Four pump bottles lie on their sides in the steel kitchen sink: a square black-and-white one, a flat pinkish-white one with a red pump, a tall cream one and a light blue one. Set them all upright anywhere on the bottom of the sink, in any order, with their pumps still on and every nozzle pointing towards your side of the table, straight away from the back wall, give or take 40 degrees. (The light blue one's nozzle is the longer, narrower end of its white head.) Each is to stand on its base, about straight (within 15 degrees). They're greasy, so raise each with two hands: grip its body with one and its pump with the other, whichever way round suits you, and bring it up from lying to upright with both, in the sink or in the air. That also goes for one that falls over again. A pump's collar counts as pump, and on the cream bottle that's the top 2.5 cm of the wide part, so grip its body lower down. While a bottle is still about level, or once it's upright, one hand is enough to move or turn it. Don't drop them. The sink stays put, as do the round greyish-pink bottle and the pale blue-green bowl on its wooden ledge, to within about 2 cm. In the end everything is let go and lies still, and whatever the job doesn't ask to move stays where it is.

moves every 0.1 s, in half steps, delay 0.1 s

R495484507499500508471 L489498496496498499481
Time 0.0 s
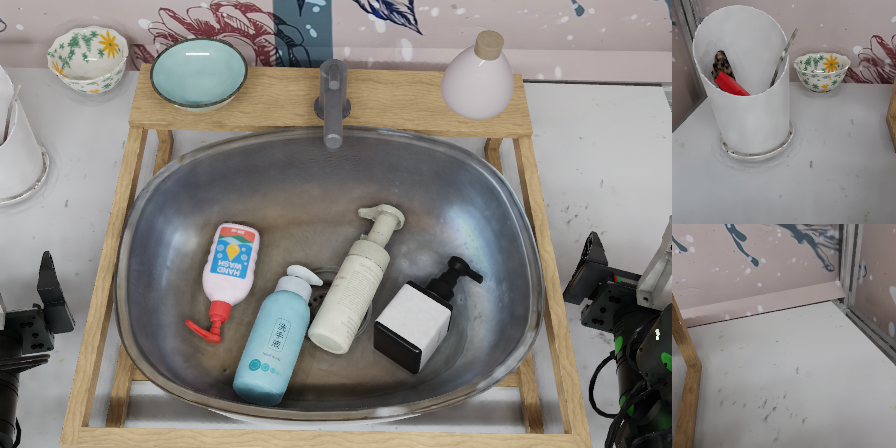C557 R586655349519516597598508480092 L418656341477513596597505523091

R492468514499500518471 L480496490489496496481
R481430520503500530485 L476474492489500494489
R472402525507498537500 L479460498488504492500
R454412517497496541500 L504460509482516489500
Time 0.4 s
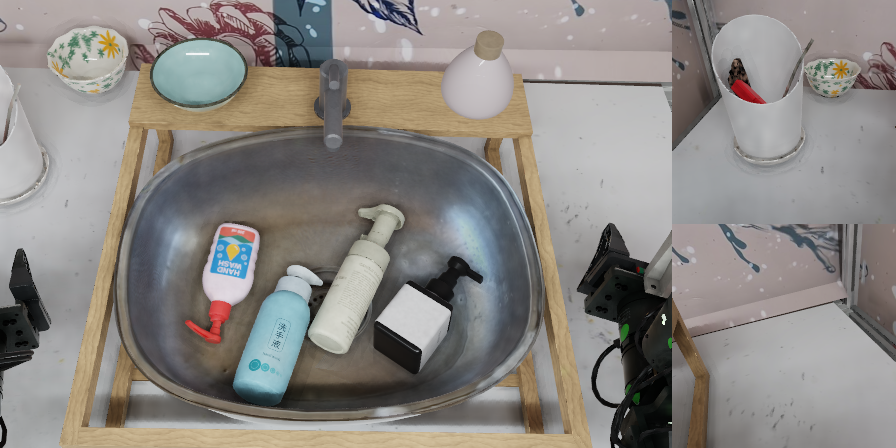C557 R585648351518516597597516479063 L415651339474513596597504526073

R444440506486492543500 L526470518475528488500
R434476496471490544500 L556486518465542484500
R429496491463488541500 L576500514458550479500
R422506486456486539500 L603506505451560475500
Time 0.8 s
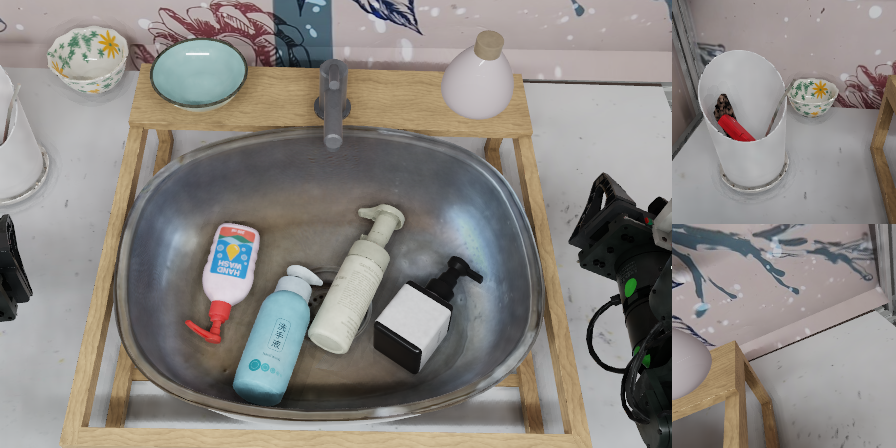C557 R578635353511517598593533484063 L416640342483515597599501517073

R419506482452484535500 L617508495446568469500
R416506477447484532500 L635500481442572464500
R416506473444484529500 L645492469439576458500
R415514471439484523500 L651476458437576457500
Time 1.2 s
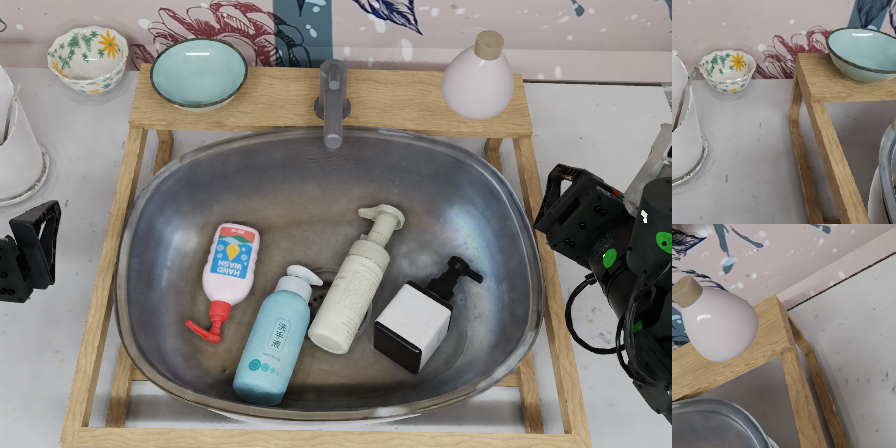C557 R565632353498537593588546484063 L430636345513533593599490490073

R417524467432486519500 L649466450433574455500
R418530464427486513500 L643448447431568458500
R419528460427488510500 L634438445432564460500
R421532460425490504500 L616454446428554464500
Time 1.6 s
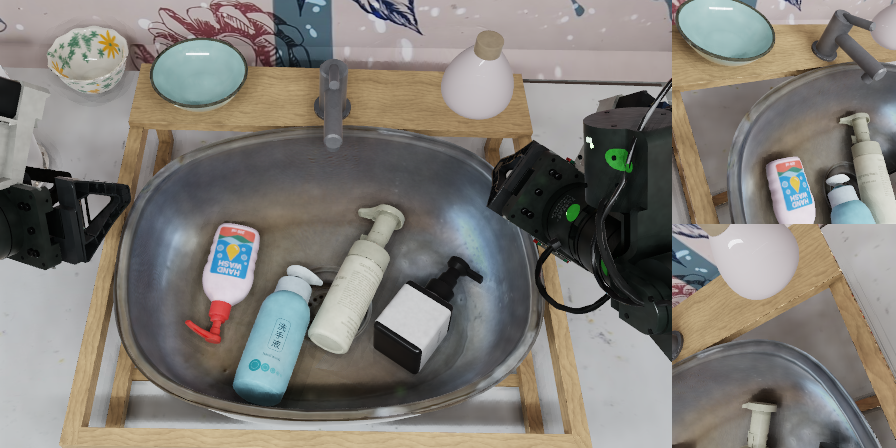C557 R549632352483562576584550478063 L455625343555549568583463459073

R423538455423492500500 L602474445426548471500
R419548460420492494500 L579502453433536478500
R417556460419494491500 L562516460442528484500
R410568466423494488500 L536518465459516489500
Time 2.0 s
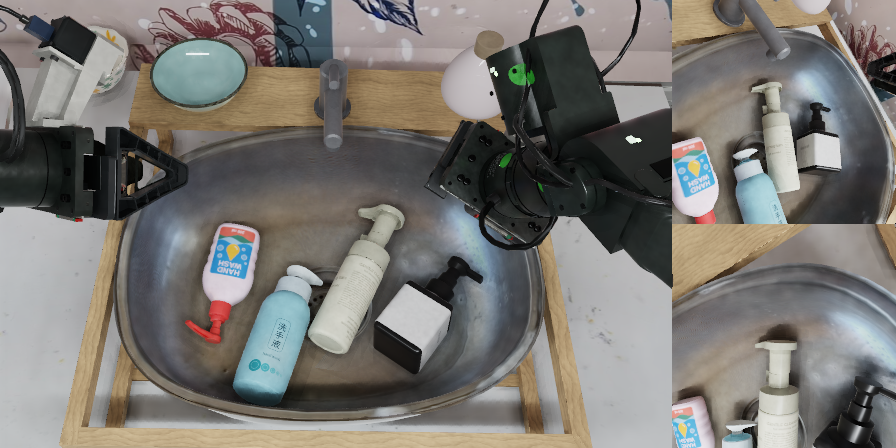C557 R536635351478581554585543469063 L469619341572555542569443456073

R406576466428494485500 L521504472474510493500
R420568472443494488500 L512494477485506495500
R431556478458496492500 L509488484491506494500
R467532476472498493500 L510490488493506495500
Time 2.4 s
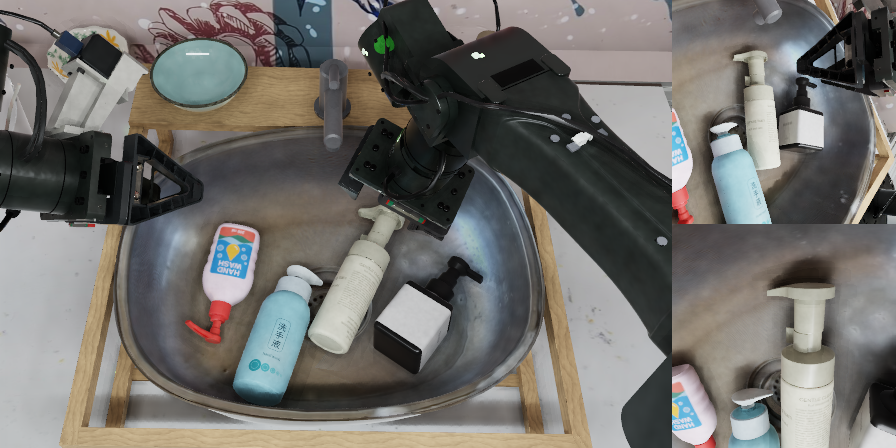C557 R516647352481596522589526463063 L473623337575559529566435462073

R490510479483500495500 L510492488495506495500
R504500479489502496500 L509494492495504497500
R505498485493502497500 L505496495
R504500489493502497500 L502498498
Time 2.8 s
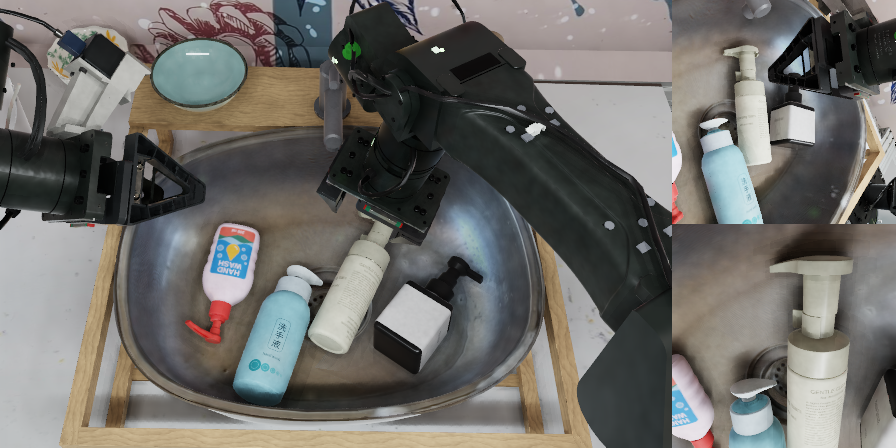C557 R513650351482597515589522461063 L474622336577558527564433462073

R504500489
R502498491
R501502494
R501504496
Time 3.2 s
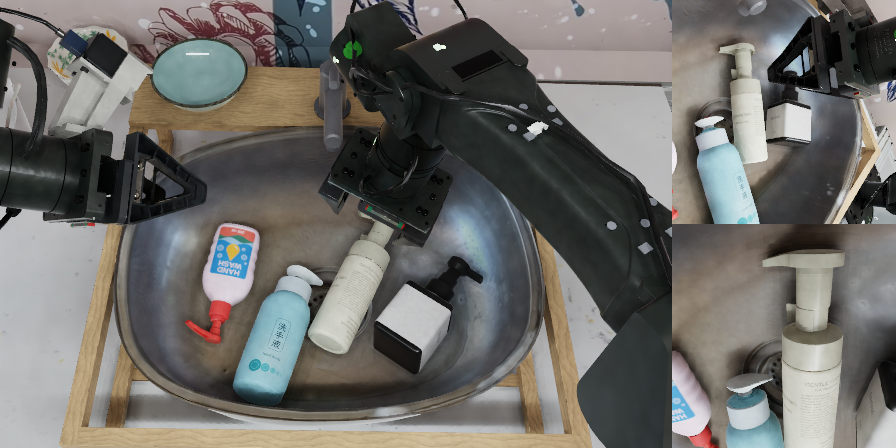C557 R514650350483598513589521460063 L474622336577558526563432462073

R500506498
R498504500
hold
hold
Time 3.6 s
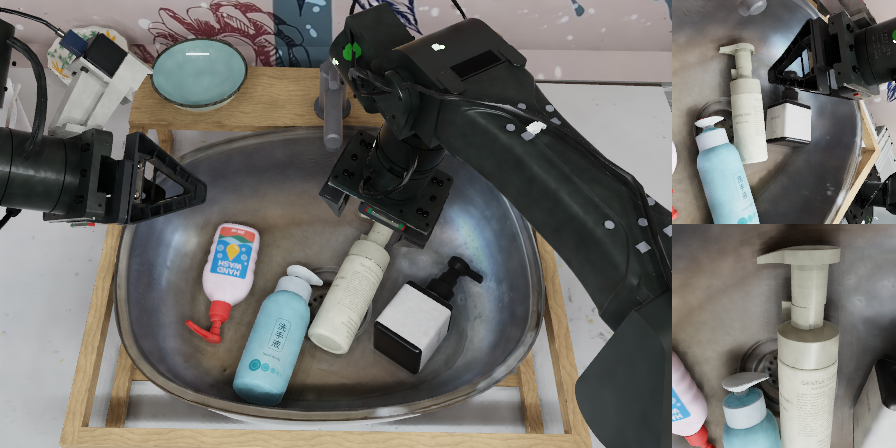C557 R514650349483598512589520460063 L474622336577558526563432462073

hold
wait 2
R512518490497502484500
R526538477494504469500
R511572484493504463500
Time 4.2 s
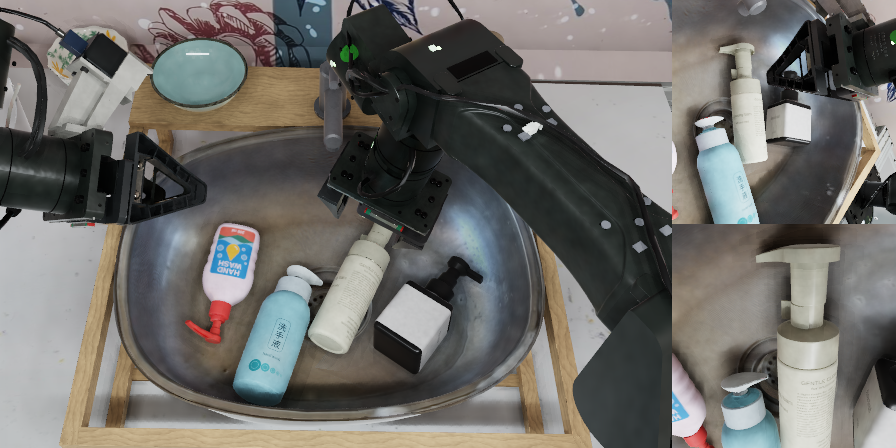C557 R514651349485598512590518460063 L474622336577558526563432462073

R493598497493502461500
R485608505500502476500
R483598509506502491500
R498572490504502497500
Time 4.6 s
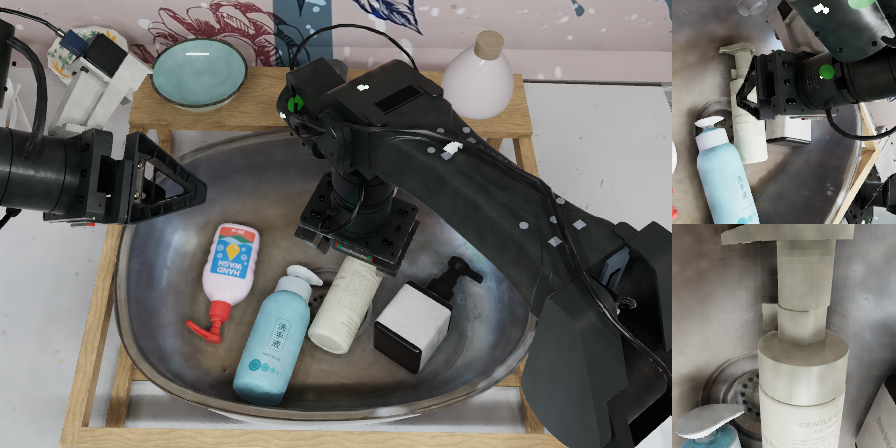C557 R511666346500600507592503461063 L474622336577558526563432462073

R505554481498502498500
R504522487
R501502494
R502494498
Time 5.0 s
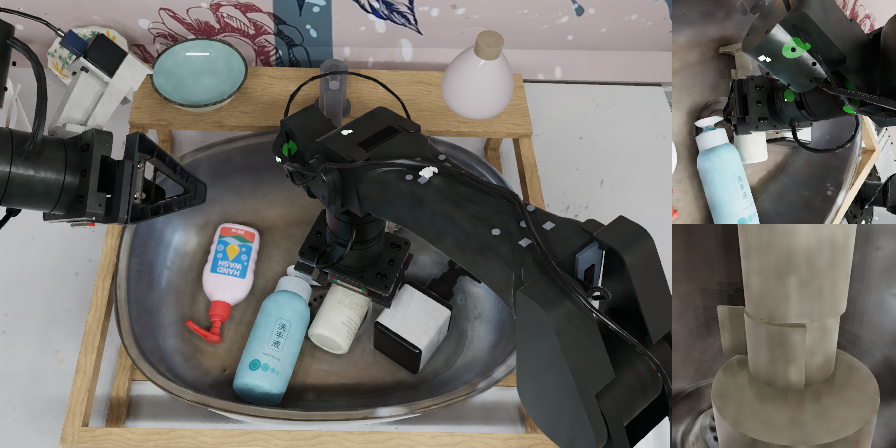C557 R511676343502600504592499460063 L474622336577558526563432462073

R504492497
R504492497
R504492497
R504488497
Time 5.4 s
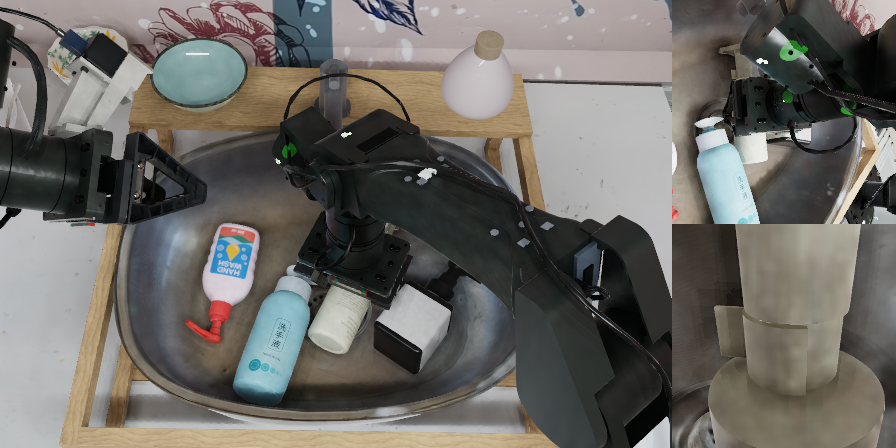C557 R511677343502600504592499460063 L474622336577558526563432462073

R502486500
R502486500
R502492500
hold
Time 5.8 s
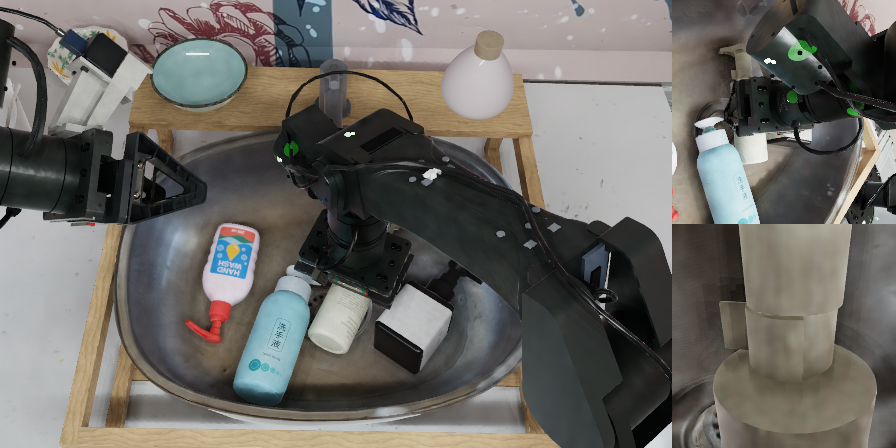C557 R511675343501600505592501460063 L474622336577558526563432462073

hold
hold
R502500498498500498466 L500500500
R502500498500500498466
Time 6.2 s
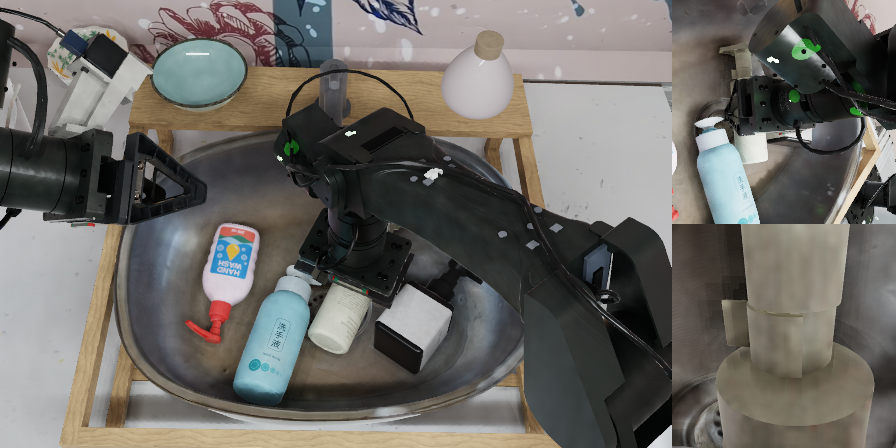C557 R511675343501600505592501460055 L474622336577558526563432462073

R502500500500500498481
R500500500500500500483
R500500500500500500483
R500500500500500500483
R502480498498500500490
R503460493496502499490
R493432493502510510490 L505504473482506491500
R479408498508516523490 L510508445463512485500
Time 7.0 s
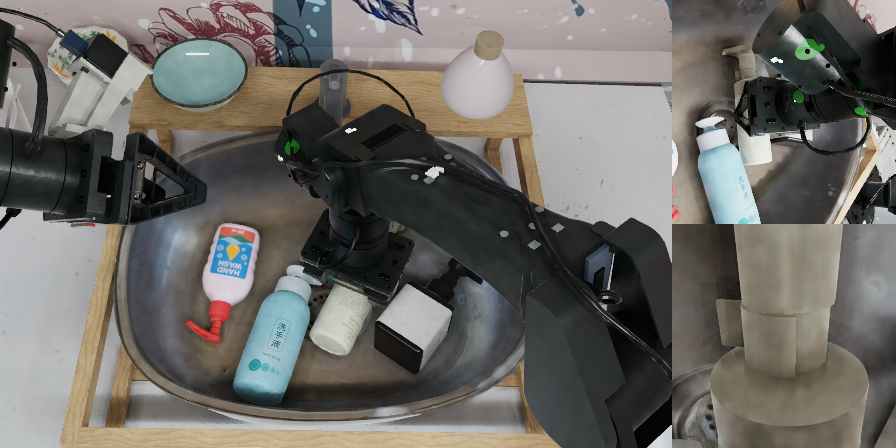C557 R512673342502600504591499459047 L474622336577558526563433462073

R483382477515508538490 L518486432447520477500
R490354459521498549490 L523462429440524472500
R501338441524478554490 L551452470439528467500
R503334438527460560490 L577458500438532463500
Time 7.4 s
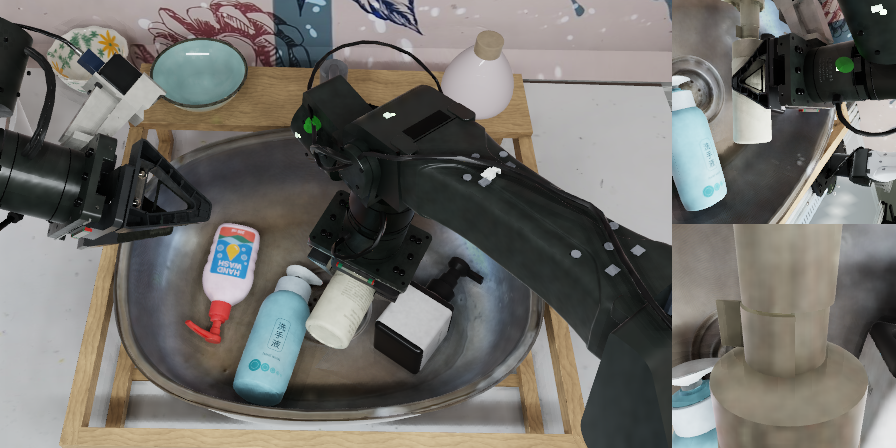C557 R511661338492599508589511456047 L476622330581557510557423471073

R500352435530442562490 L619484519442536460500
R505370430530430562490 L648502519447540457500
R507402429527426556490 L644494488461534463500
R506422432526426554490 L629474470472528471500
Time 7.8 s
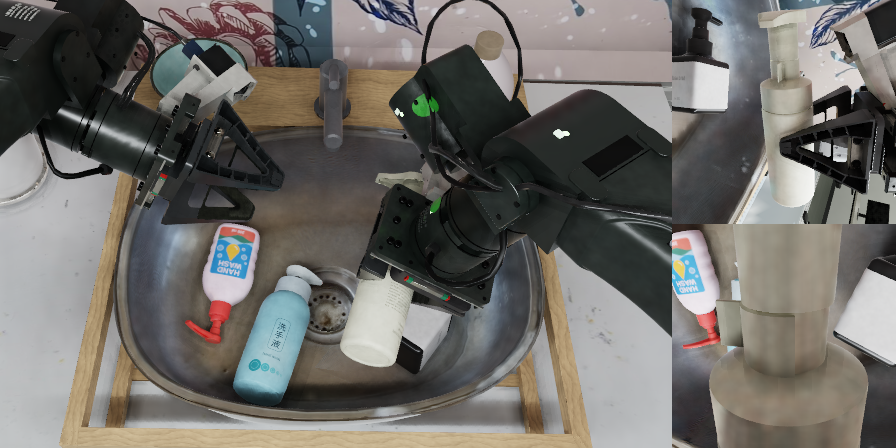C557 R516634323460591515589542480047 L495623335589542480539409484073

R503448451522440543490 L583464462482516479500
R502466465519452535490 L552464472489508486500
R491474483515466526490 L522478486490502490500
R485482495510476519490 L505482493489498494500
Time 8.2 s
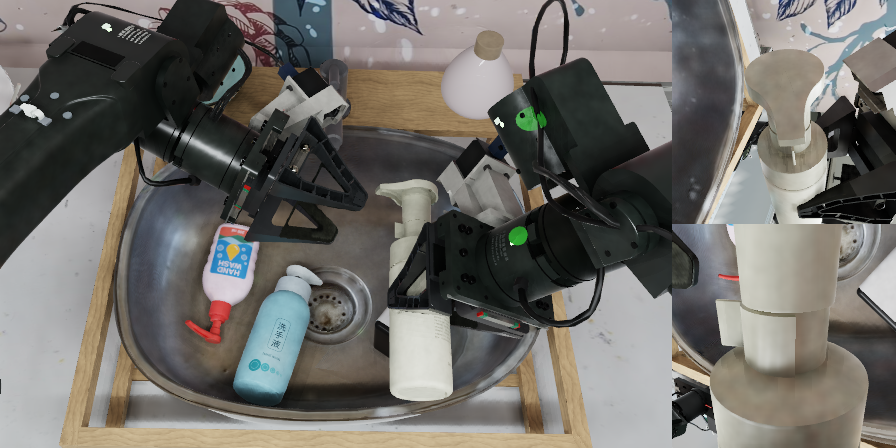C557 R521627314444582509582556504047 L510623330588534468531406485073

R482482501509484517490 L501476492491498494500
R483482505507490515490 L498472490493500493500
R483484507506492513490 L498472488495500493500
R485482509506494513490 L498470488495500493500
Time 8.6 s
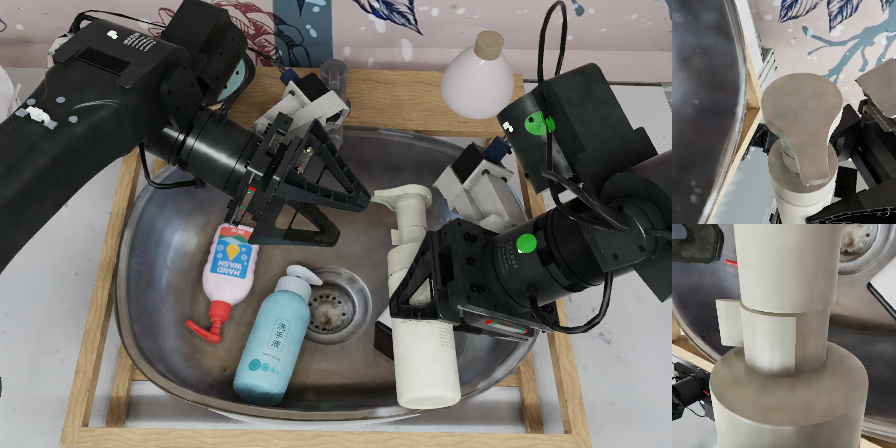C557 R520627313441581507581558510047 L511624330589533468531406488073

R486484511506494511490 L498472490495500493500
R490486510506496509490 L499478492497500494500
R492490510505498507490 L499488496
R495492507
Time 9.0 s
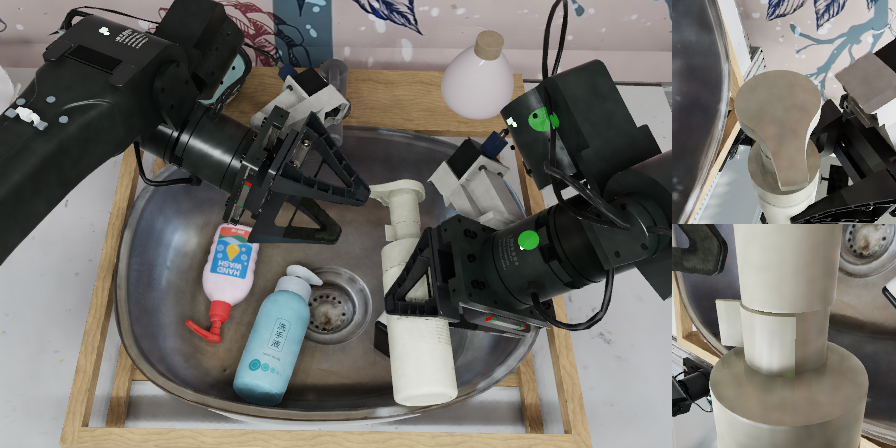C557 R519625313438578506578561513047 L511620329590530467528405490073

R497496505
L498504500
L498504500
L498504500
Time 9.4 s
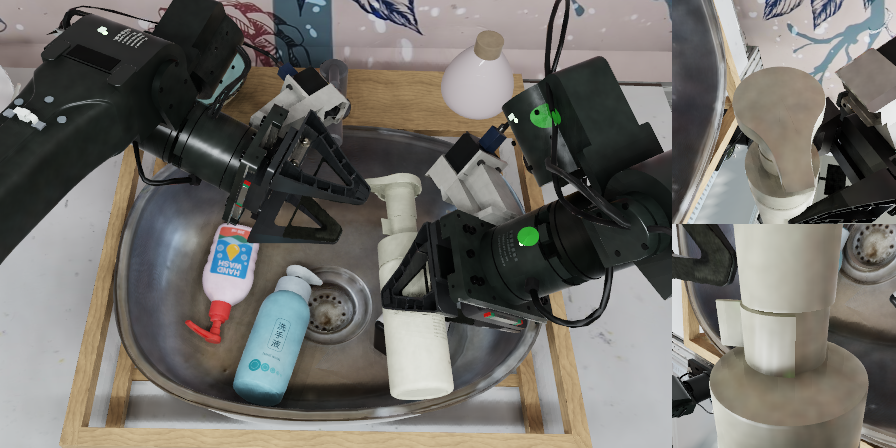C557 R518625314436577507577563514047 L511620329590529467528404490073

hold
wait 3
L513506504502498502500
L523510506503496504500
L540512499503496504500
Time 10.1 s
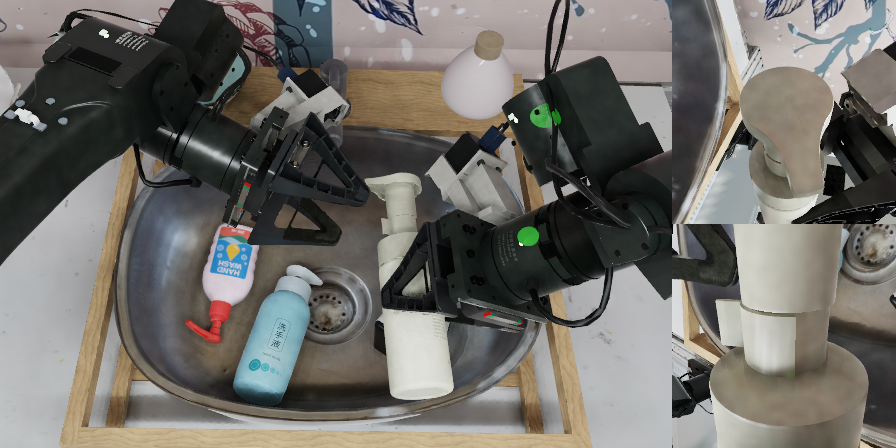C557 R518625314436577507577563514047 L511621329590529468528404491073

L553512492503496504500
L557512488503496504500
L555510490505496503500
L544510498505496503500
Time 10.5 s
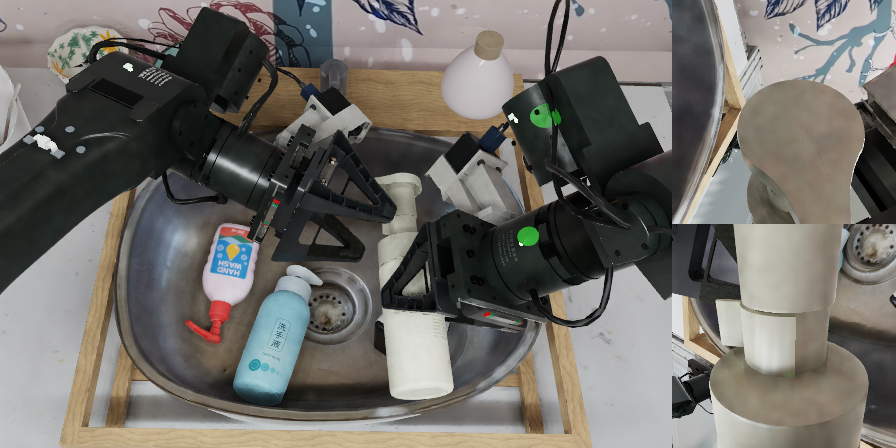C557 R518625314436577507577563514047 L517623326590529467529404493073

L538510499505496503500
L527508501505496503500
L516506501505498505500
L511502504505498503500
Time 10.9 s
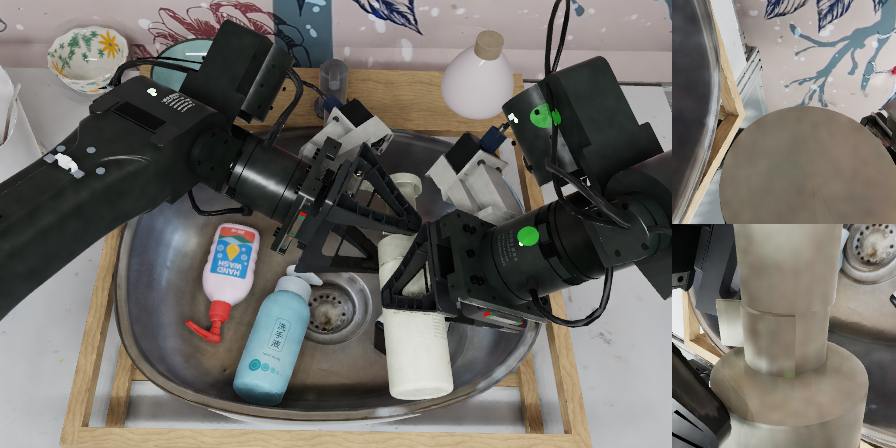C557 R518625314436577507577563514047 L521625325590529467529404494073

L509500504505498503500
L509500504507498503460
L509500504507498503460
L507500505505498503476
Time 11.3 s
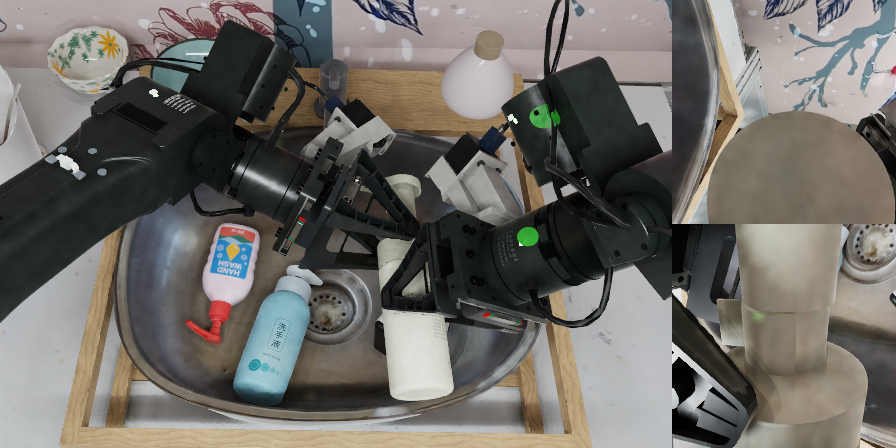C557 R518625314436577507577563513047 L522624325590529467528404493051

L503510508503496506486
L503508506503496506486
L503508506501496504486
R493490518520498507490 L501510508514494510490
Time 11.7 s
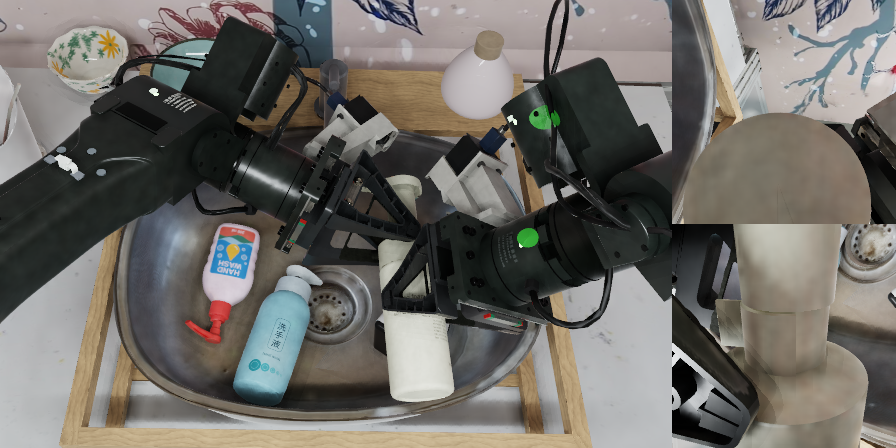C557 R519625314437577507577562513047 L522623325590530467529404492046

R488484533539494511490 L498514511527490513490
R486480535554488518490 L496506513544486518490
R486474533567484522490 L495500515557484520490
R485472531574480527490 L495500515565482521490
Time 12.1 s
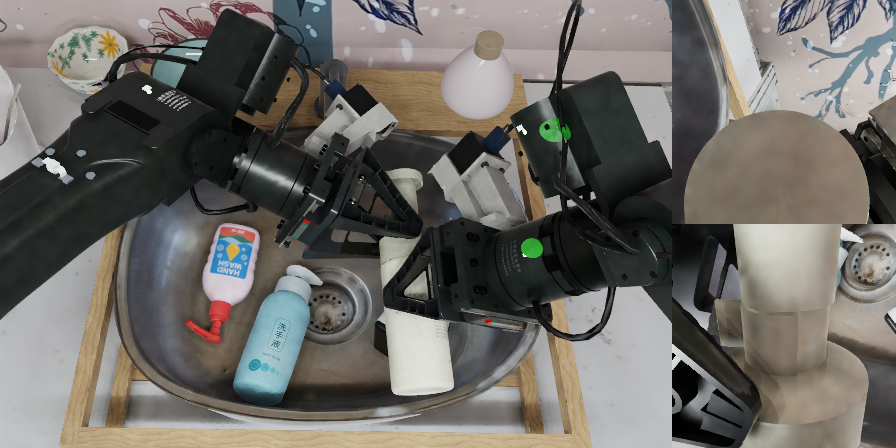C557 R519625315434574515575562523047 L522623326589538476534408481046

R483470528578478528490 L493502516567480522490
R483470528578476528490 L491502518569480524490
R483466528581476530490 L490500520571478523490
R482464526580476528490 L490498522571478523490
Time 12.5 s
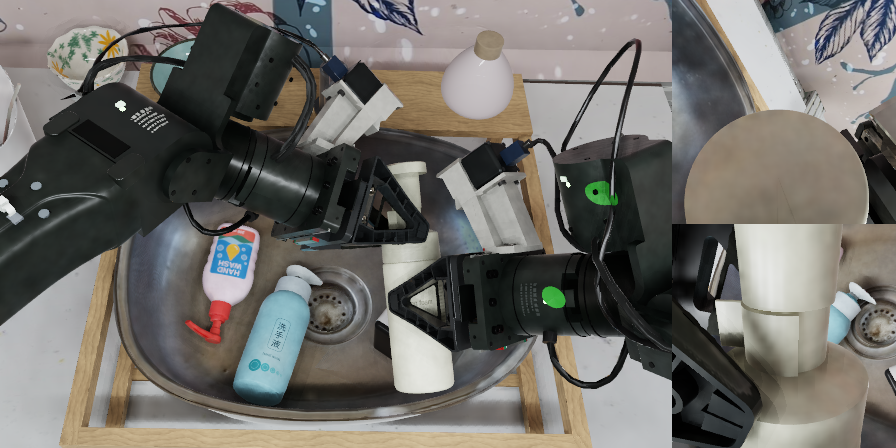C557 R519625316426559531566558548047 L522620326586551497546422457046

R484464521580476528490 L488500521569478524490
R486460521580476526490 L490496522569480522490
R485460519578476526490 L490498522567480522490
R486458515576478525490 L490496520565482521490
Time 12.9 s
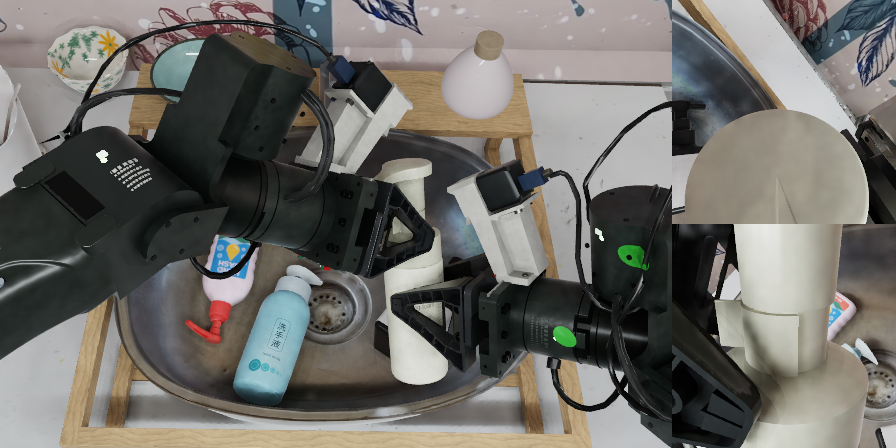C557 R519626318417540539555546570047 L522618325579557522557443441046

R488458510573478523490 L487496519563482521490
R488462510569478522490 L489496516559484520490
R490468510567480520490 L491496516557484520490
R489472508561480519490 L491498516552486519490
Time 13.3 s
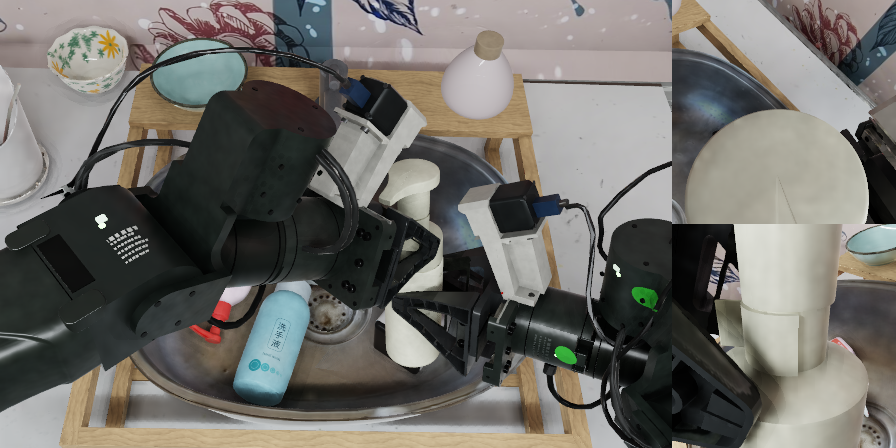C557 R519626319412524541547532582047 L522616325573555541565463434046

R491476504556482518490 L492502512548488520490
R494486499543486512490 L495504505537492513490
R495494495530488509490 L498508498528496511490
R497494494521490504490 L496508501520498507490
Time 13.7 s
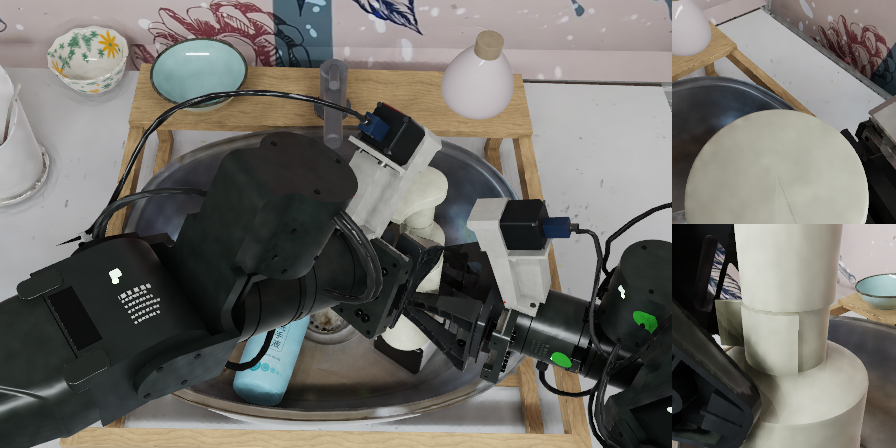C557 R519626321409510539541517590047 L522616325566550556571482432046

R495494495515492503490 L495508505513500506490
R495494495511494502490 L497508505509502504490
R495496495509494502490 L497510505507504505490
R495498495509494502490 L498512502505504505490
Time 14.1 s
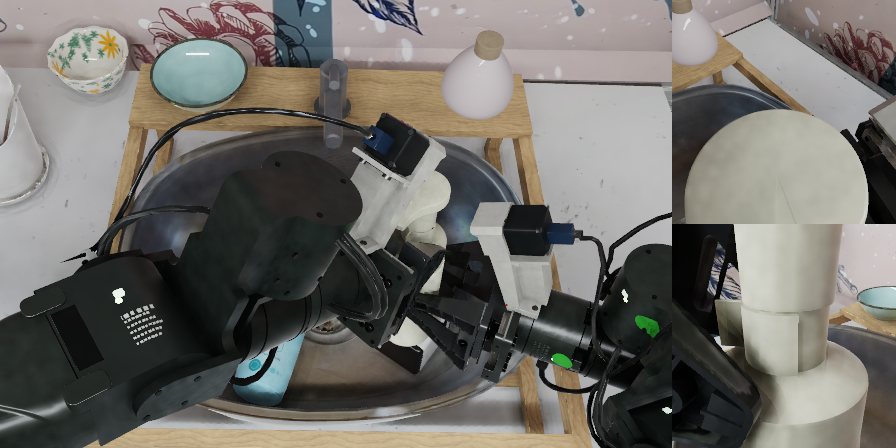C557 R519626321408506538539512591047 L522615324565548560572487432046

R495498495509494502490 L496512503505504505490
R495498493507494503490 L498512502505504505490
R497496492506494501490 L498510502503504504490
R497494492504496501490 L498506500
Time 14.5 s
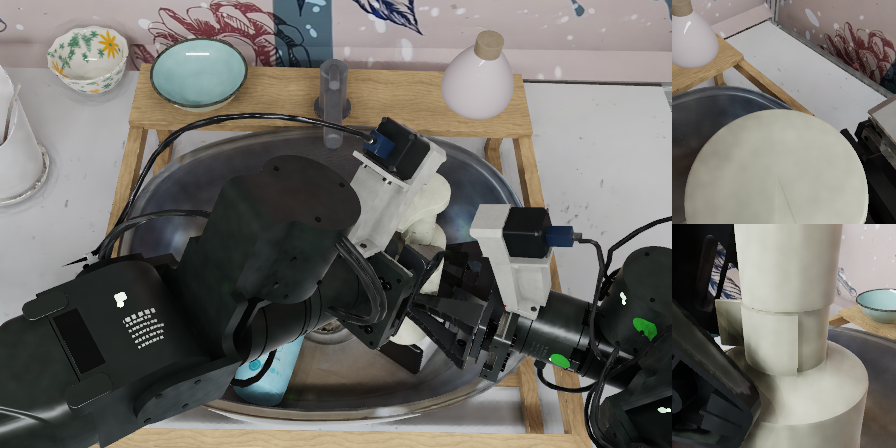C557 R519626321408505538539511592047 L522615324565547560572488432046

R497494492 L498508500
R497496492 L496508501
R497496492 L496510501
R497498492 L496510503
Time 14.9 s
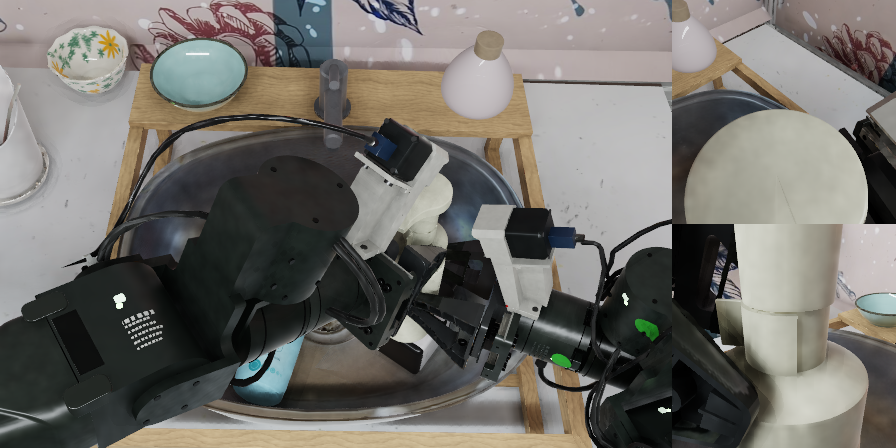C557 R519626321408504538539509592047 L522615324566546560571490430046

R497496494 L496510503
R497496494 L496508503
R497496494 L496508503
R497496494 L496508503
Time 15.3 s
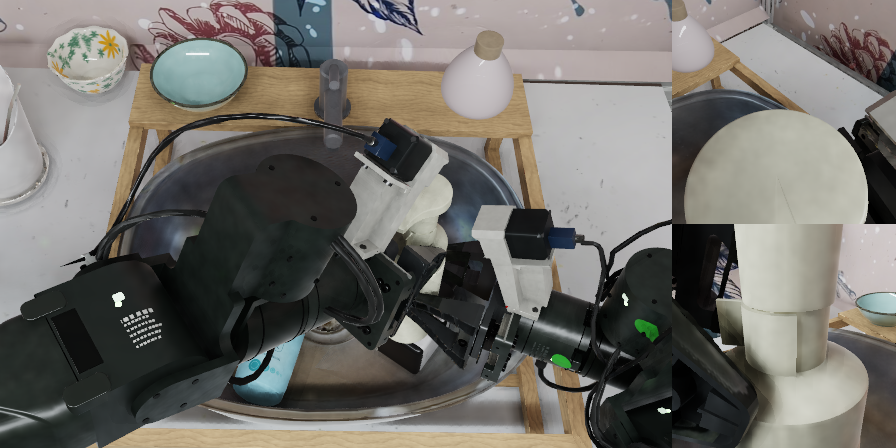C557 R519626321408504538539509592047 L522615324566546559570489430046

R497496494 L496508503
R497496494 L496508503
R497496494 L496508503
R497496496502498500527 L496506503
R497496496502498500527 L498506502
R500496500500500500520 L498502502
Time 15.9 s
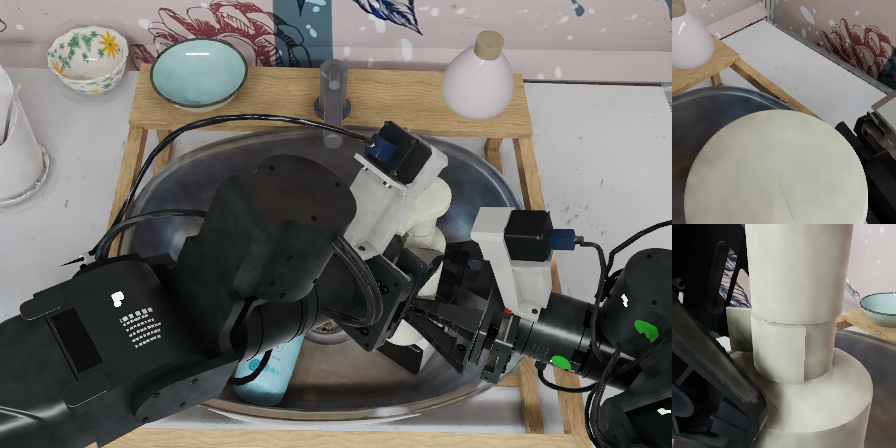C557 R518625319406503535535508593063 L521618324565549558571491430046

R508514519493508497500 L513476502504498491490
R534522508489506496500 L517462503505498485490
R557526491485502495500 L517462505505498485490
R587528476475504496500 L502462524512482488490
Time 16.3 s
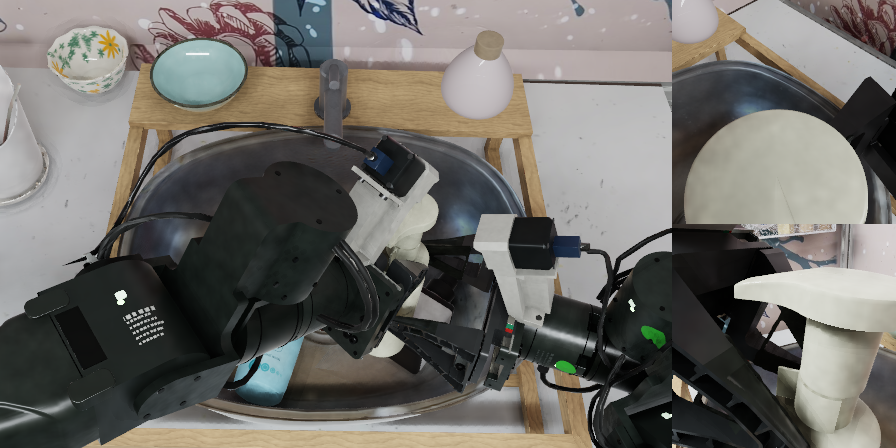C557 R519623317405501531531506595073 L519621324561554558572493431046

R606538470463512497500 L489458539518468489490
R594552489439522499500 L479458561526450489490
R577558510419528501500 L475464576529436491490
R557558522405532505500 L488492598530430488490
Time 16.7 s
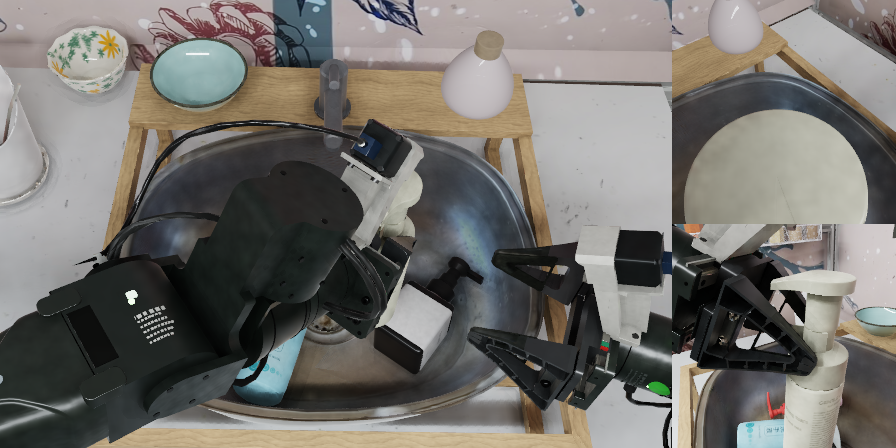C557 R534619313407502536536510593073 L516620331550549571582498443046

R554544527401536506500 L497512614532428484490
R553540521400540508500 L519526623532438478490
R553540513400542508500 L538528619533448471490
R551542503399544506500 L543524590527464471490
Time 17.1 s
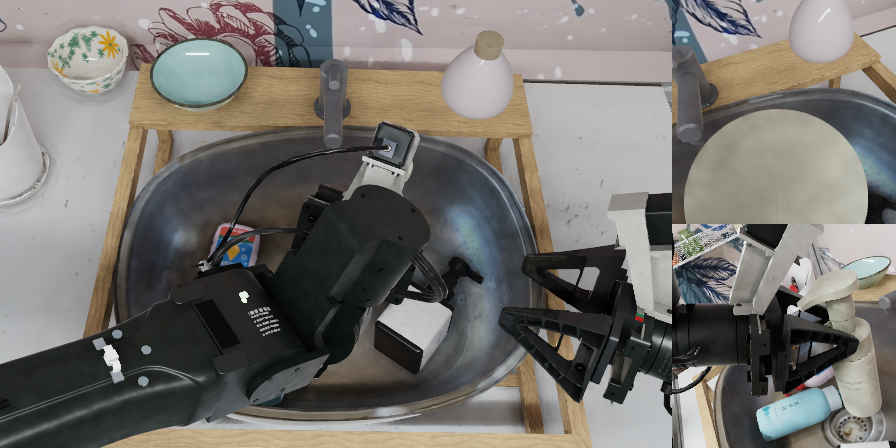C557 R540618315410512543544541580073 L516633347524542588595507471046

R551542493399544506500 L540520564521476472490
R548538483408542507500 L527506534516486475490
R545536478414540508500 L520498519514492479490
R539534479430534505500 L512492510511496482490
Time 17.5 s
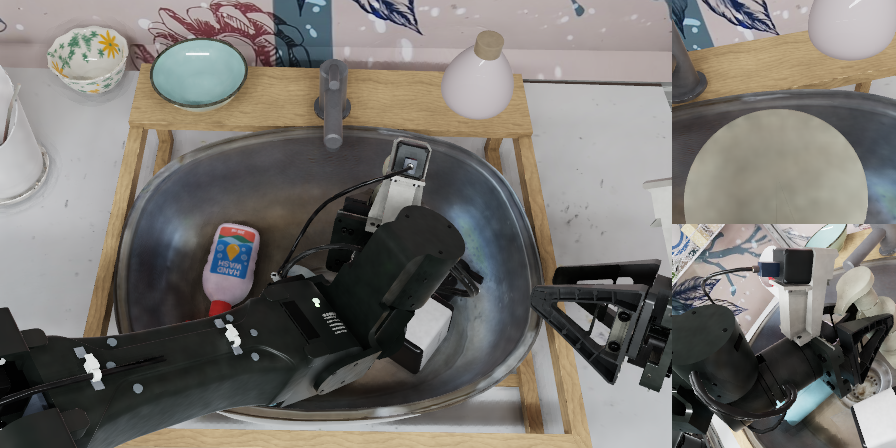C557 R545616315415521549550564559073 L520645355515537592598505482046

R534528484443530502500 L507496505508498486490
R526532489457524500500 L504500501504498491490
R521536494465520498500 L504502499503498493490
R520538498471516497500 L504498499503500493490
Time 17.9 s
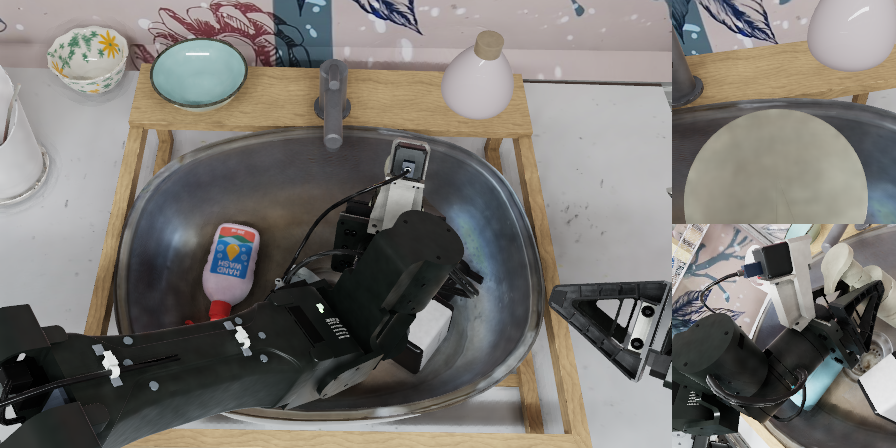C557 R548615312419528551552576540073 L521646357515533593599501483046

R519536503475516495500 L502494498503500493490
R519534505477514494500 L504492497503500493490
R520532507479514494500 L504492497
R517528505481512495500 L504492499
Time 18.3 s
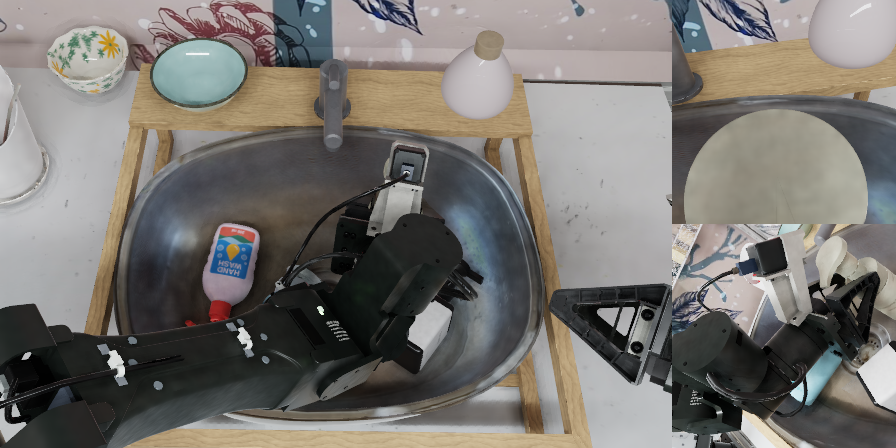C557 R548616312420530552552577536073 L521647357515533593599501484046

R513522502487508496500 L502494498
R506514501491504498500 L502496498
R502506502 L502498498
L502496498
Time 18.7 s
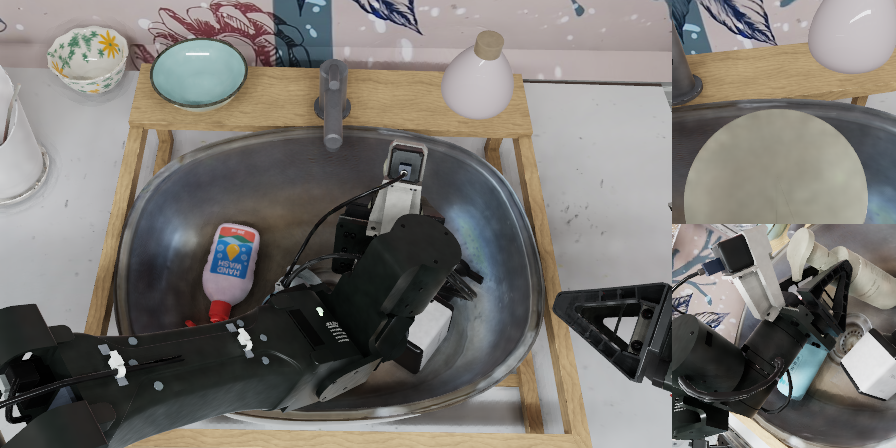C557 R551619312423536553555579527073 L522646357515532594599499484046

L502496498
R498496498 L500496500
R498496498 L498496500
R498496498 L500496500
R498496498 L500496500
R498496498 L500496500
L500496500
L500496500
L500496500
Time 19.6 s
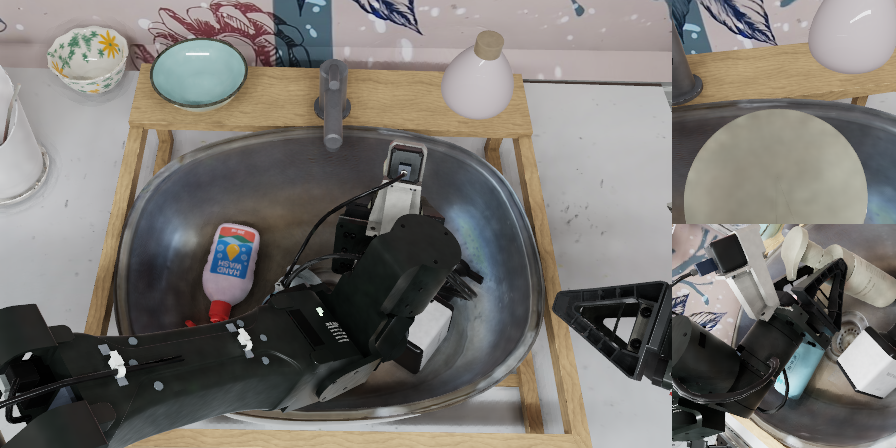C557 R551620313423536553556579526073 L522646357515532594599499484046

hold
L500496500
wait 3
L500500500
L502504500
L502510500
L500516500
L500520500
L500526500
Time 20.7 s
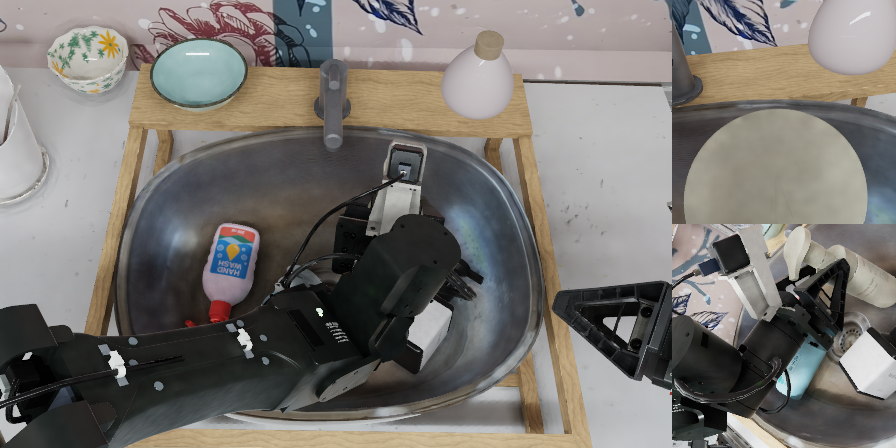C557 R551619313423536553555579527073 L522646357516531594599499484046

L500524500
L500522502
L500522502498500502527
L502522500498500502527
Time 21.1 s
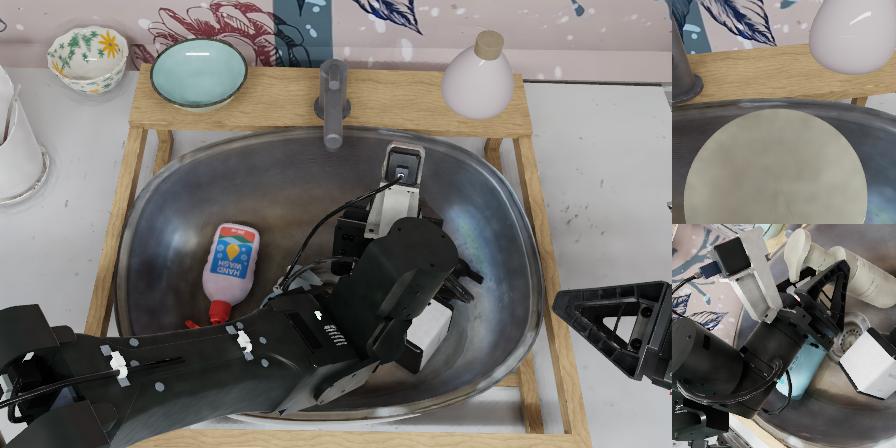C557 R551619313423536553555579527073 L521646357516531594599498484046

L500524500497500505520
L500532498495502507500
L500536498494502509500
L499534496493502507500
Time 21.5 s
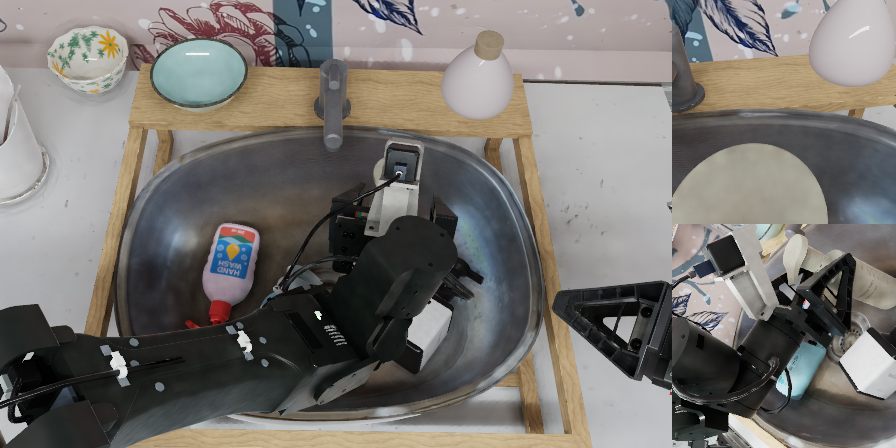C557 R551619313423536553555579527073 L522645357516528595599496485072

L491528465490502512500
L484520434488502514500
L488512405479510516500
L498484389474520513500
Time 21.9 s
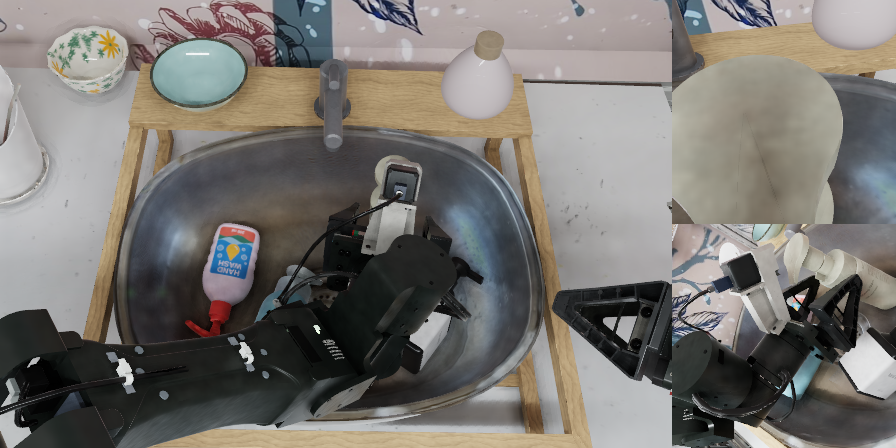C557 R551619313423536553555579527073 L520652352515534593599502483072

L491466420465522507500
L479476451450524505500
L476498458439526509518
L477504451433528512518
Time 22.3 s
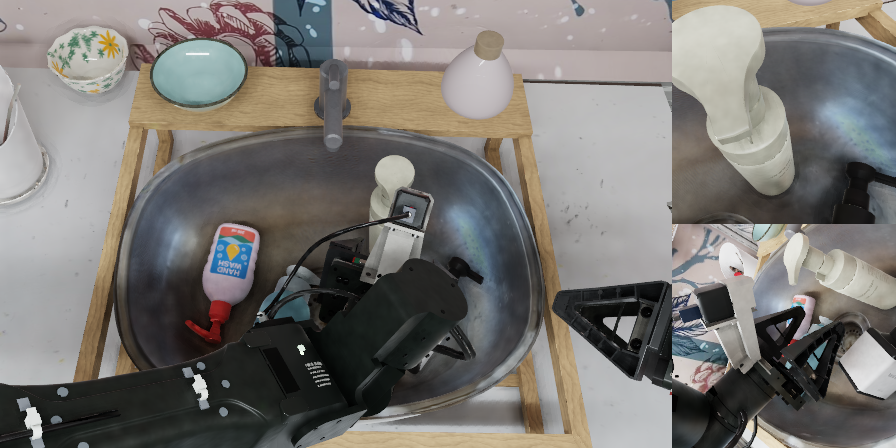C557 R551619313423536553555579527073 L521648341523549584596502472075

L491504428432536517510
L504502412433544521500
L513496414439546521500
L514500420446548524500
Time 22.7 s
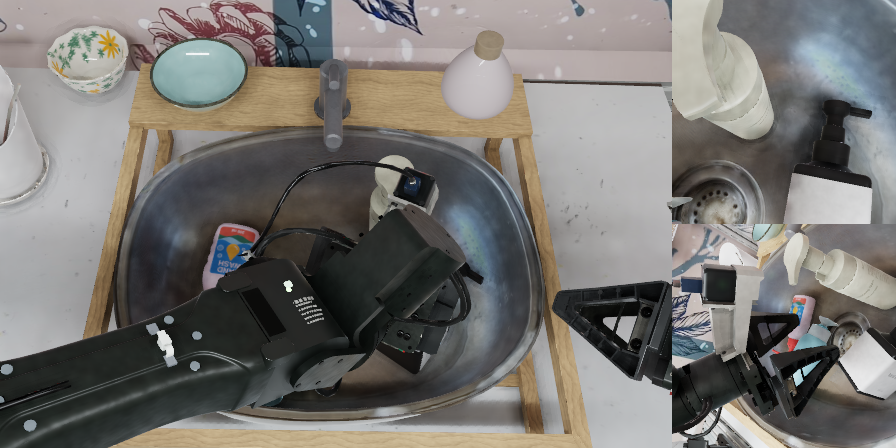C557 R551619313423536553555579527073 L521648334530572562591498458089

L508516444460536524500
L499534462471524522500
L489532476481514516500
L489514484488508510500
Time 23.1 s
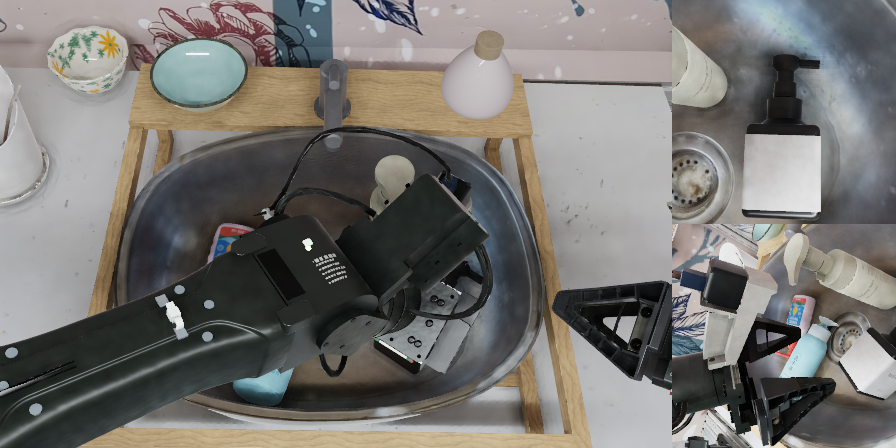C557 R551619313423536553555579527073 L524649327532584544584497445089

L494498491492506503500
L497492496496504501500
L498492498
L498492498
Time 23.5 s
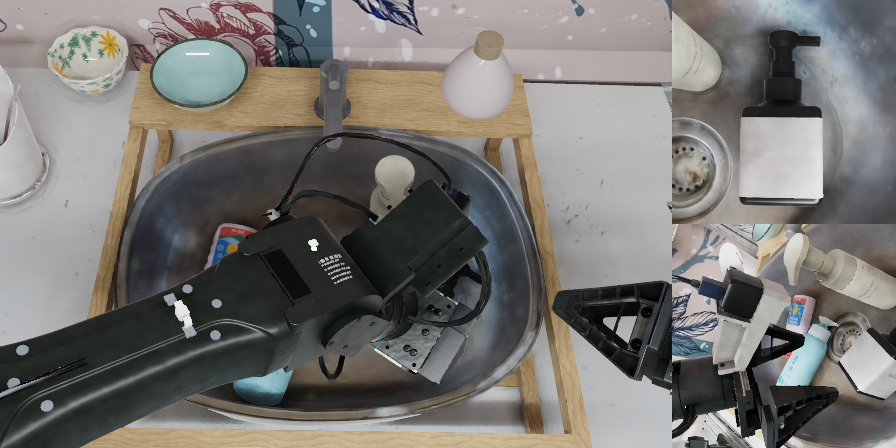C557 R551619313423536553555579527073 L524650325530586541583498444089

L498492500
L500494500
hold
hold
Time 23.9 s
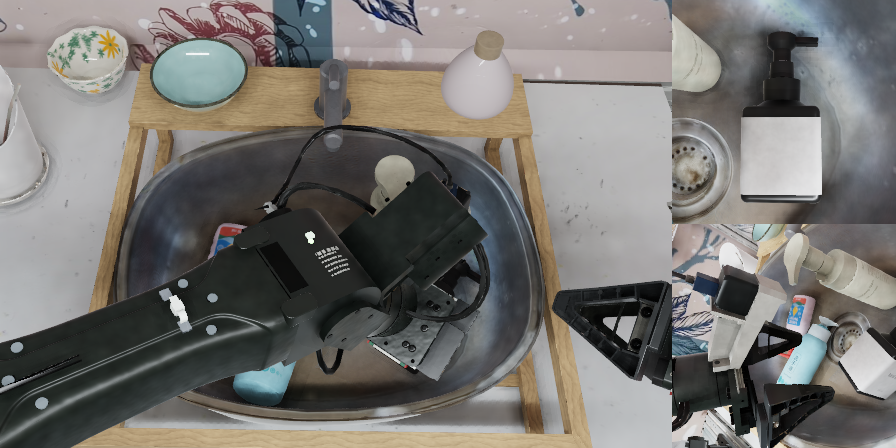C557 R551619313423536553555579527073 L523649325531586540582497443089

hold
hold
hold
L506506511
L512514520498500498500
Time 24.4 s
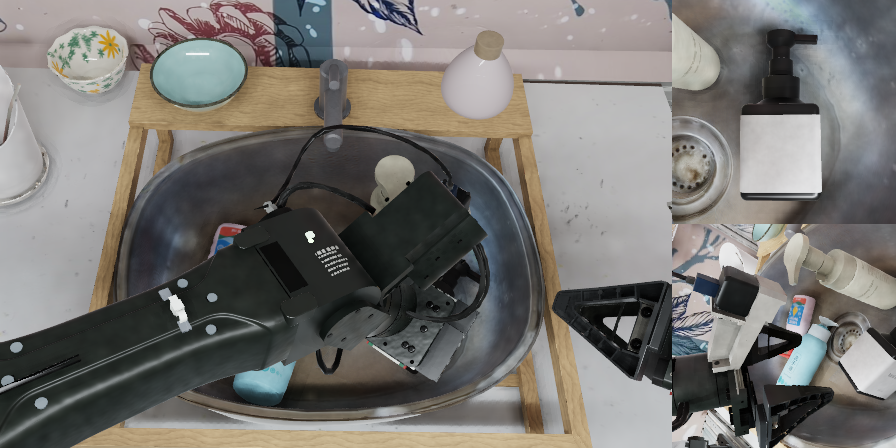C557 R551619313423536553555579527073 L523649325531586540582497443089

L530532543500500498500
L547546558504500497500
L543574547
L531592525501500496500
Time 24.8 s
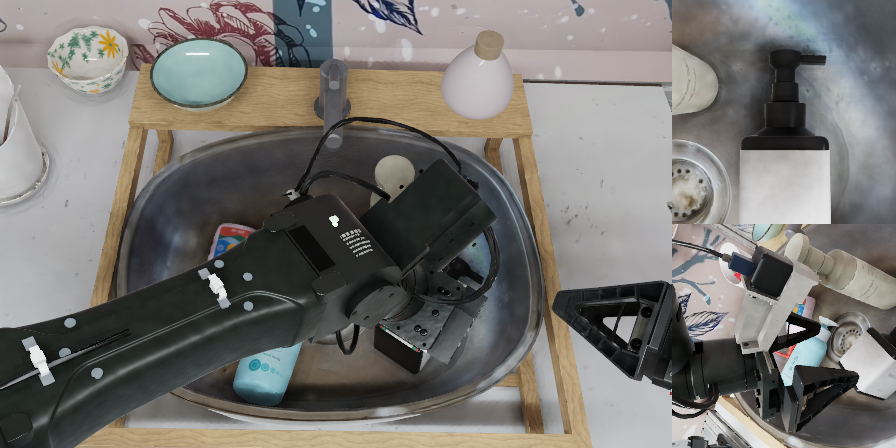C557 R551619313423536553555579527073 L527655332530587539582497443089

L514588508
L506580501502500498500
L500564498500500500500
L495554493499500504500
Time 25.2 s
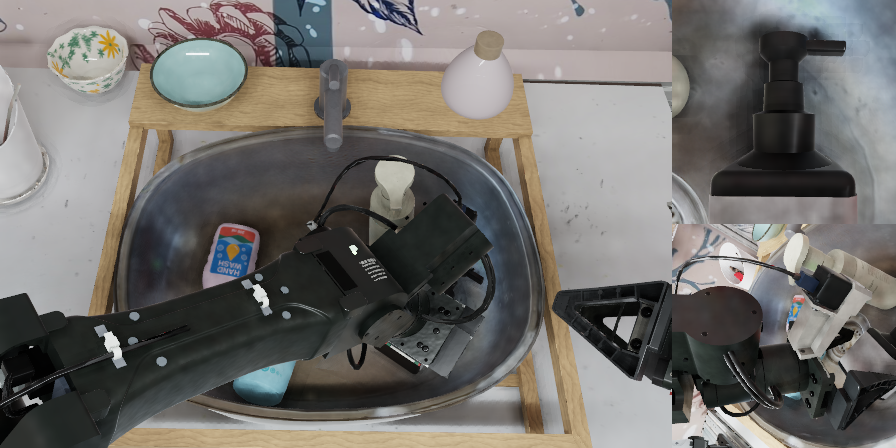C557 R551619313423536553555579527073 L529669333529588538582497443089

L495534495
L495524495
L497518496
L497518494
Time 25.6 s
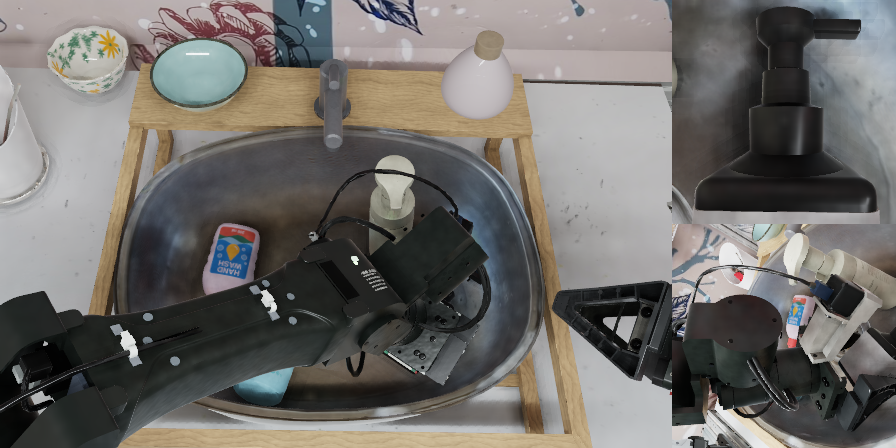C557 R551619313423536553555579527073 L528672332529588538582497443089

L495518495
L495518495
L495514495
L500508498
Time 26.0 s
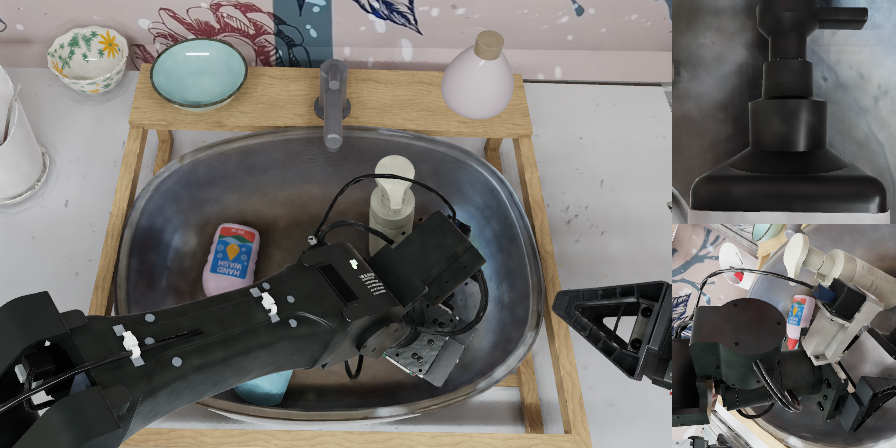C557 R551619313423536553555579527073 L528673332528588537582498443089

hold
hold
hold
hold
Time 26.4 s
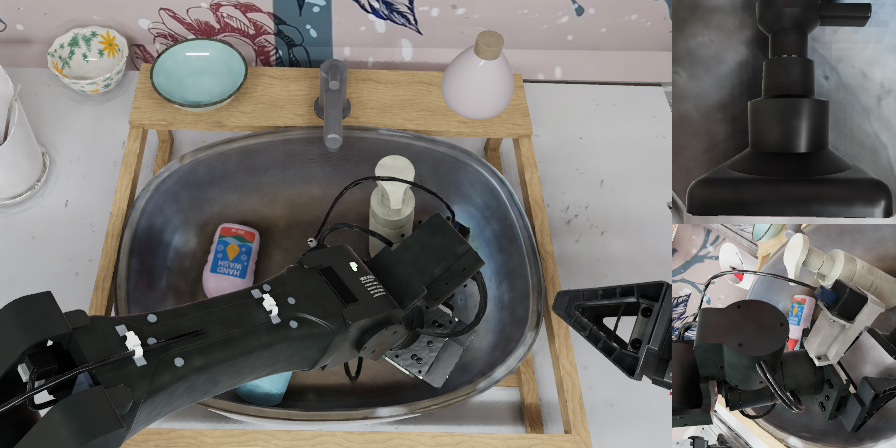C557 R551619313423536553555579527073 L528674332528588538582498443089

hold
R494508501484498501487 L498500500500500500460
R490514500468494502487 L498500500498500500460
R490512514443490509493 L500500500498500500469
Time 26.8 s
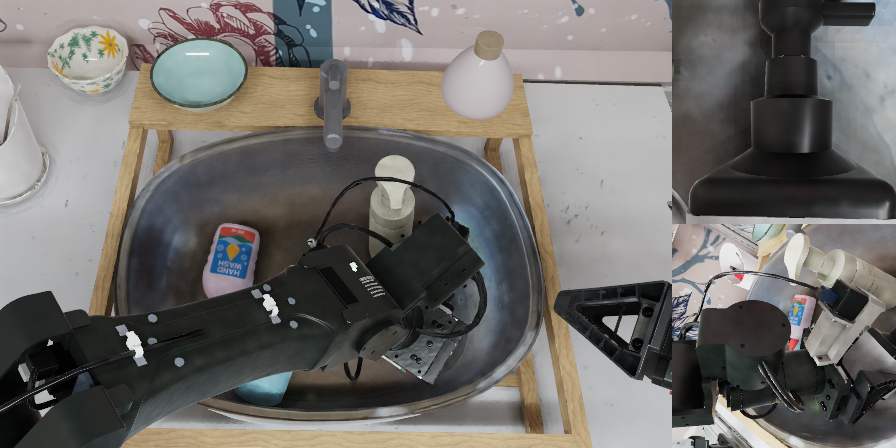C557 R550619313423536552555579527064 L528674332528588538582498443065

R495514525421488513500 L500500498498500500483
R493512540407488515500 L500498498498500500483
R487510539403486516500 L500498498498500500483
R473510531415486514500 L497478494496502501490
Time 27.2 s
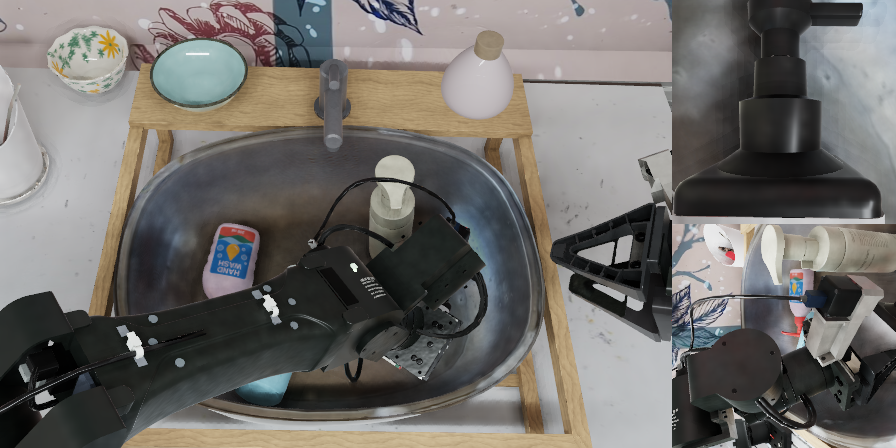C557 R550619323418546533549587499061 L528674332528588538582498443058

R464512527425486510500 L496458491494502503490
R458520504449488507500 L495414485497510494490
R460522491466492504500 L499372484501518482490
R474518478478498502500 L502322475503522461490
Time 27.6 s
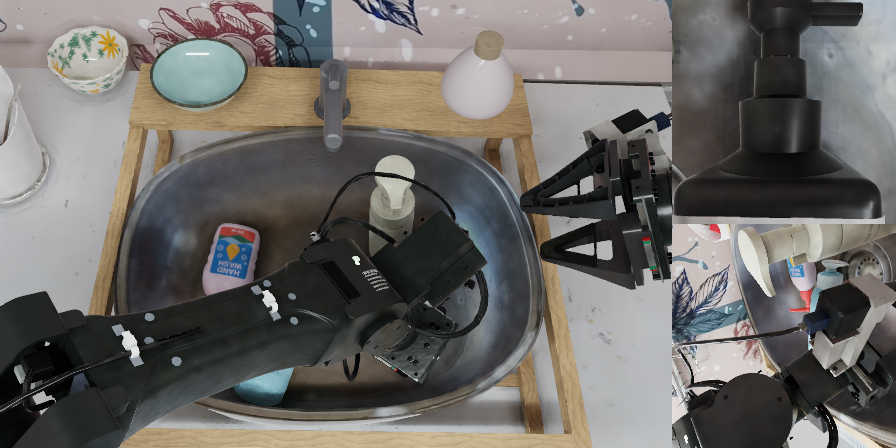C557 R545621331414549513546586479061 L526673329525591533581499442058

R487514482484500501500 L501270471503522440490
R495512485486502501500 L503256463499514431490
R497510484488502500500 L503276449494510432490
R497510484490500500500 L506350444488510445490
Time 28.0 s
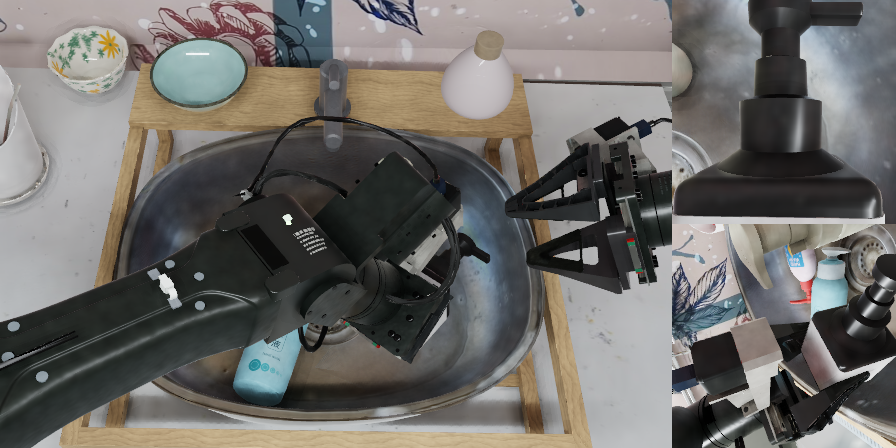C557 R543622330413549510546586476061 L524648326544585530575483437058

R497510484490500500500 L506410444484510456490
R497508486492500501500 L505448462488508468490
R498504488 L509452484495504474490
R499500492 L514436499503502473490
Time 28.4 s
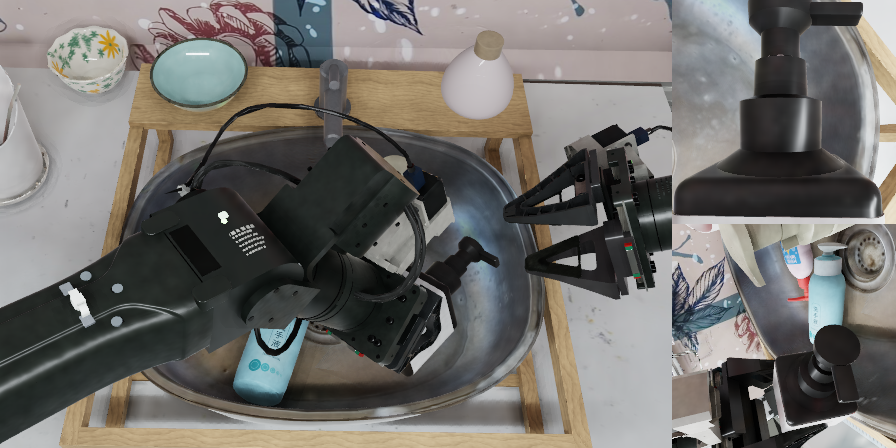C557 R543623329413549509545585473061 L523642318554581520570468437058

R499498496 L517426505507500474490
L517426505509500474490
L516426507509500474490
L516430507510500476490
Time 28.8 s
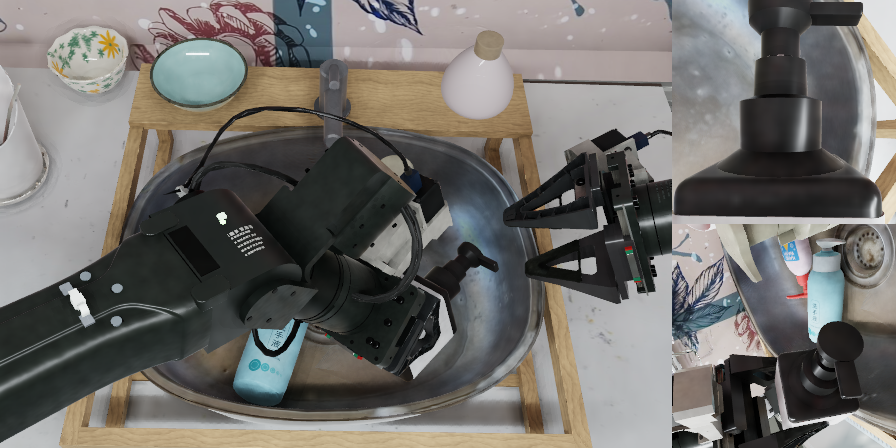C557 R543623329413549509545585472061 L523642317555581518570466437058

L511444506509500482490
L511468504506500489490
L509488504
L505498503
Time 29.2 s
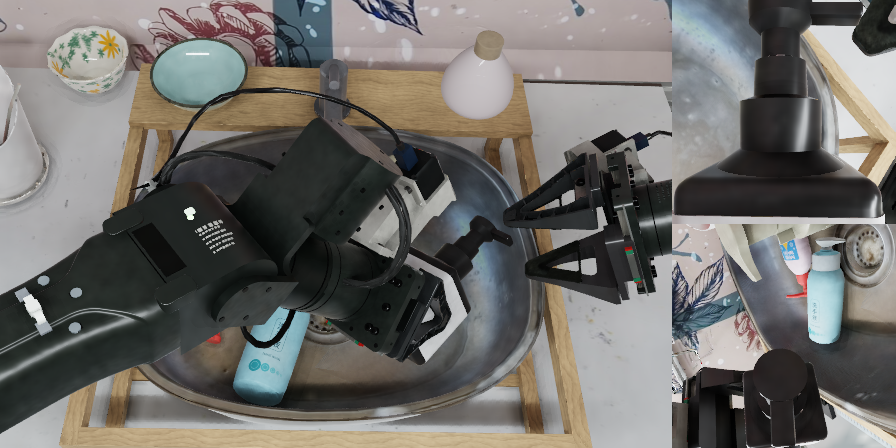C557 R543623329413549508545585472061 L525633318563574521567462436058

L503500504
hold
hold
L502506502
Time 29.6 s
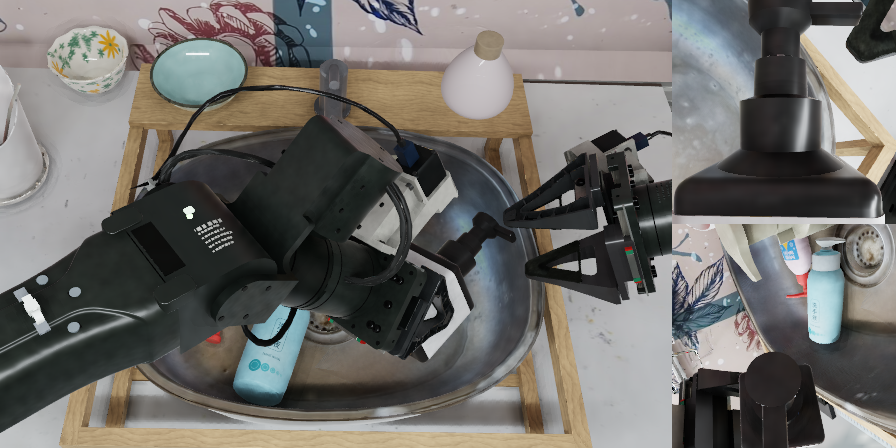C557 R543623329413549508545585472061 L525632318564574522566461436058

L500508500
L500508500
L500508500
L500508500
L500508500
L500508500
L500508500
L500508500
L500504500
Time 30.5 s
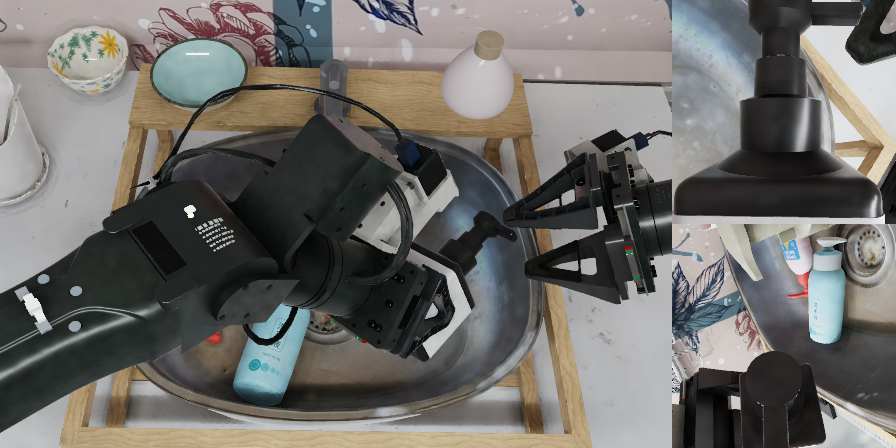C557 R543623329413549508545585472061 L525633318564574522566461436058

hold
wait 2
R485508505499502496500
R471514507497504494500
R450524505497504494500
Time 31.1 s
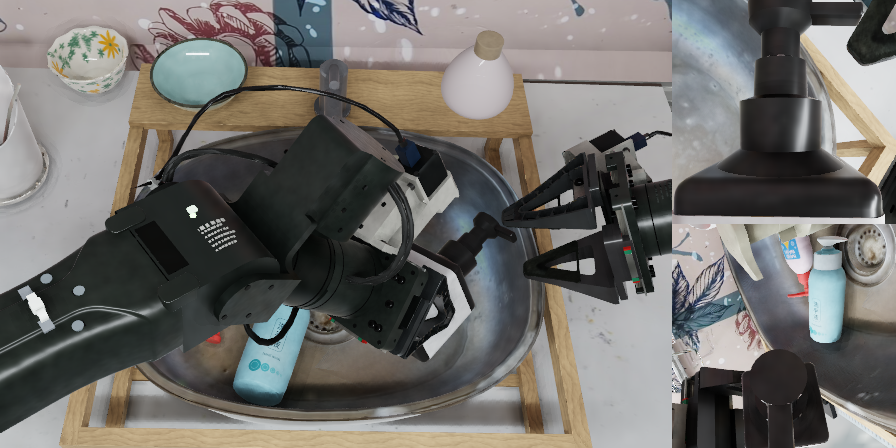C557 R541623328413549508545585472061 L525633318564574522566461436058

R444530504497504494500
R450530507499506494500
R458528514501506496500
R471524518503508495500
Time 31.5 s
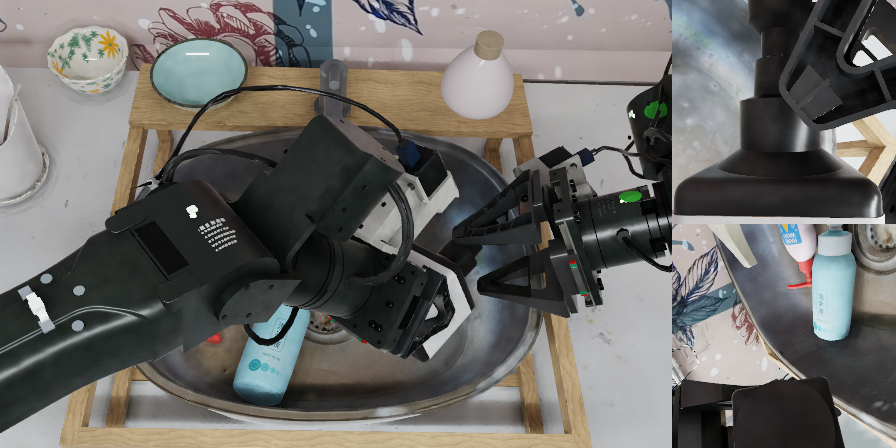C557 R532627326413549504546584470061 L525633318564574522566461436058

R476522515503506495500
R488514512503506493500
R496508511505506493500
R502506510505506493500
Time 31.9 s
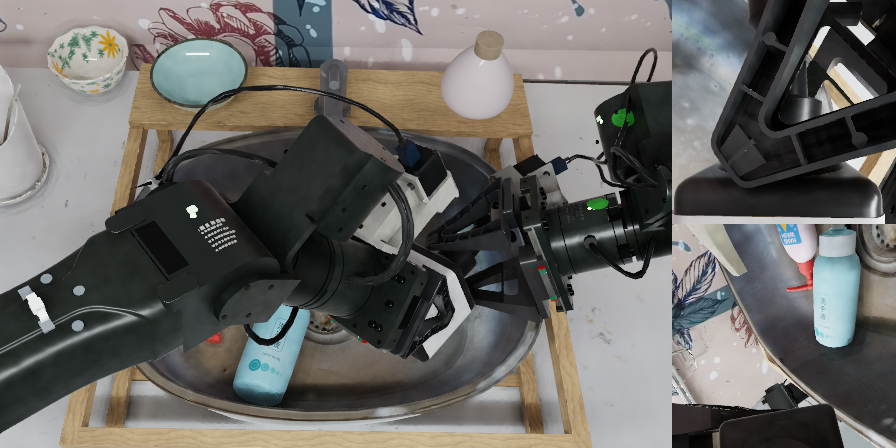C557 R528630326413549504546583469061 L525633318564574522566462436058

R503506508505504495500
R503506506503504495460
R503506506503504495460
R501502504502502498474
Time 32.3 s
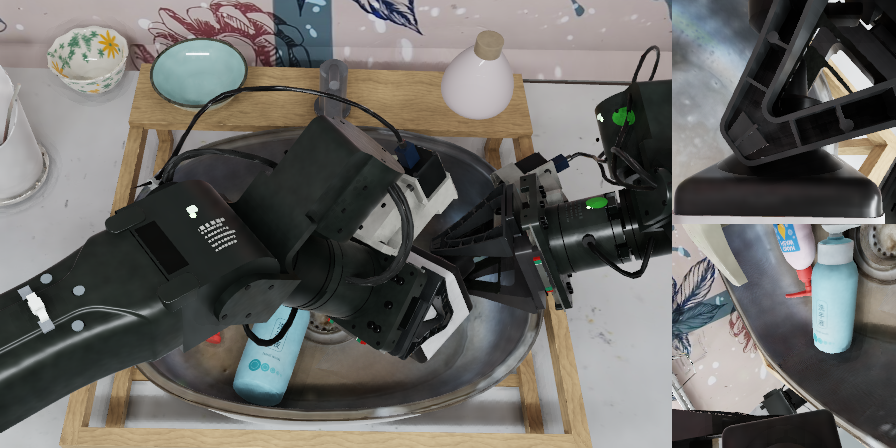C557 R528630328414550506546583470038 L525634318563575521567462436058

R500500498500500498486 L505496503
R500500498500500498486 L505496503
R500500498500500498486 L505496503
R504492497506498491490 L512484510515498491490
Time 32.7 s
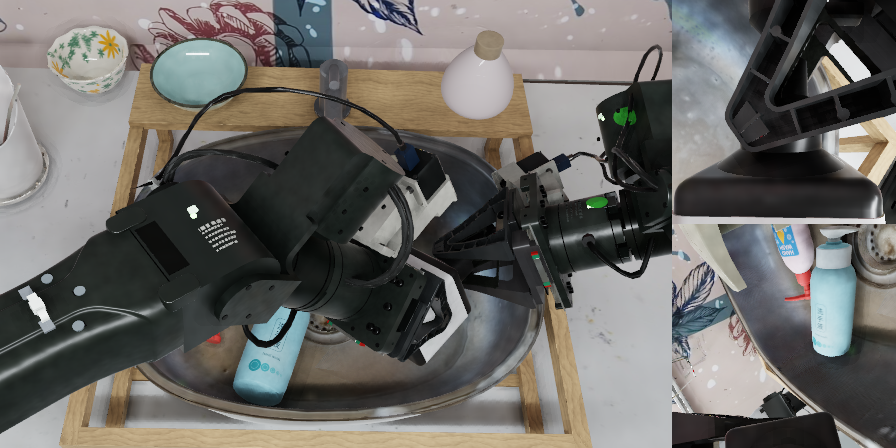C557 R528630328414551507547583470033 L525634317563575521567462436058

R509484494514494485490 L521472516528496485490
R512472498524492477490 L524460522540494476490
R512460498532490474490 L525446524549492471490
R511452496537488469490 L525438524555492467490
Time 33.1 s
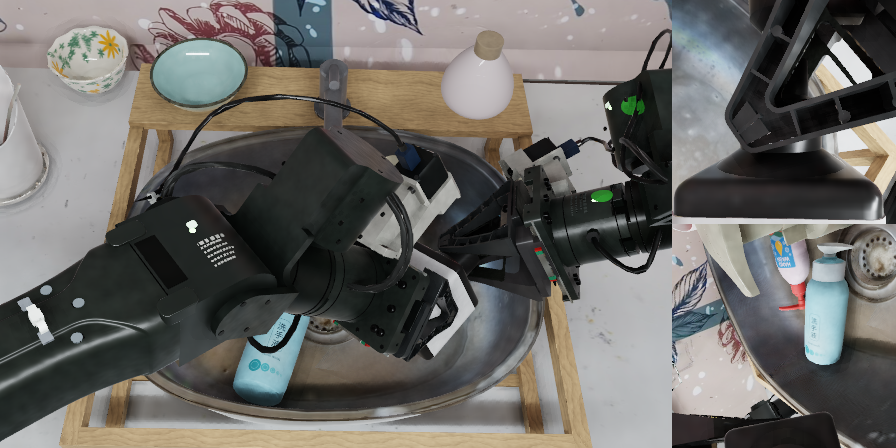C557 R529629329417555510551582475033 L526633319565571525566463435058

R511450496537488469490 L523434526559492467490
R512452500539488466490 L522436529559492467490
R512454500539488466490 L521436527559492467490
R512454498537488469490 L521440527559490467490
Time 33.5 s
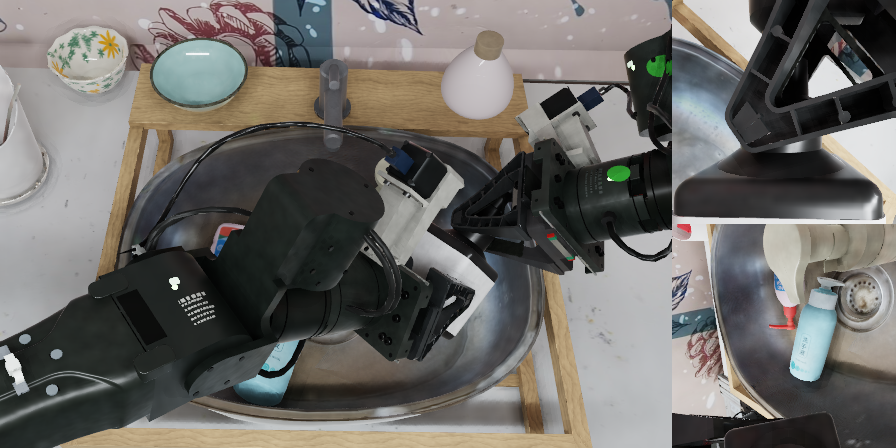C557 R532620331426564521565576497033 L530626322574551543563468429058

R510454498537488469490 L519442525557490469490
R510454498537486469490 L519446525558490471490
R508454499537486469490 L517450525556490473490
R508456499535486469490 L517452525556490473490
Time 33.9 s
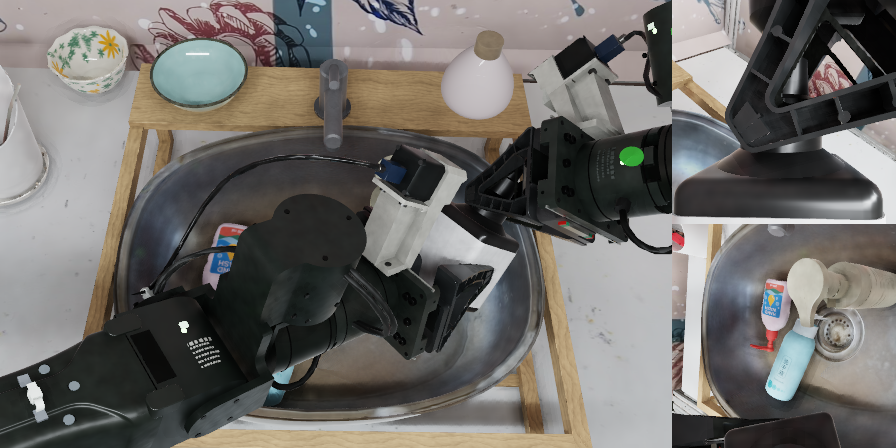C557 R533613332435569531575565513033 L533621325578531554561474426058

R510458498535488469490 L518454523554490474490
R510458498535488469490 L516454521554490474490
R508458499535486469490 L514454520554488474490
R505448505541486468490 L512444522554486474490
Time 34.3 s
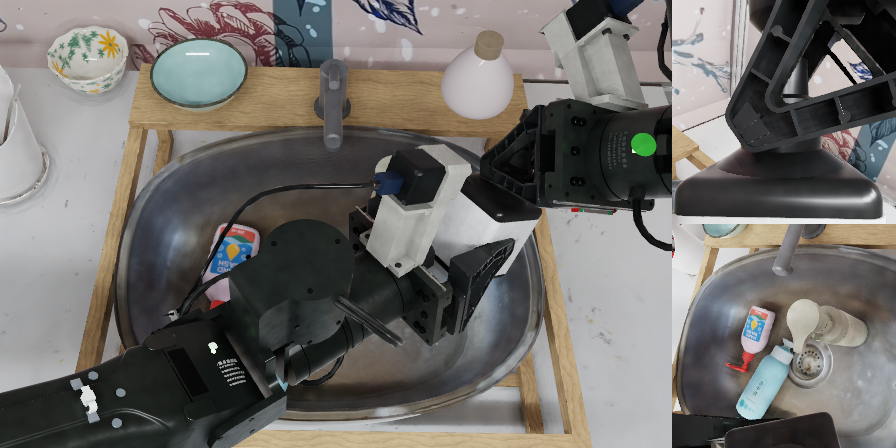C557 R535604334445570546584546530033 L537613329579503561561482422058

R503440514545486469490 L509436527556486471490
R500440512544486472490 L506440531554484474490
R502438512544488472490 L505444536553484476490
R495450507535488479490 L509456525543490482490
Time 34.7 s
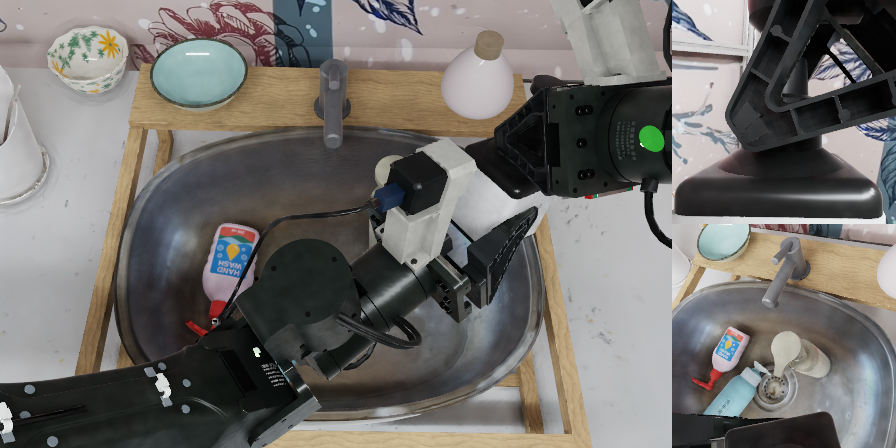C557 R537596336454567559588524541033 L540606333575477562562489422058

R490462502526490487490 L508468519534494488490
R488478500513492495490 L504484511522496496490
R487488498506492501490 L499492508514496501490
R485492497501492504490 L497498507509496504490
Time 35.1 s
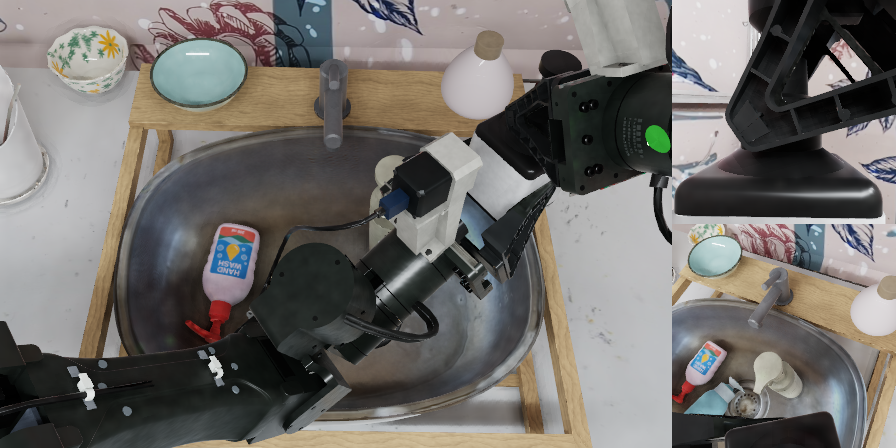C557 R538591337459562566588510546033 L542601335570461560563494422058

R485494497501492504490 L497500507507496507490
R486496499499494504490 L497502507507498507490
R486496499499494504490 L497502507507498507490
R487496498499494504490 L499502506505498505490
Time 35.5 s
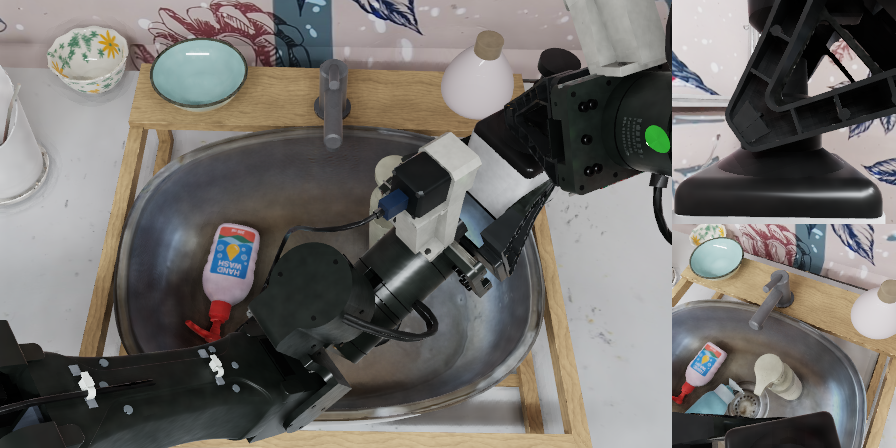C557 R537590337458562567588509547033 L541600336570460559563496423058

R489498498496494503490 L501504504503498506490
R491502498496496503490 L503508504
R491506496494496503490 L502510502
R493508495494498503490 L504512501
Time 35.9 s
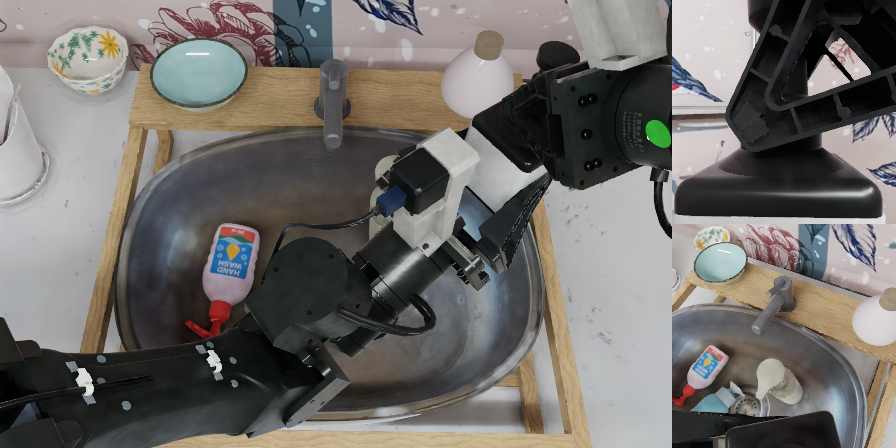C557 R537589337457561567587508548033 L541599336569459559564498423058

R493508495494498503490 L504512501
R493506495494498503490 L504512499499500504527
R493506495494498503490 L506512499499500504527
R495506497 L504512501496500503521
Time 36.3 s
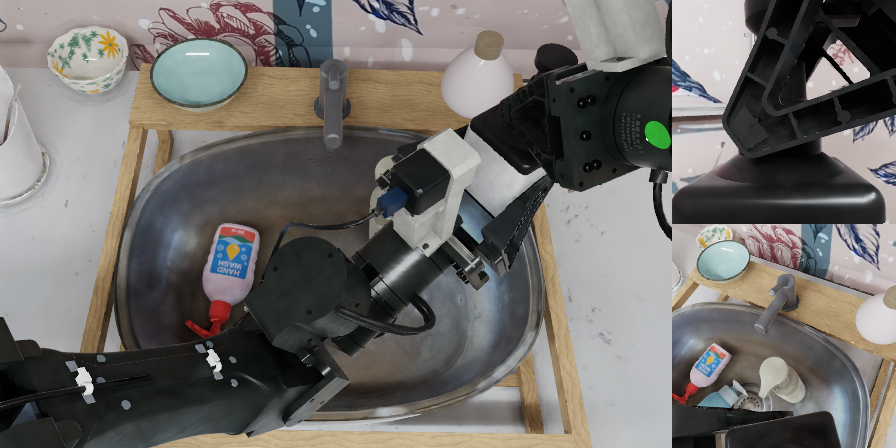C557 R535591335455563564586511550033 L541598336570458559564500423073

R511488516510508498490 L504518501492502501500
R515482517512508500490 L483528487492502499500
R515482517512508500490 L462540472492500499500
R513484518512508498490 L434562463483498509500
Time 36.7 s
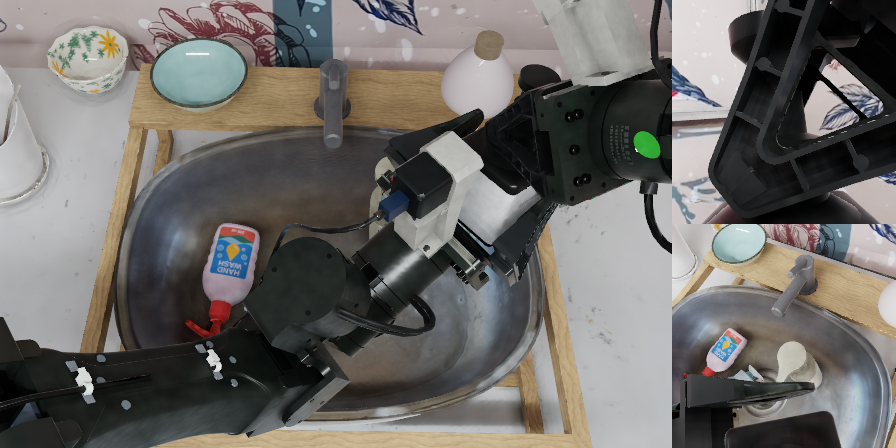C557 R534592334453565560585514551033 L540600335571459558564501423084

R511484516512506498490 L415554459476494515500
R511484514512506498490 L419526480469490518500
R508488509508504499490 L432516508461484521500
R507492503506502499490 L446526528454480525500
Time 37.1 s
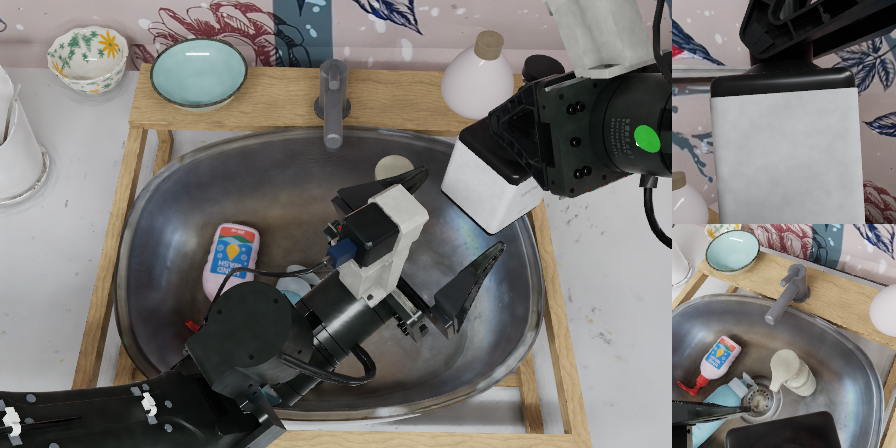C557 R534591336454563563586513550033 L531609330573471561565501424084

R504494499 L453552533447480532500
R502496498 L452556529445480533500
L448546526447478530500
R507508503504516499490 L436532518450476526500
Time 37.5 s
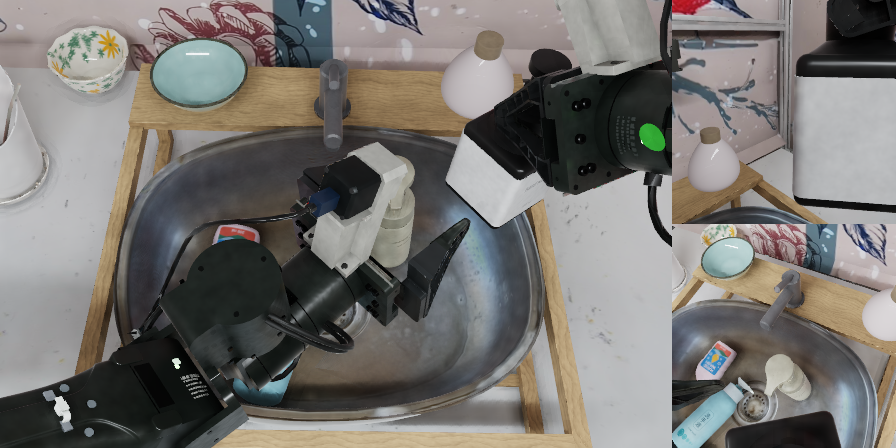C557 R535590336456562565587511549033 L523610334569494572572496431084

R514516508508534499490 L429528511450476526500
R512538500512548498490 L420530505450474526500
R505548493514556497490 L413530500450474526500
R491574494514560497490 L401534490450472526500
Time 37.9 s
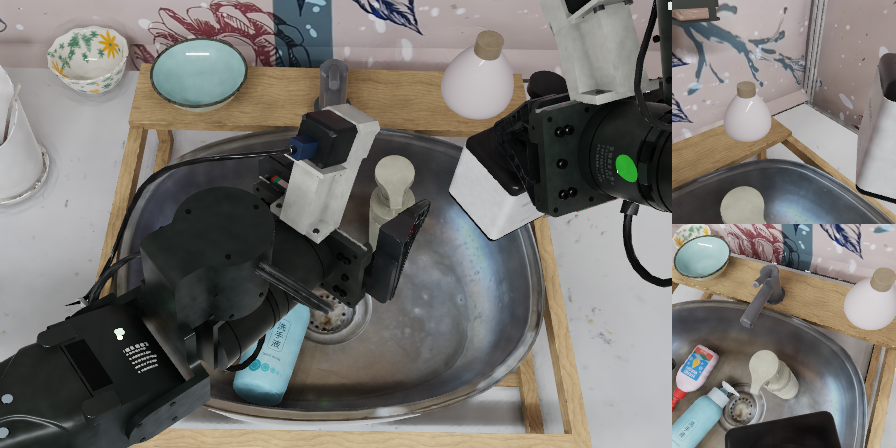C557 R536596335466562571592507538033 L514611337561516577579492439084

R484592501513562495490 L391536482450472526500
R472618513511556494490 L381538471450470526500
R465634521509548492490 L374538466450468526500
R460642528509538492490 L364542458448466526500
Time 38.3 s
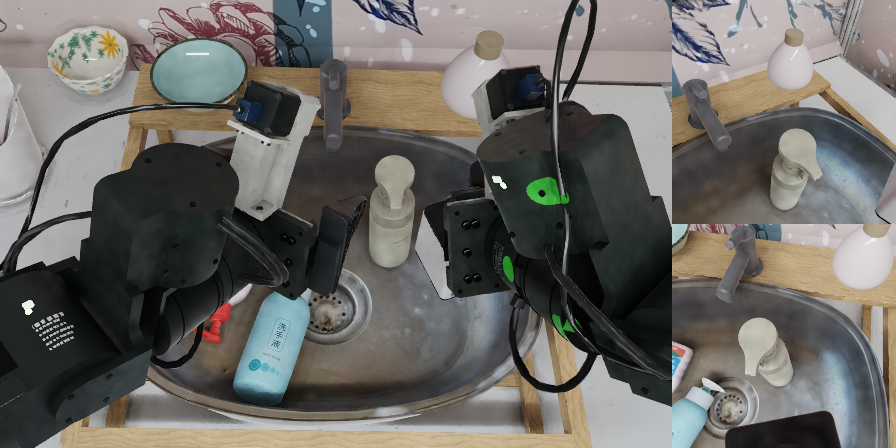C557 R530615331484562577598501520033 L499613335549539578587490451084

R455650531505530493490 L357544451448464526500
R461638532505526493490 L356544447450464526500
R467622530503522495490 L359540443451464523500
R484594523506516497490 L381530453463468519500
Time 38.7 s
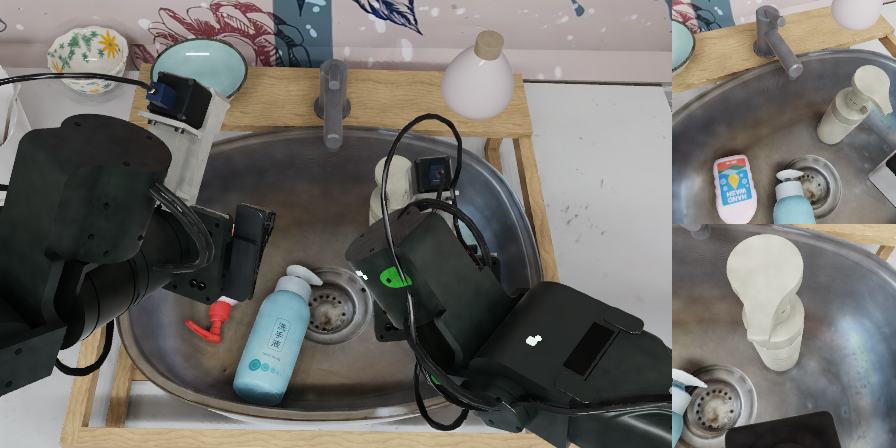C557 R523641333496565576599495510033 L480616331532560574594491467084

R497574515506512497490 L404518463472472513500
R509554504505510495490 L438514473481480510500
R511544502504508491490 L462508481489486504500
R513530502502508489490 L477504484494490503500
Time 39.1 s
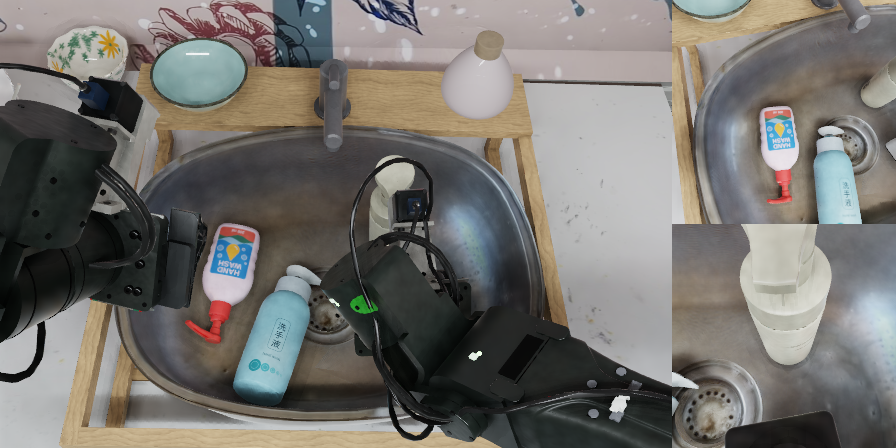C557 R521652335497565576600496507033 L468618327521570568597493477084

R512522500502506489490 L482502489496490501500
R512516500502506489490 L484498491498492500500
R512514500500506490490 L484496493500492500500
R514514497500506488490 L487496494500492500500
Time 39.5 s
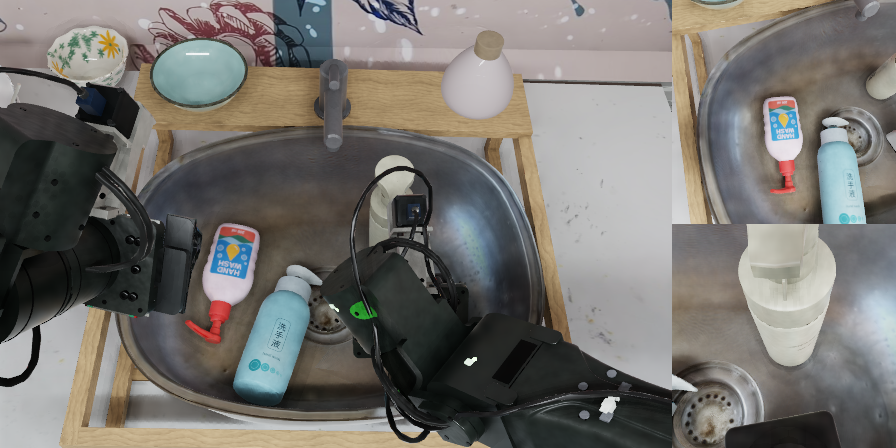C557 R521654335497564577600497506033 L467619326519572567598494479084

R514514497500506488490 L489496496502494500500
R513514495498506488490 L494498499
R511512496498504490490
R509508496499502494490
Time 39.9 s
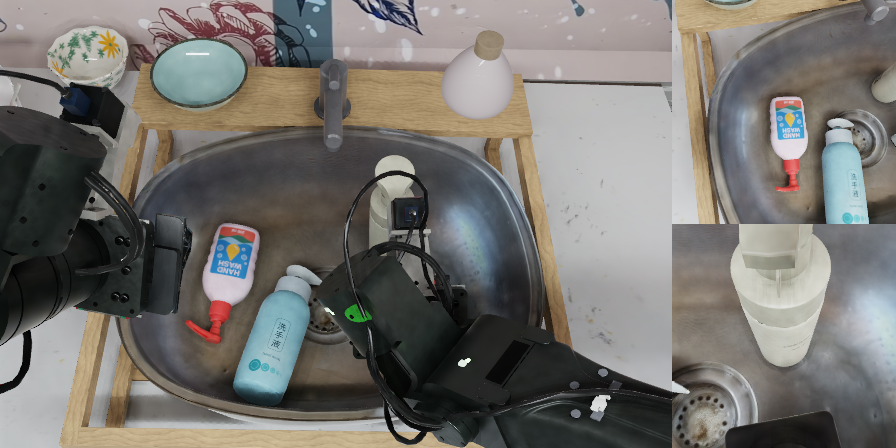C557 R522655335500563577600494505033 L465618325517571568598494482084

R506502497 L502504500
R504502497 L502504500
L502504500
L502504500
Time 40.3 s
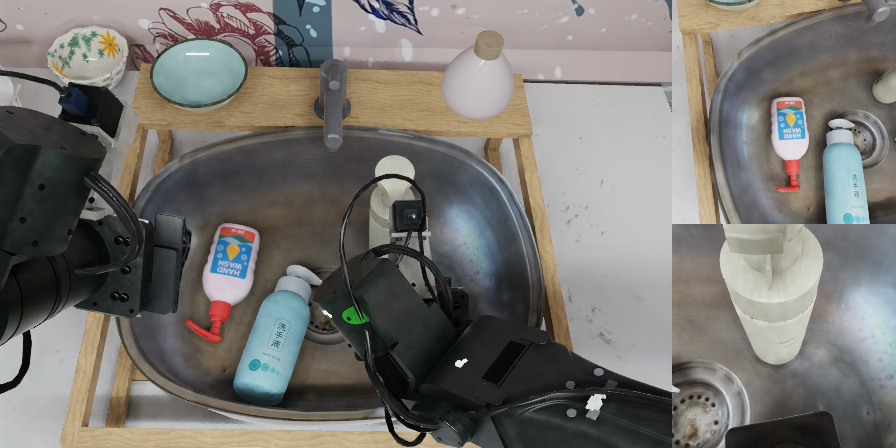C557 R522655335502563577600492504033 L465618325517571568598494482084

L502504500
L502504500
L502504500
L502504500
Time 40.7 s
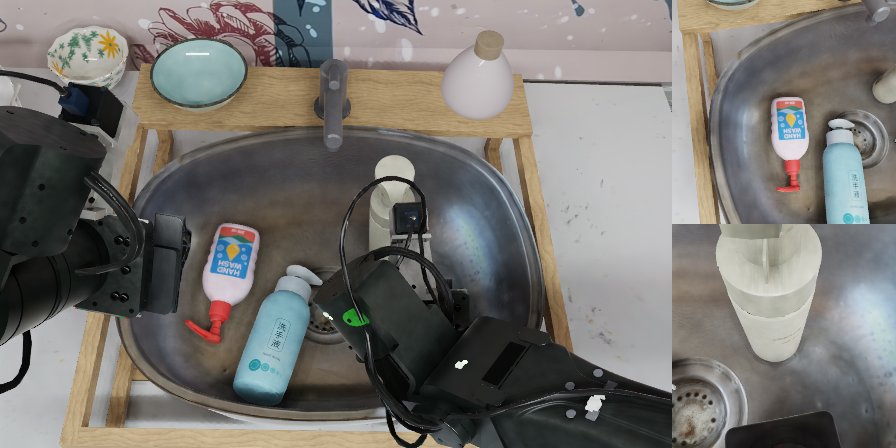C557 R523656335502564577600492504033 L465618325517571568598494482084

hold
hold
R498496500
hold
hold
R498496500
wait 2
R498500502
R496506503
R496512503
R496516503
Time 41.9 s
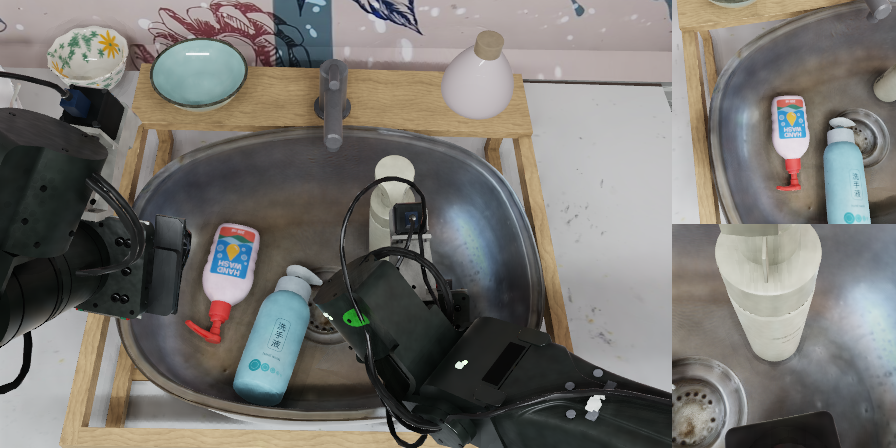C557 R523656335502564577600492504033 L465618325517572568598494482084

R496520503
R496520503
R496518503
R494514503
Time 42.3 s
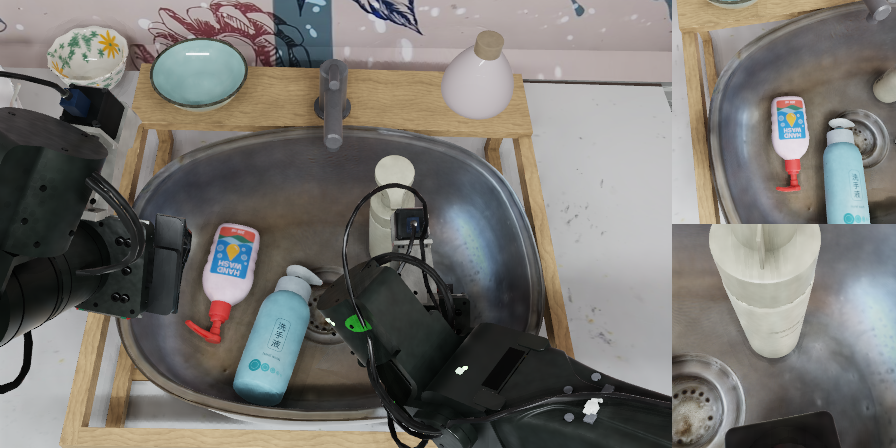C557 R523658335502564577600492504033 L465618325517572568598494482084

R496514503498500500537 L506524509487496506500
R496514503498500498537 L511546516474492515500
R496514501498500498525 L527584534456486528500
R500516498 L532604543446482536500
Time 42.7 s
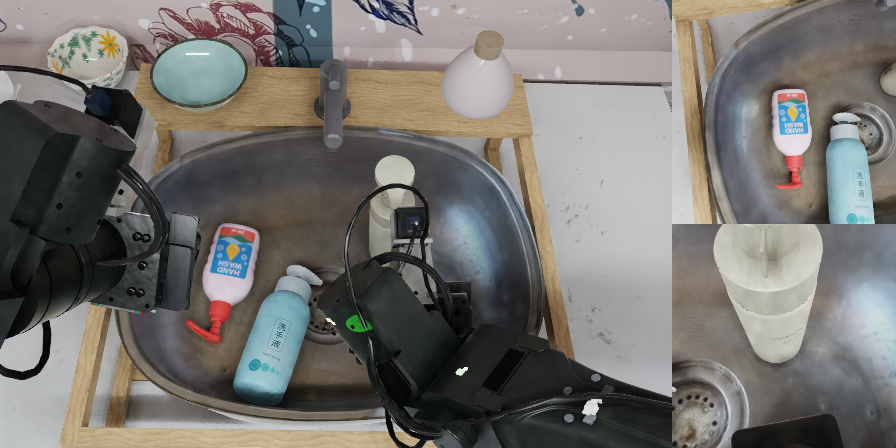C557 R523657335501562578600493503068 L466622327514575565598496483084

R500518498495500497500 L534616542444482541500
R502518498495500495500 L529620533447482542500
R509494480492500491500 L515596517460486536500
R516464465490502490500 L510570510473490529500
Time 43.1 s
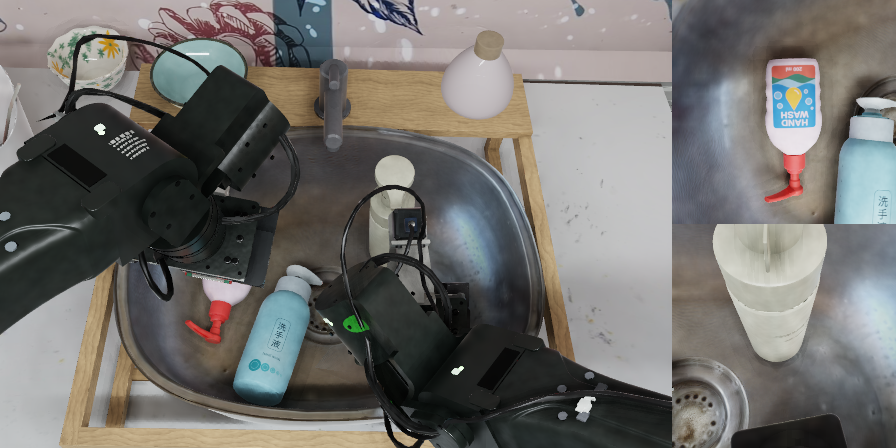C557 R523658335502563578600493503068 L474641336495591541599510489084

R518424446494498487500 L498530498485492519500
R523388435498494488500 L491504494492494512500
R540368432504474475500 L488492490496496509500
R559368432507456458500 L488490492497496507500
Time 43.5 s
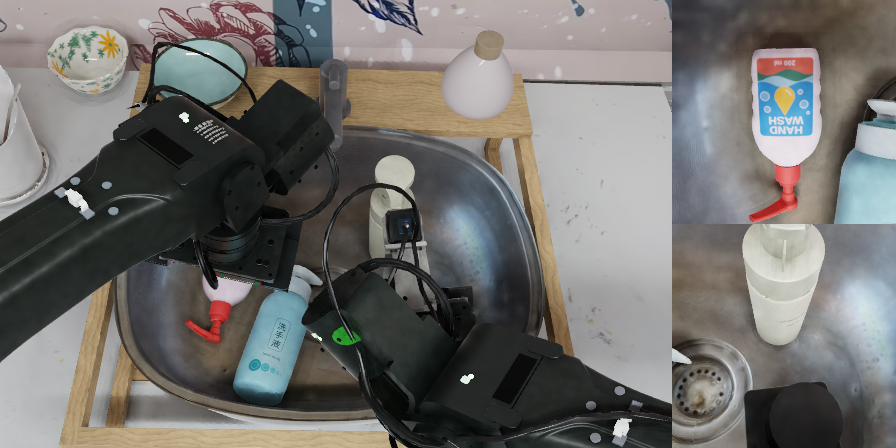C557 R522651329502565576599488507068 L477651338486594531598518490084

R570390438507448450484 L488492492497496507500
R566408441507446450484 L489492494497498507500
R551436458507460462492 L491496494497498507500
R538456473507474474500 L493500495
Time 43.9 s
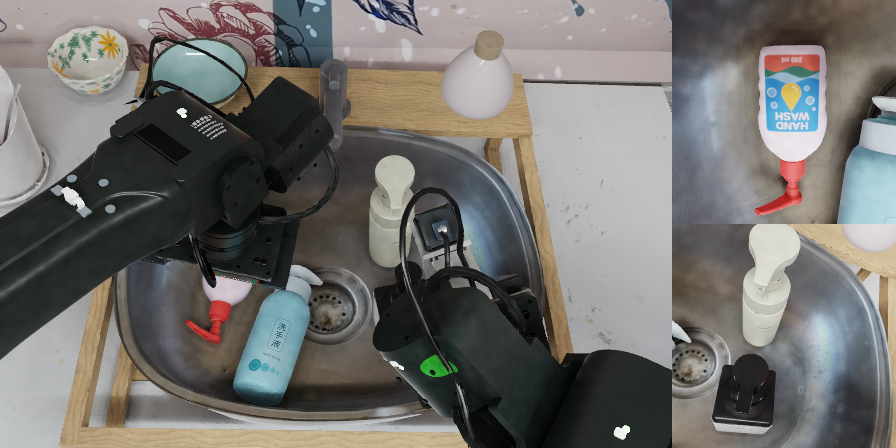C557 R530629319493559580592472528053 L476650338484594531598519491084

R522478486503484483500 L495504497
R513490492502492489500 L500504498
R509494494501494494500
R507494495
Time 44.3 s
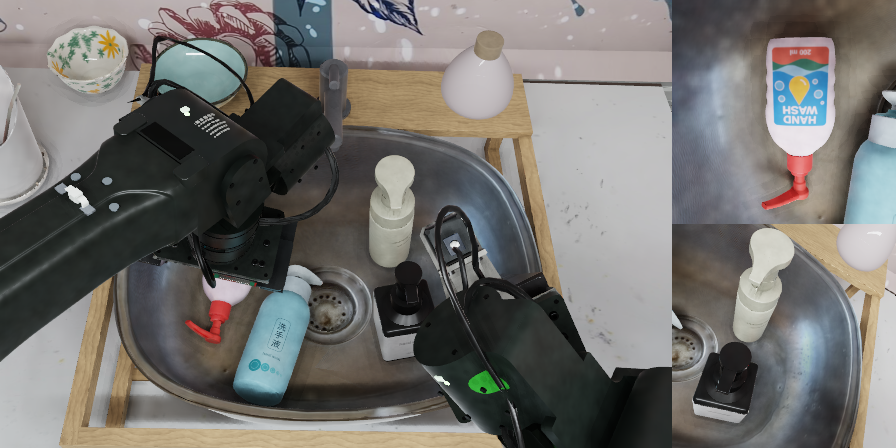C557 R532626317492558581587465535053 L475650337482594529597522491084

R507494495
R507494495
R507496495
R505498495
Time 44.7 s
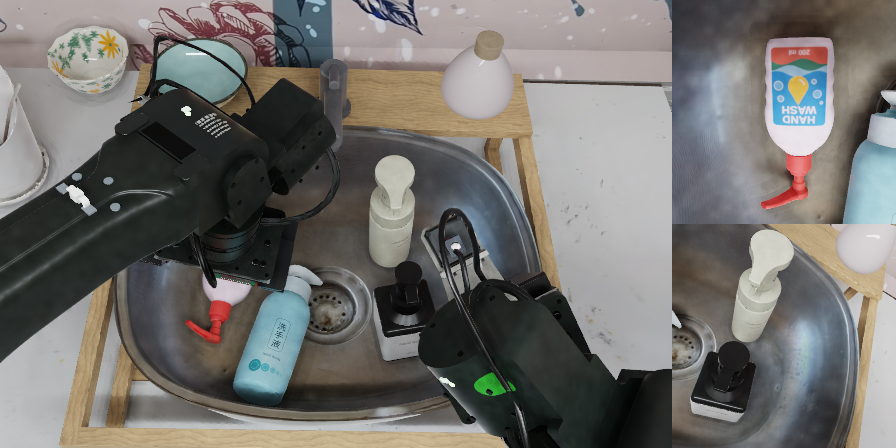C557 R533625317491558581586464535053 L475650337482594529597522491084

hold
hold
hold
hold
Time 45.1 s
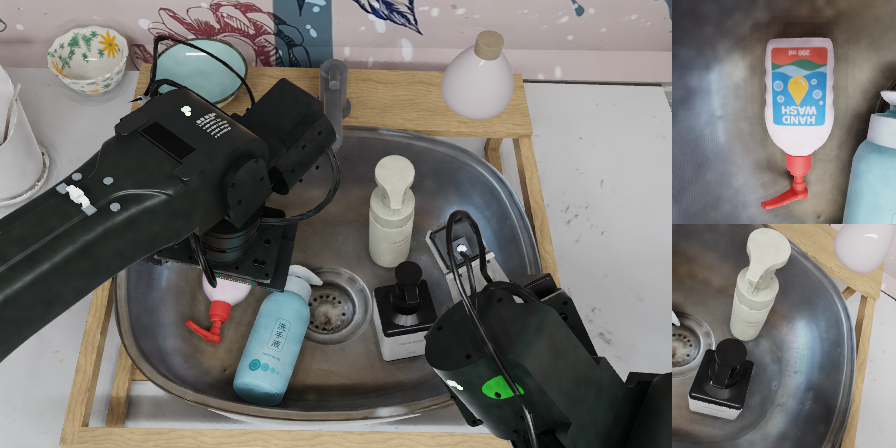C557 R534625316491558581586463535053 L475650337482594529597522491084

hold
L503510528506500497489
L506518556509500496489
L513540583510500498493
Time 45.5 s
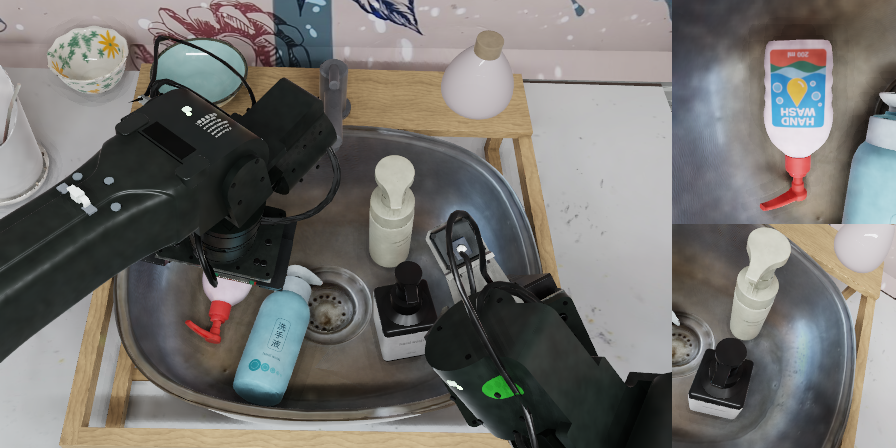C557 R534625316491558581586463536053 L476650338482594530597521491077

L515558601510500500500
L503584581507502503500
L492598554
L480590526502504502500
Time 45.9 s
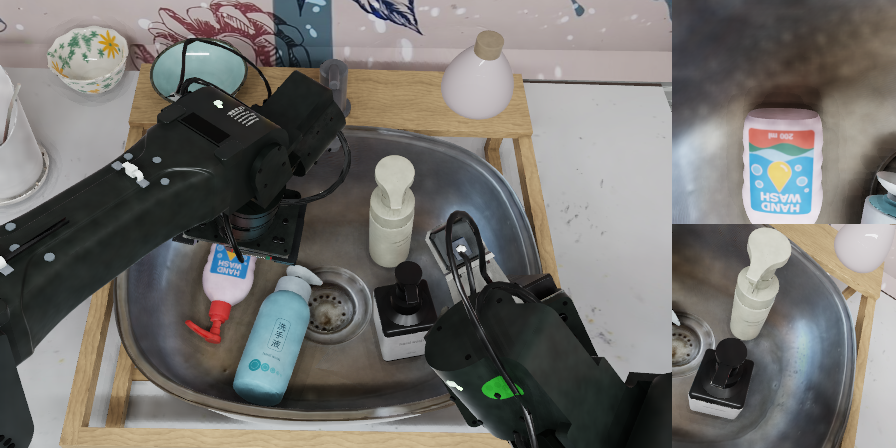C557 R534625316491558581586463536053 L478661350482593532597521493074

L478582514500502502500
L484562503498502502500
L488550490494502503500
L492534487494502503500
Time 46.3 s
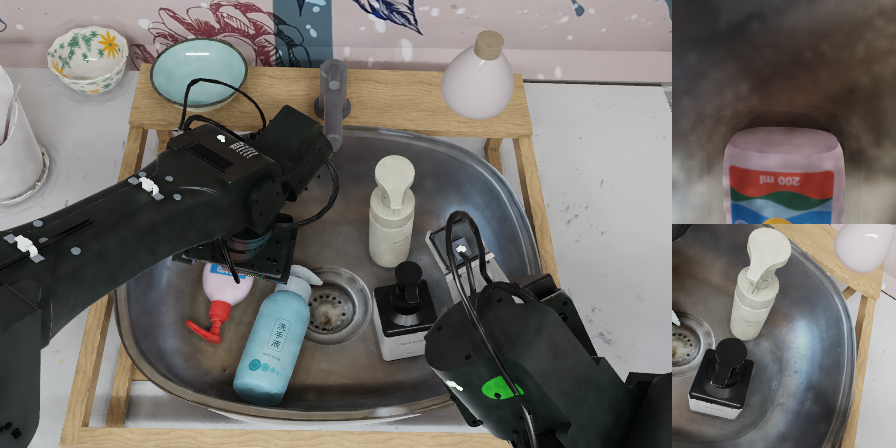C557 R534625316491558581586463536053 L476671351481593531597523493074

L492524491
L495518493
L493518493
L493518493
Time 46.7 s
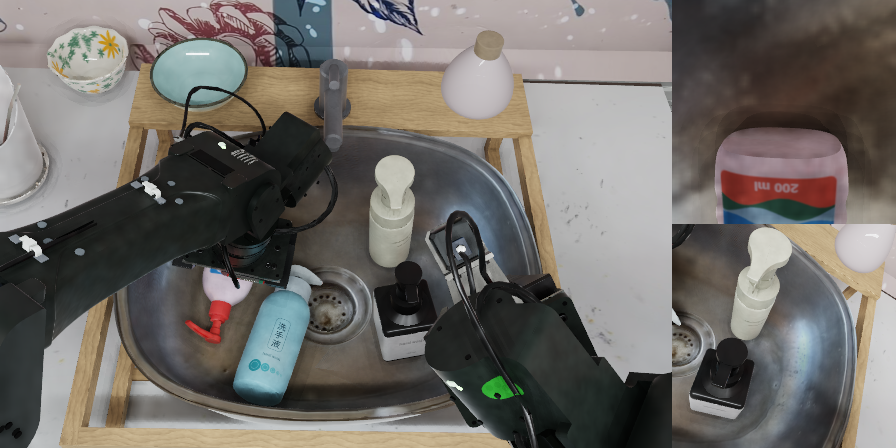C557 R533625316491558581586463536053 L476673350480593531597523493074

L493518493
L495514493
L495510495
L498504498
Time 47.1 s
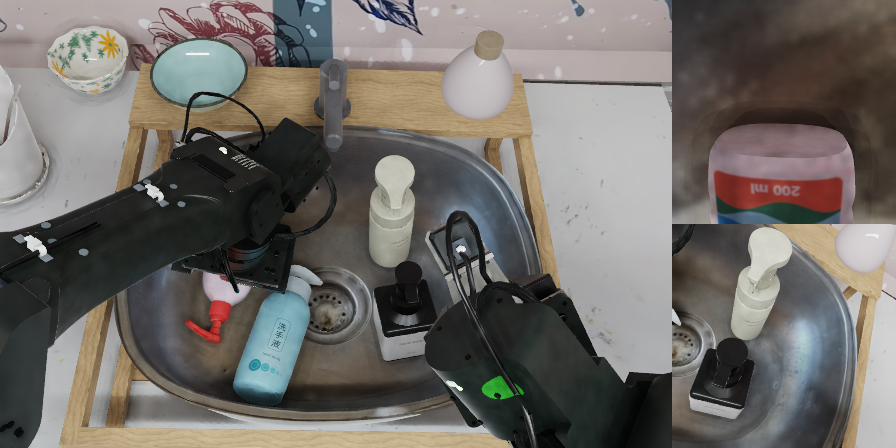C557 R533625316491558581586463536053 L475675350480593530597524493074

hold
hold
hold
L500498500500500500463
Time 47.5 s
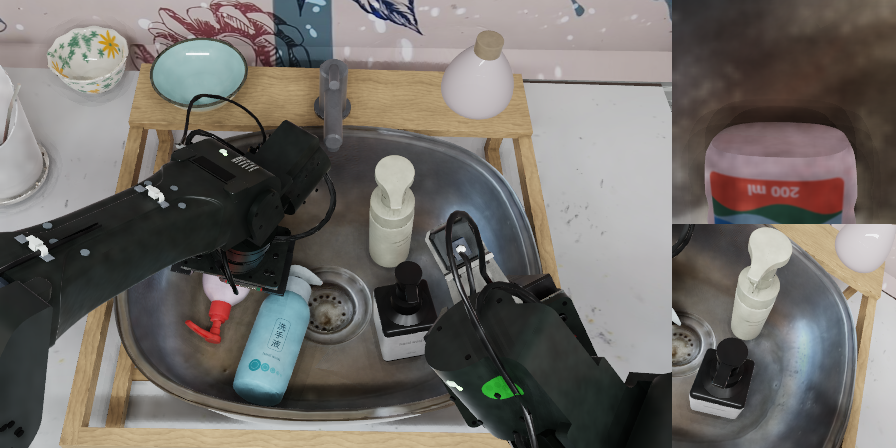C557 R533625316491558581586463536053 L475676349479593530597524492074

L500498500500500500463
L500498500500498500479
L500498500500498500485
L500498500500498500485
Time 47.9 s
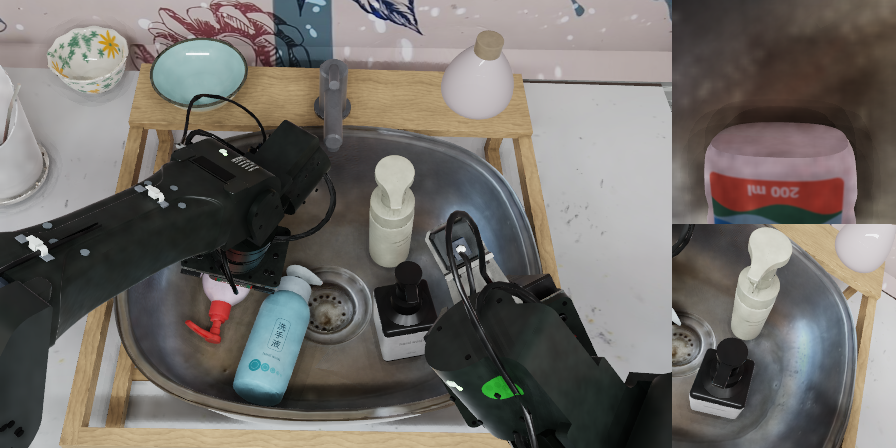C557 R533625316491558581586463536053 L475676349479593530597524491053

L500498500500500500485
L497476496498502502490
L495456493496504503490
L501420484499524506490
L512388477505544507490
R526474518508510497500 L528354462513566516490
R553448533513520494500 L542324454520582523490
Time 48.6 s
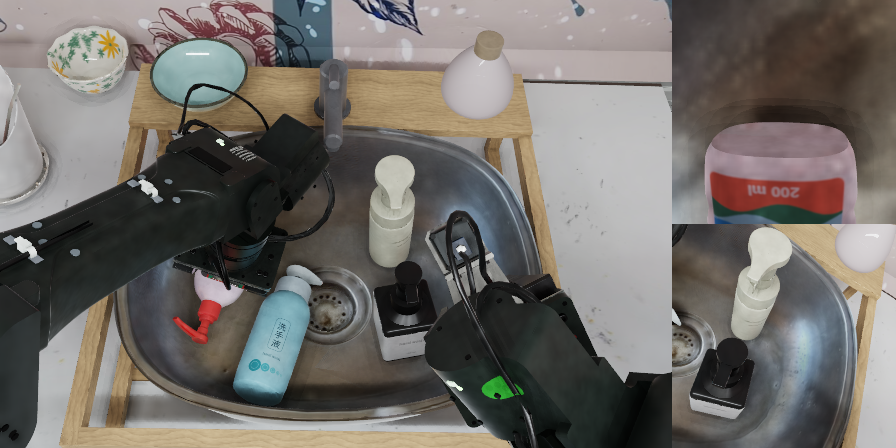C557 R533625316491558581586463536053 L474670347478594528594528481053

R581404544523528494500 L562318450530588531490
R599366551531534494500 L566330451537588538490
R599340539535532493500 L569350455544582543490
R596332527535528493500 L571360456551576544490
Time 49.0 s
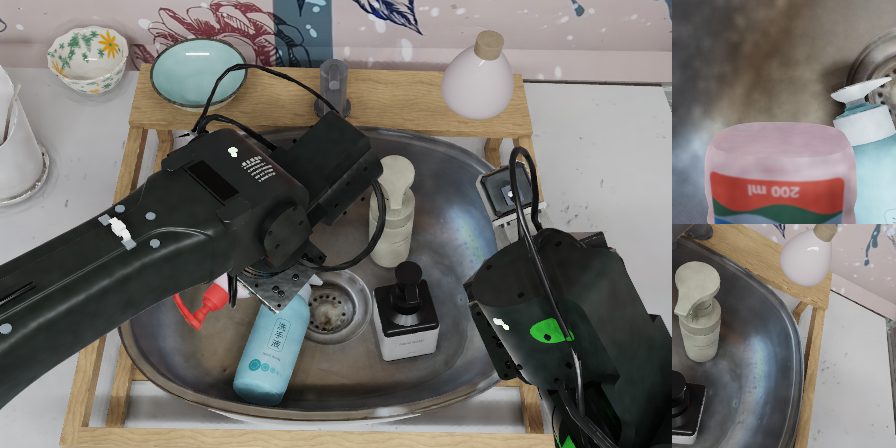C557 R543613323502550586590461521053 L486649338483587546573542446053

R585328511533520490500 L583364462560572540490
R578330502530516486500 L592362467568568536490
R555332490524502477500 L603366475577560531490
R536338483519492468500 L608374480583552529490
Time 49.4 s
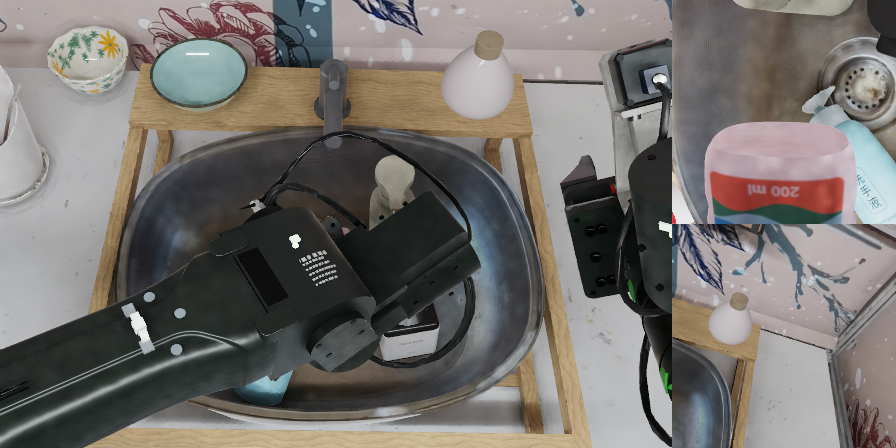C557 R554585326510534594592460504053 L502636329490573568535567434052

R485386484502474447500 L604398493584536527490
R443432488489458431500 L598414504584522523490
R408508495473452418500 L587434521579502520490
R398560498464452413500 L579456530574488517490
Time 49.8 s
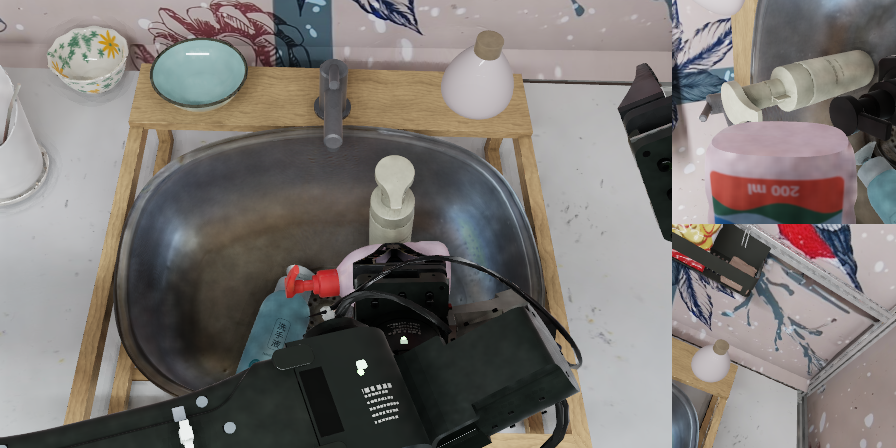C557 R552565324504525597585448510053 L518628324501549587508587451052

R398608498457454410500 L561470535566478514490
R409622490455456413500 L549468532559474510490
R423628482456458417500 L531460527549472503490
R431632476456460419500 L524456518542474496490
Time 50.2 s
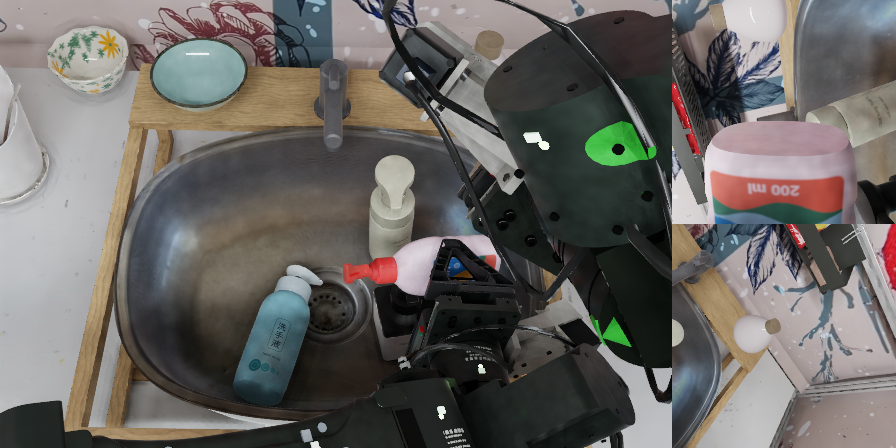C557 R531581324496548588545422544053 L530632330493521598491597479052

R442642470455462419500 L514452512535476491490
R449652465454462417500 L508450509530478488490
R458652459455464423500 L503460506524482489490
R465644454459464432500 L501476504519484490490
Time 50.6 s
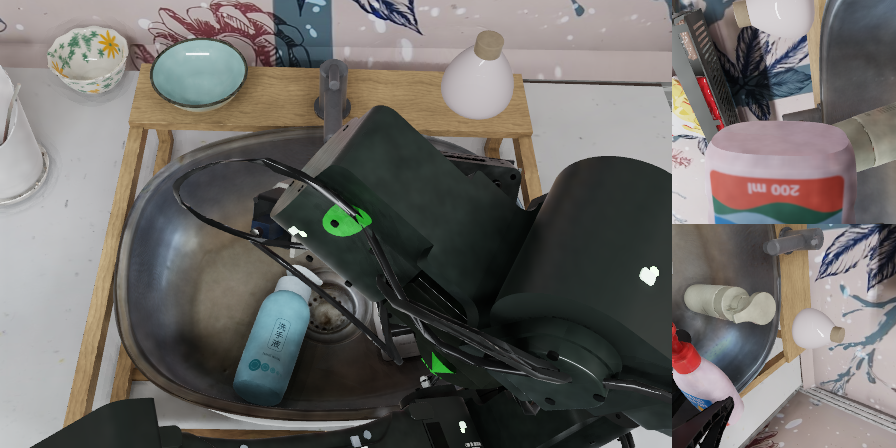C557 R521600321501564577509424564053 L534633333486507599486599491052

R487606474471476454500 L498480498514488489490
R503576495482486471500 L495478497510492488490
R511536506491494485500 L493470495508494486490
R508516509497496492500 L495466495507496482490
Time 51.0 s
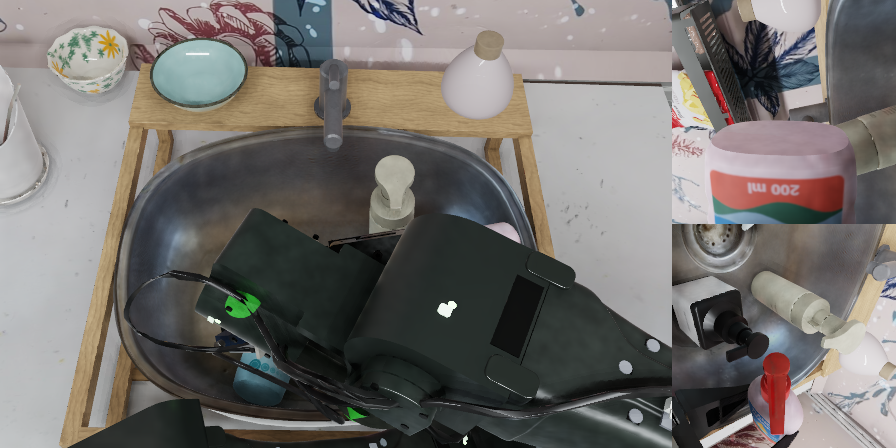C557 R516621315510575565479437575053 L535633334481501598483598496052

R507504507 L495470495507496484490
R507502503 L497472494505498485490
R511502502 L497476494505498485490
R511502502 L499482496504500489490
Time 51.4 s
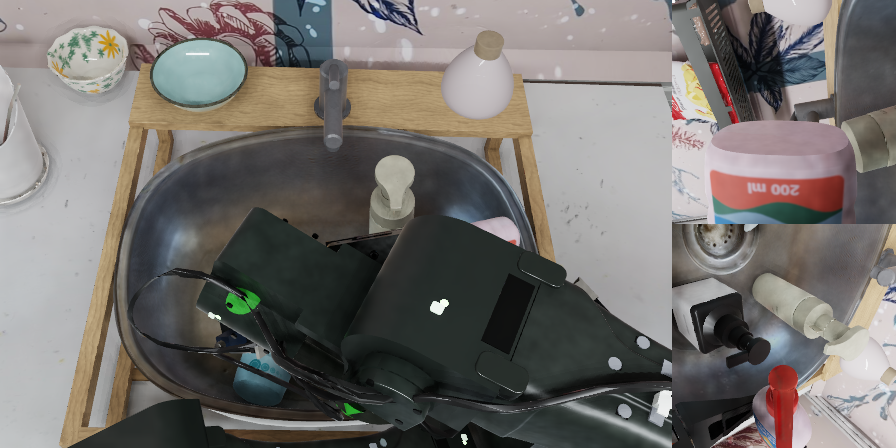C557 R516622316510575565478438575053 L534632334480500598485599497052

R510502500 L500484498502500489490
R508502499 L500486498501500494490
R506500499 L500490500
R506500499 L500488500
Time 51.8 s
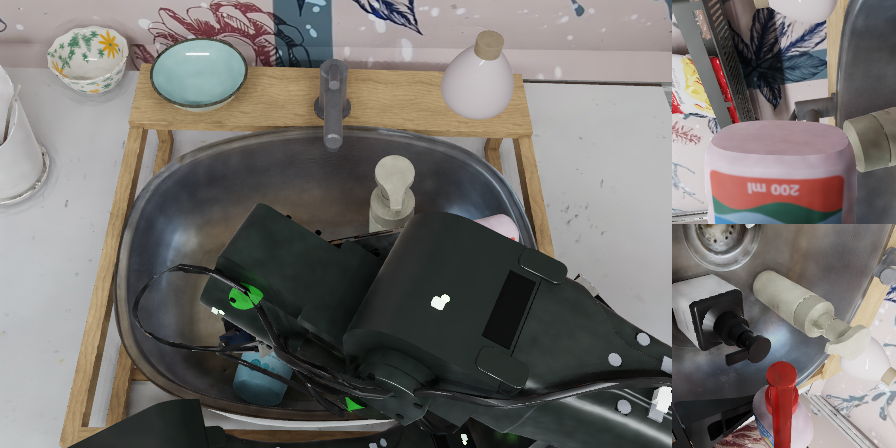C557 R516622317511575565477438575053 L534631334479500598489599498052

R506498499 L500486500
R504498497 L500486500
L500484500
L500484500
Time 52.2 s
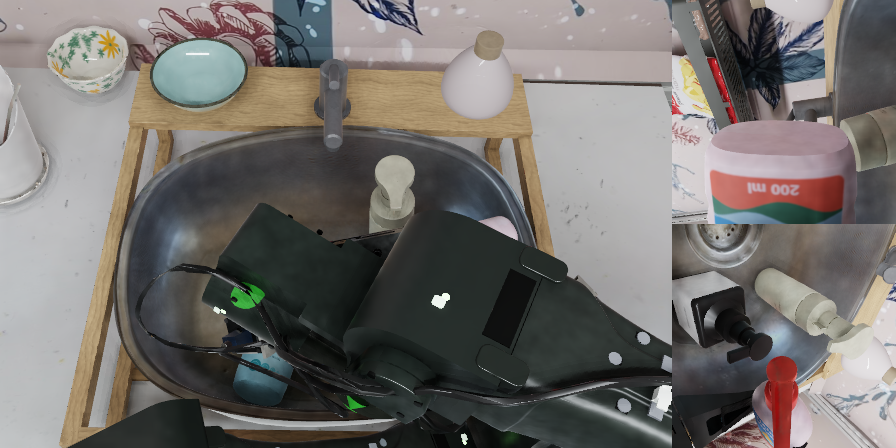C557 R517622317512576564476439576053 L534632334479500598488599497052

L500484500
L500490500
hold
hold
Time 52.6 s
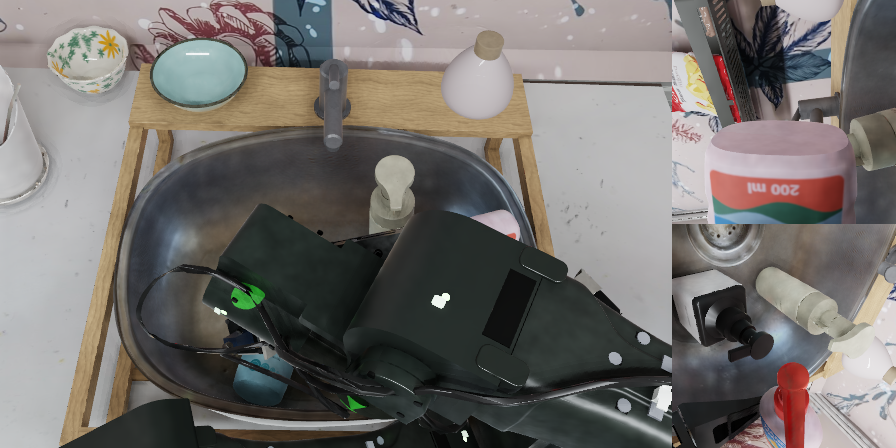C557 R517622316512576564476439576053 L534629334479500598490599498052

L502504500
L502504500
L502504500
L502504500
L502504500
L502504500
L502504500
R493506516503496508500 L502504500
R487510529507490515500 L502504500
R492526546509488515500 L502504500
R493536560509488515500 L502504500
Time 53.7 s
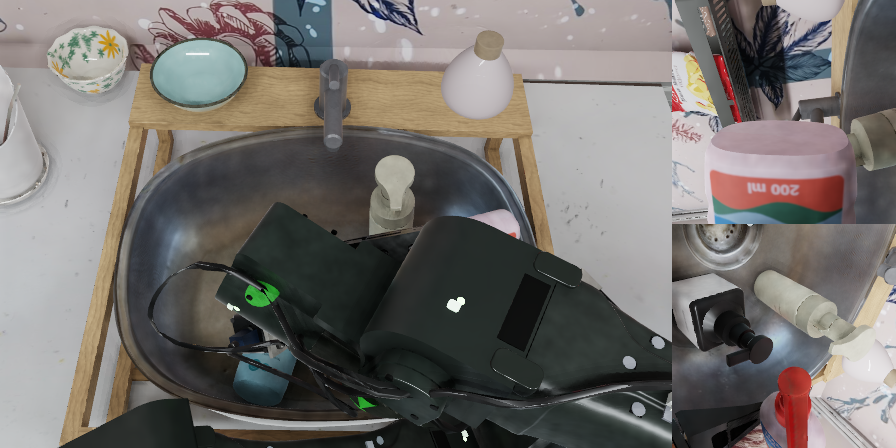C557 R518624318509575565477438575053 L534629334479500598490600498052

R491548563506492509500 L502504500
R487554559503494504500 L502504502
R483536540502494502500 L502504500
R484522523
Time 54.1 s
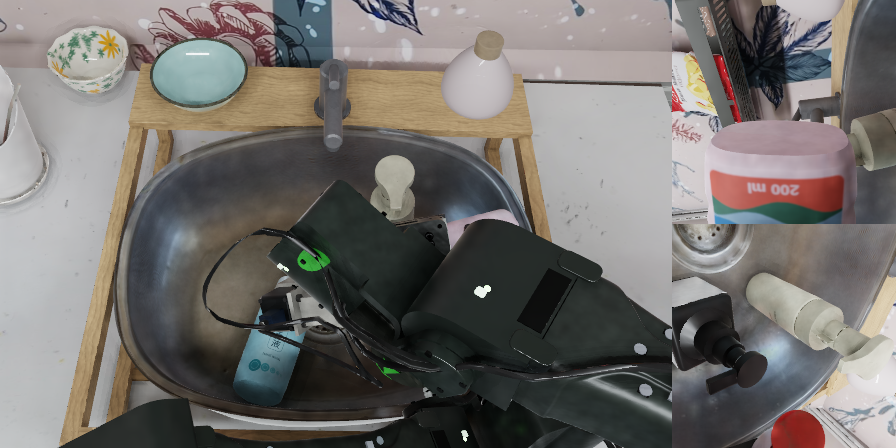C557 R521631325507575566478437574053 L534629334479500598490600498052

R484514513 L502504500
R488514510
R489512508500498498460
R489510508500498498460
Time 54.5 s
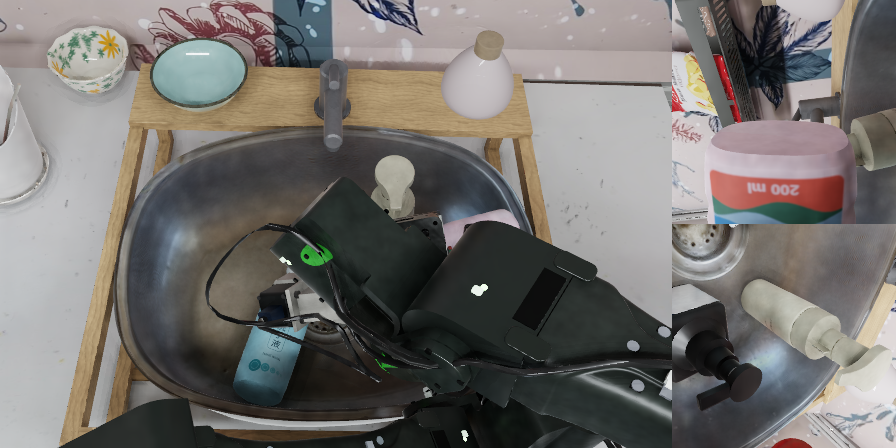C557 R520632327505574567478436573044 L534629334479500598490600498052

R491512508498498498475
R491512508498498498488
R491512508498498498489
R491510508498498498489
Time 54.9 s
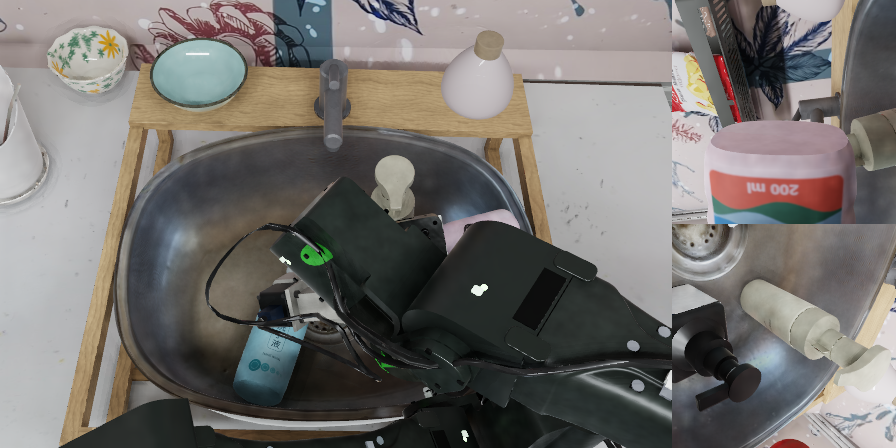C557 R520632327505574567478436573022 L534629334479500598490600498052

R484506503493500507490 L496504501494506511490
R477500496487502517490 L493502497490510522490
R468490494481504530490 L479500494482510536490
R459480489479504540490 L466496490478512545490
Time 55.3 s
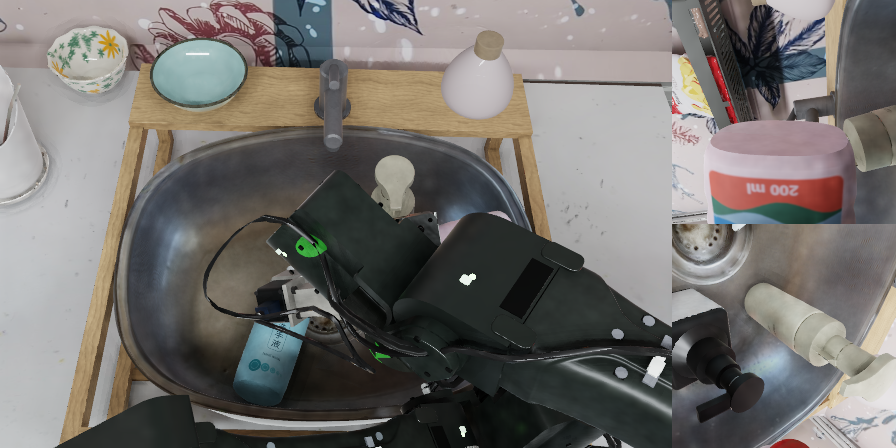C557 R519633328505577564480438576022 L533631335479501598487599496052

R446470485475504551490 L449492487474512556490
R436468485472504560490 L436496485471510564490
R422458494472504570490 L426496485469510573490
R410448498474504578490 L418496487466510580490
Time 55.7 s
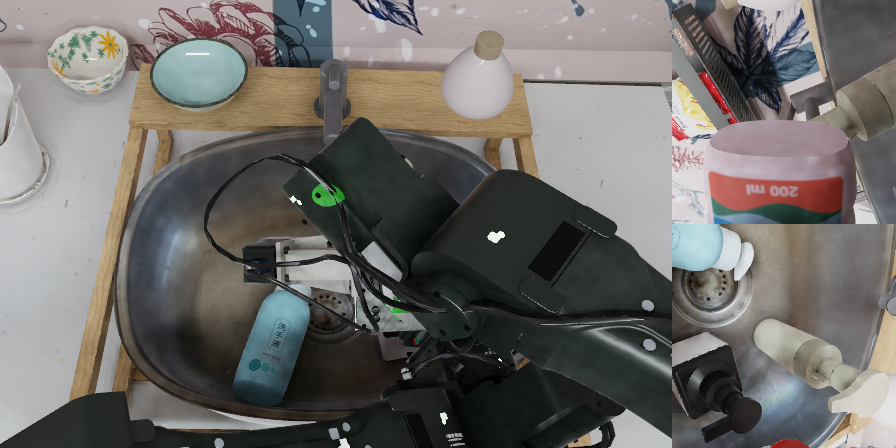C557 R513629328489582556497443582022 L528631334482508598465593487052

R407444501472504580490 L412494486467510583490
R407440503472504582490 L408490485467508583490
R413438502472504582490 L405486481467508583490
R414436500472504582490 L403484479467508583490
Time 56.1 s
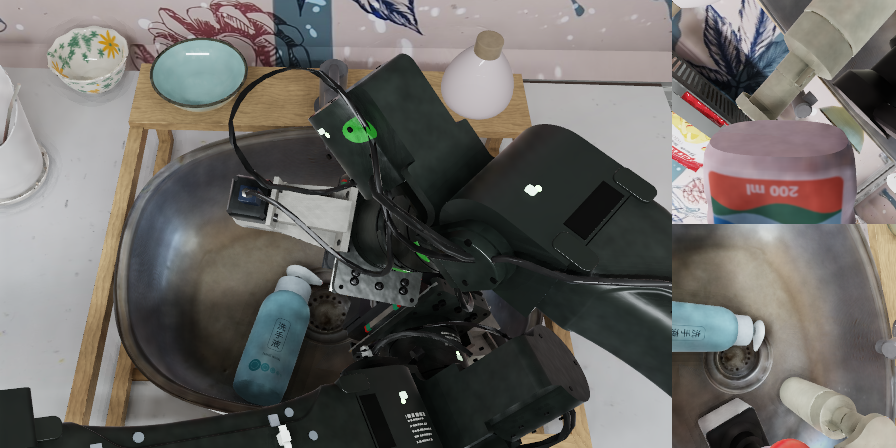C557 R505624328467582546515456589022 L518630333482516597439576477052

R417430501475504584490 L399478480469508583490
R421424502477506584490 L396472478471508583490
R428426505480506579490 L399468480472508578490
R434428504481506575490 L405466481475508574490
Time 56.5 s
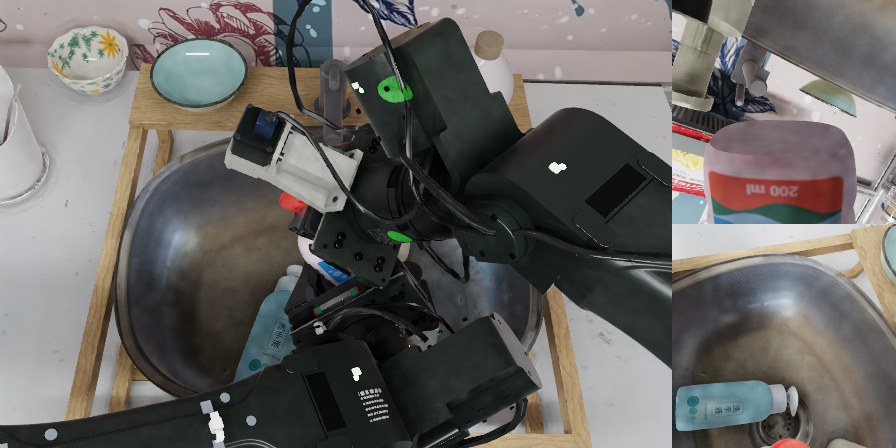C557 R495617329439571535532482593022 L505629331479526594415542469052

R448442506487504559490 L420464486484504558490
R461456507494504546490 L436464494494500546490
R474466505500502531490 L458470495502498530490
R484472503504502520490 L471474495504498520490
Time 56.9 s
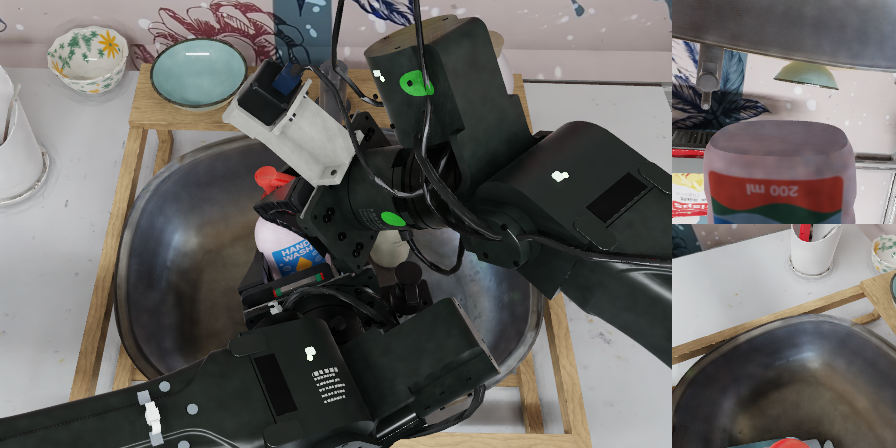C557 R490612329424558531537498593022 L496627330475530592407519468052

R488474502505502513490 L476476492506498513490
R490474502506502511490 L478474492508498511490
R490474502506502511490 L480474491508498511490
R492474501506502511490 L480476491508498509490
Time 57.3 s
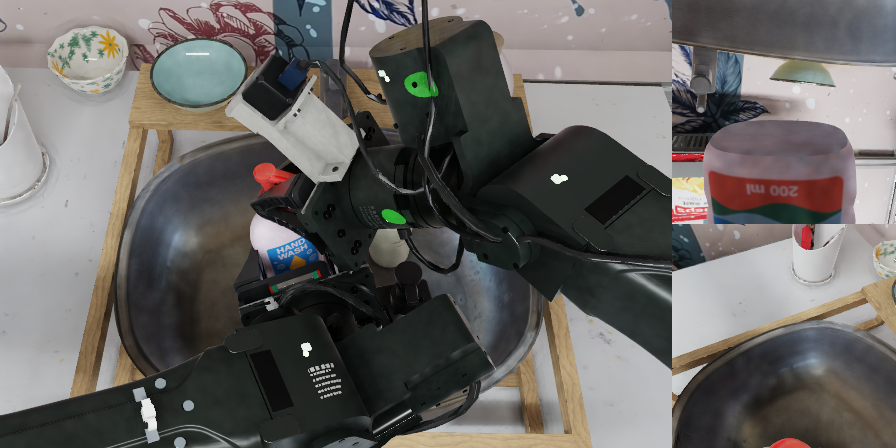C557 R489612330422555530537502593022 L495627331474530592406514468052

R492476501508502509490 L482478493508498509490
R494480503507502507490 L487480494507498507490
R499484504507504505490 L491484496507498505490
R501490504505504503490 L495490497
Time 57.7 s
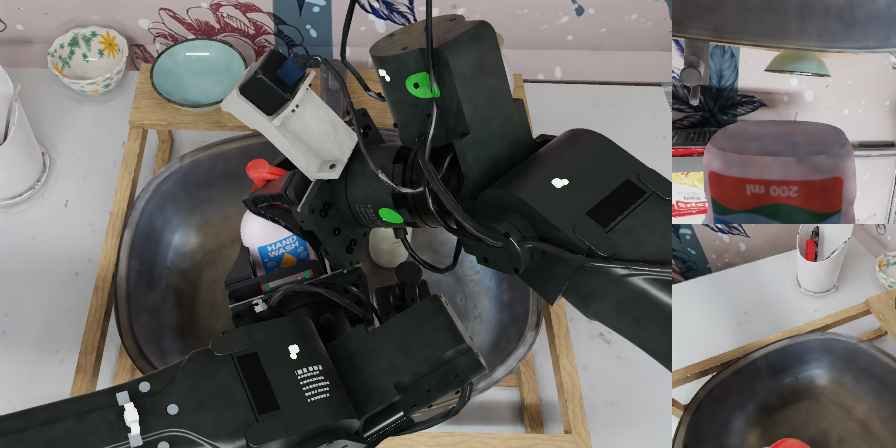C557 R487610329420551530536502593022 L493624330473527592406512469052

R503496504 L499496496
R503500506
R503502506
R503504506
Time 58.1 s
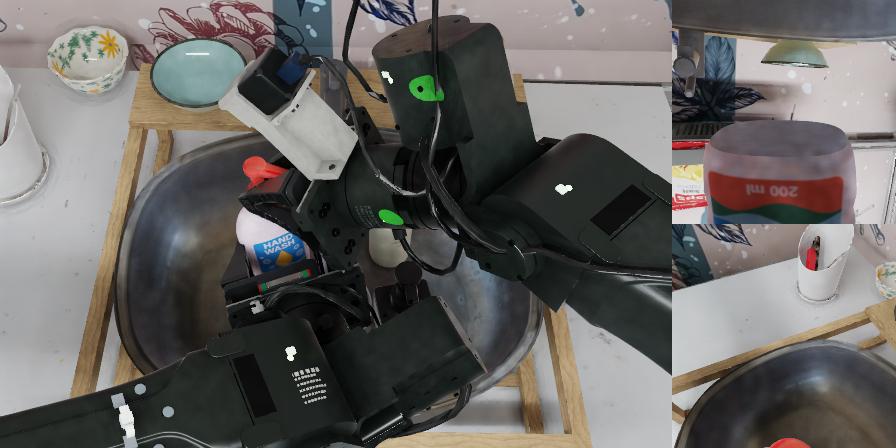C557 R487608329419550530536501593022 L492623330472525592406511468052

R503504506
R503502506 L502502500500500498529
R503502506 L502502500500500498529
R501502506 L500504502498500498522
R497492496 L494516511494498499500
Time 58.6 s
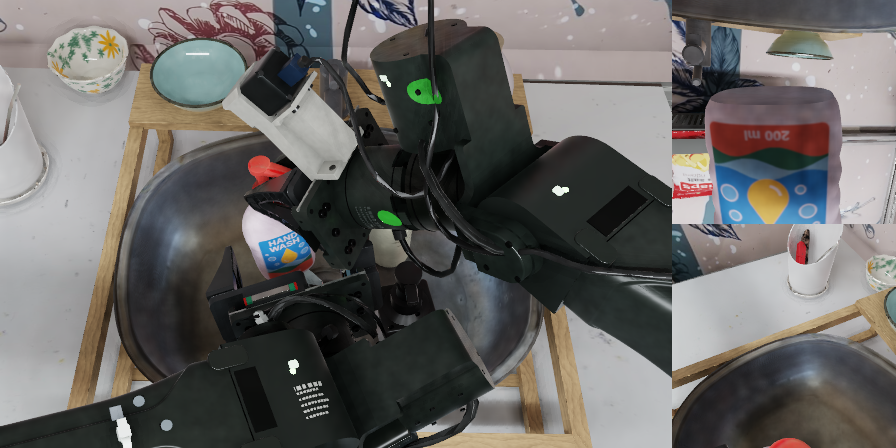C557 R488610330421551534539500592022 L494621328473523594405512470079

R497486492501494504490 L491522498490496502500
R497486492501494504490 L492522481490494502500
R502490510501514506490 L499514464490496502500
R509498529504536509490 L503508453492496503500
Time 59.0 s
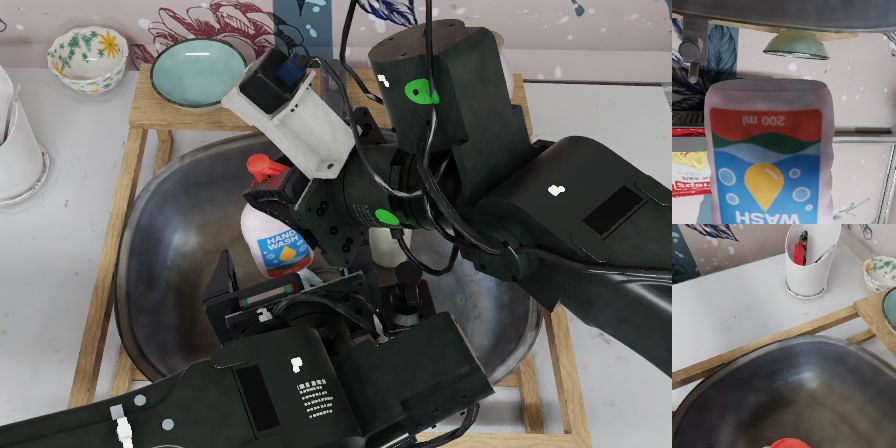C557 R488610331421551534539500592022 L493621327472524593406514468080

R513508550506560513490 L511506439493500507500
R518512562509574517490 L512506435496502511500
R515506568512582520490 L517534407495516525500
R512496577517588523490 L525560382495530538500
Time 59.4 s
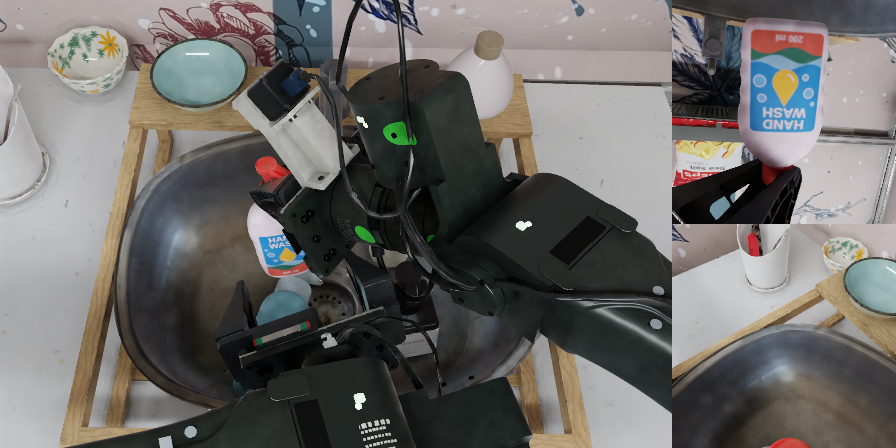C557 R489617337431551552560501580022 L497618318475525594406517471080

R506502578519590525490 L522574356497546549500
R502522577518590521490 L516578346500554555500
R500550567513590518490 L493536353501560538500
R501560559513590516490 L476488360501564518500
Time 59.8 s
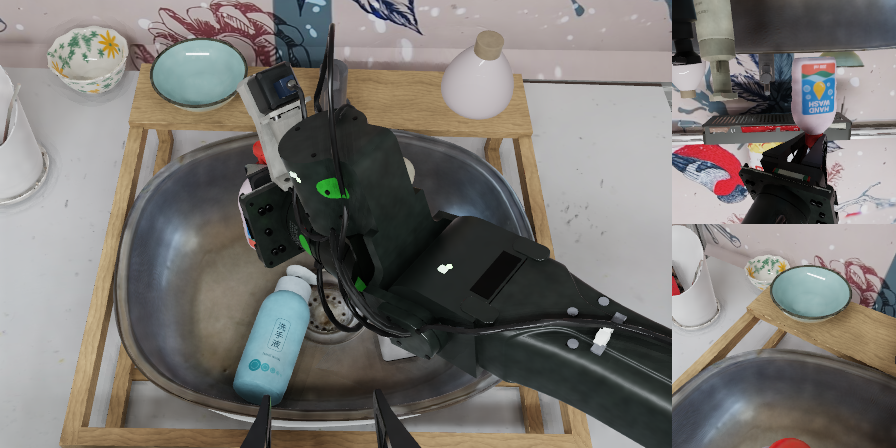C557 R487622346453543577585501552022 L504629293497522597400499498080

R490560547516588519490 L455416421493544475500
R481548542520586521490 L449376475488524445500
R475534529522566522490 L443368533485496432500
R477532518522546520490 L441376558485484432500
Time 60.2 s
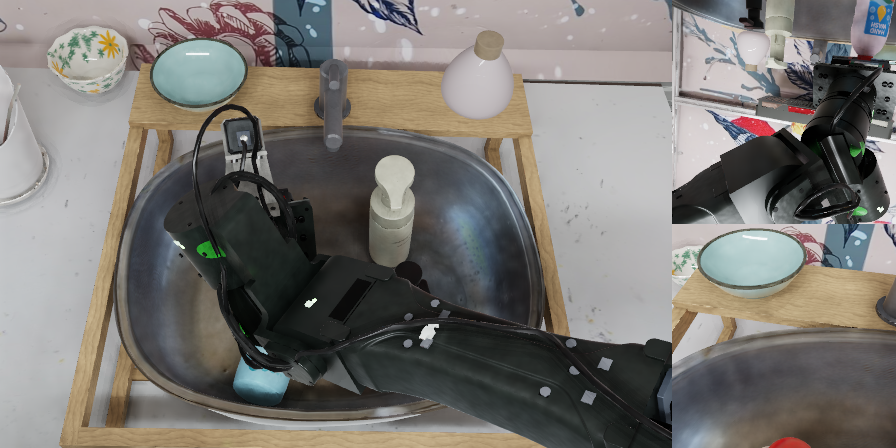C557 R481640352482542589598501519022 L498614279526522594405521521080

R496528511519530515490 L442386572489472431500
R504526509514520510490 L437388575491468428500
R511522506511514506490 L428388574495464428500
R514526501506510501490 L422388575497462427500
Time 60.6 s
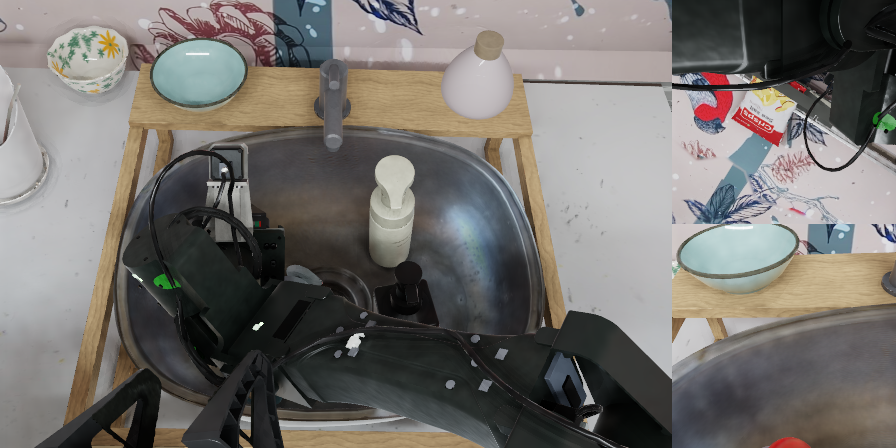C557 R478647353490536593599506508022 L485593291519518596420559505080

R514520499506510499490 L420394572499460431500
R512512500506510497490 L419400568502460433500
R512506500506510497490 L433416553502466445500
R512504500504508497490 L445432545504470455500
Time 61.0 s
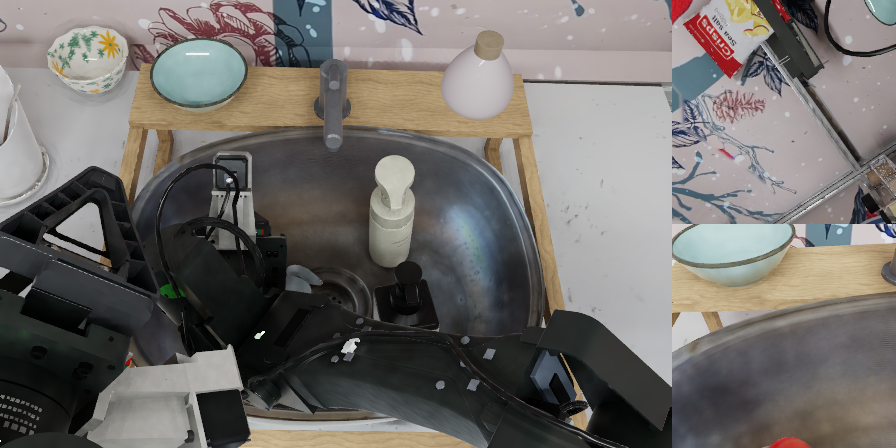C557 R478649353490535593599507508022 L468573303501513599448585490080

R512504500504508497490 L476464527501484473500
R512504500504508497490 L503492516498494488500
R510506498504508497490 L520510509
R508506499502506498490 L521510506
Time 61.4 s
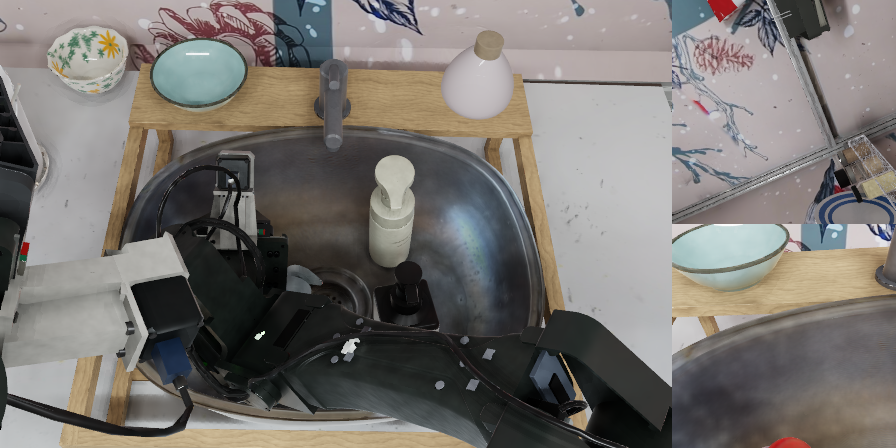C557 R479649354492534594600507506022 L460565307492511599464592487080

R504504497 L520512507
L517510505
L515510505
L511508504
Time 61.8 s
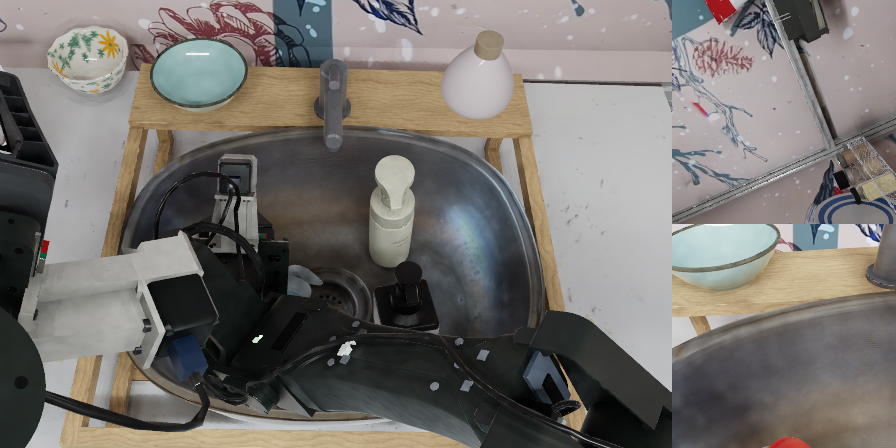C557 R480649353495533594600506503022 L462566307491511599463592486080

L507504503
L504502501
L504502499
hold
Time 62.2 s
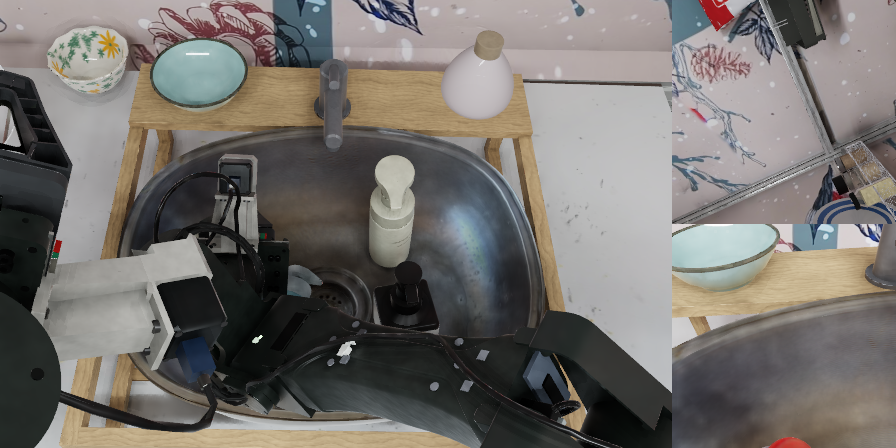C557 R480649353495533594600506503022 L463567308492513599463592486080

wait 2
R500506500
R498508500 L502498500
R498514500
R498520500 L500500500
R498524500 L500498500
R498522500
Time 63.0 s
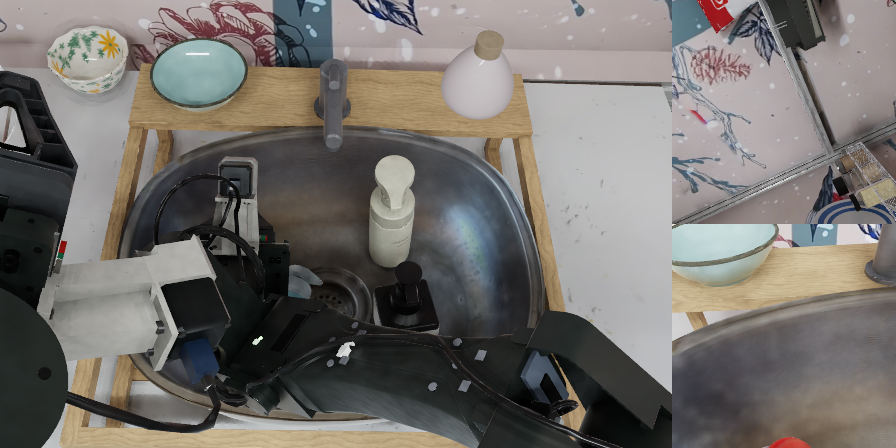C557 R480651353495533594600506503022 L463567308493513599463592485080

R496516501
R496516501
R496516503500498500532
R496516503500498500532
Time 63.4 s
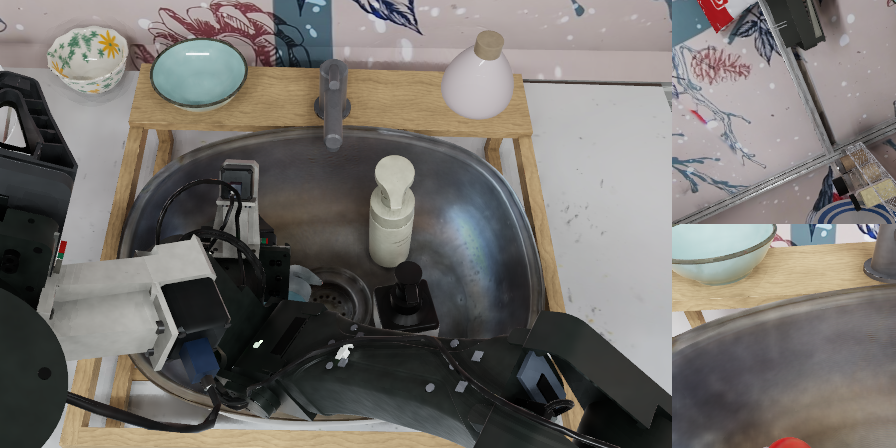C557 R480651353495533594600506503022 L463567308493513599463592485080

R496518501498498498522
R500520500497498494500
R502518500497498494500
R502512498
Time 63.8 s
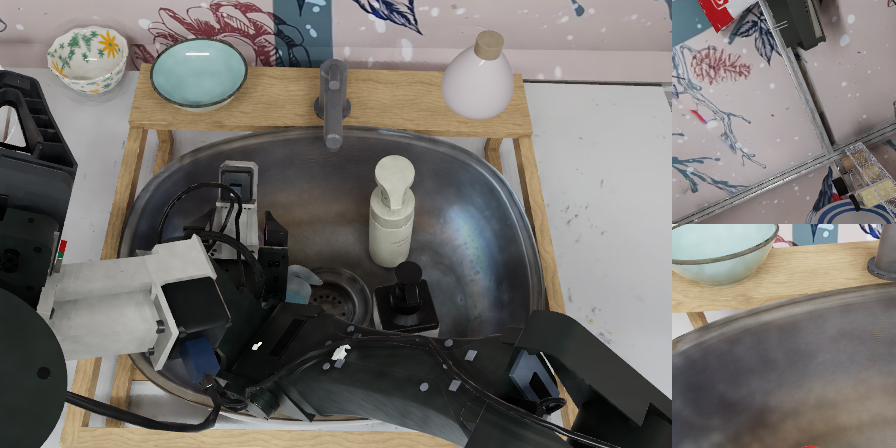C557 R480652353495532595600507503053 L463567308493513599463592486080

R508496468495498495500
R513484439493500493500
R514452422486490499500
R514404420484484511500
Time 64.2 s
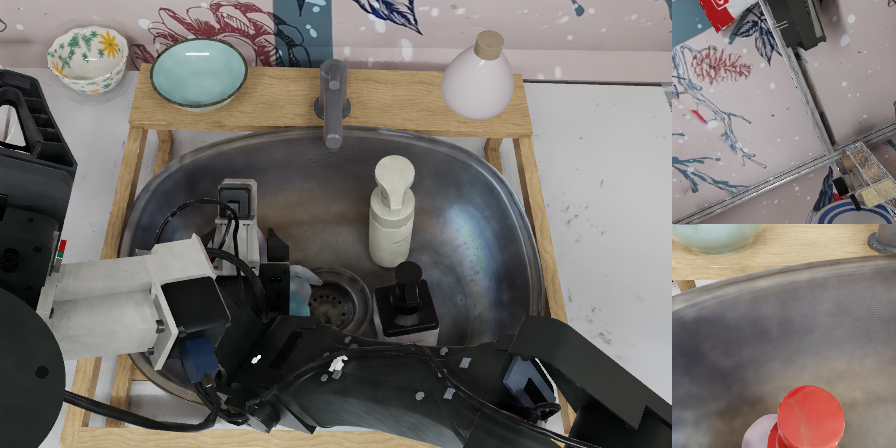C557 R480656348495536593600502505053 L463567308493513599463592486080

R539352466472478524500
R558330506460474528500
R585346521451470523516
R596364515447466520516
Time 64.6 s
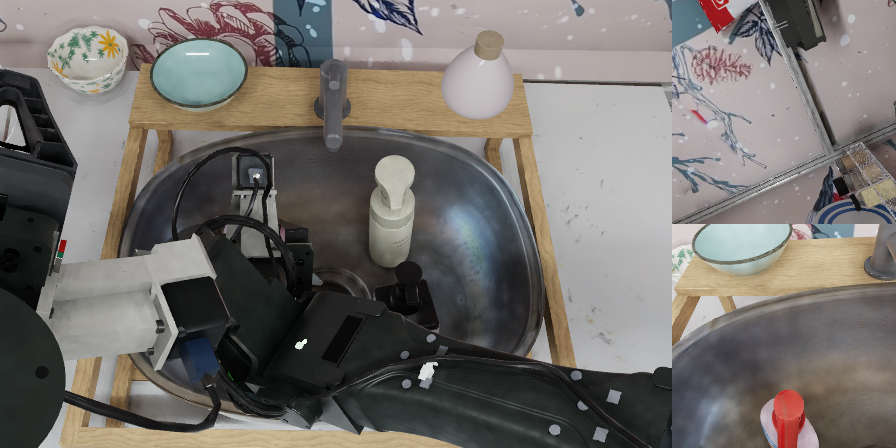C557 R483640342483544588599511513053 L463567308493513599463592486080

R607400484442462515509
R609420464437460514500
R621442451436464516500
R630452443435466520500
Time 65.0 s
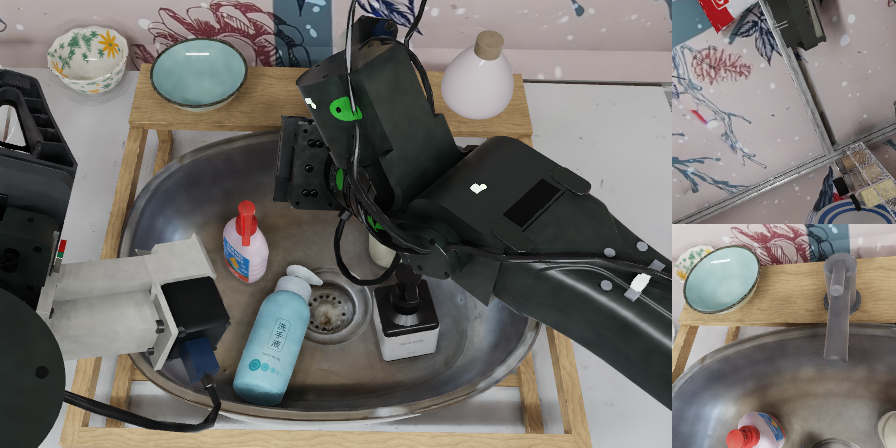C557 R503618351468562572594529518068 L463567308493513599463592486080

R637474440431472525500 L522520508493504485500
R635488438428478530500 L546540516485506472500
R621498431430482537500 L574574529472504456500
R603504428433484543500 L599600539460502446500
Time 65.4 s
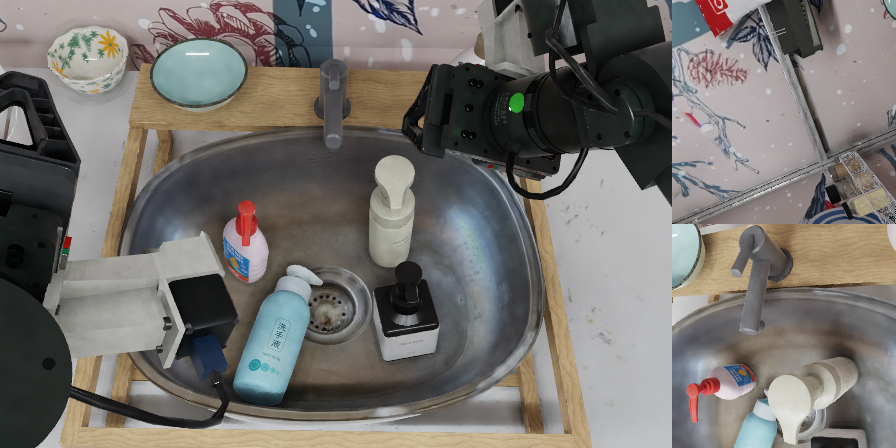C557 R530614351458576550590543509068 L465568309495516599470594484080

R566510437446488538500 L606628544451494442500
R540506452461492532500 L602646544442488440500
R507492460480492522500 L584652537437476434500
R490480467491490516500 L569650532437466432500
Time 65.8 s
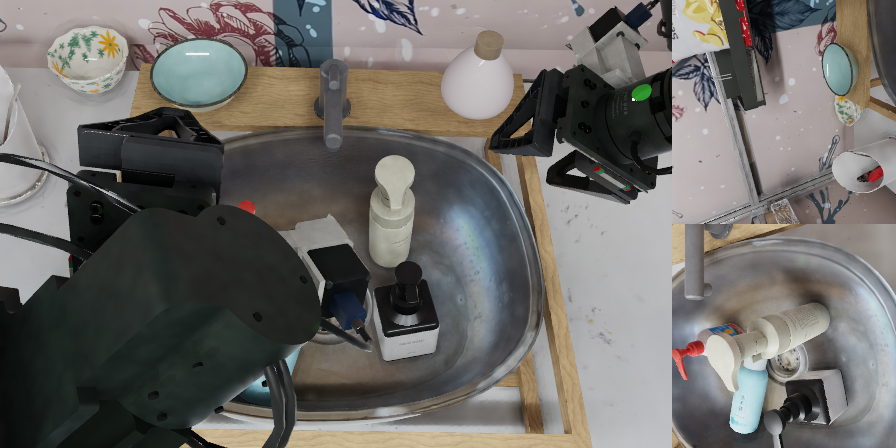C557 R545619347448580530582557494068 L481586317497538593493592462080

R487476474498492511500 L557652524435456435500
R490476479499494508500 L548656518434450441500
R491476483499494508500 L535654512435442445500
R493476483501494508500 L525648505436436451500
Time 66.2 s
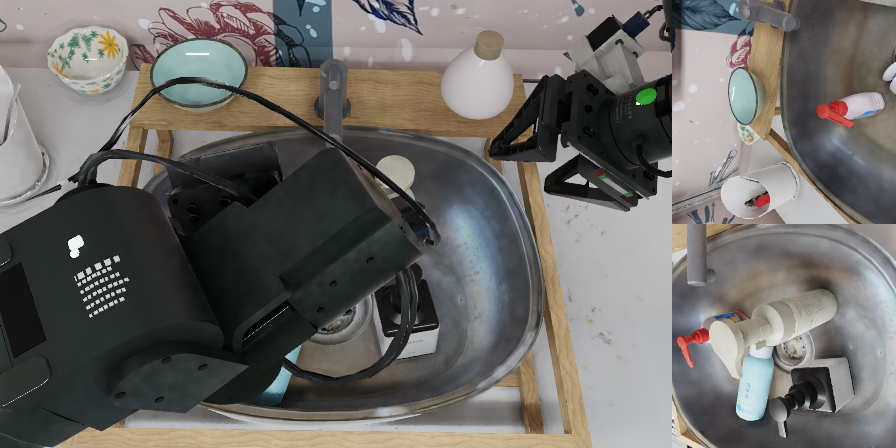C557 R545619345445579527581559494068 L490608323495564577529575440080

R493480485501496506500 L516640499439432456500
R496488491 L511634494440428460500
R499490492 L504624489445428467500
R501490496 L499612486449430475500
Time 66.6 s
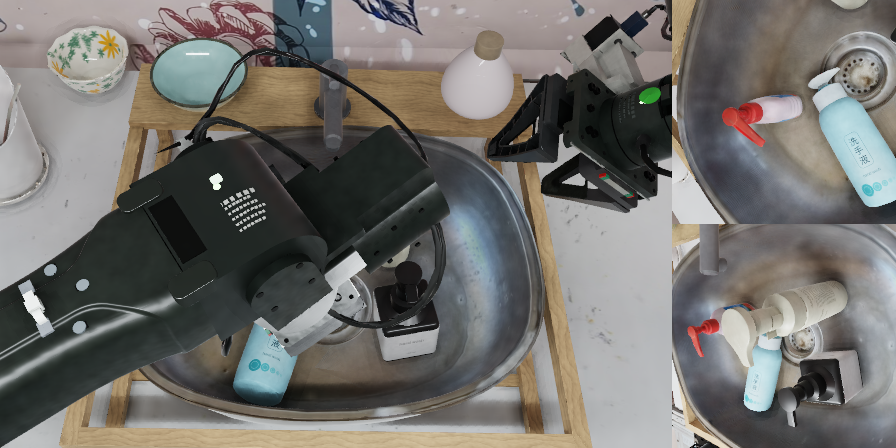C557 R543617344442577525579561495068 L493628326490583555562548438080

R502492498 L495592487458444483500
R502492500 L492574487466454492500
R502492500 L487550486475470498500
R502494500 L489532486482482501500
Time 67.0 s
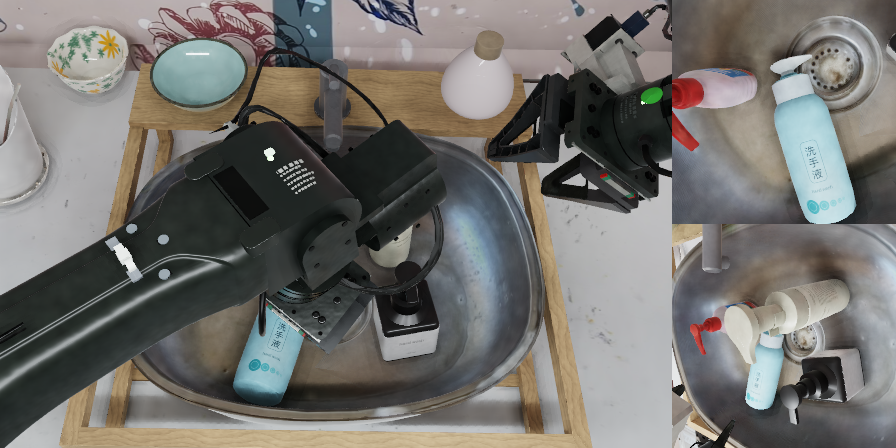C557 R543617343442577525579561495068 L494640326488591539580532449080

L487522484487490505500
L485518486489492506500
L486518488489494506500
L486518488489494506500
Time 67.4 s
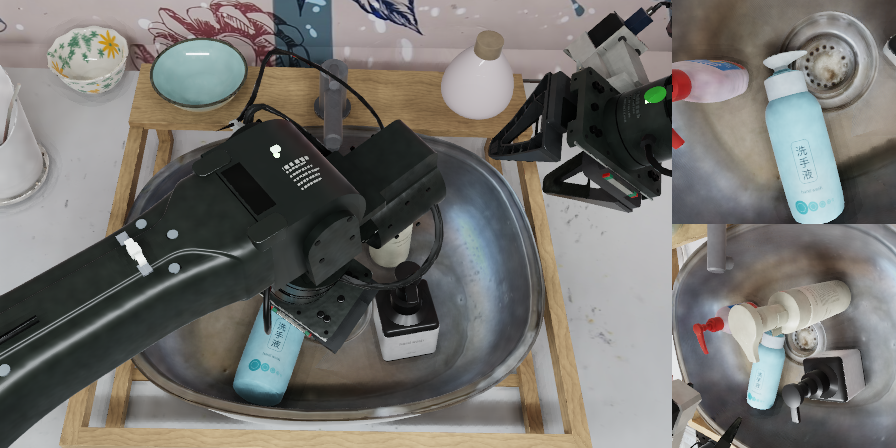C557 R543616343441577526579561496068 L495641326488593535584528453080

L486516490491496506500
L489514494493496505500
L493508497
L496504499
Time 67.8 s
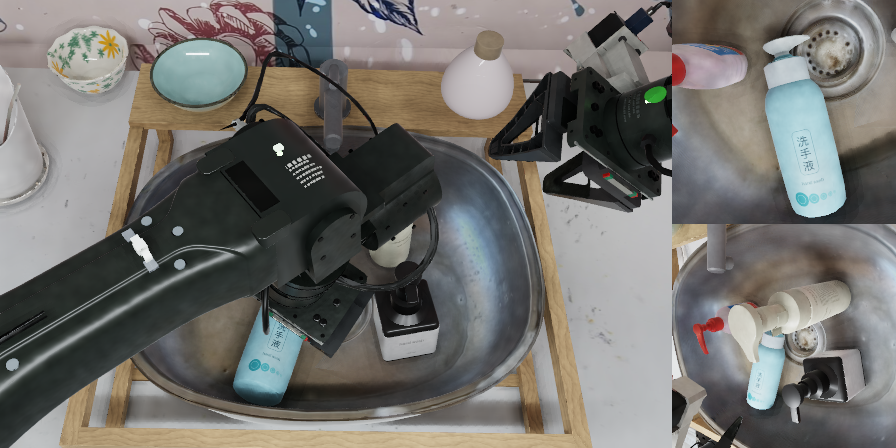C557 R543616343441577526579561496068 L493643324486594531584528454080

hold
hold
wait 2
L512514510506488491500
L521532516513474481500
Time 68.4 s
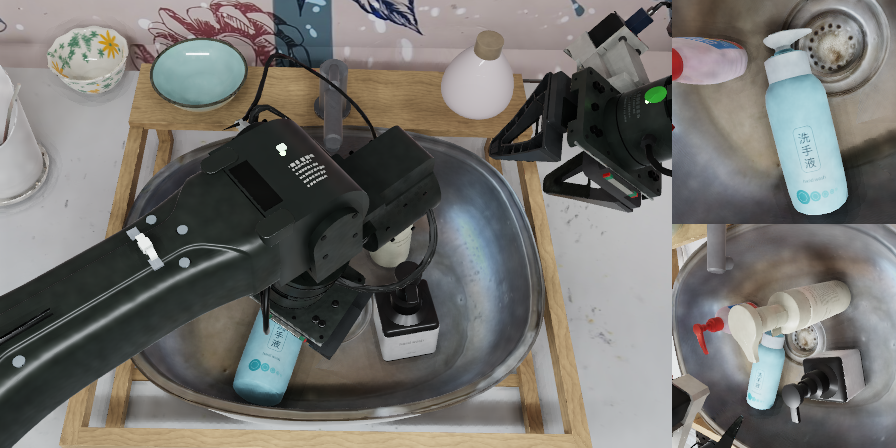C557 R543616343441577526579561496068 L492644324484594530584528454080

L519562517512458475500
L515580514511450472500
L507592517512462477500
L504600522511478482500
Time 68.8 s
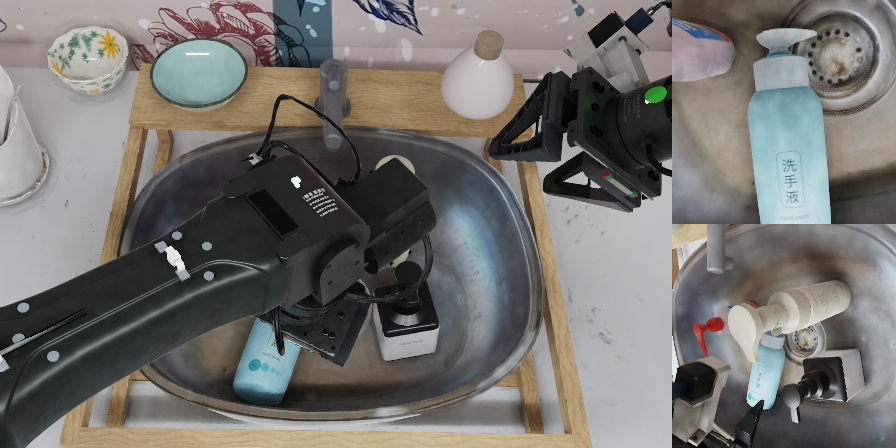C557 R543616343441577526579561496068 L493654325484594529591525468080

L500586520510492488500
L497572517508500490500
L494550509505500495500
L487538498502500500500
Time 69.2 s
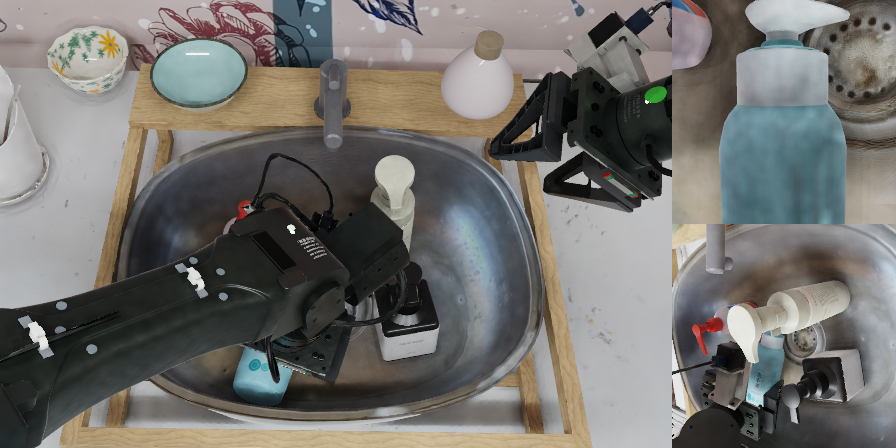C557 R543616343442577526579561496068 L490671325483595528594523477080

L491520498
L493514497
L498506500
L498504500
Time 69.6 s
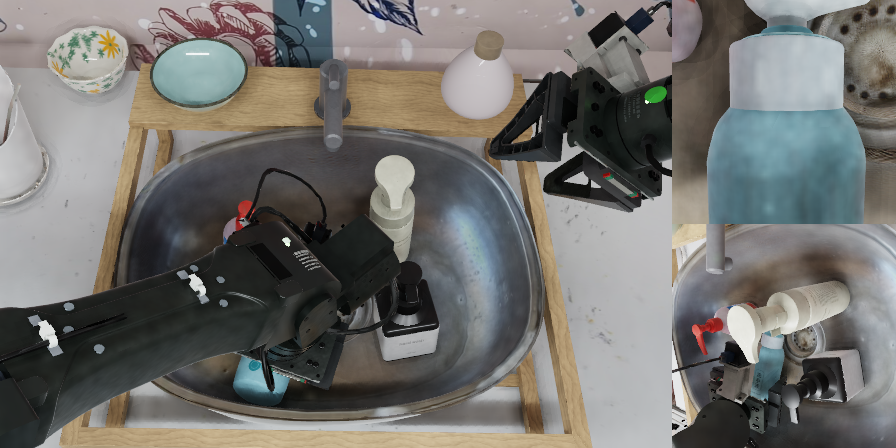C557 R543616343442577526579561496068 L489674325483595528595523478080

L496504499
L496504499
L496502499
hold
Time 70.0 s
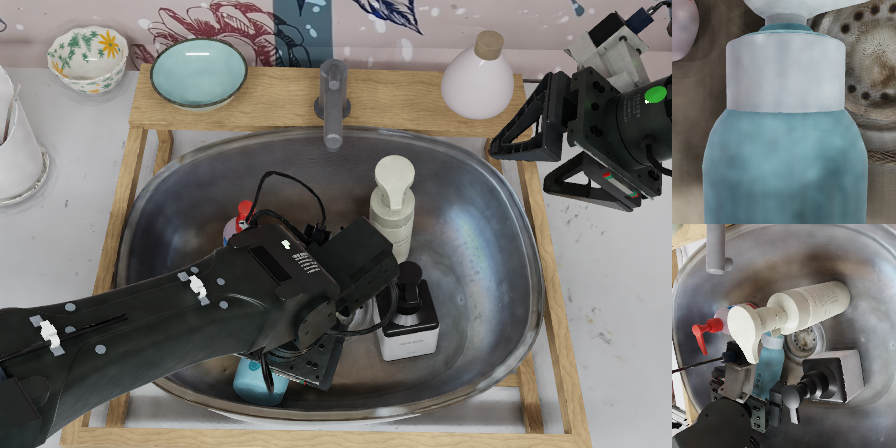C557 R543616343442577526579561496068 L488675325483595528595523478080

L500496502
L500494502
L500494500
L498494500
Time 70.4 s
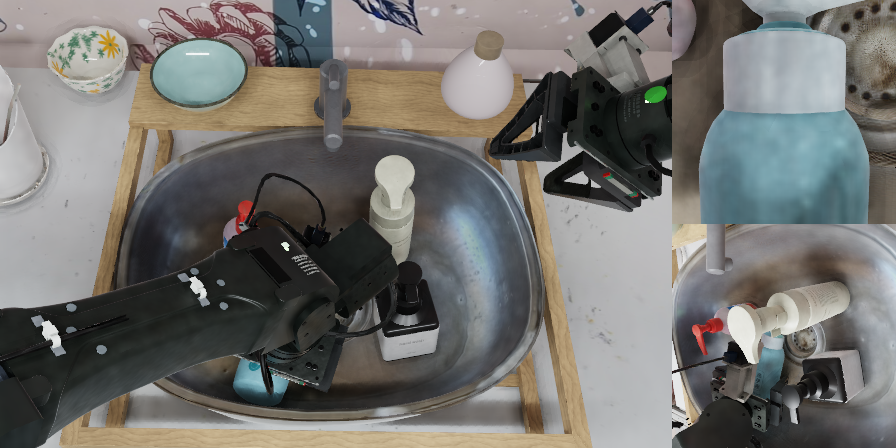C557 R543616343442577526579561496068 L488676325483595528595523477080

L498494500
L500494500
L500494502
hold
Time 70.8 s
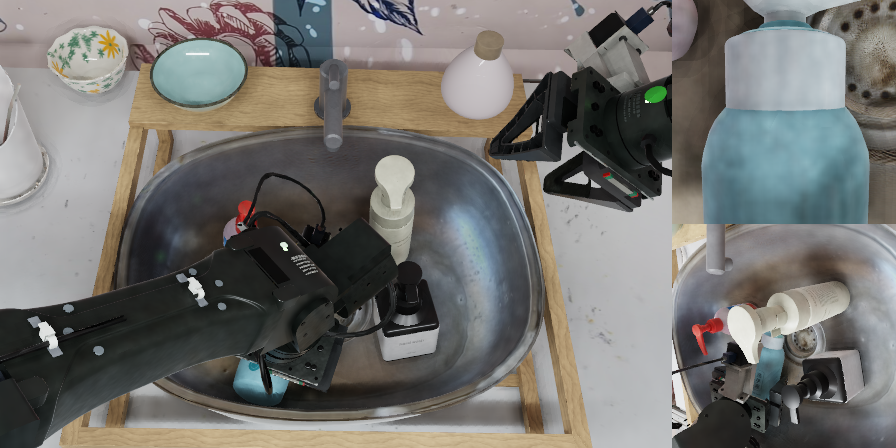C557 R543616343442577526579561496068 L488675325484595528595523477080

hold
hold
L500498500500500500460
L500498500500500500460
L500498500500500500473
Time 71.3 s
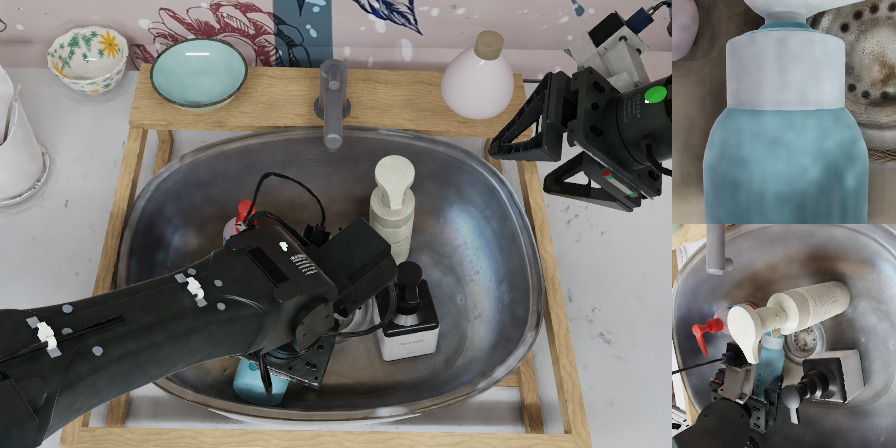C557 R543616343442577526579561496068 L488675325484595528595523477059

L500498500500500500482
L500498500500500500482
L500498500500500500482
L498478498498500502490
L495456495
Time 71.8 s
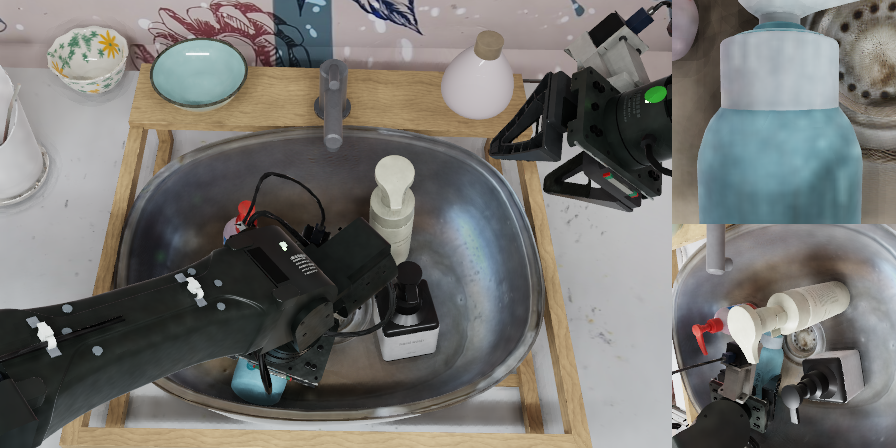C557 R543616343442577526579561496068 L488675325484595528595523477054

L516422499503510495490
L544392508511518484490
L561356509517522468490
L564332504521522458490
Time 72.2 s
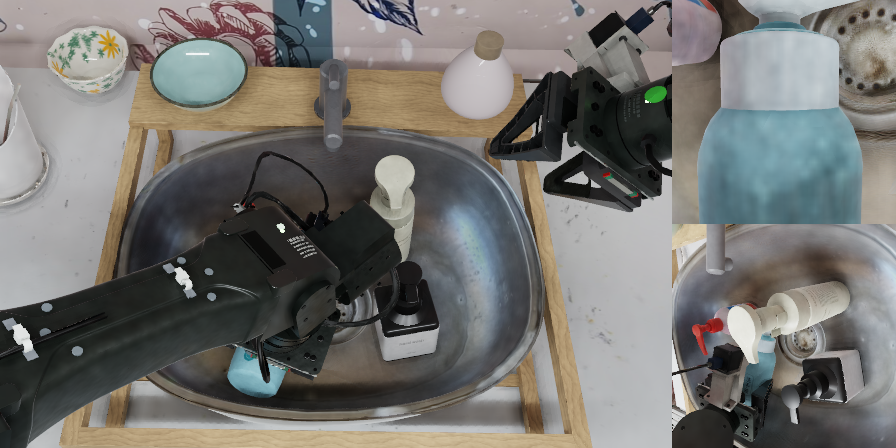C557 R543616343442577526579561496068 L489667325485595529594523474054

L549324479516520444490
L533324457510518435490
R470500489494486513500 L515344428498518423490
R439500477491474528500 L507366407488522413490
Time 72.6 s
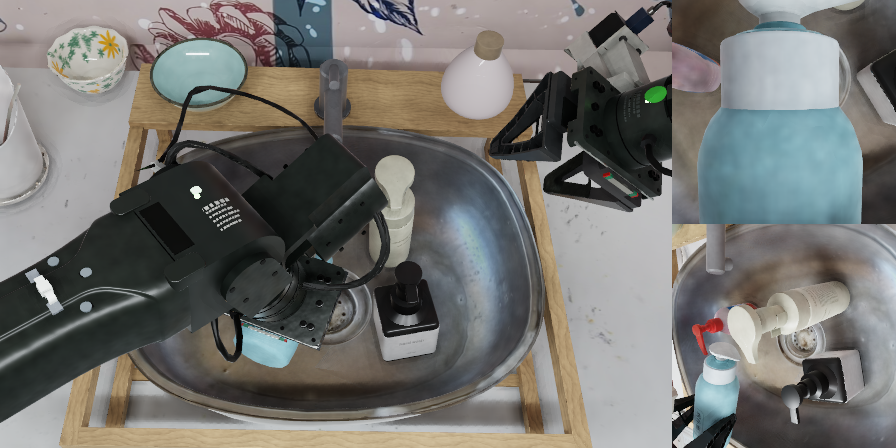C557 R543616343442577526579561496069 L494641322512592537595501468054

R400498453482458548500 L504412410480520416490
R372496434475444564500 L514438422477520421490
R358490425469440575500 L529462450482516434490
R360482422464442580500 L535474467486512446490
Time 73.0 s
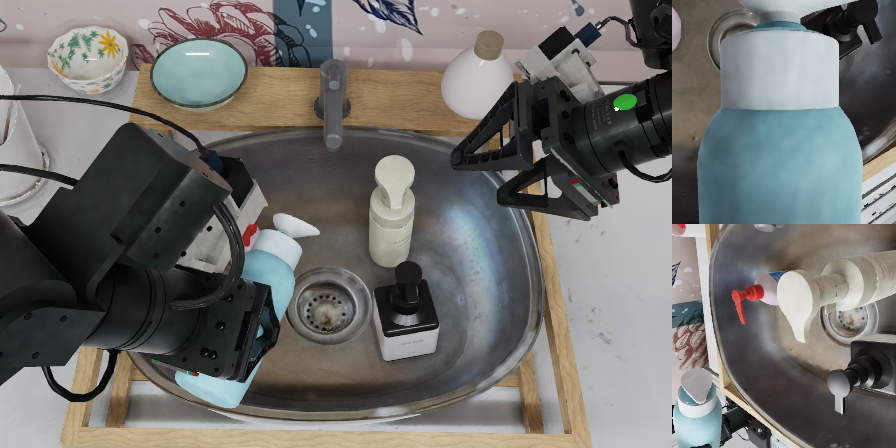C557 R534616340428568514569573502069 L488629309539587530589471465054

R375482431466454571500 L540472486494510458490
R389482439470464560500 L542468498500508465490
R420488454481478540500 L542462508505506471490
R443494466488488523500 L541464513507506474490
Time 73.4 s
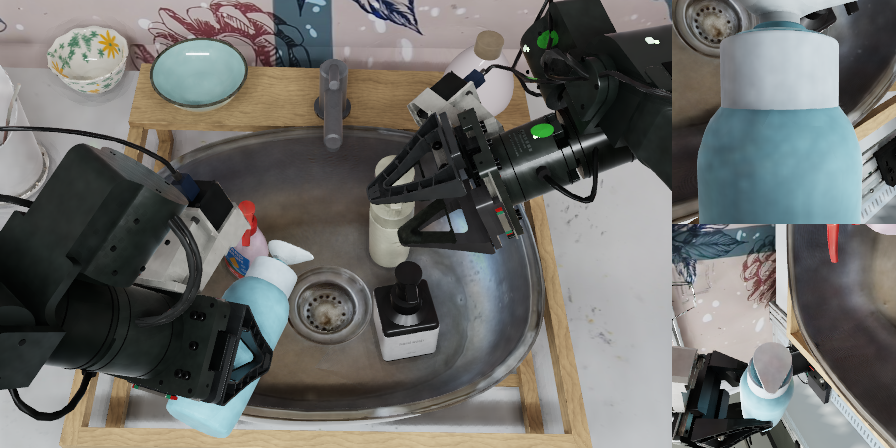C557 R514617330411542484542591502069 L487630304551583522584457467054

R470494481492496514500 L537466512508504476490
R483488487496498509500 L535468512506504477490
R492478487498498511500 L530470511506504479490
R493476483500496510500 L524474510507504484490
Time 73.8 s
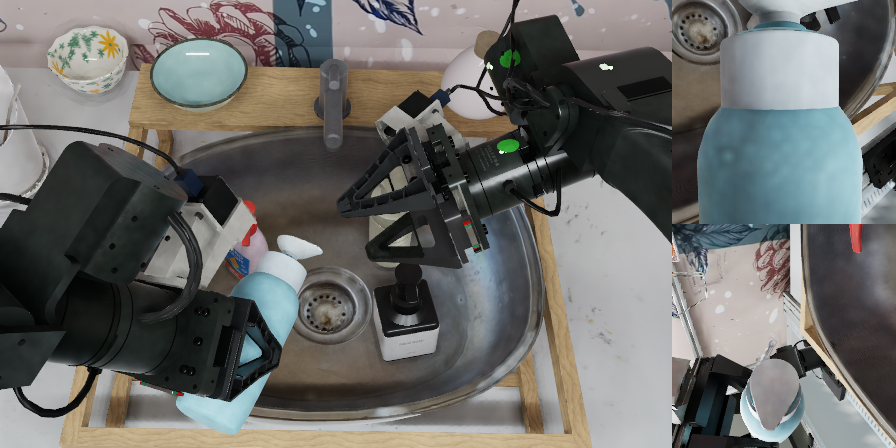C557 R508619328409536479537593499069 L490629304555581522582454466054

R494476481499496508500 L518482509506502489490
R494478481499496508500 L509488506505502493490
R497480482499496506500 L505494503
R497486486
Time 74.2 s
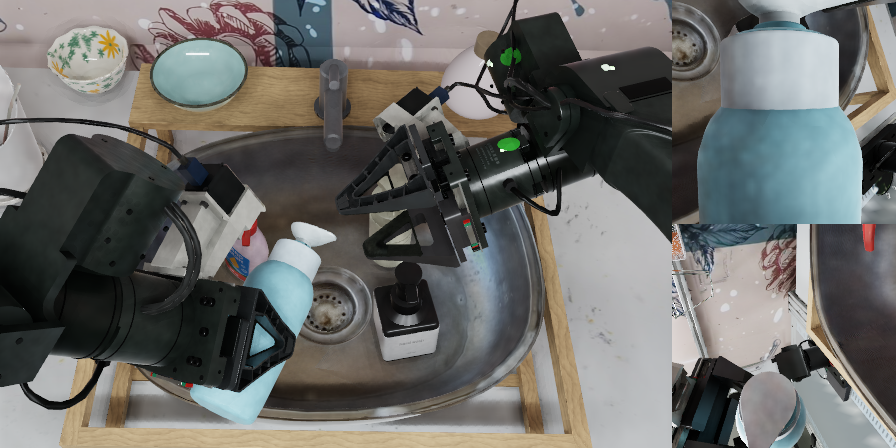C557 R507617327408533479534594499069 L493626305561576523578448464054

R499496492
hold
hold
hold
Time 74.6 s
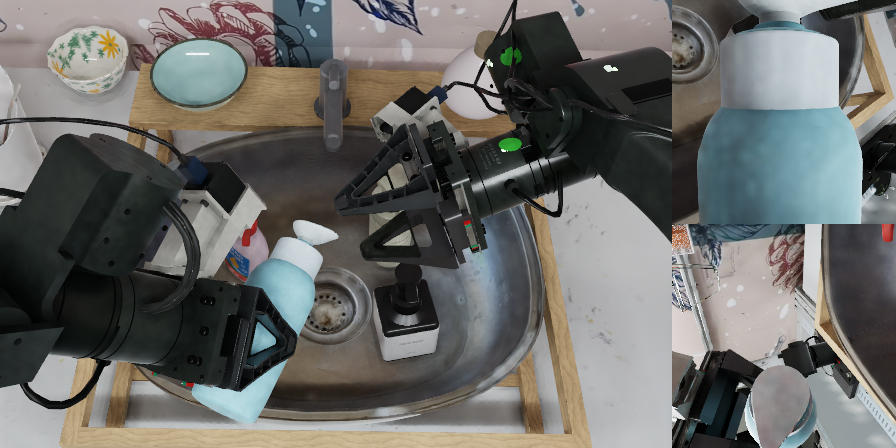C557 R507616326408532478533595499069 L493625305561576523577448464054

hold
hold
hold
hold
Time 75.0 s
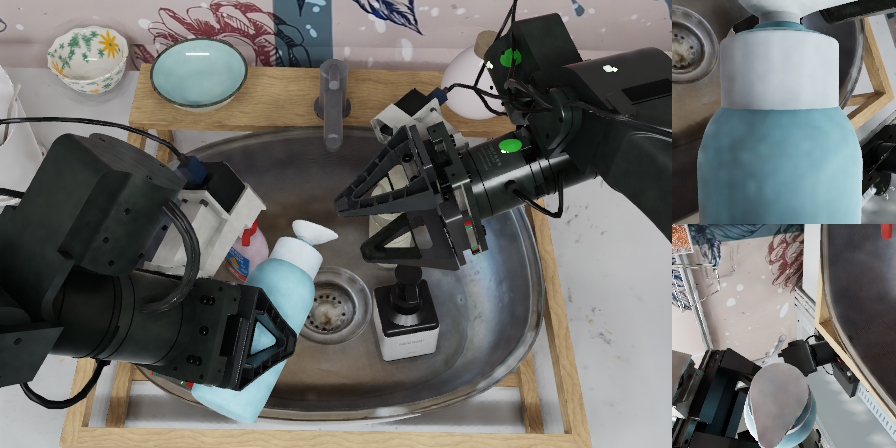C557 R507616326408532478533594499069 L493625305561576523577448464054

R486502503496504491500
R470502503493506483500
R453512497492506481500
R444520496492506481500
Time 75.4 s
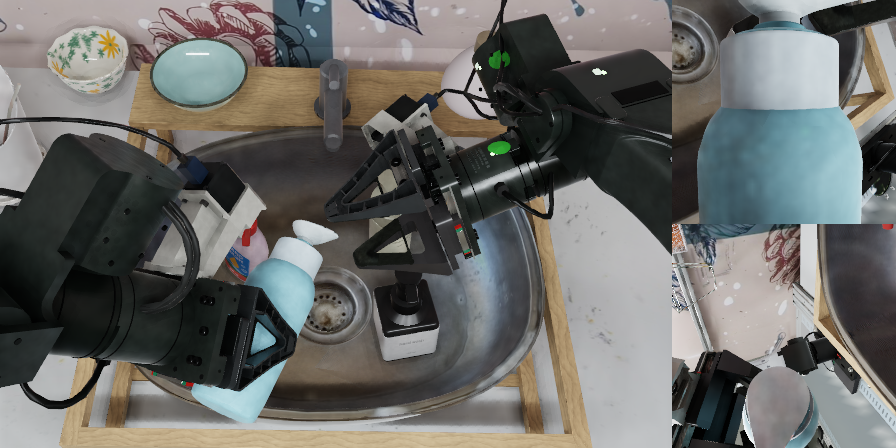C557 R504617324409534476536593496069 L493625305561576523577448464054

R451520501498508488500
R460520503501508492500
R471518509503508495500
R474512511506508497500
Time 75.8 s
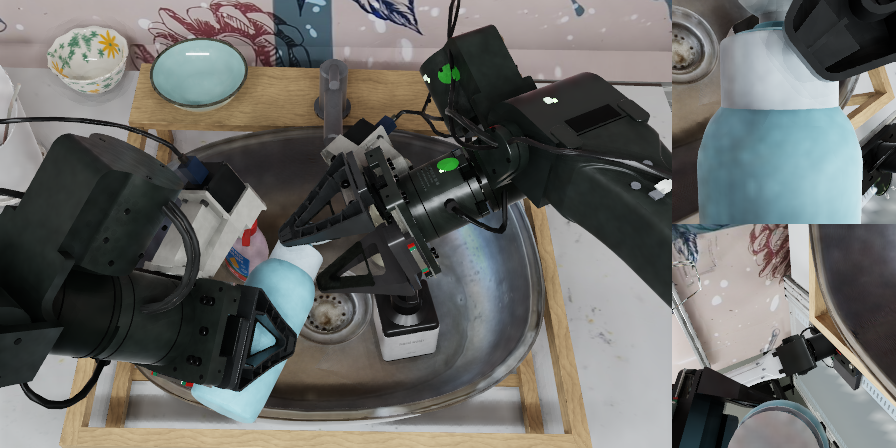C557 R497620321411537473541591492069 L493625305561576523577448463054

R484506513506506497500
R490502514506506497500
R497498517506506497500
R497500517506506497500
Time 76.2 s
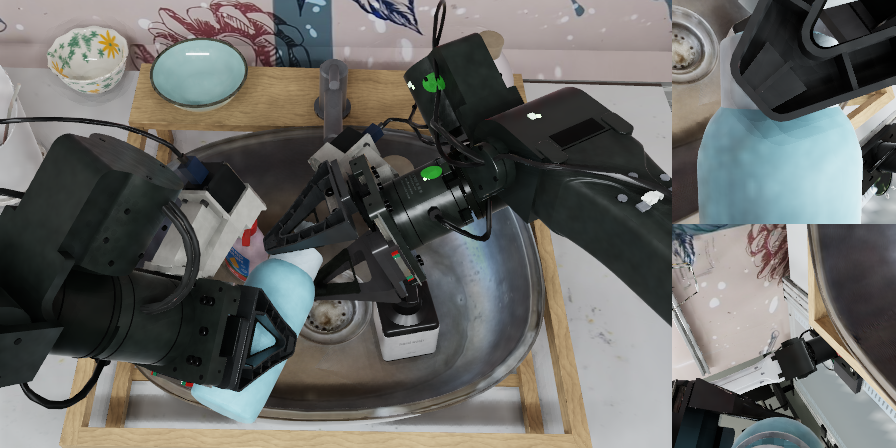C557 R494621320411538473541591492069 L493625305561576523577448464054

R499498514506506499460
R499498514506504499460
R498498513506504499476
R500504512504504497487
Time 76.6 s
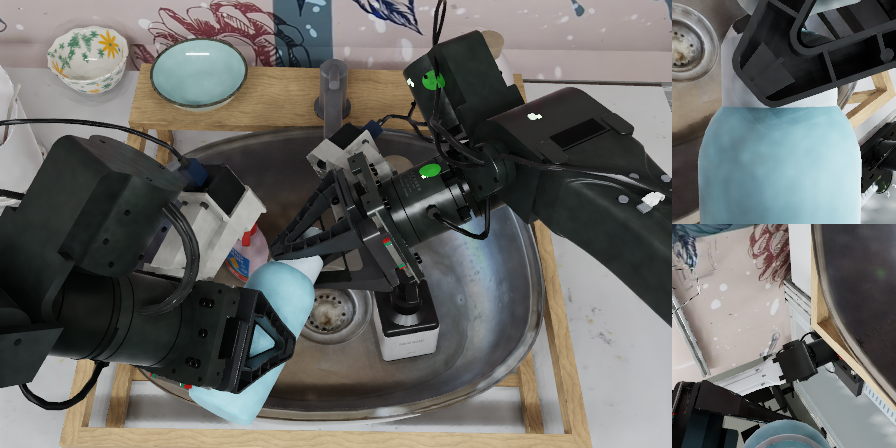C557 R494621320411538474541591493040 L493626305561576522577448463054

R500504510504504497487
R502502510504504497487
R503496506514502489490 L504490509518498499490
R507488503526500485490 L506480519536498495490
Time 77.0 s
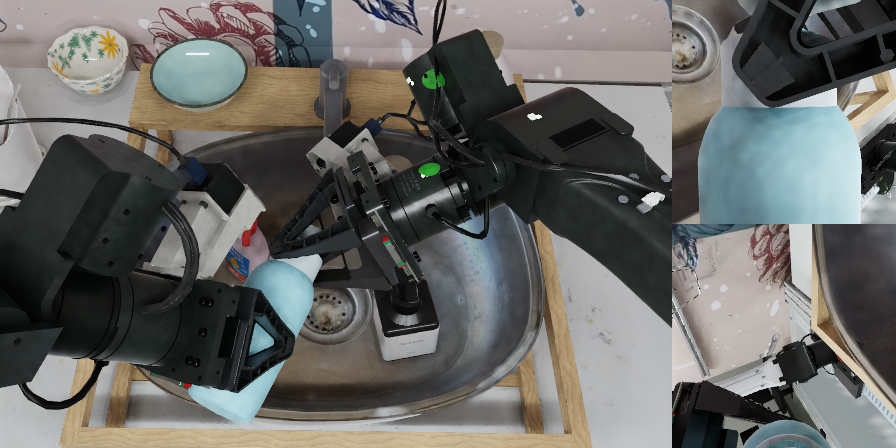C557 R493621321411538475541591493040 L493626305561576523578449463054

R505474503543498478490 L504468524553496490490
R507466503552498474490 L505460526564496484490
R506462501560498471490 L503454526572496481490
R509460502564500470490 L505450528576496480490
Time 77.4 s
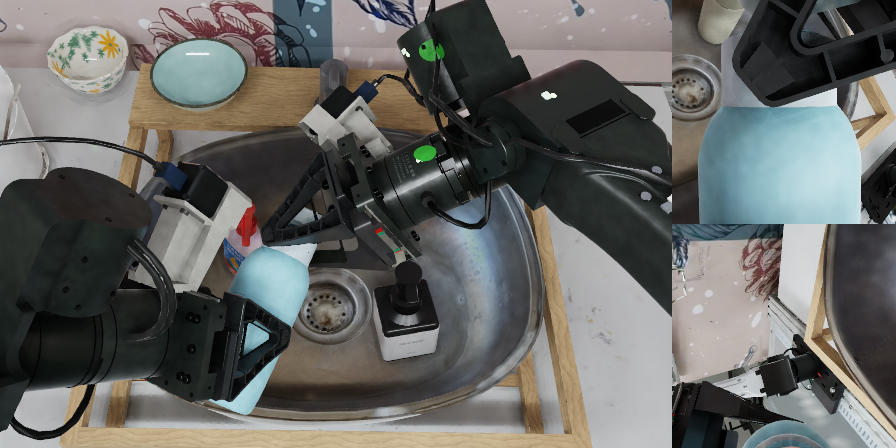C557 R492614321414548483546588514040 L492622307565565540576453454054

R508460501566500470490 L505448528576496480490
R508458501566498472490 L505446528578496480490
R509460502564498472490 L505444528576496480490
R509460502564498474490 L505444526574494480490
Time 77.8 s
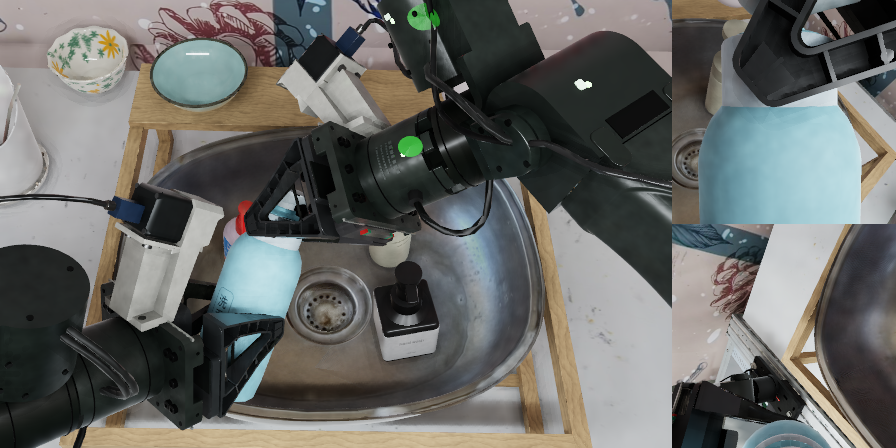C557 R491607320419559497554575539040 L491618309569545557572462442054

R508462501563498476490 L502442524570494483490
R508462499561498477490 L500442522568494483490
R504458501559498479490 L499446527564492484490
R499456504560498481490 L495452529563490486490
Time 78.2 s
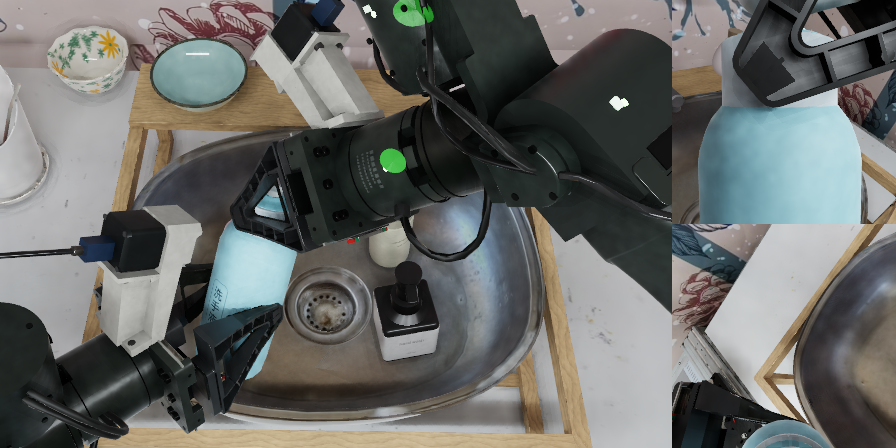C557 R489599318426565517560552561040 L491613312571517568570475433054

R495454505558498483490 L500454520561496487490
R493452505559498487490 L503456514559500487490
R492452501555498488490 L502458512555500488490
R492454499551496491490 L502462510553498488490
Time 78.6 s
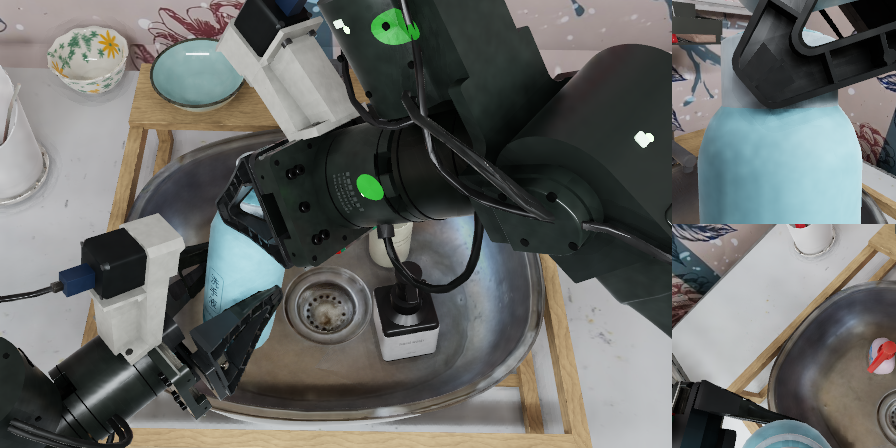C557 R488594317431564533562530573040 L491609315571494570569488429054

R488466492539494493490 L499470508541498490490
R483478487528492497490 L497478507531498492490
R486484488516492499490 L496486503519498494490
R488490490510492500490 L498492502514500497490
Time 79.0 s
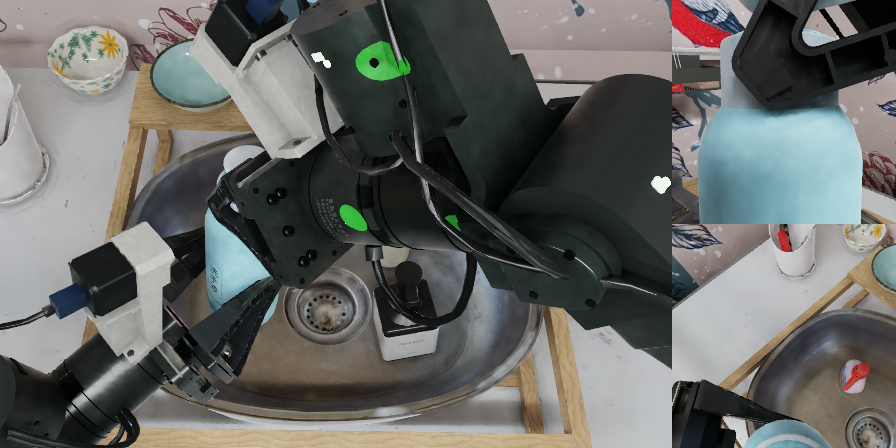C557 R487591316434562543563515576040 L491606316570480568569496428054

R488492492506492501490 L500494500508500499490
R488492492505492503490 L500494502508500499490
R490494492505492503490 L500496502506498499490
R488494492505492503490 L500496502506498499490
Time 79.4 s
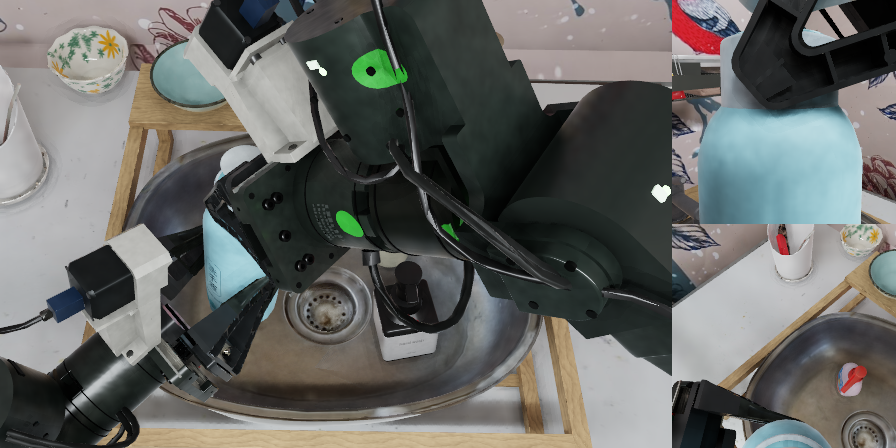C557 R487590316434561544563512577040 L491605316570477568569497428054

R490494492503492504490
R491496494500494502490
R491496496
R493498495
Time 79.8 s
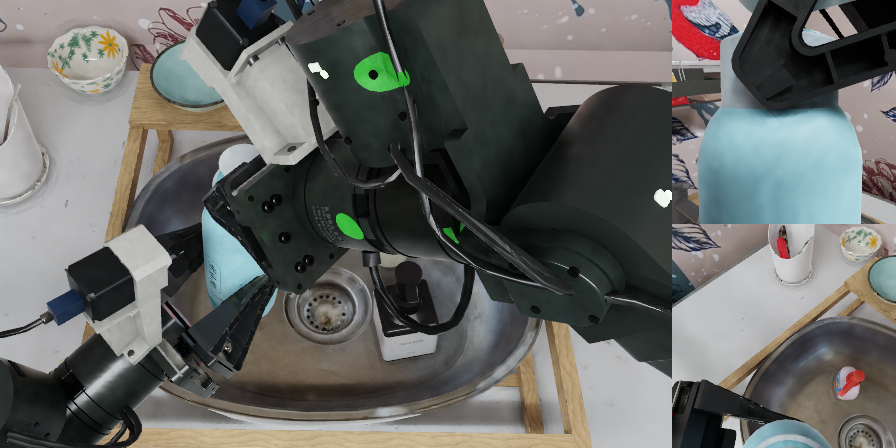C557 R487590316434560545562510578040 L491604317569476568570499428054

R493498495
R493498495
R493498495
R493498495
R493498495
R493498495
R495500495
R495500495
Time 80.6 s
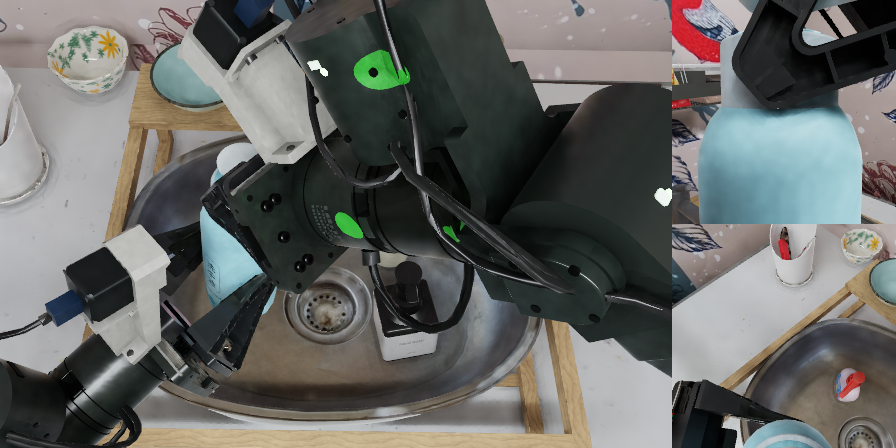C557 R486589316434560545561510578040 L491604317569475568570499429054

R495500495
R495500497
R495500497
R495502497
R497502496
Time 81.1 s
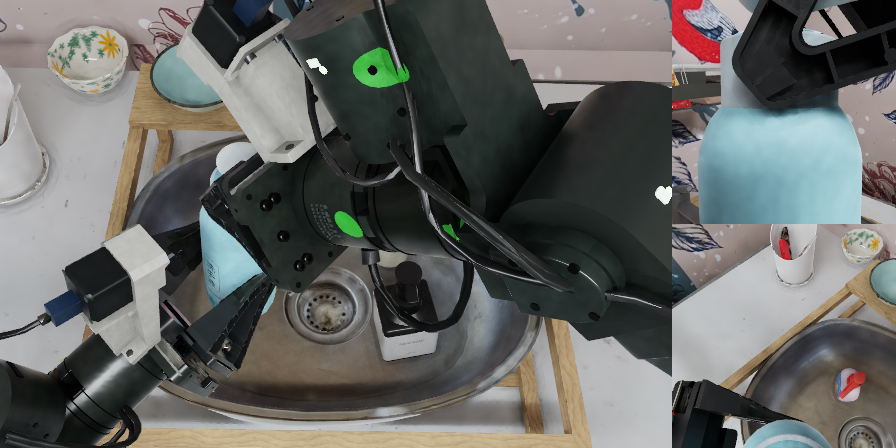C557 R486589316434560545561510578040 L491604317569475568570499429054

R495502497
R495502497 L500502500498502500526
R497500496 L500502500498502500526
R498500498 L502504500498502500521
R511496518508510499490 L500508502
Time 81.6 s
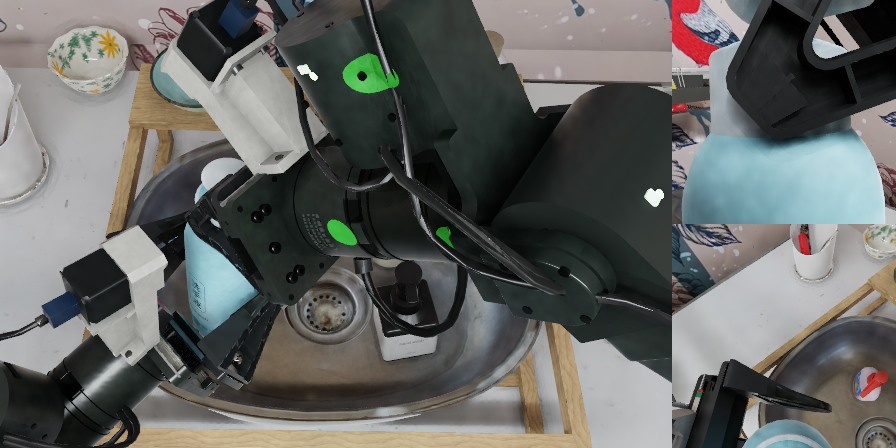C557 R484590313430561538557514581040 L491603316569474567569499428078

R515492526510514500490 L481522487495498505500
R515488528510514500490 L464536470491500508500
R518506541510526500490 L436564453488498510500
R517520550509538502490 L421590447483494515500
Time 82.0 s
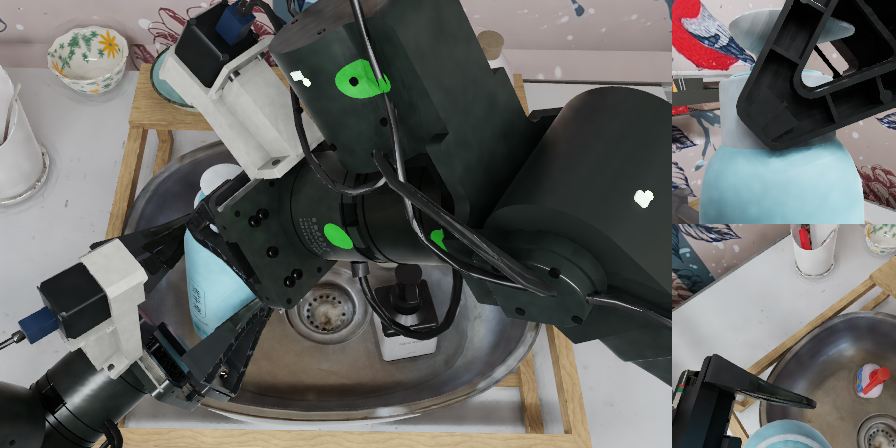C557 R484591313431561539558514580040 L487603312569472566569499428079

R523560561506556501490 L411612480471482522500
R533580567506570501490 L407622515462470527500
R539594568509580502490 L412618539456464528500
R539594568511584502490 L420624541452464529500
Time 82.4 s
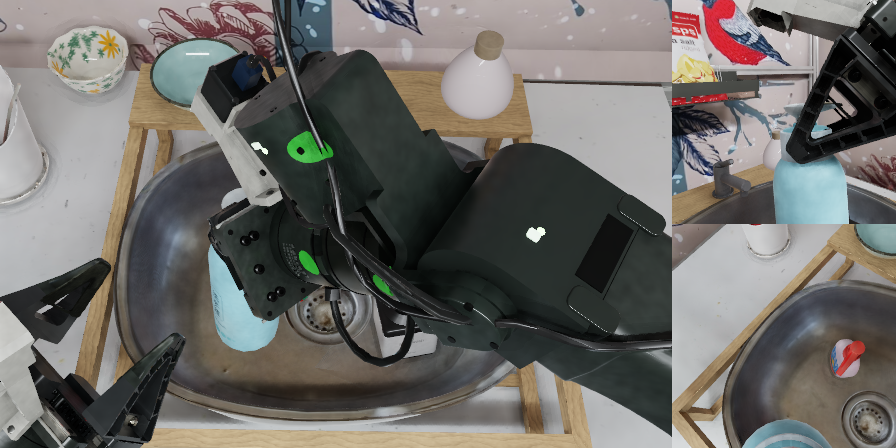C557 R486608319446568550575512565040 L470608307562475575577499436079

R537592570515580503490 L438602526461474521500
R534592573516574501490 L450578513470480514500
R525594567514558499490 L473560507477488510500
R518596554511544496490 L491550504483494507500
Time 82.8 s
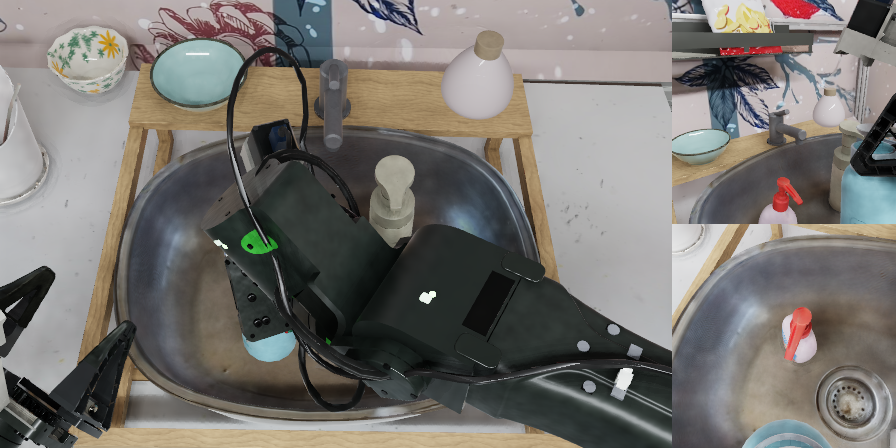C557 R490628326466569564592510538040 L459617311550488586586498449079

R517576538511528496490 L499544504485498507500
R517552527513518495490 L499536504489498504500
R518530523514514497490 L497534505489498504500
R518520521513512495490 L499530504491498504500
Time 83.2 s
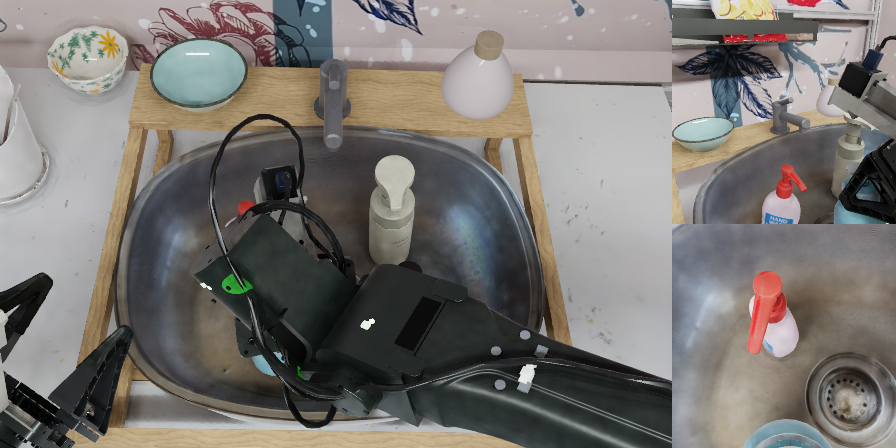C557 R491643329474571565595509528040 L459619311550492586587497450079

R520510521513512494490 L499526504492498503500
R520502519513510492490 L498516502
R522498518511510492490 L498506502
R522498518510510490490
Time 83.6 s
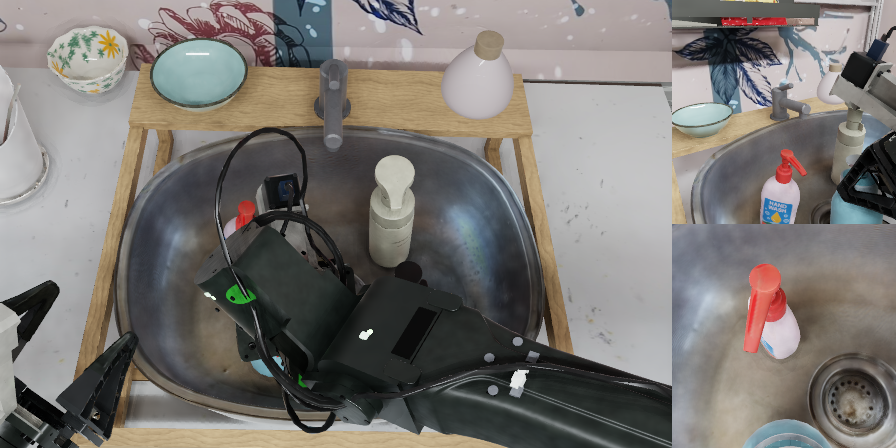C557 R490645329473570566595510528040 L459622311550496587587497450079

R523500516510510490490
R523502516510510488490
R521502514508510490490
R518500511506508491490
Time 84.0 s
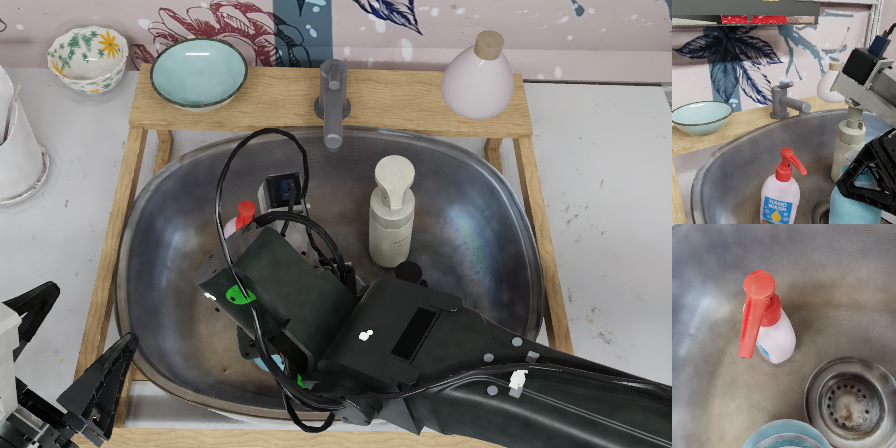C557 R491645330474569568596509527040 L459623311550496587587497450079

R514500508505504493490
R509500504
R506502501
hold
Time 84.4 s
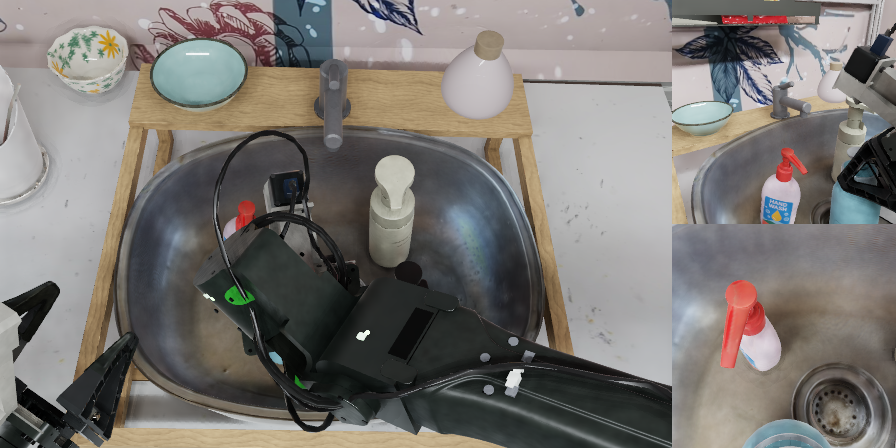C557 R493645331479567571597506524040 L459623311550496587587497450079

hold
hold
hold
hold
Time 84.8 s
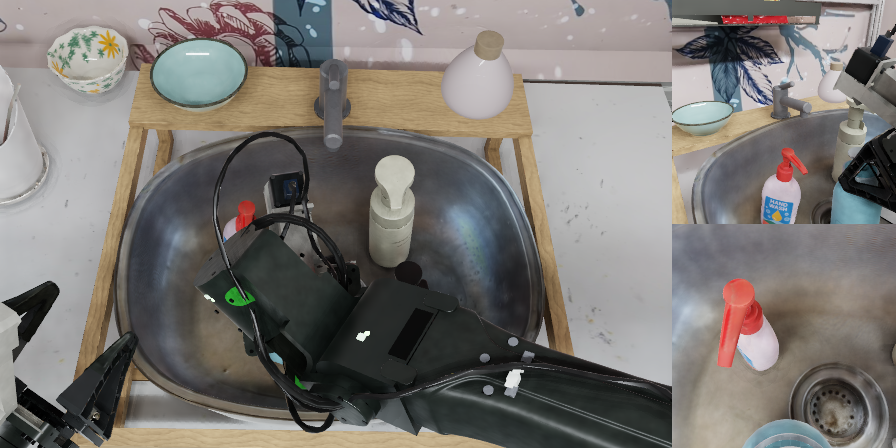C557 R493645331479567571597505524040 L459623311549496587587497450079

R500504498
R498508498
R498514498
R496516501
R496516501
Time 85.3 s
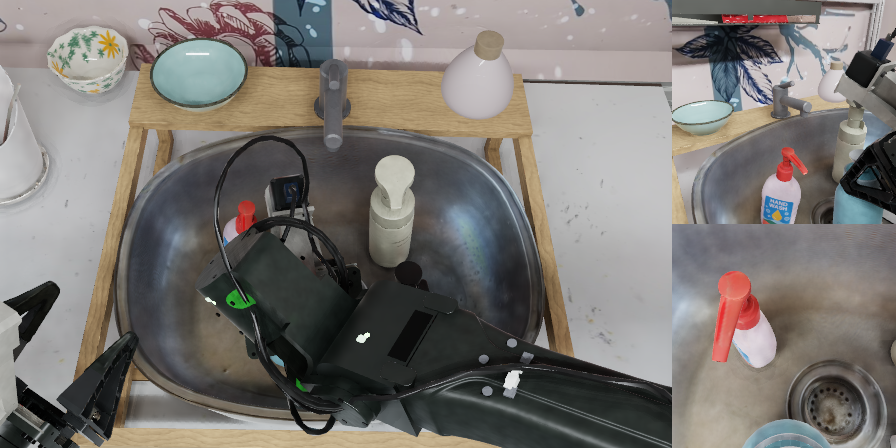C557 R493647331480568570597504524040 L459623312549496587587497450079

R492514503
R492508503
R492508501
R494508501499500504530
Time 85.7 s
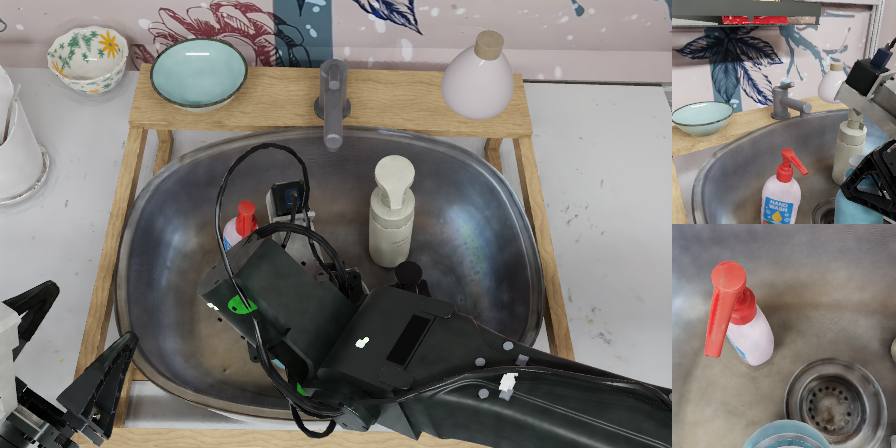C557 R494648331480568571597503524040 L459623312549496587587497450079

R494508499499500504530
R496510499498500502521
R501514494
R505518493493500497500
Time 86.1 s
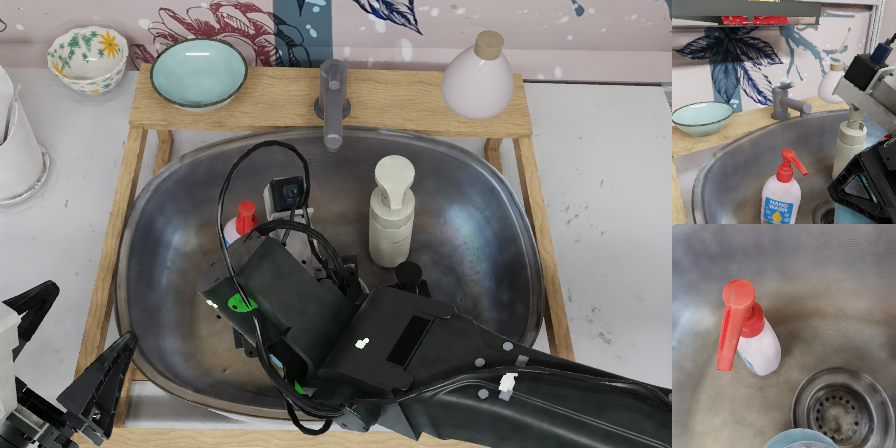C557 R492647332478566572597506524068 L459623312549496587587497450079

R505518493493500497500
R515494469493500493500
R529472446492500489500
R541440423492500491500
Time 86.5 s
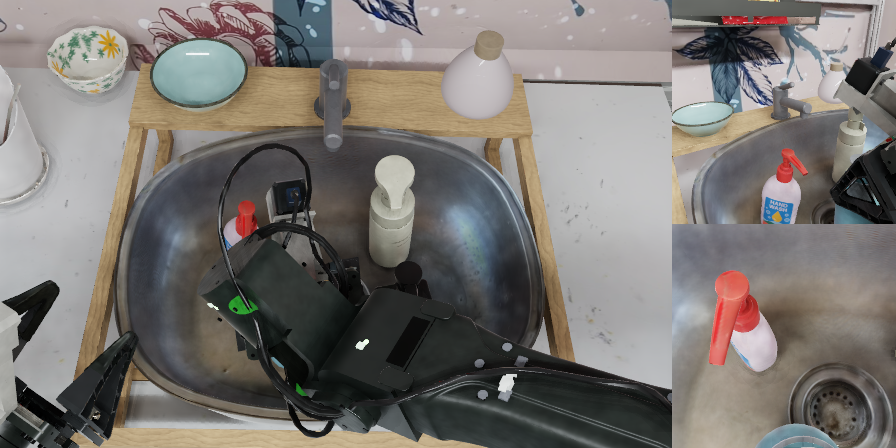C557 R493647332479567572597505524068 L459623312549496587587497450079

R544402410497500494500
R534378429
R522372451502504502500
R510404476502506502500
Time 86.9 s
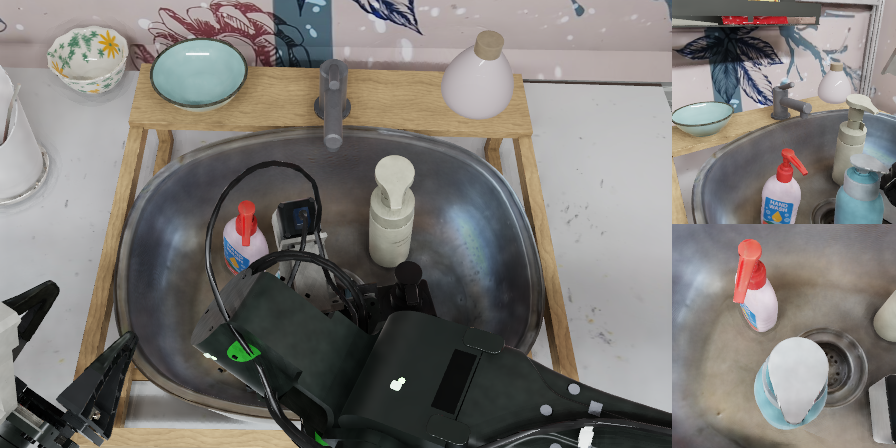C557 R496636319479569569597504526068 L459623312549496587587497450079

R504438489502504502500
R507470493
R507484495
R506486497
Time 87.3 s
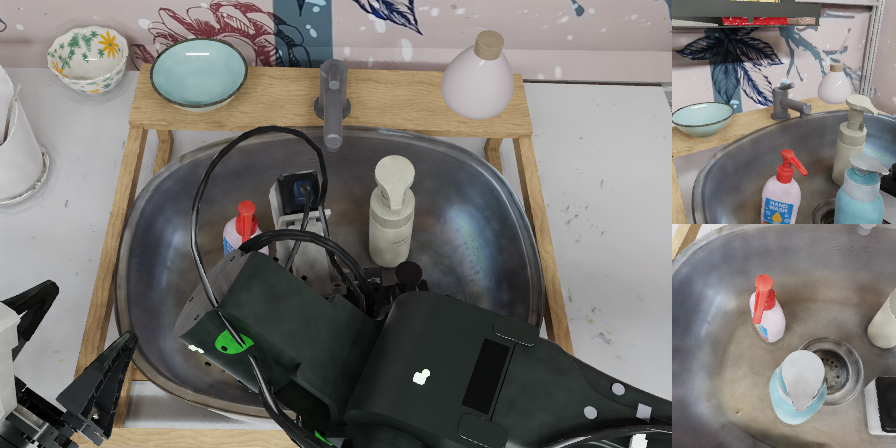C557 R496627317478568570597505524068 L459623312549496587587497450079

R502486498
R502484498
R500484498
R500486498
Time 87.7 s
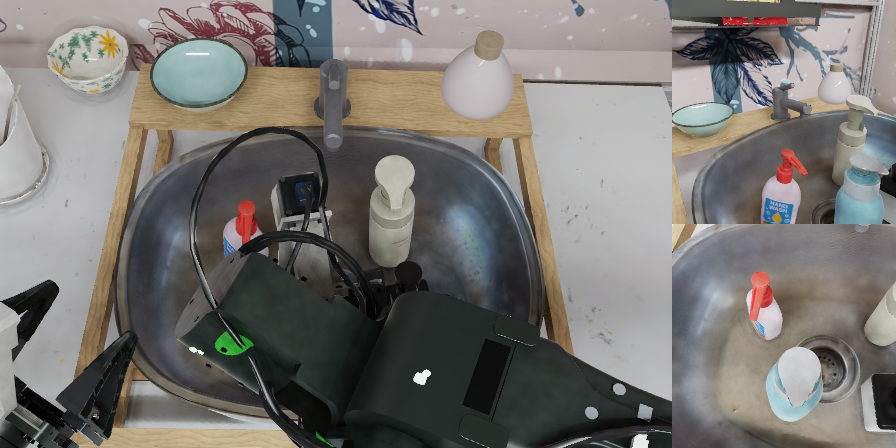C557 R496626317479568570597505524068 L459622312549496587587497450079

R500492500
hold
hold
hold
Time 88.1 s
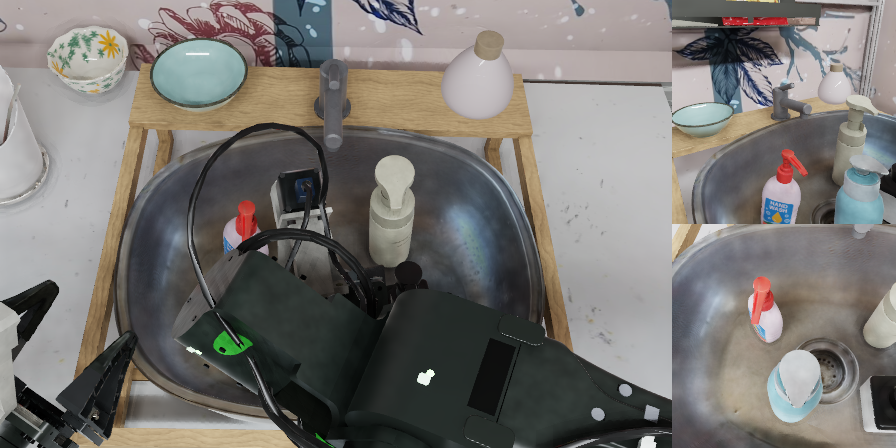C557 R496625317479568570597505524068 L459622312549496587587497450079

hold
hold
hold
hold
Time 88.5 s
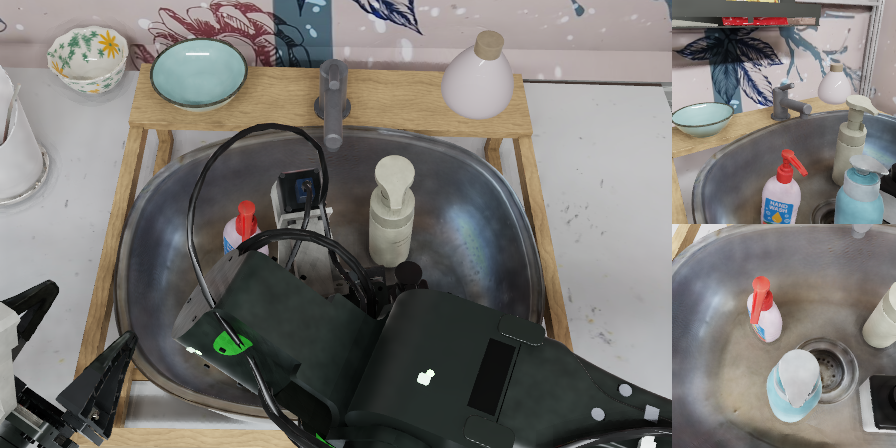C557 R496625317479568570597505524068 L459622312549496587587497450079

hold
hold
hold
hold
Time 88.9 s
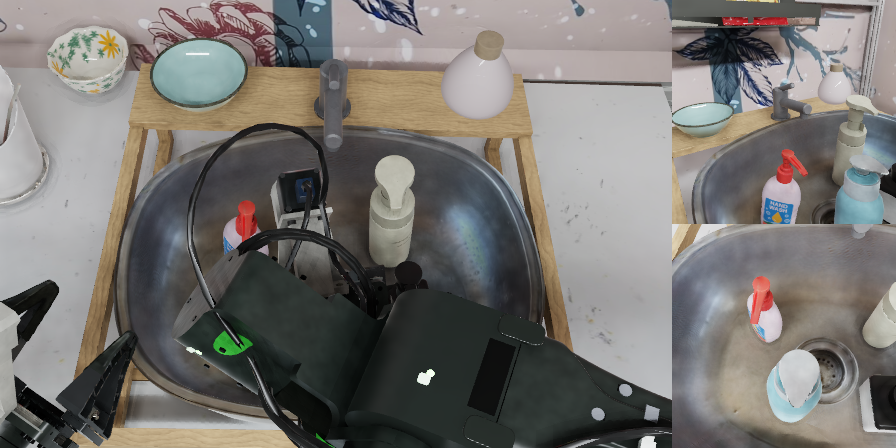C557 R496625317479568570597505524068 L459622312549496587587497450079

hold
hold
hold
hold
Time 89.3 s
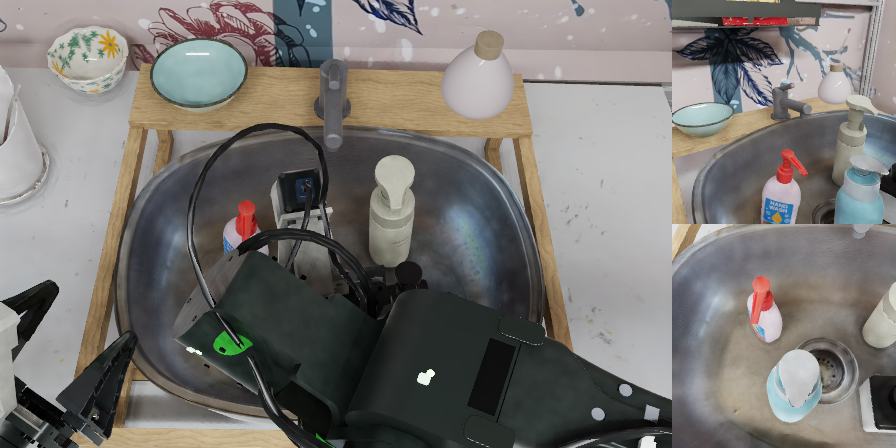C557 R496625317479568570597505524068 L459622312549496587587497450079

done
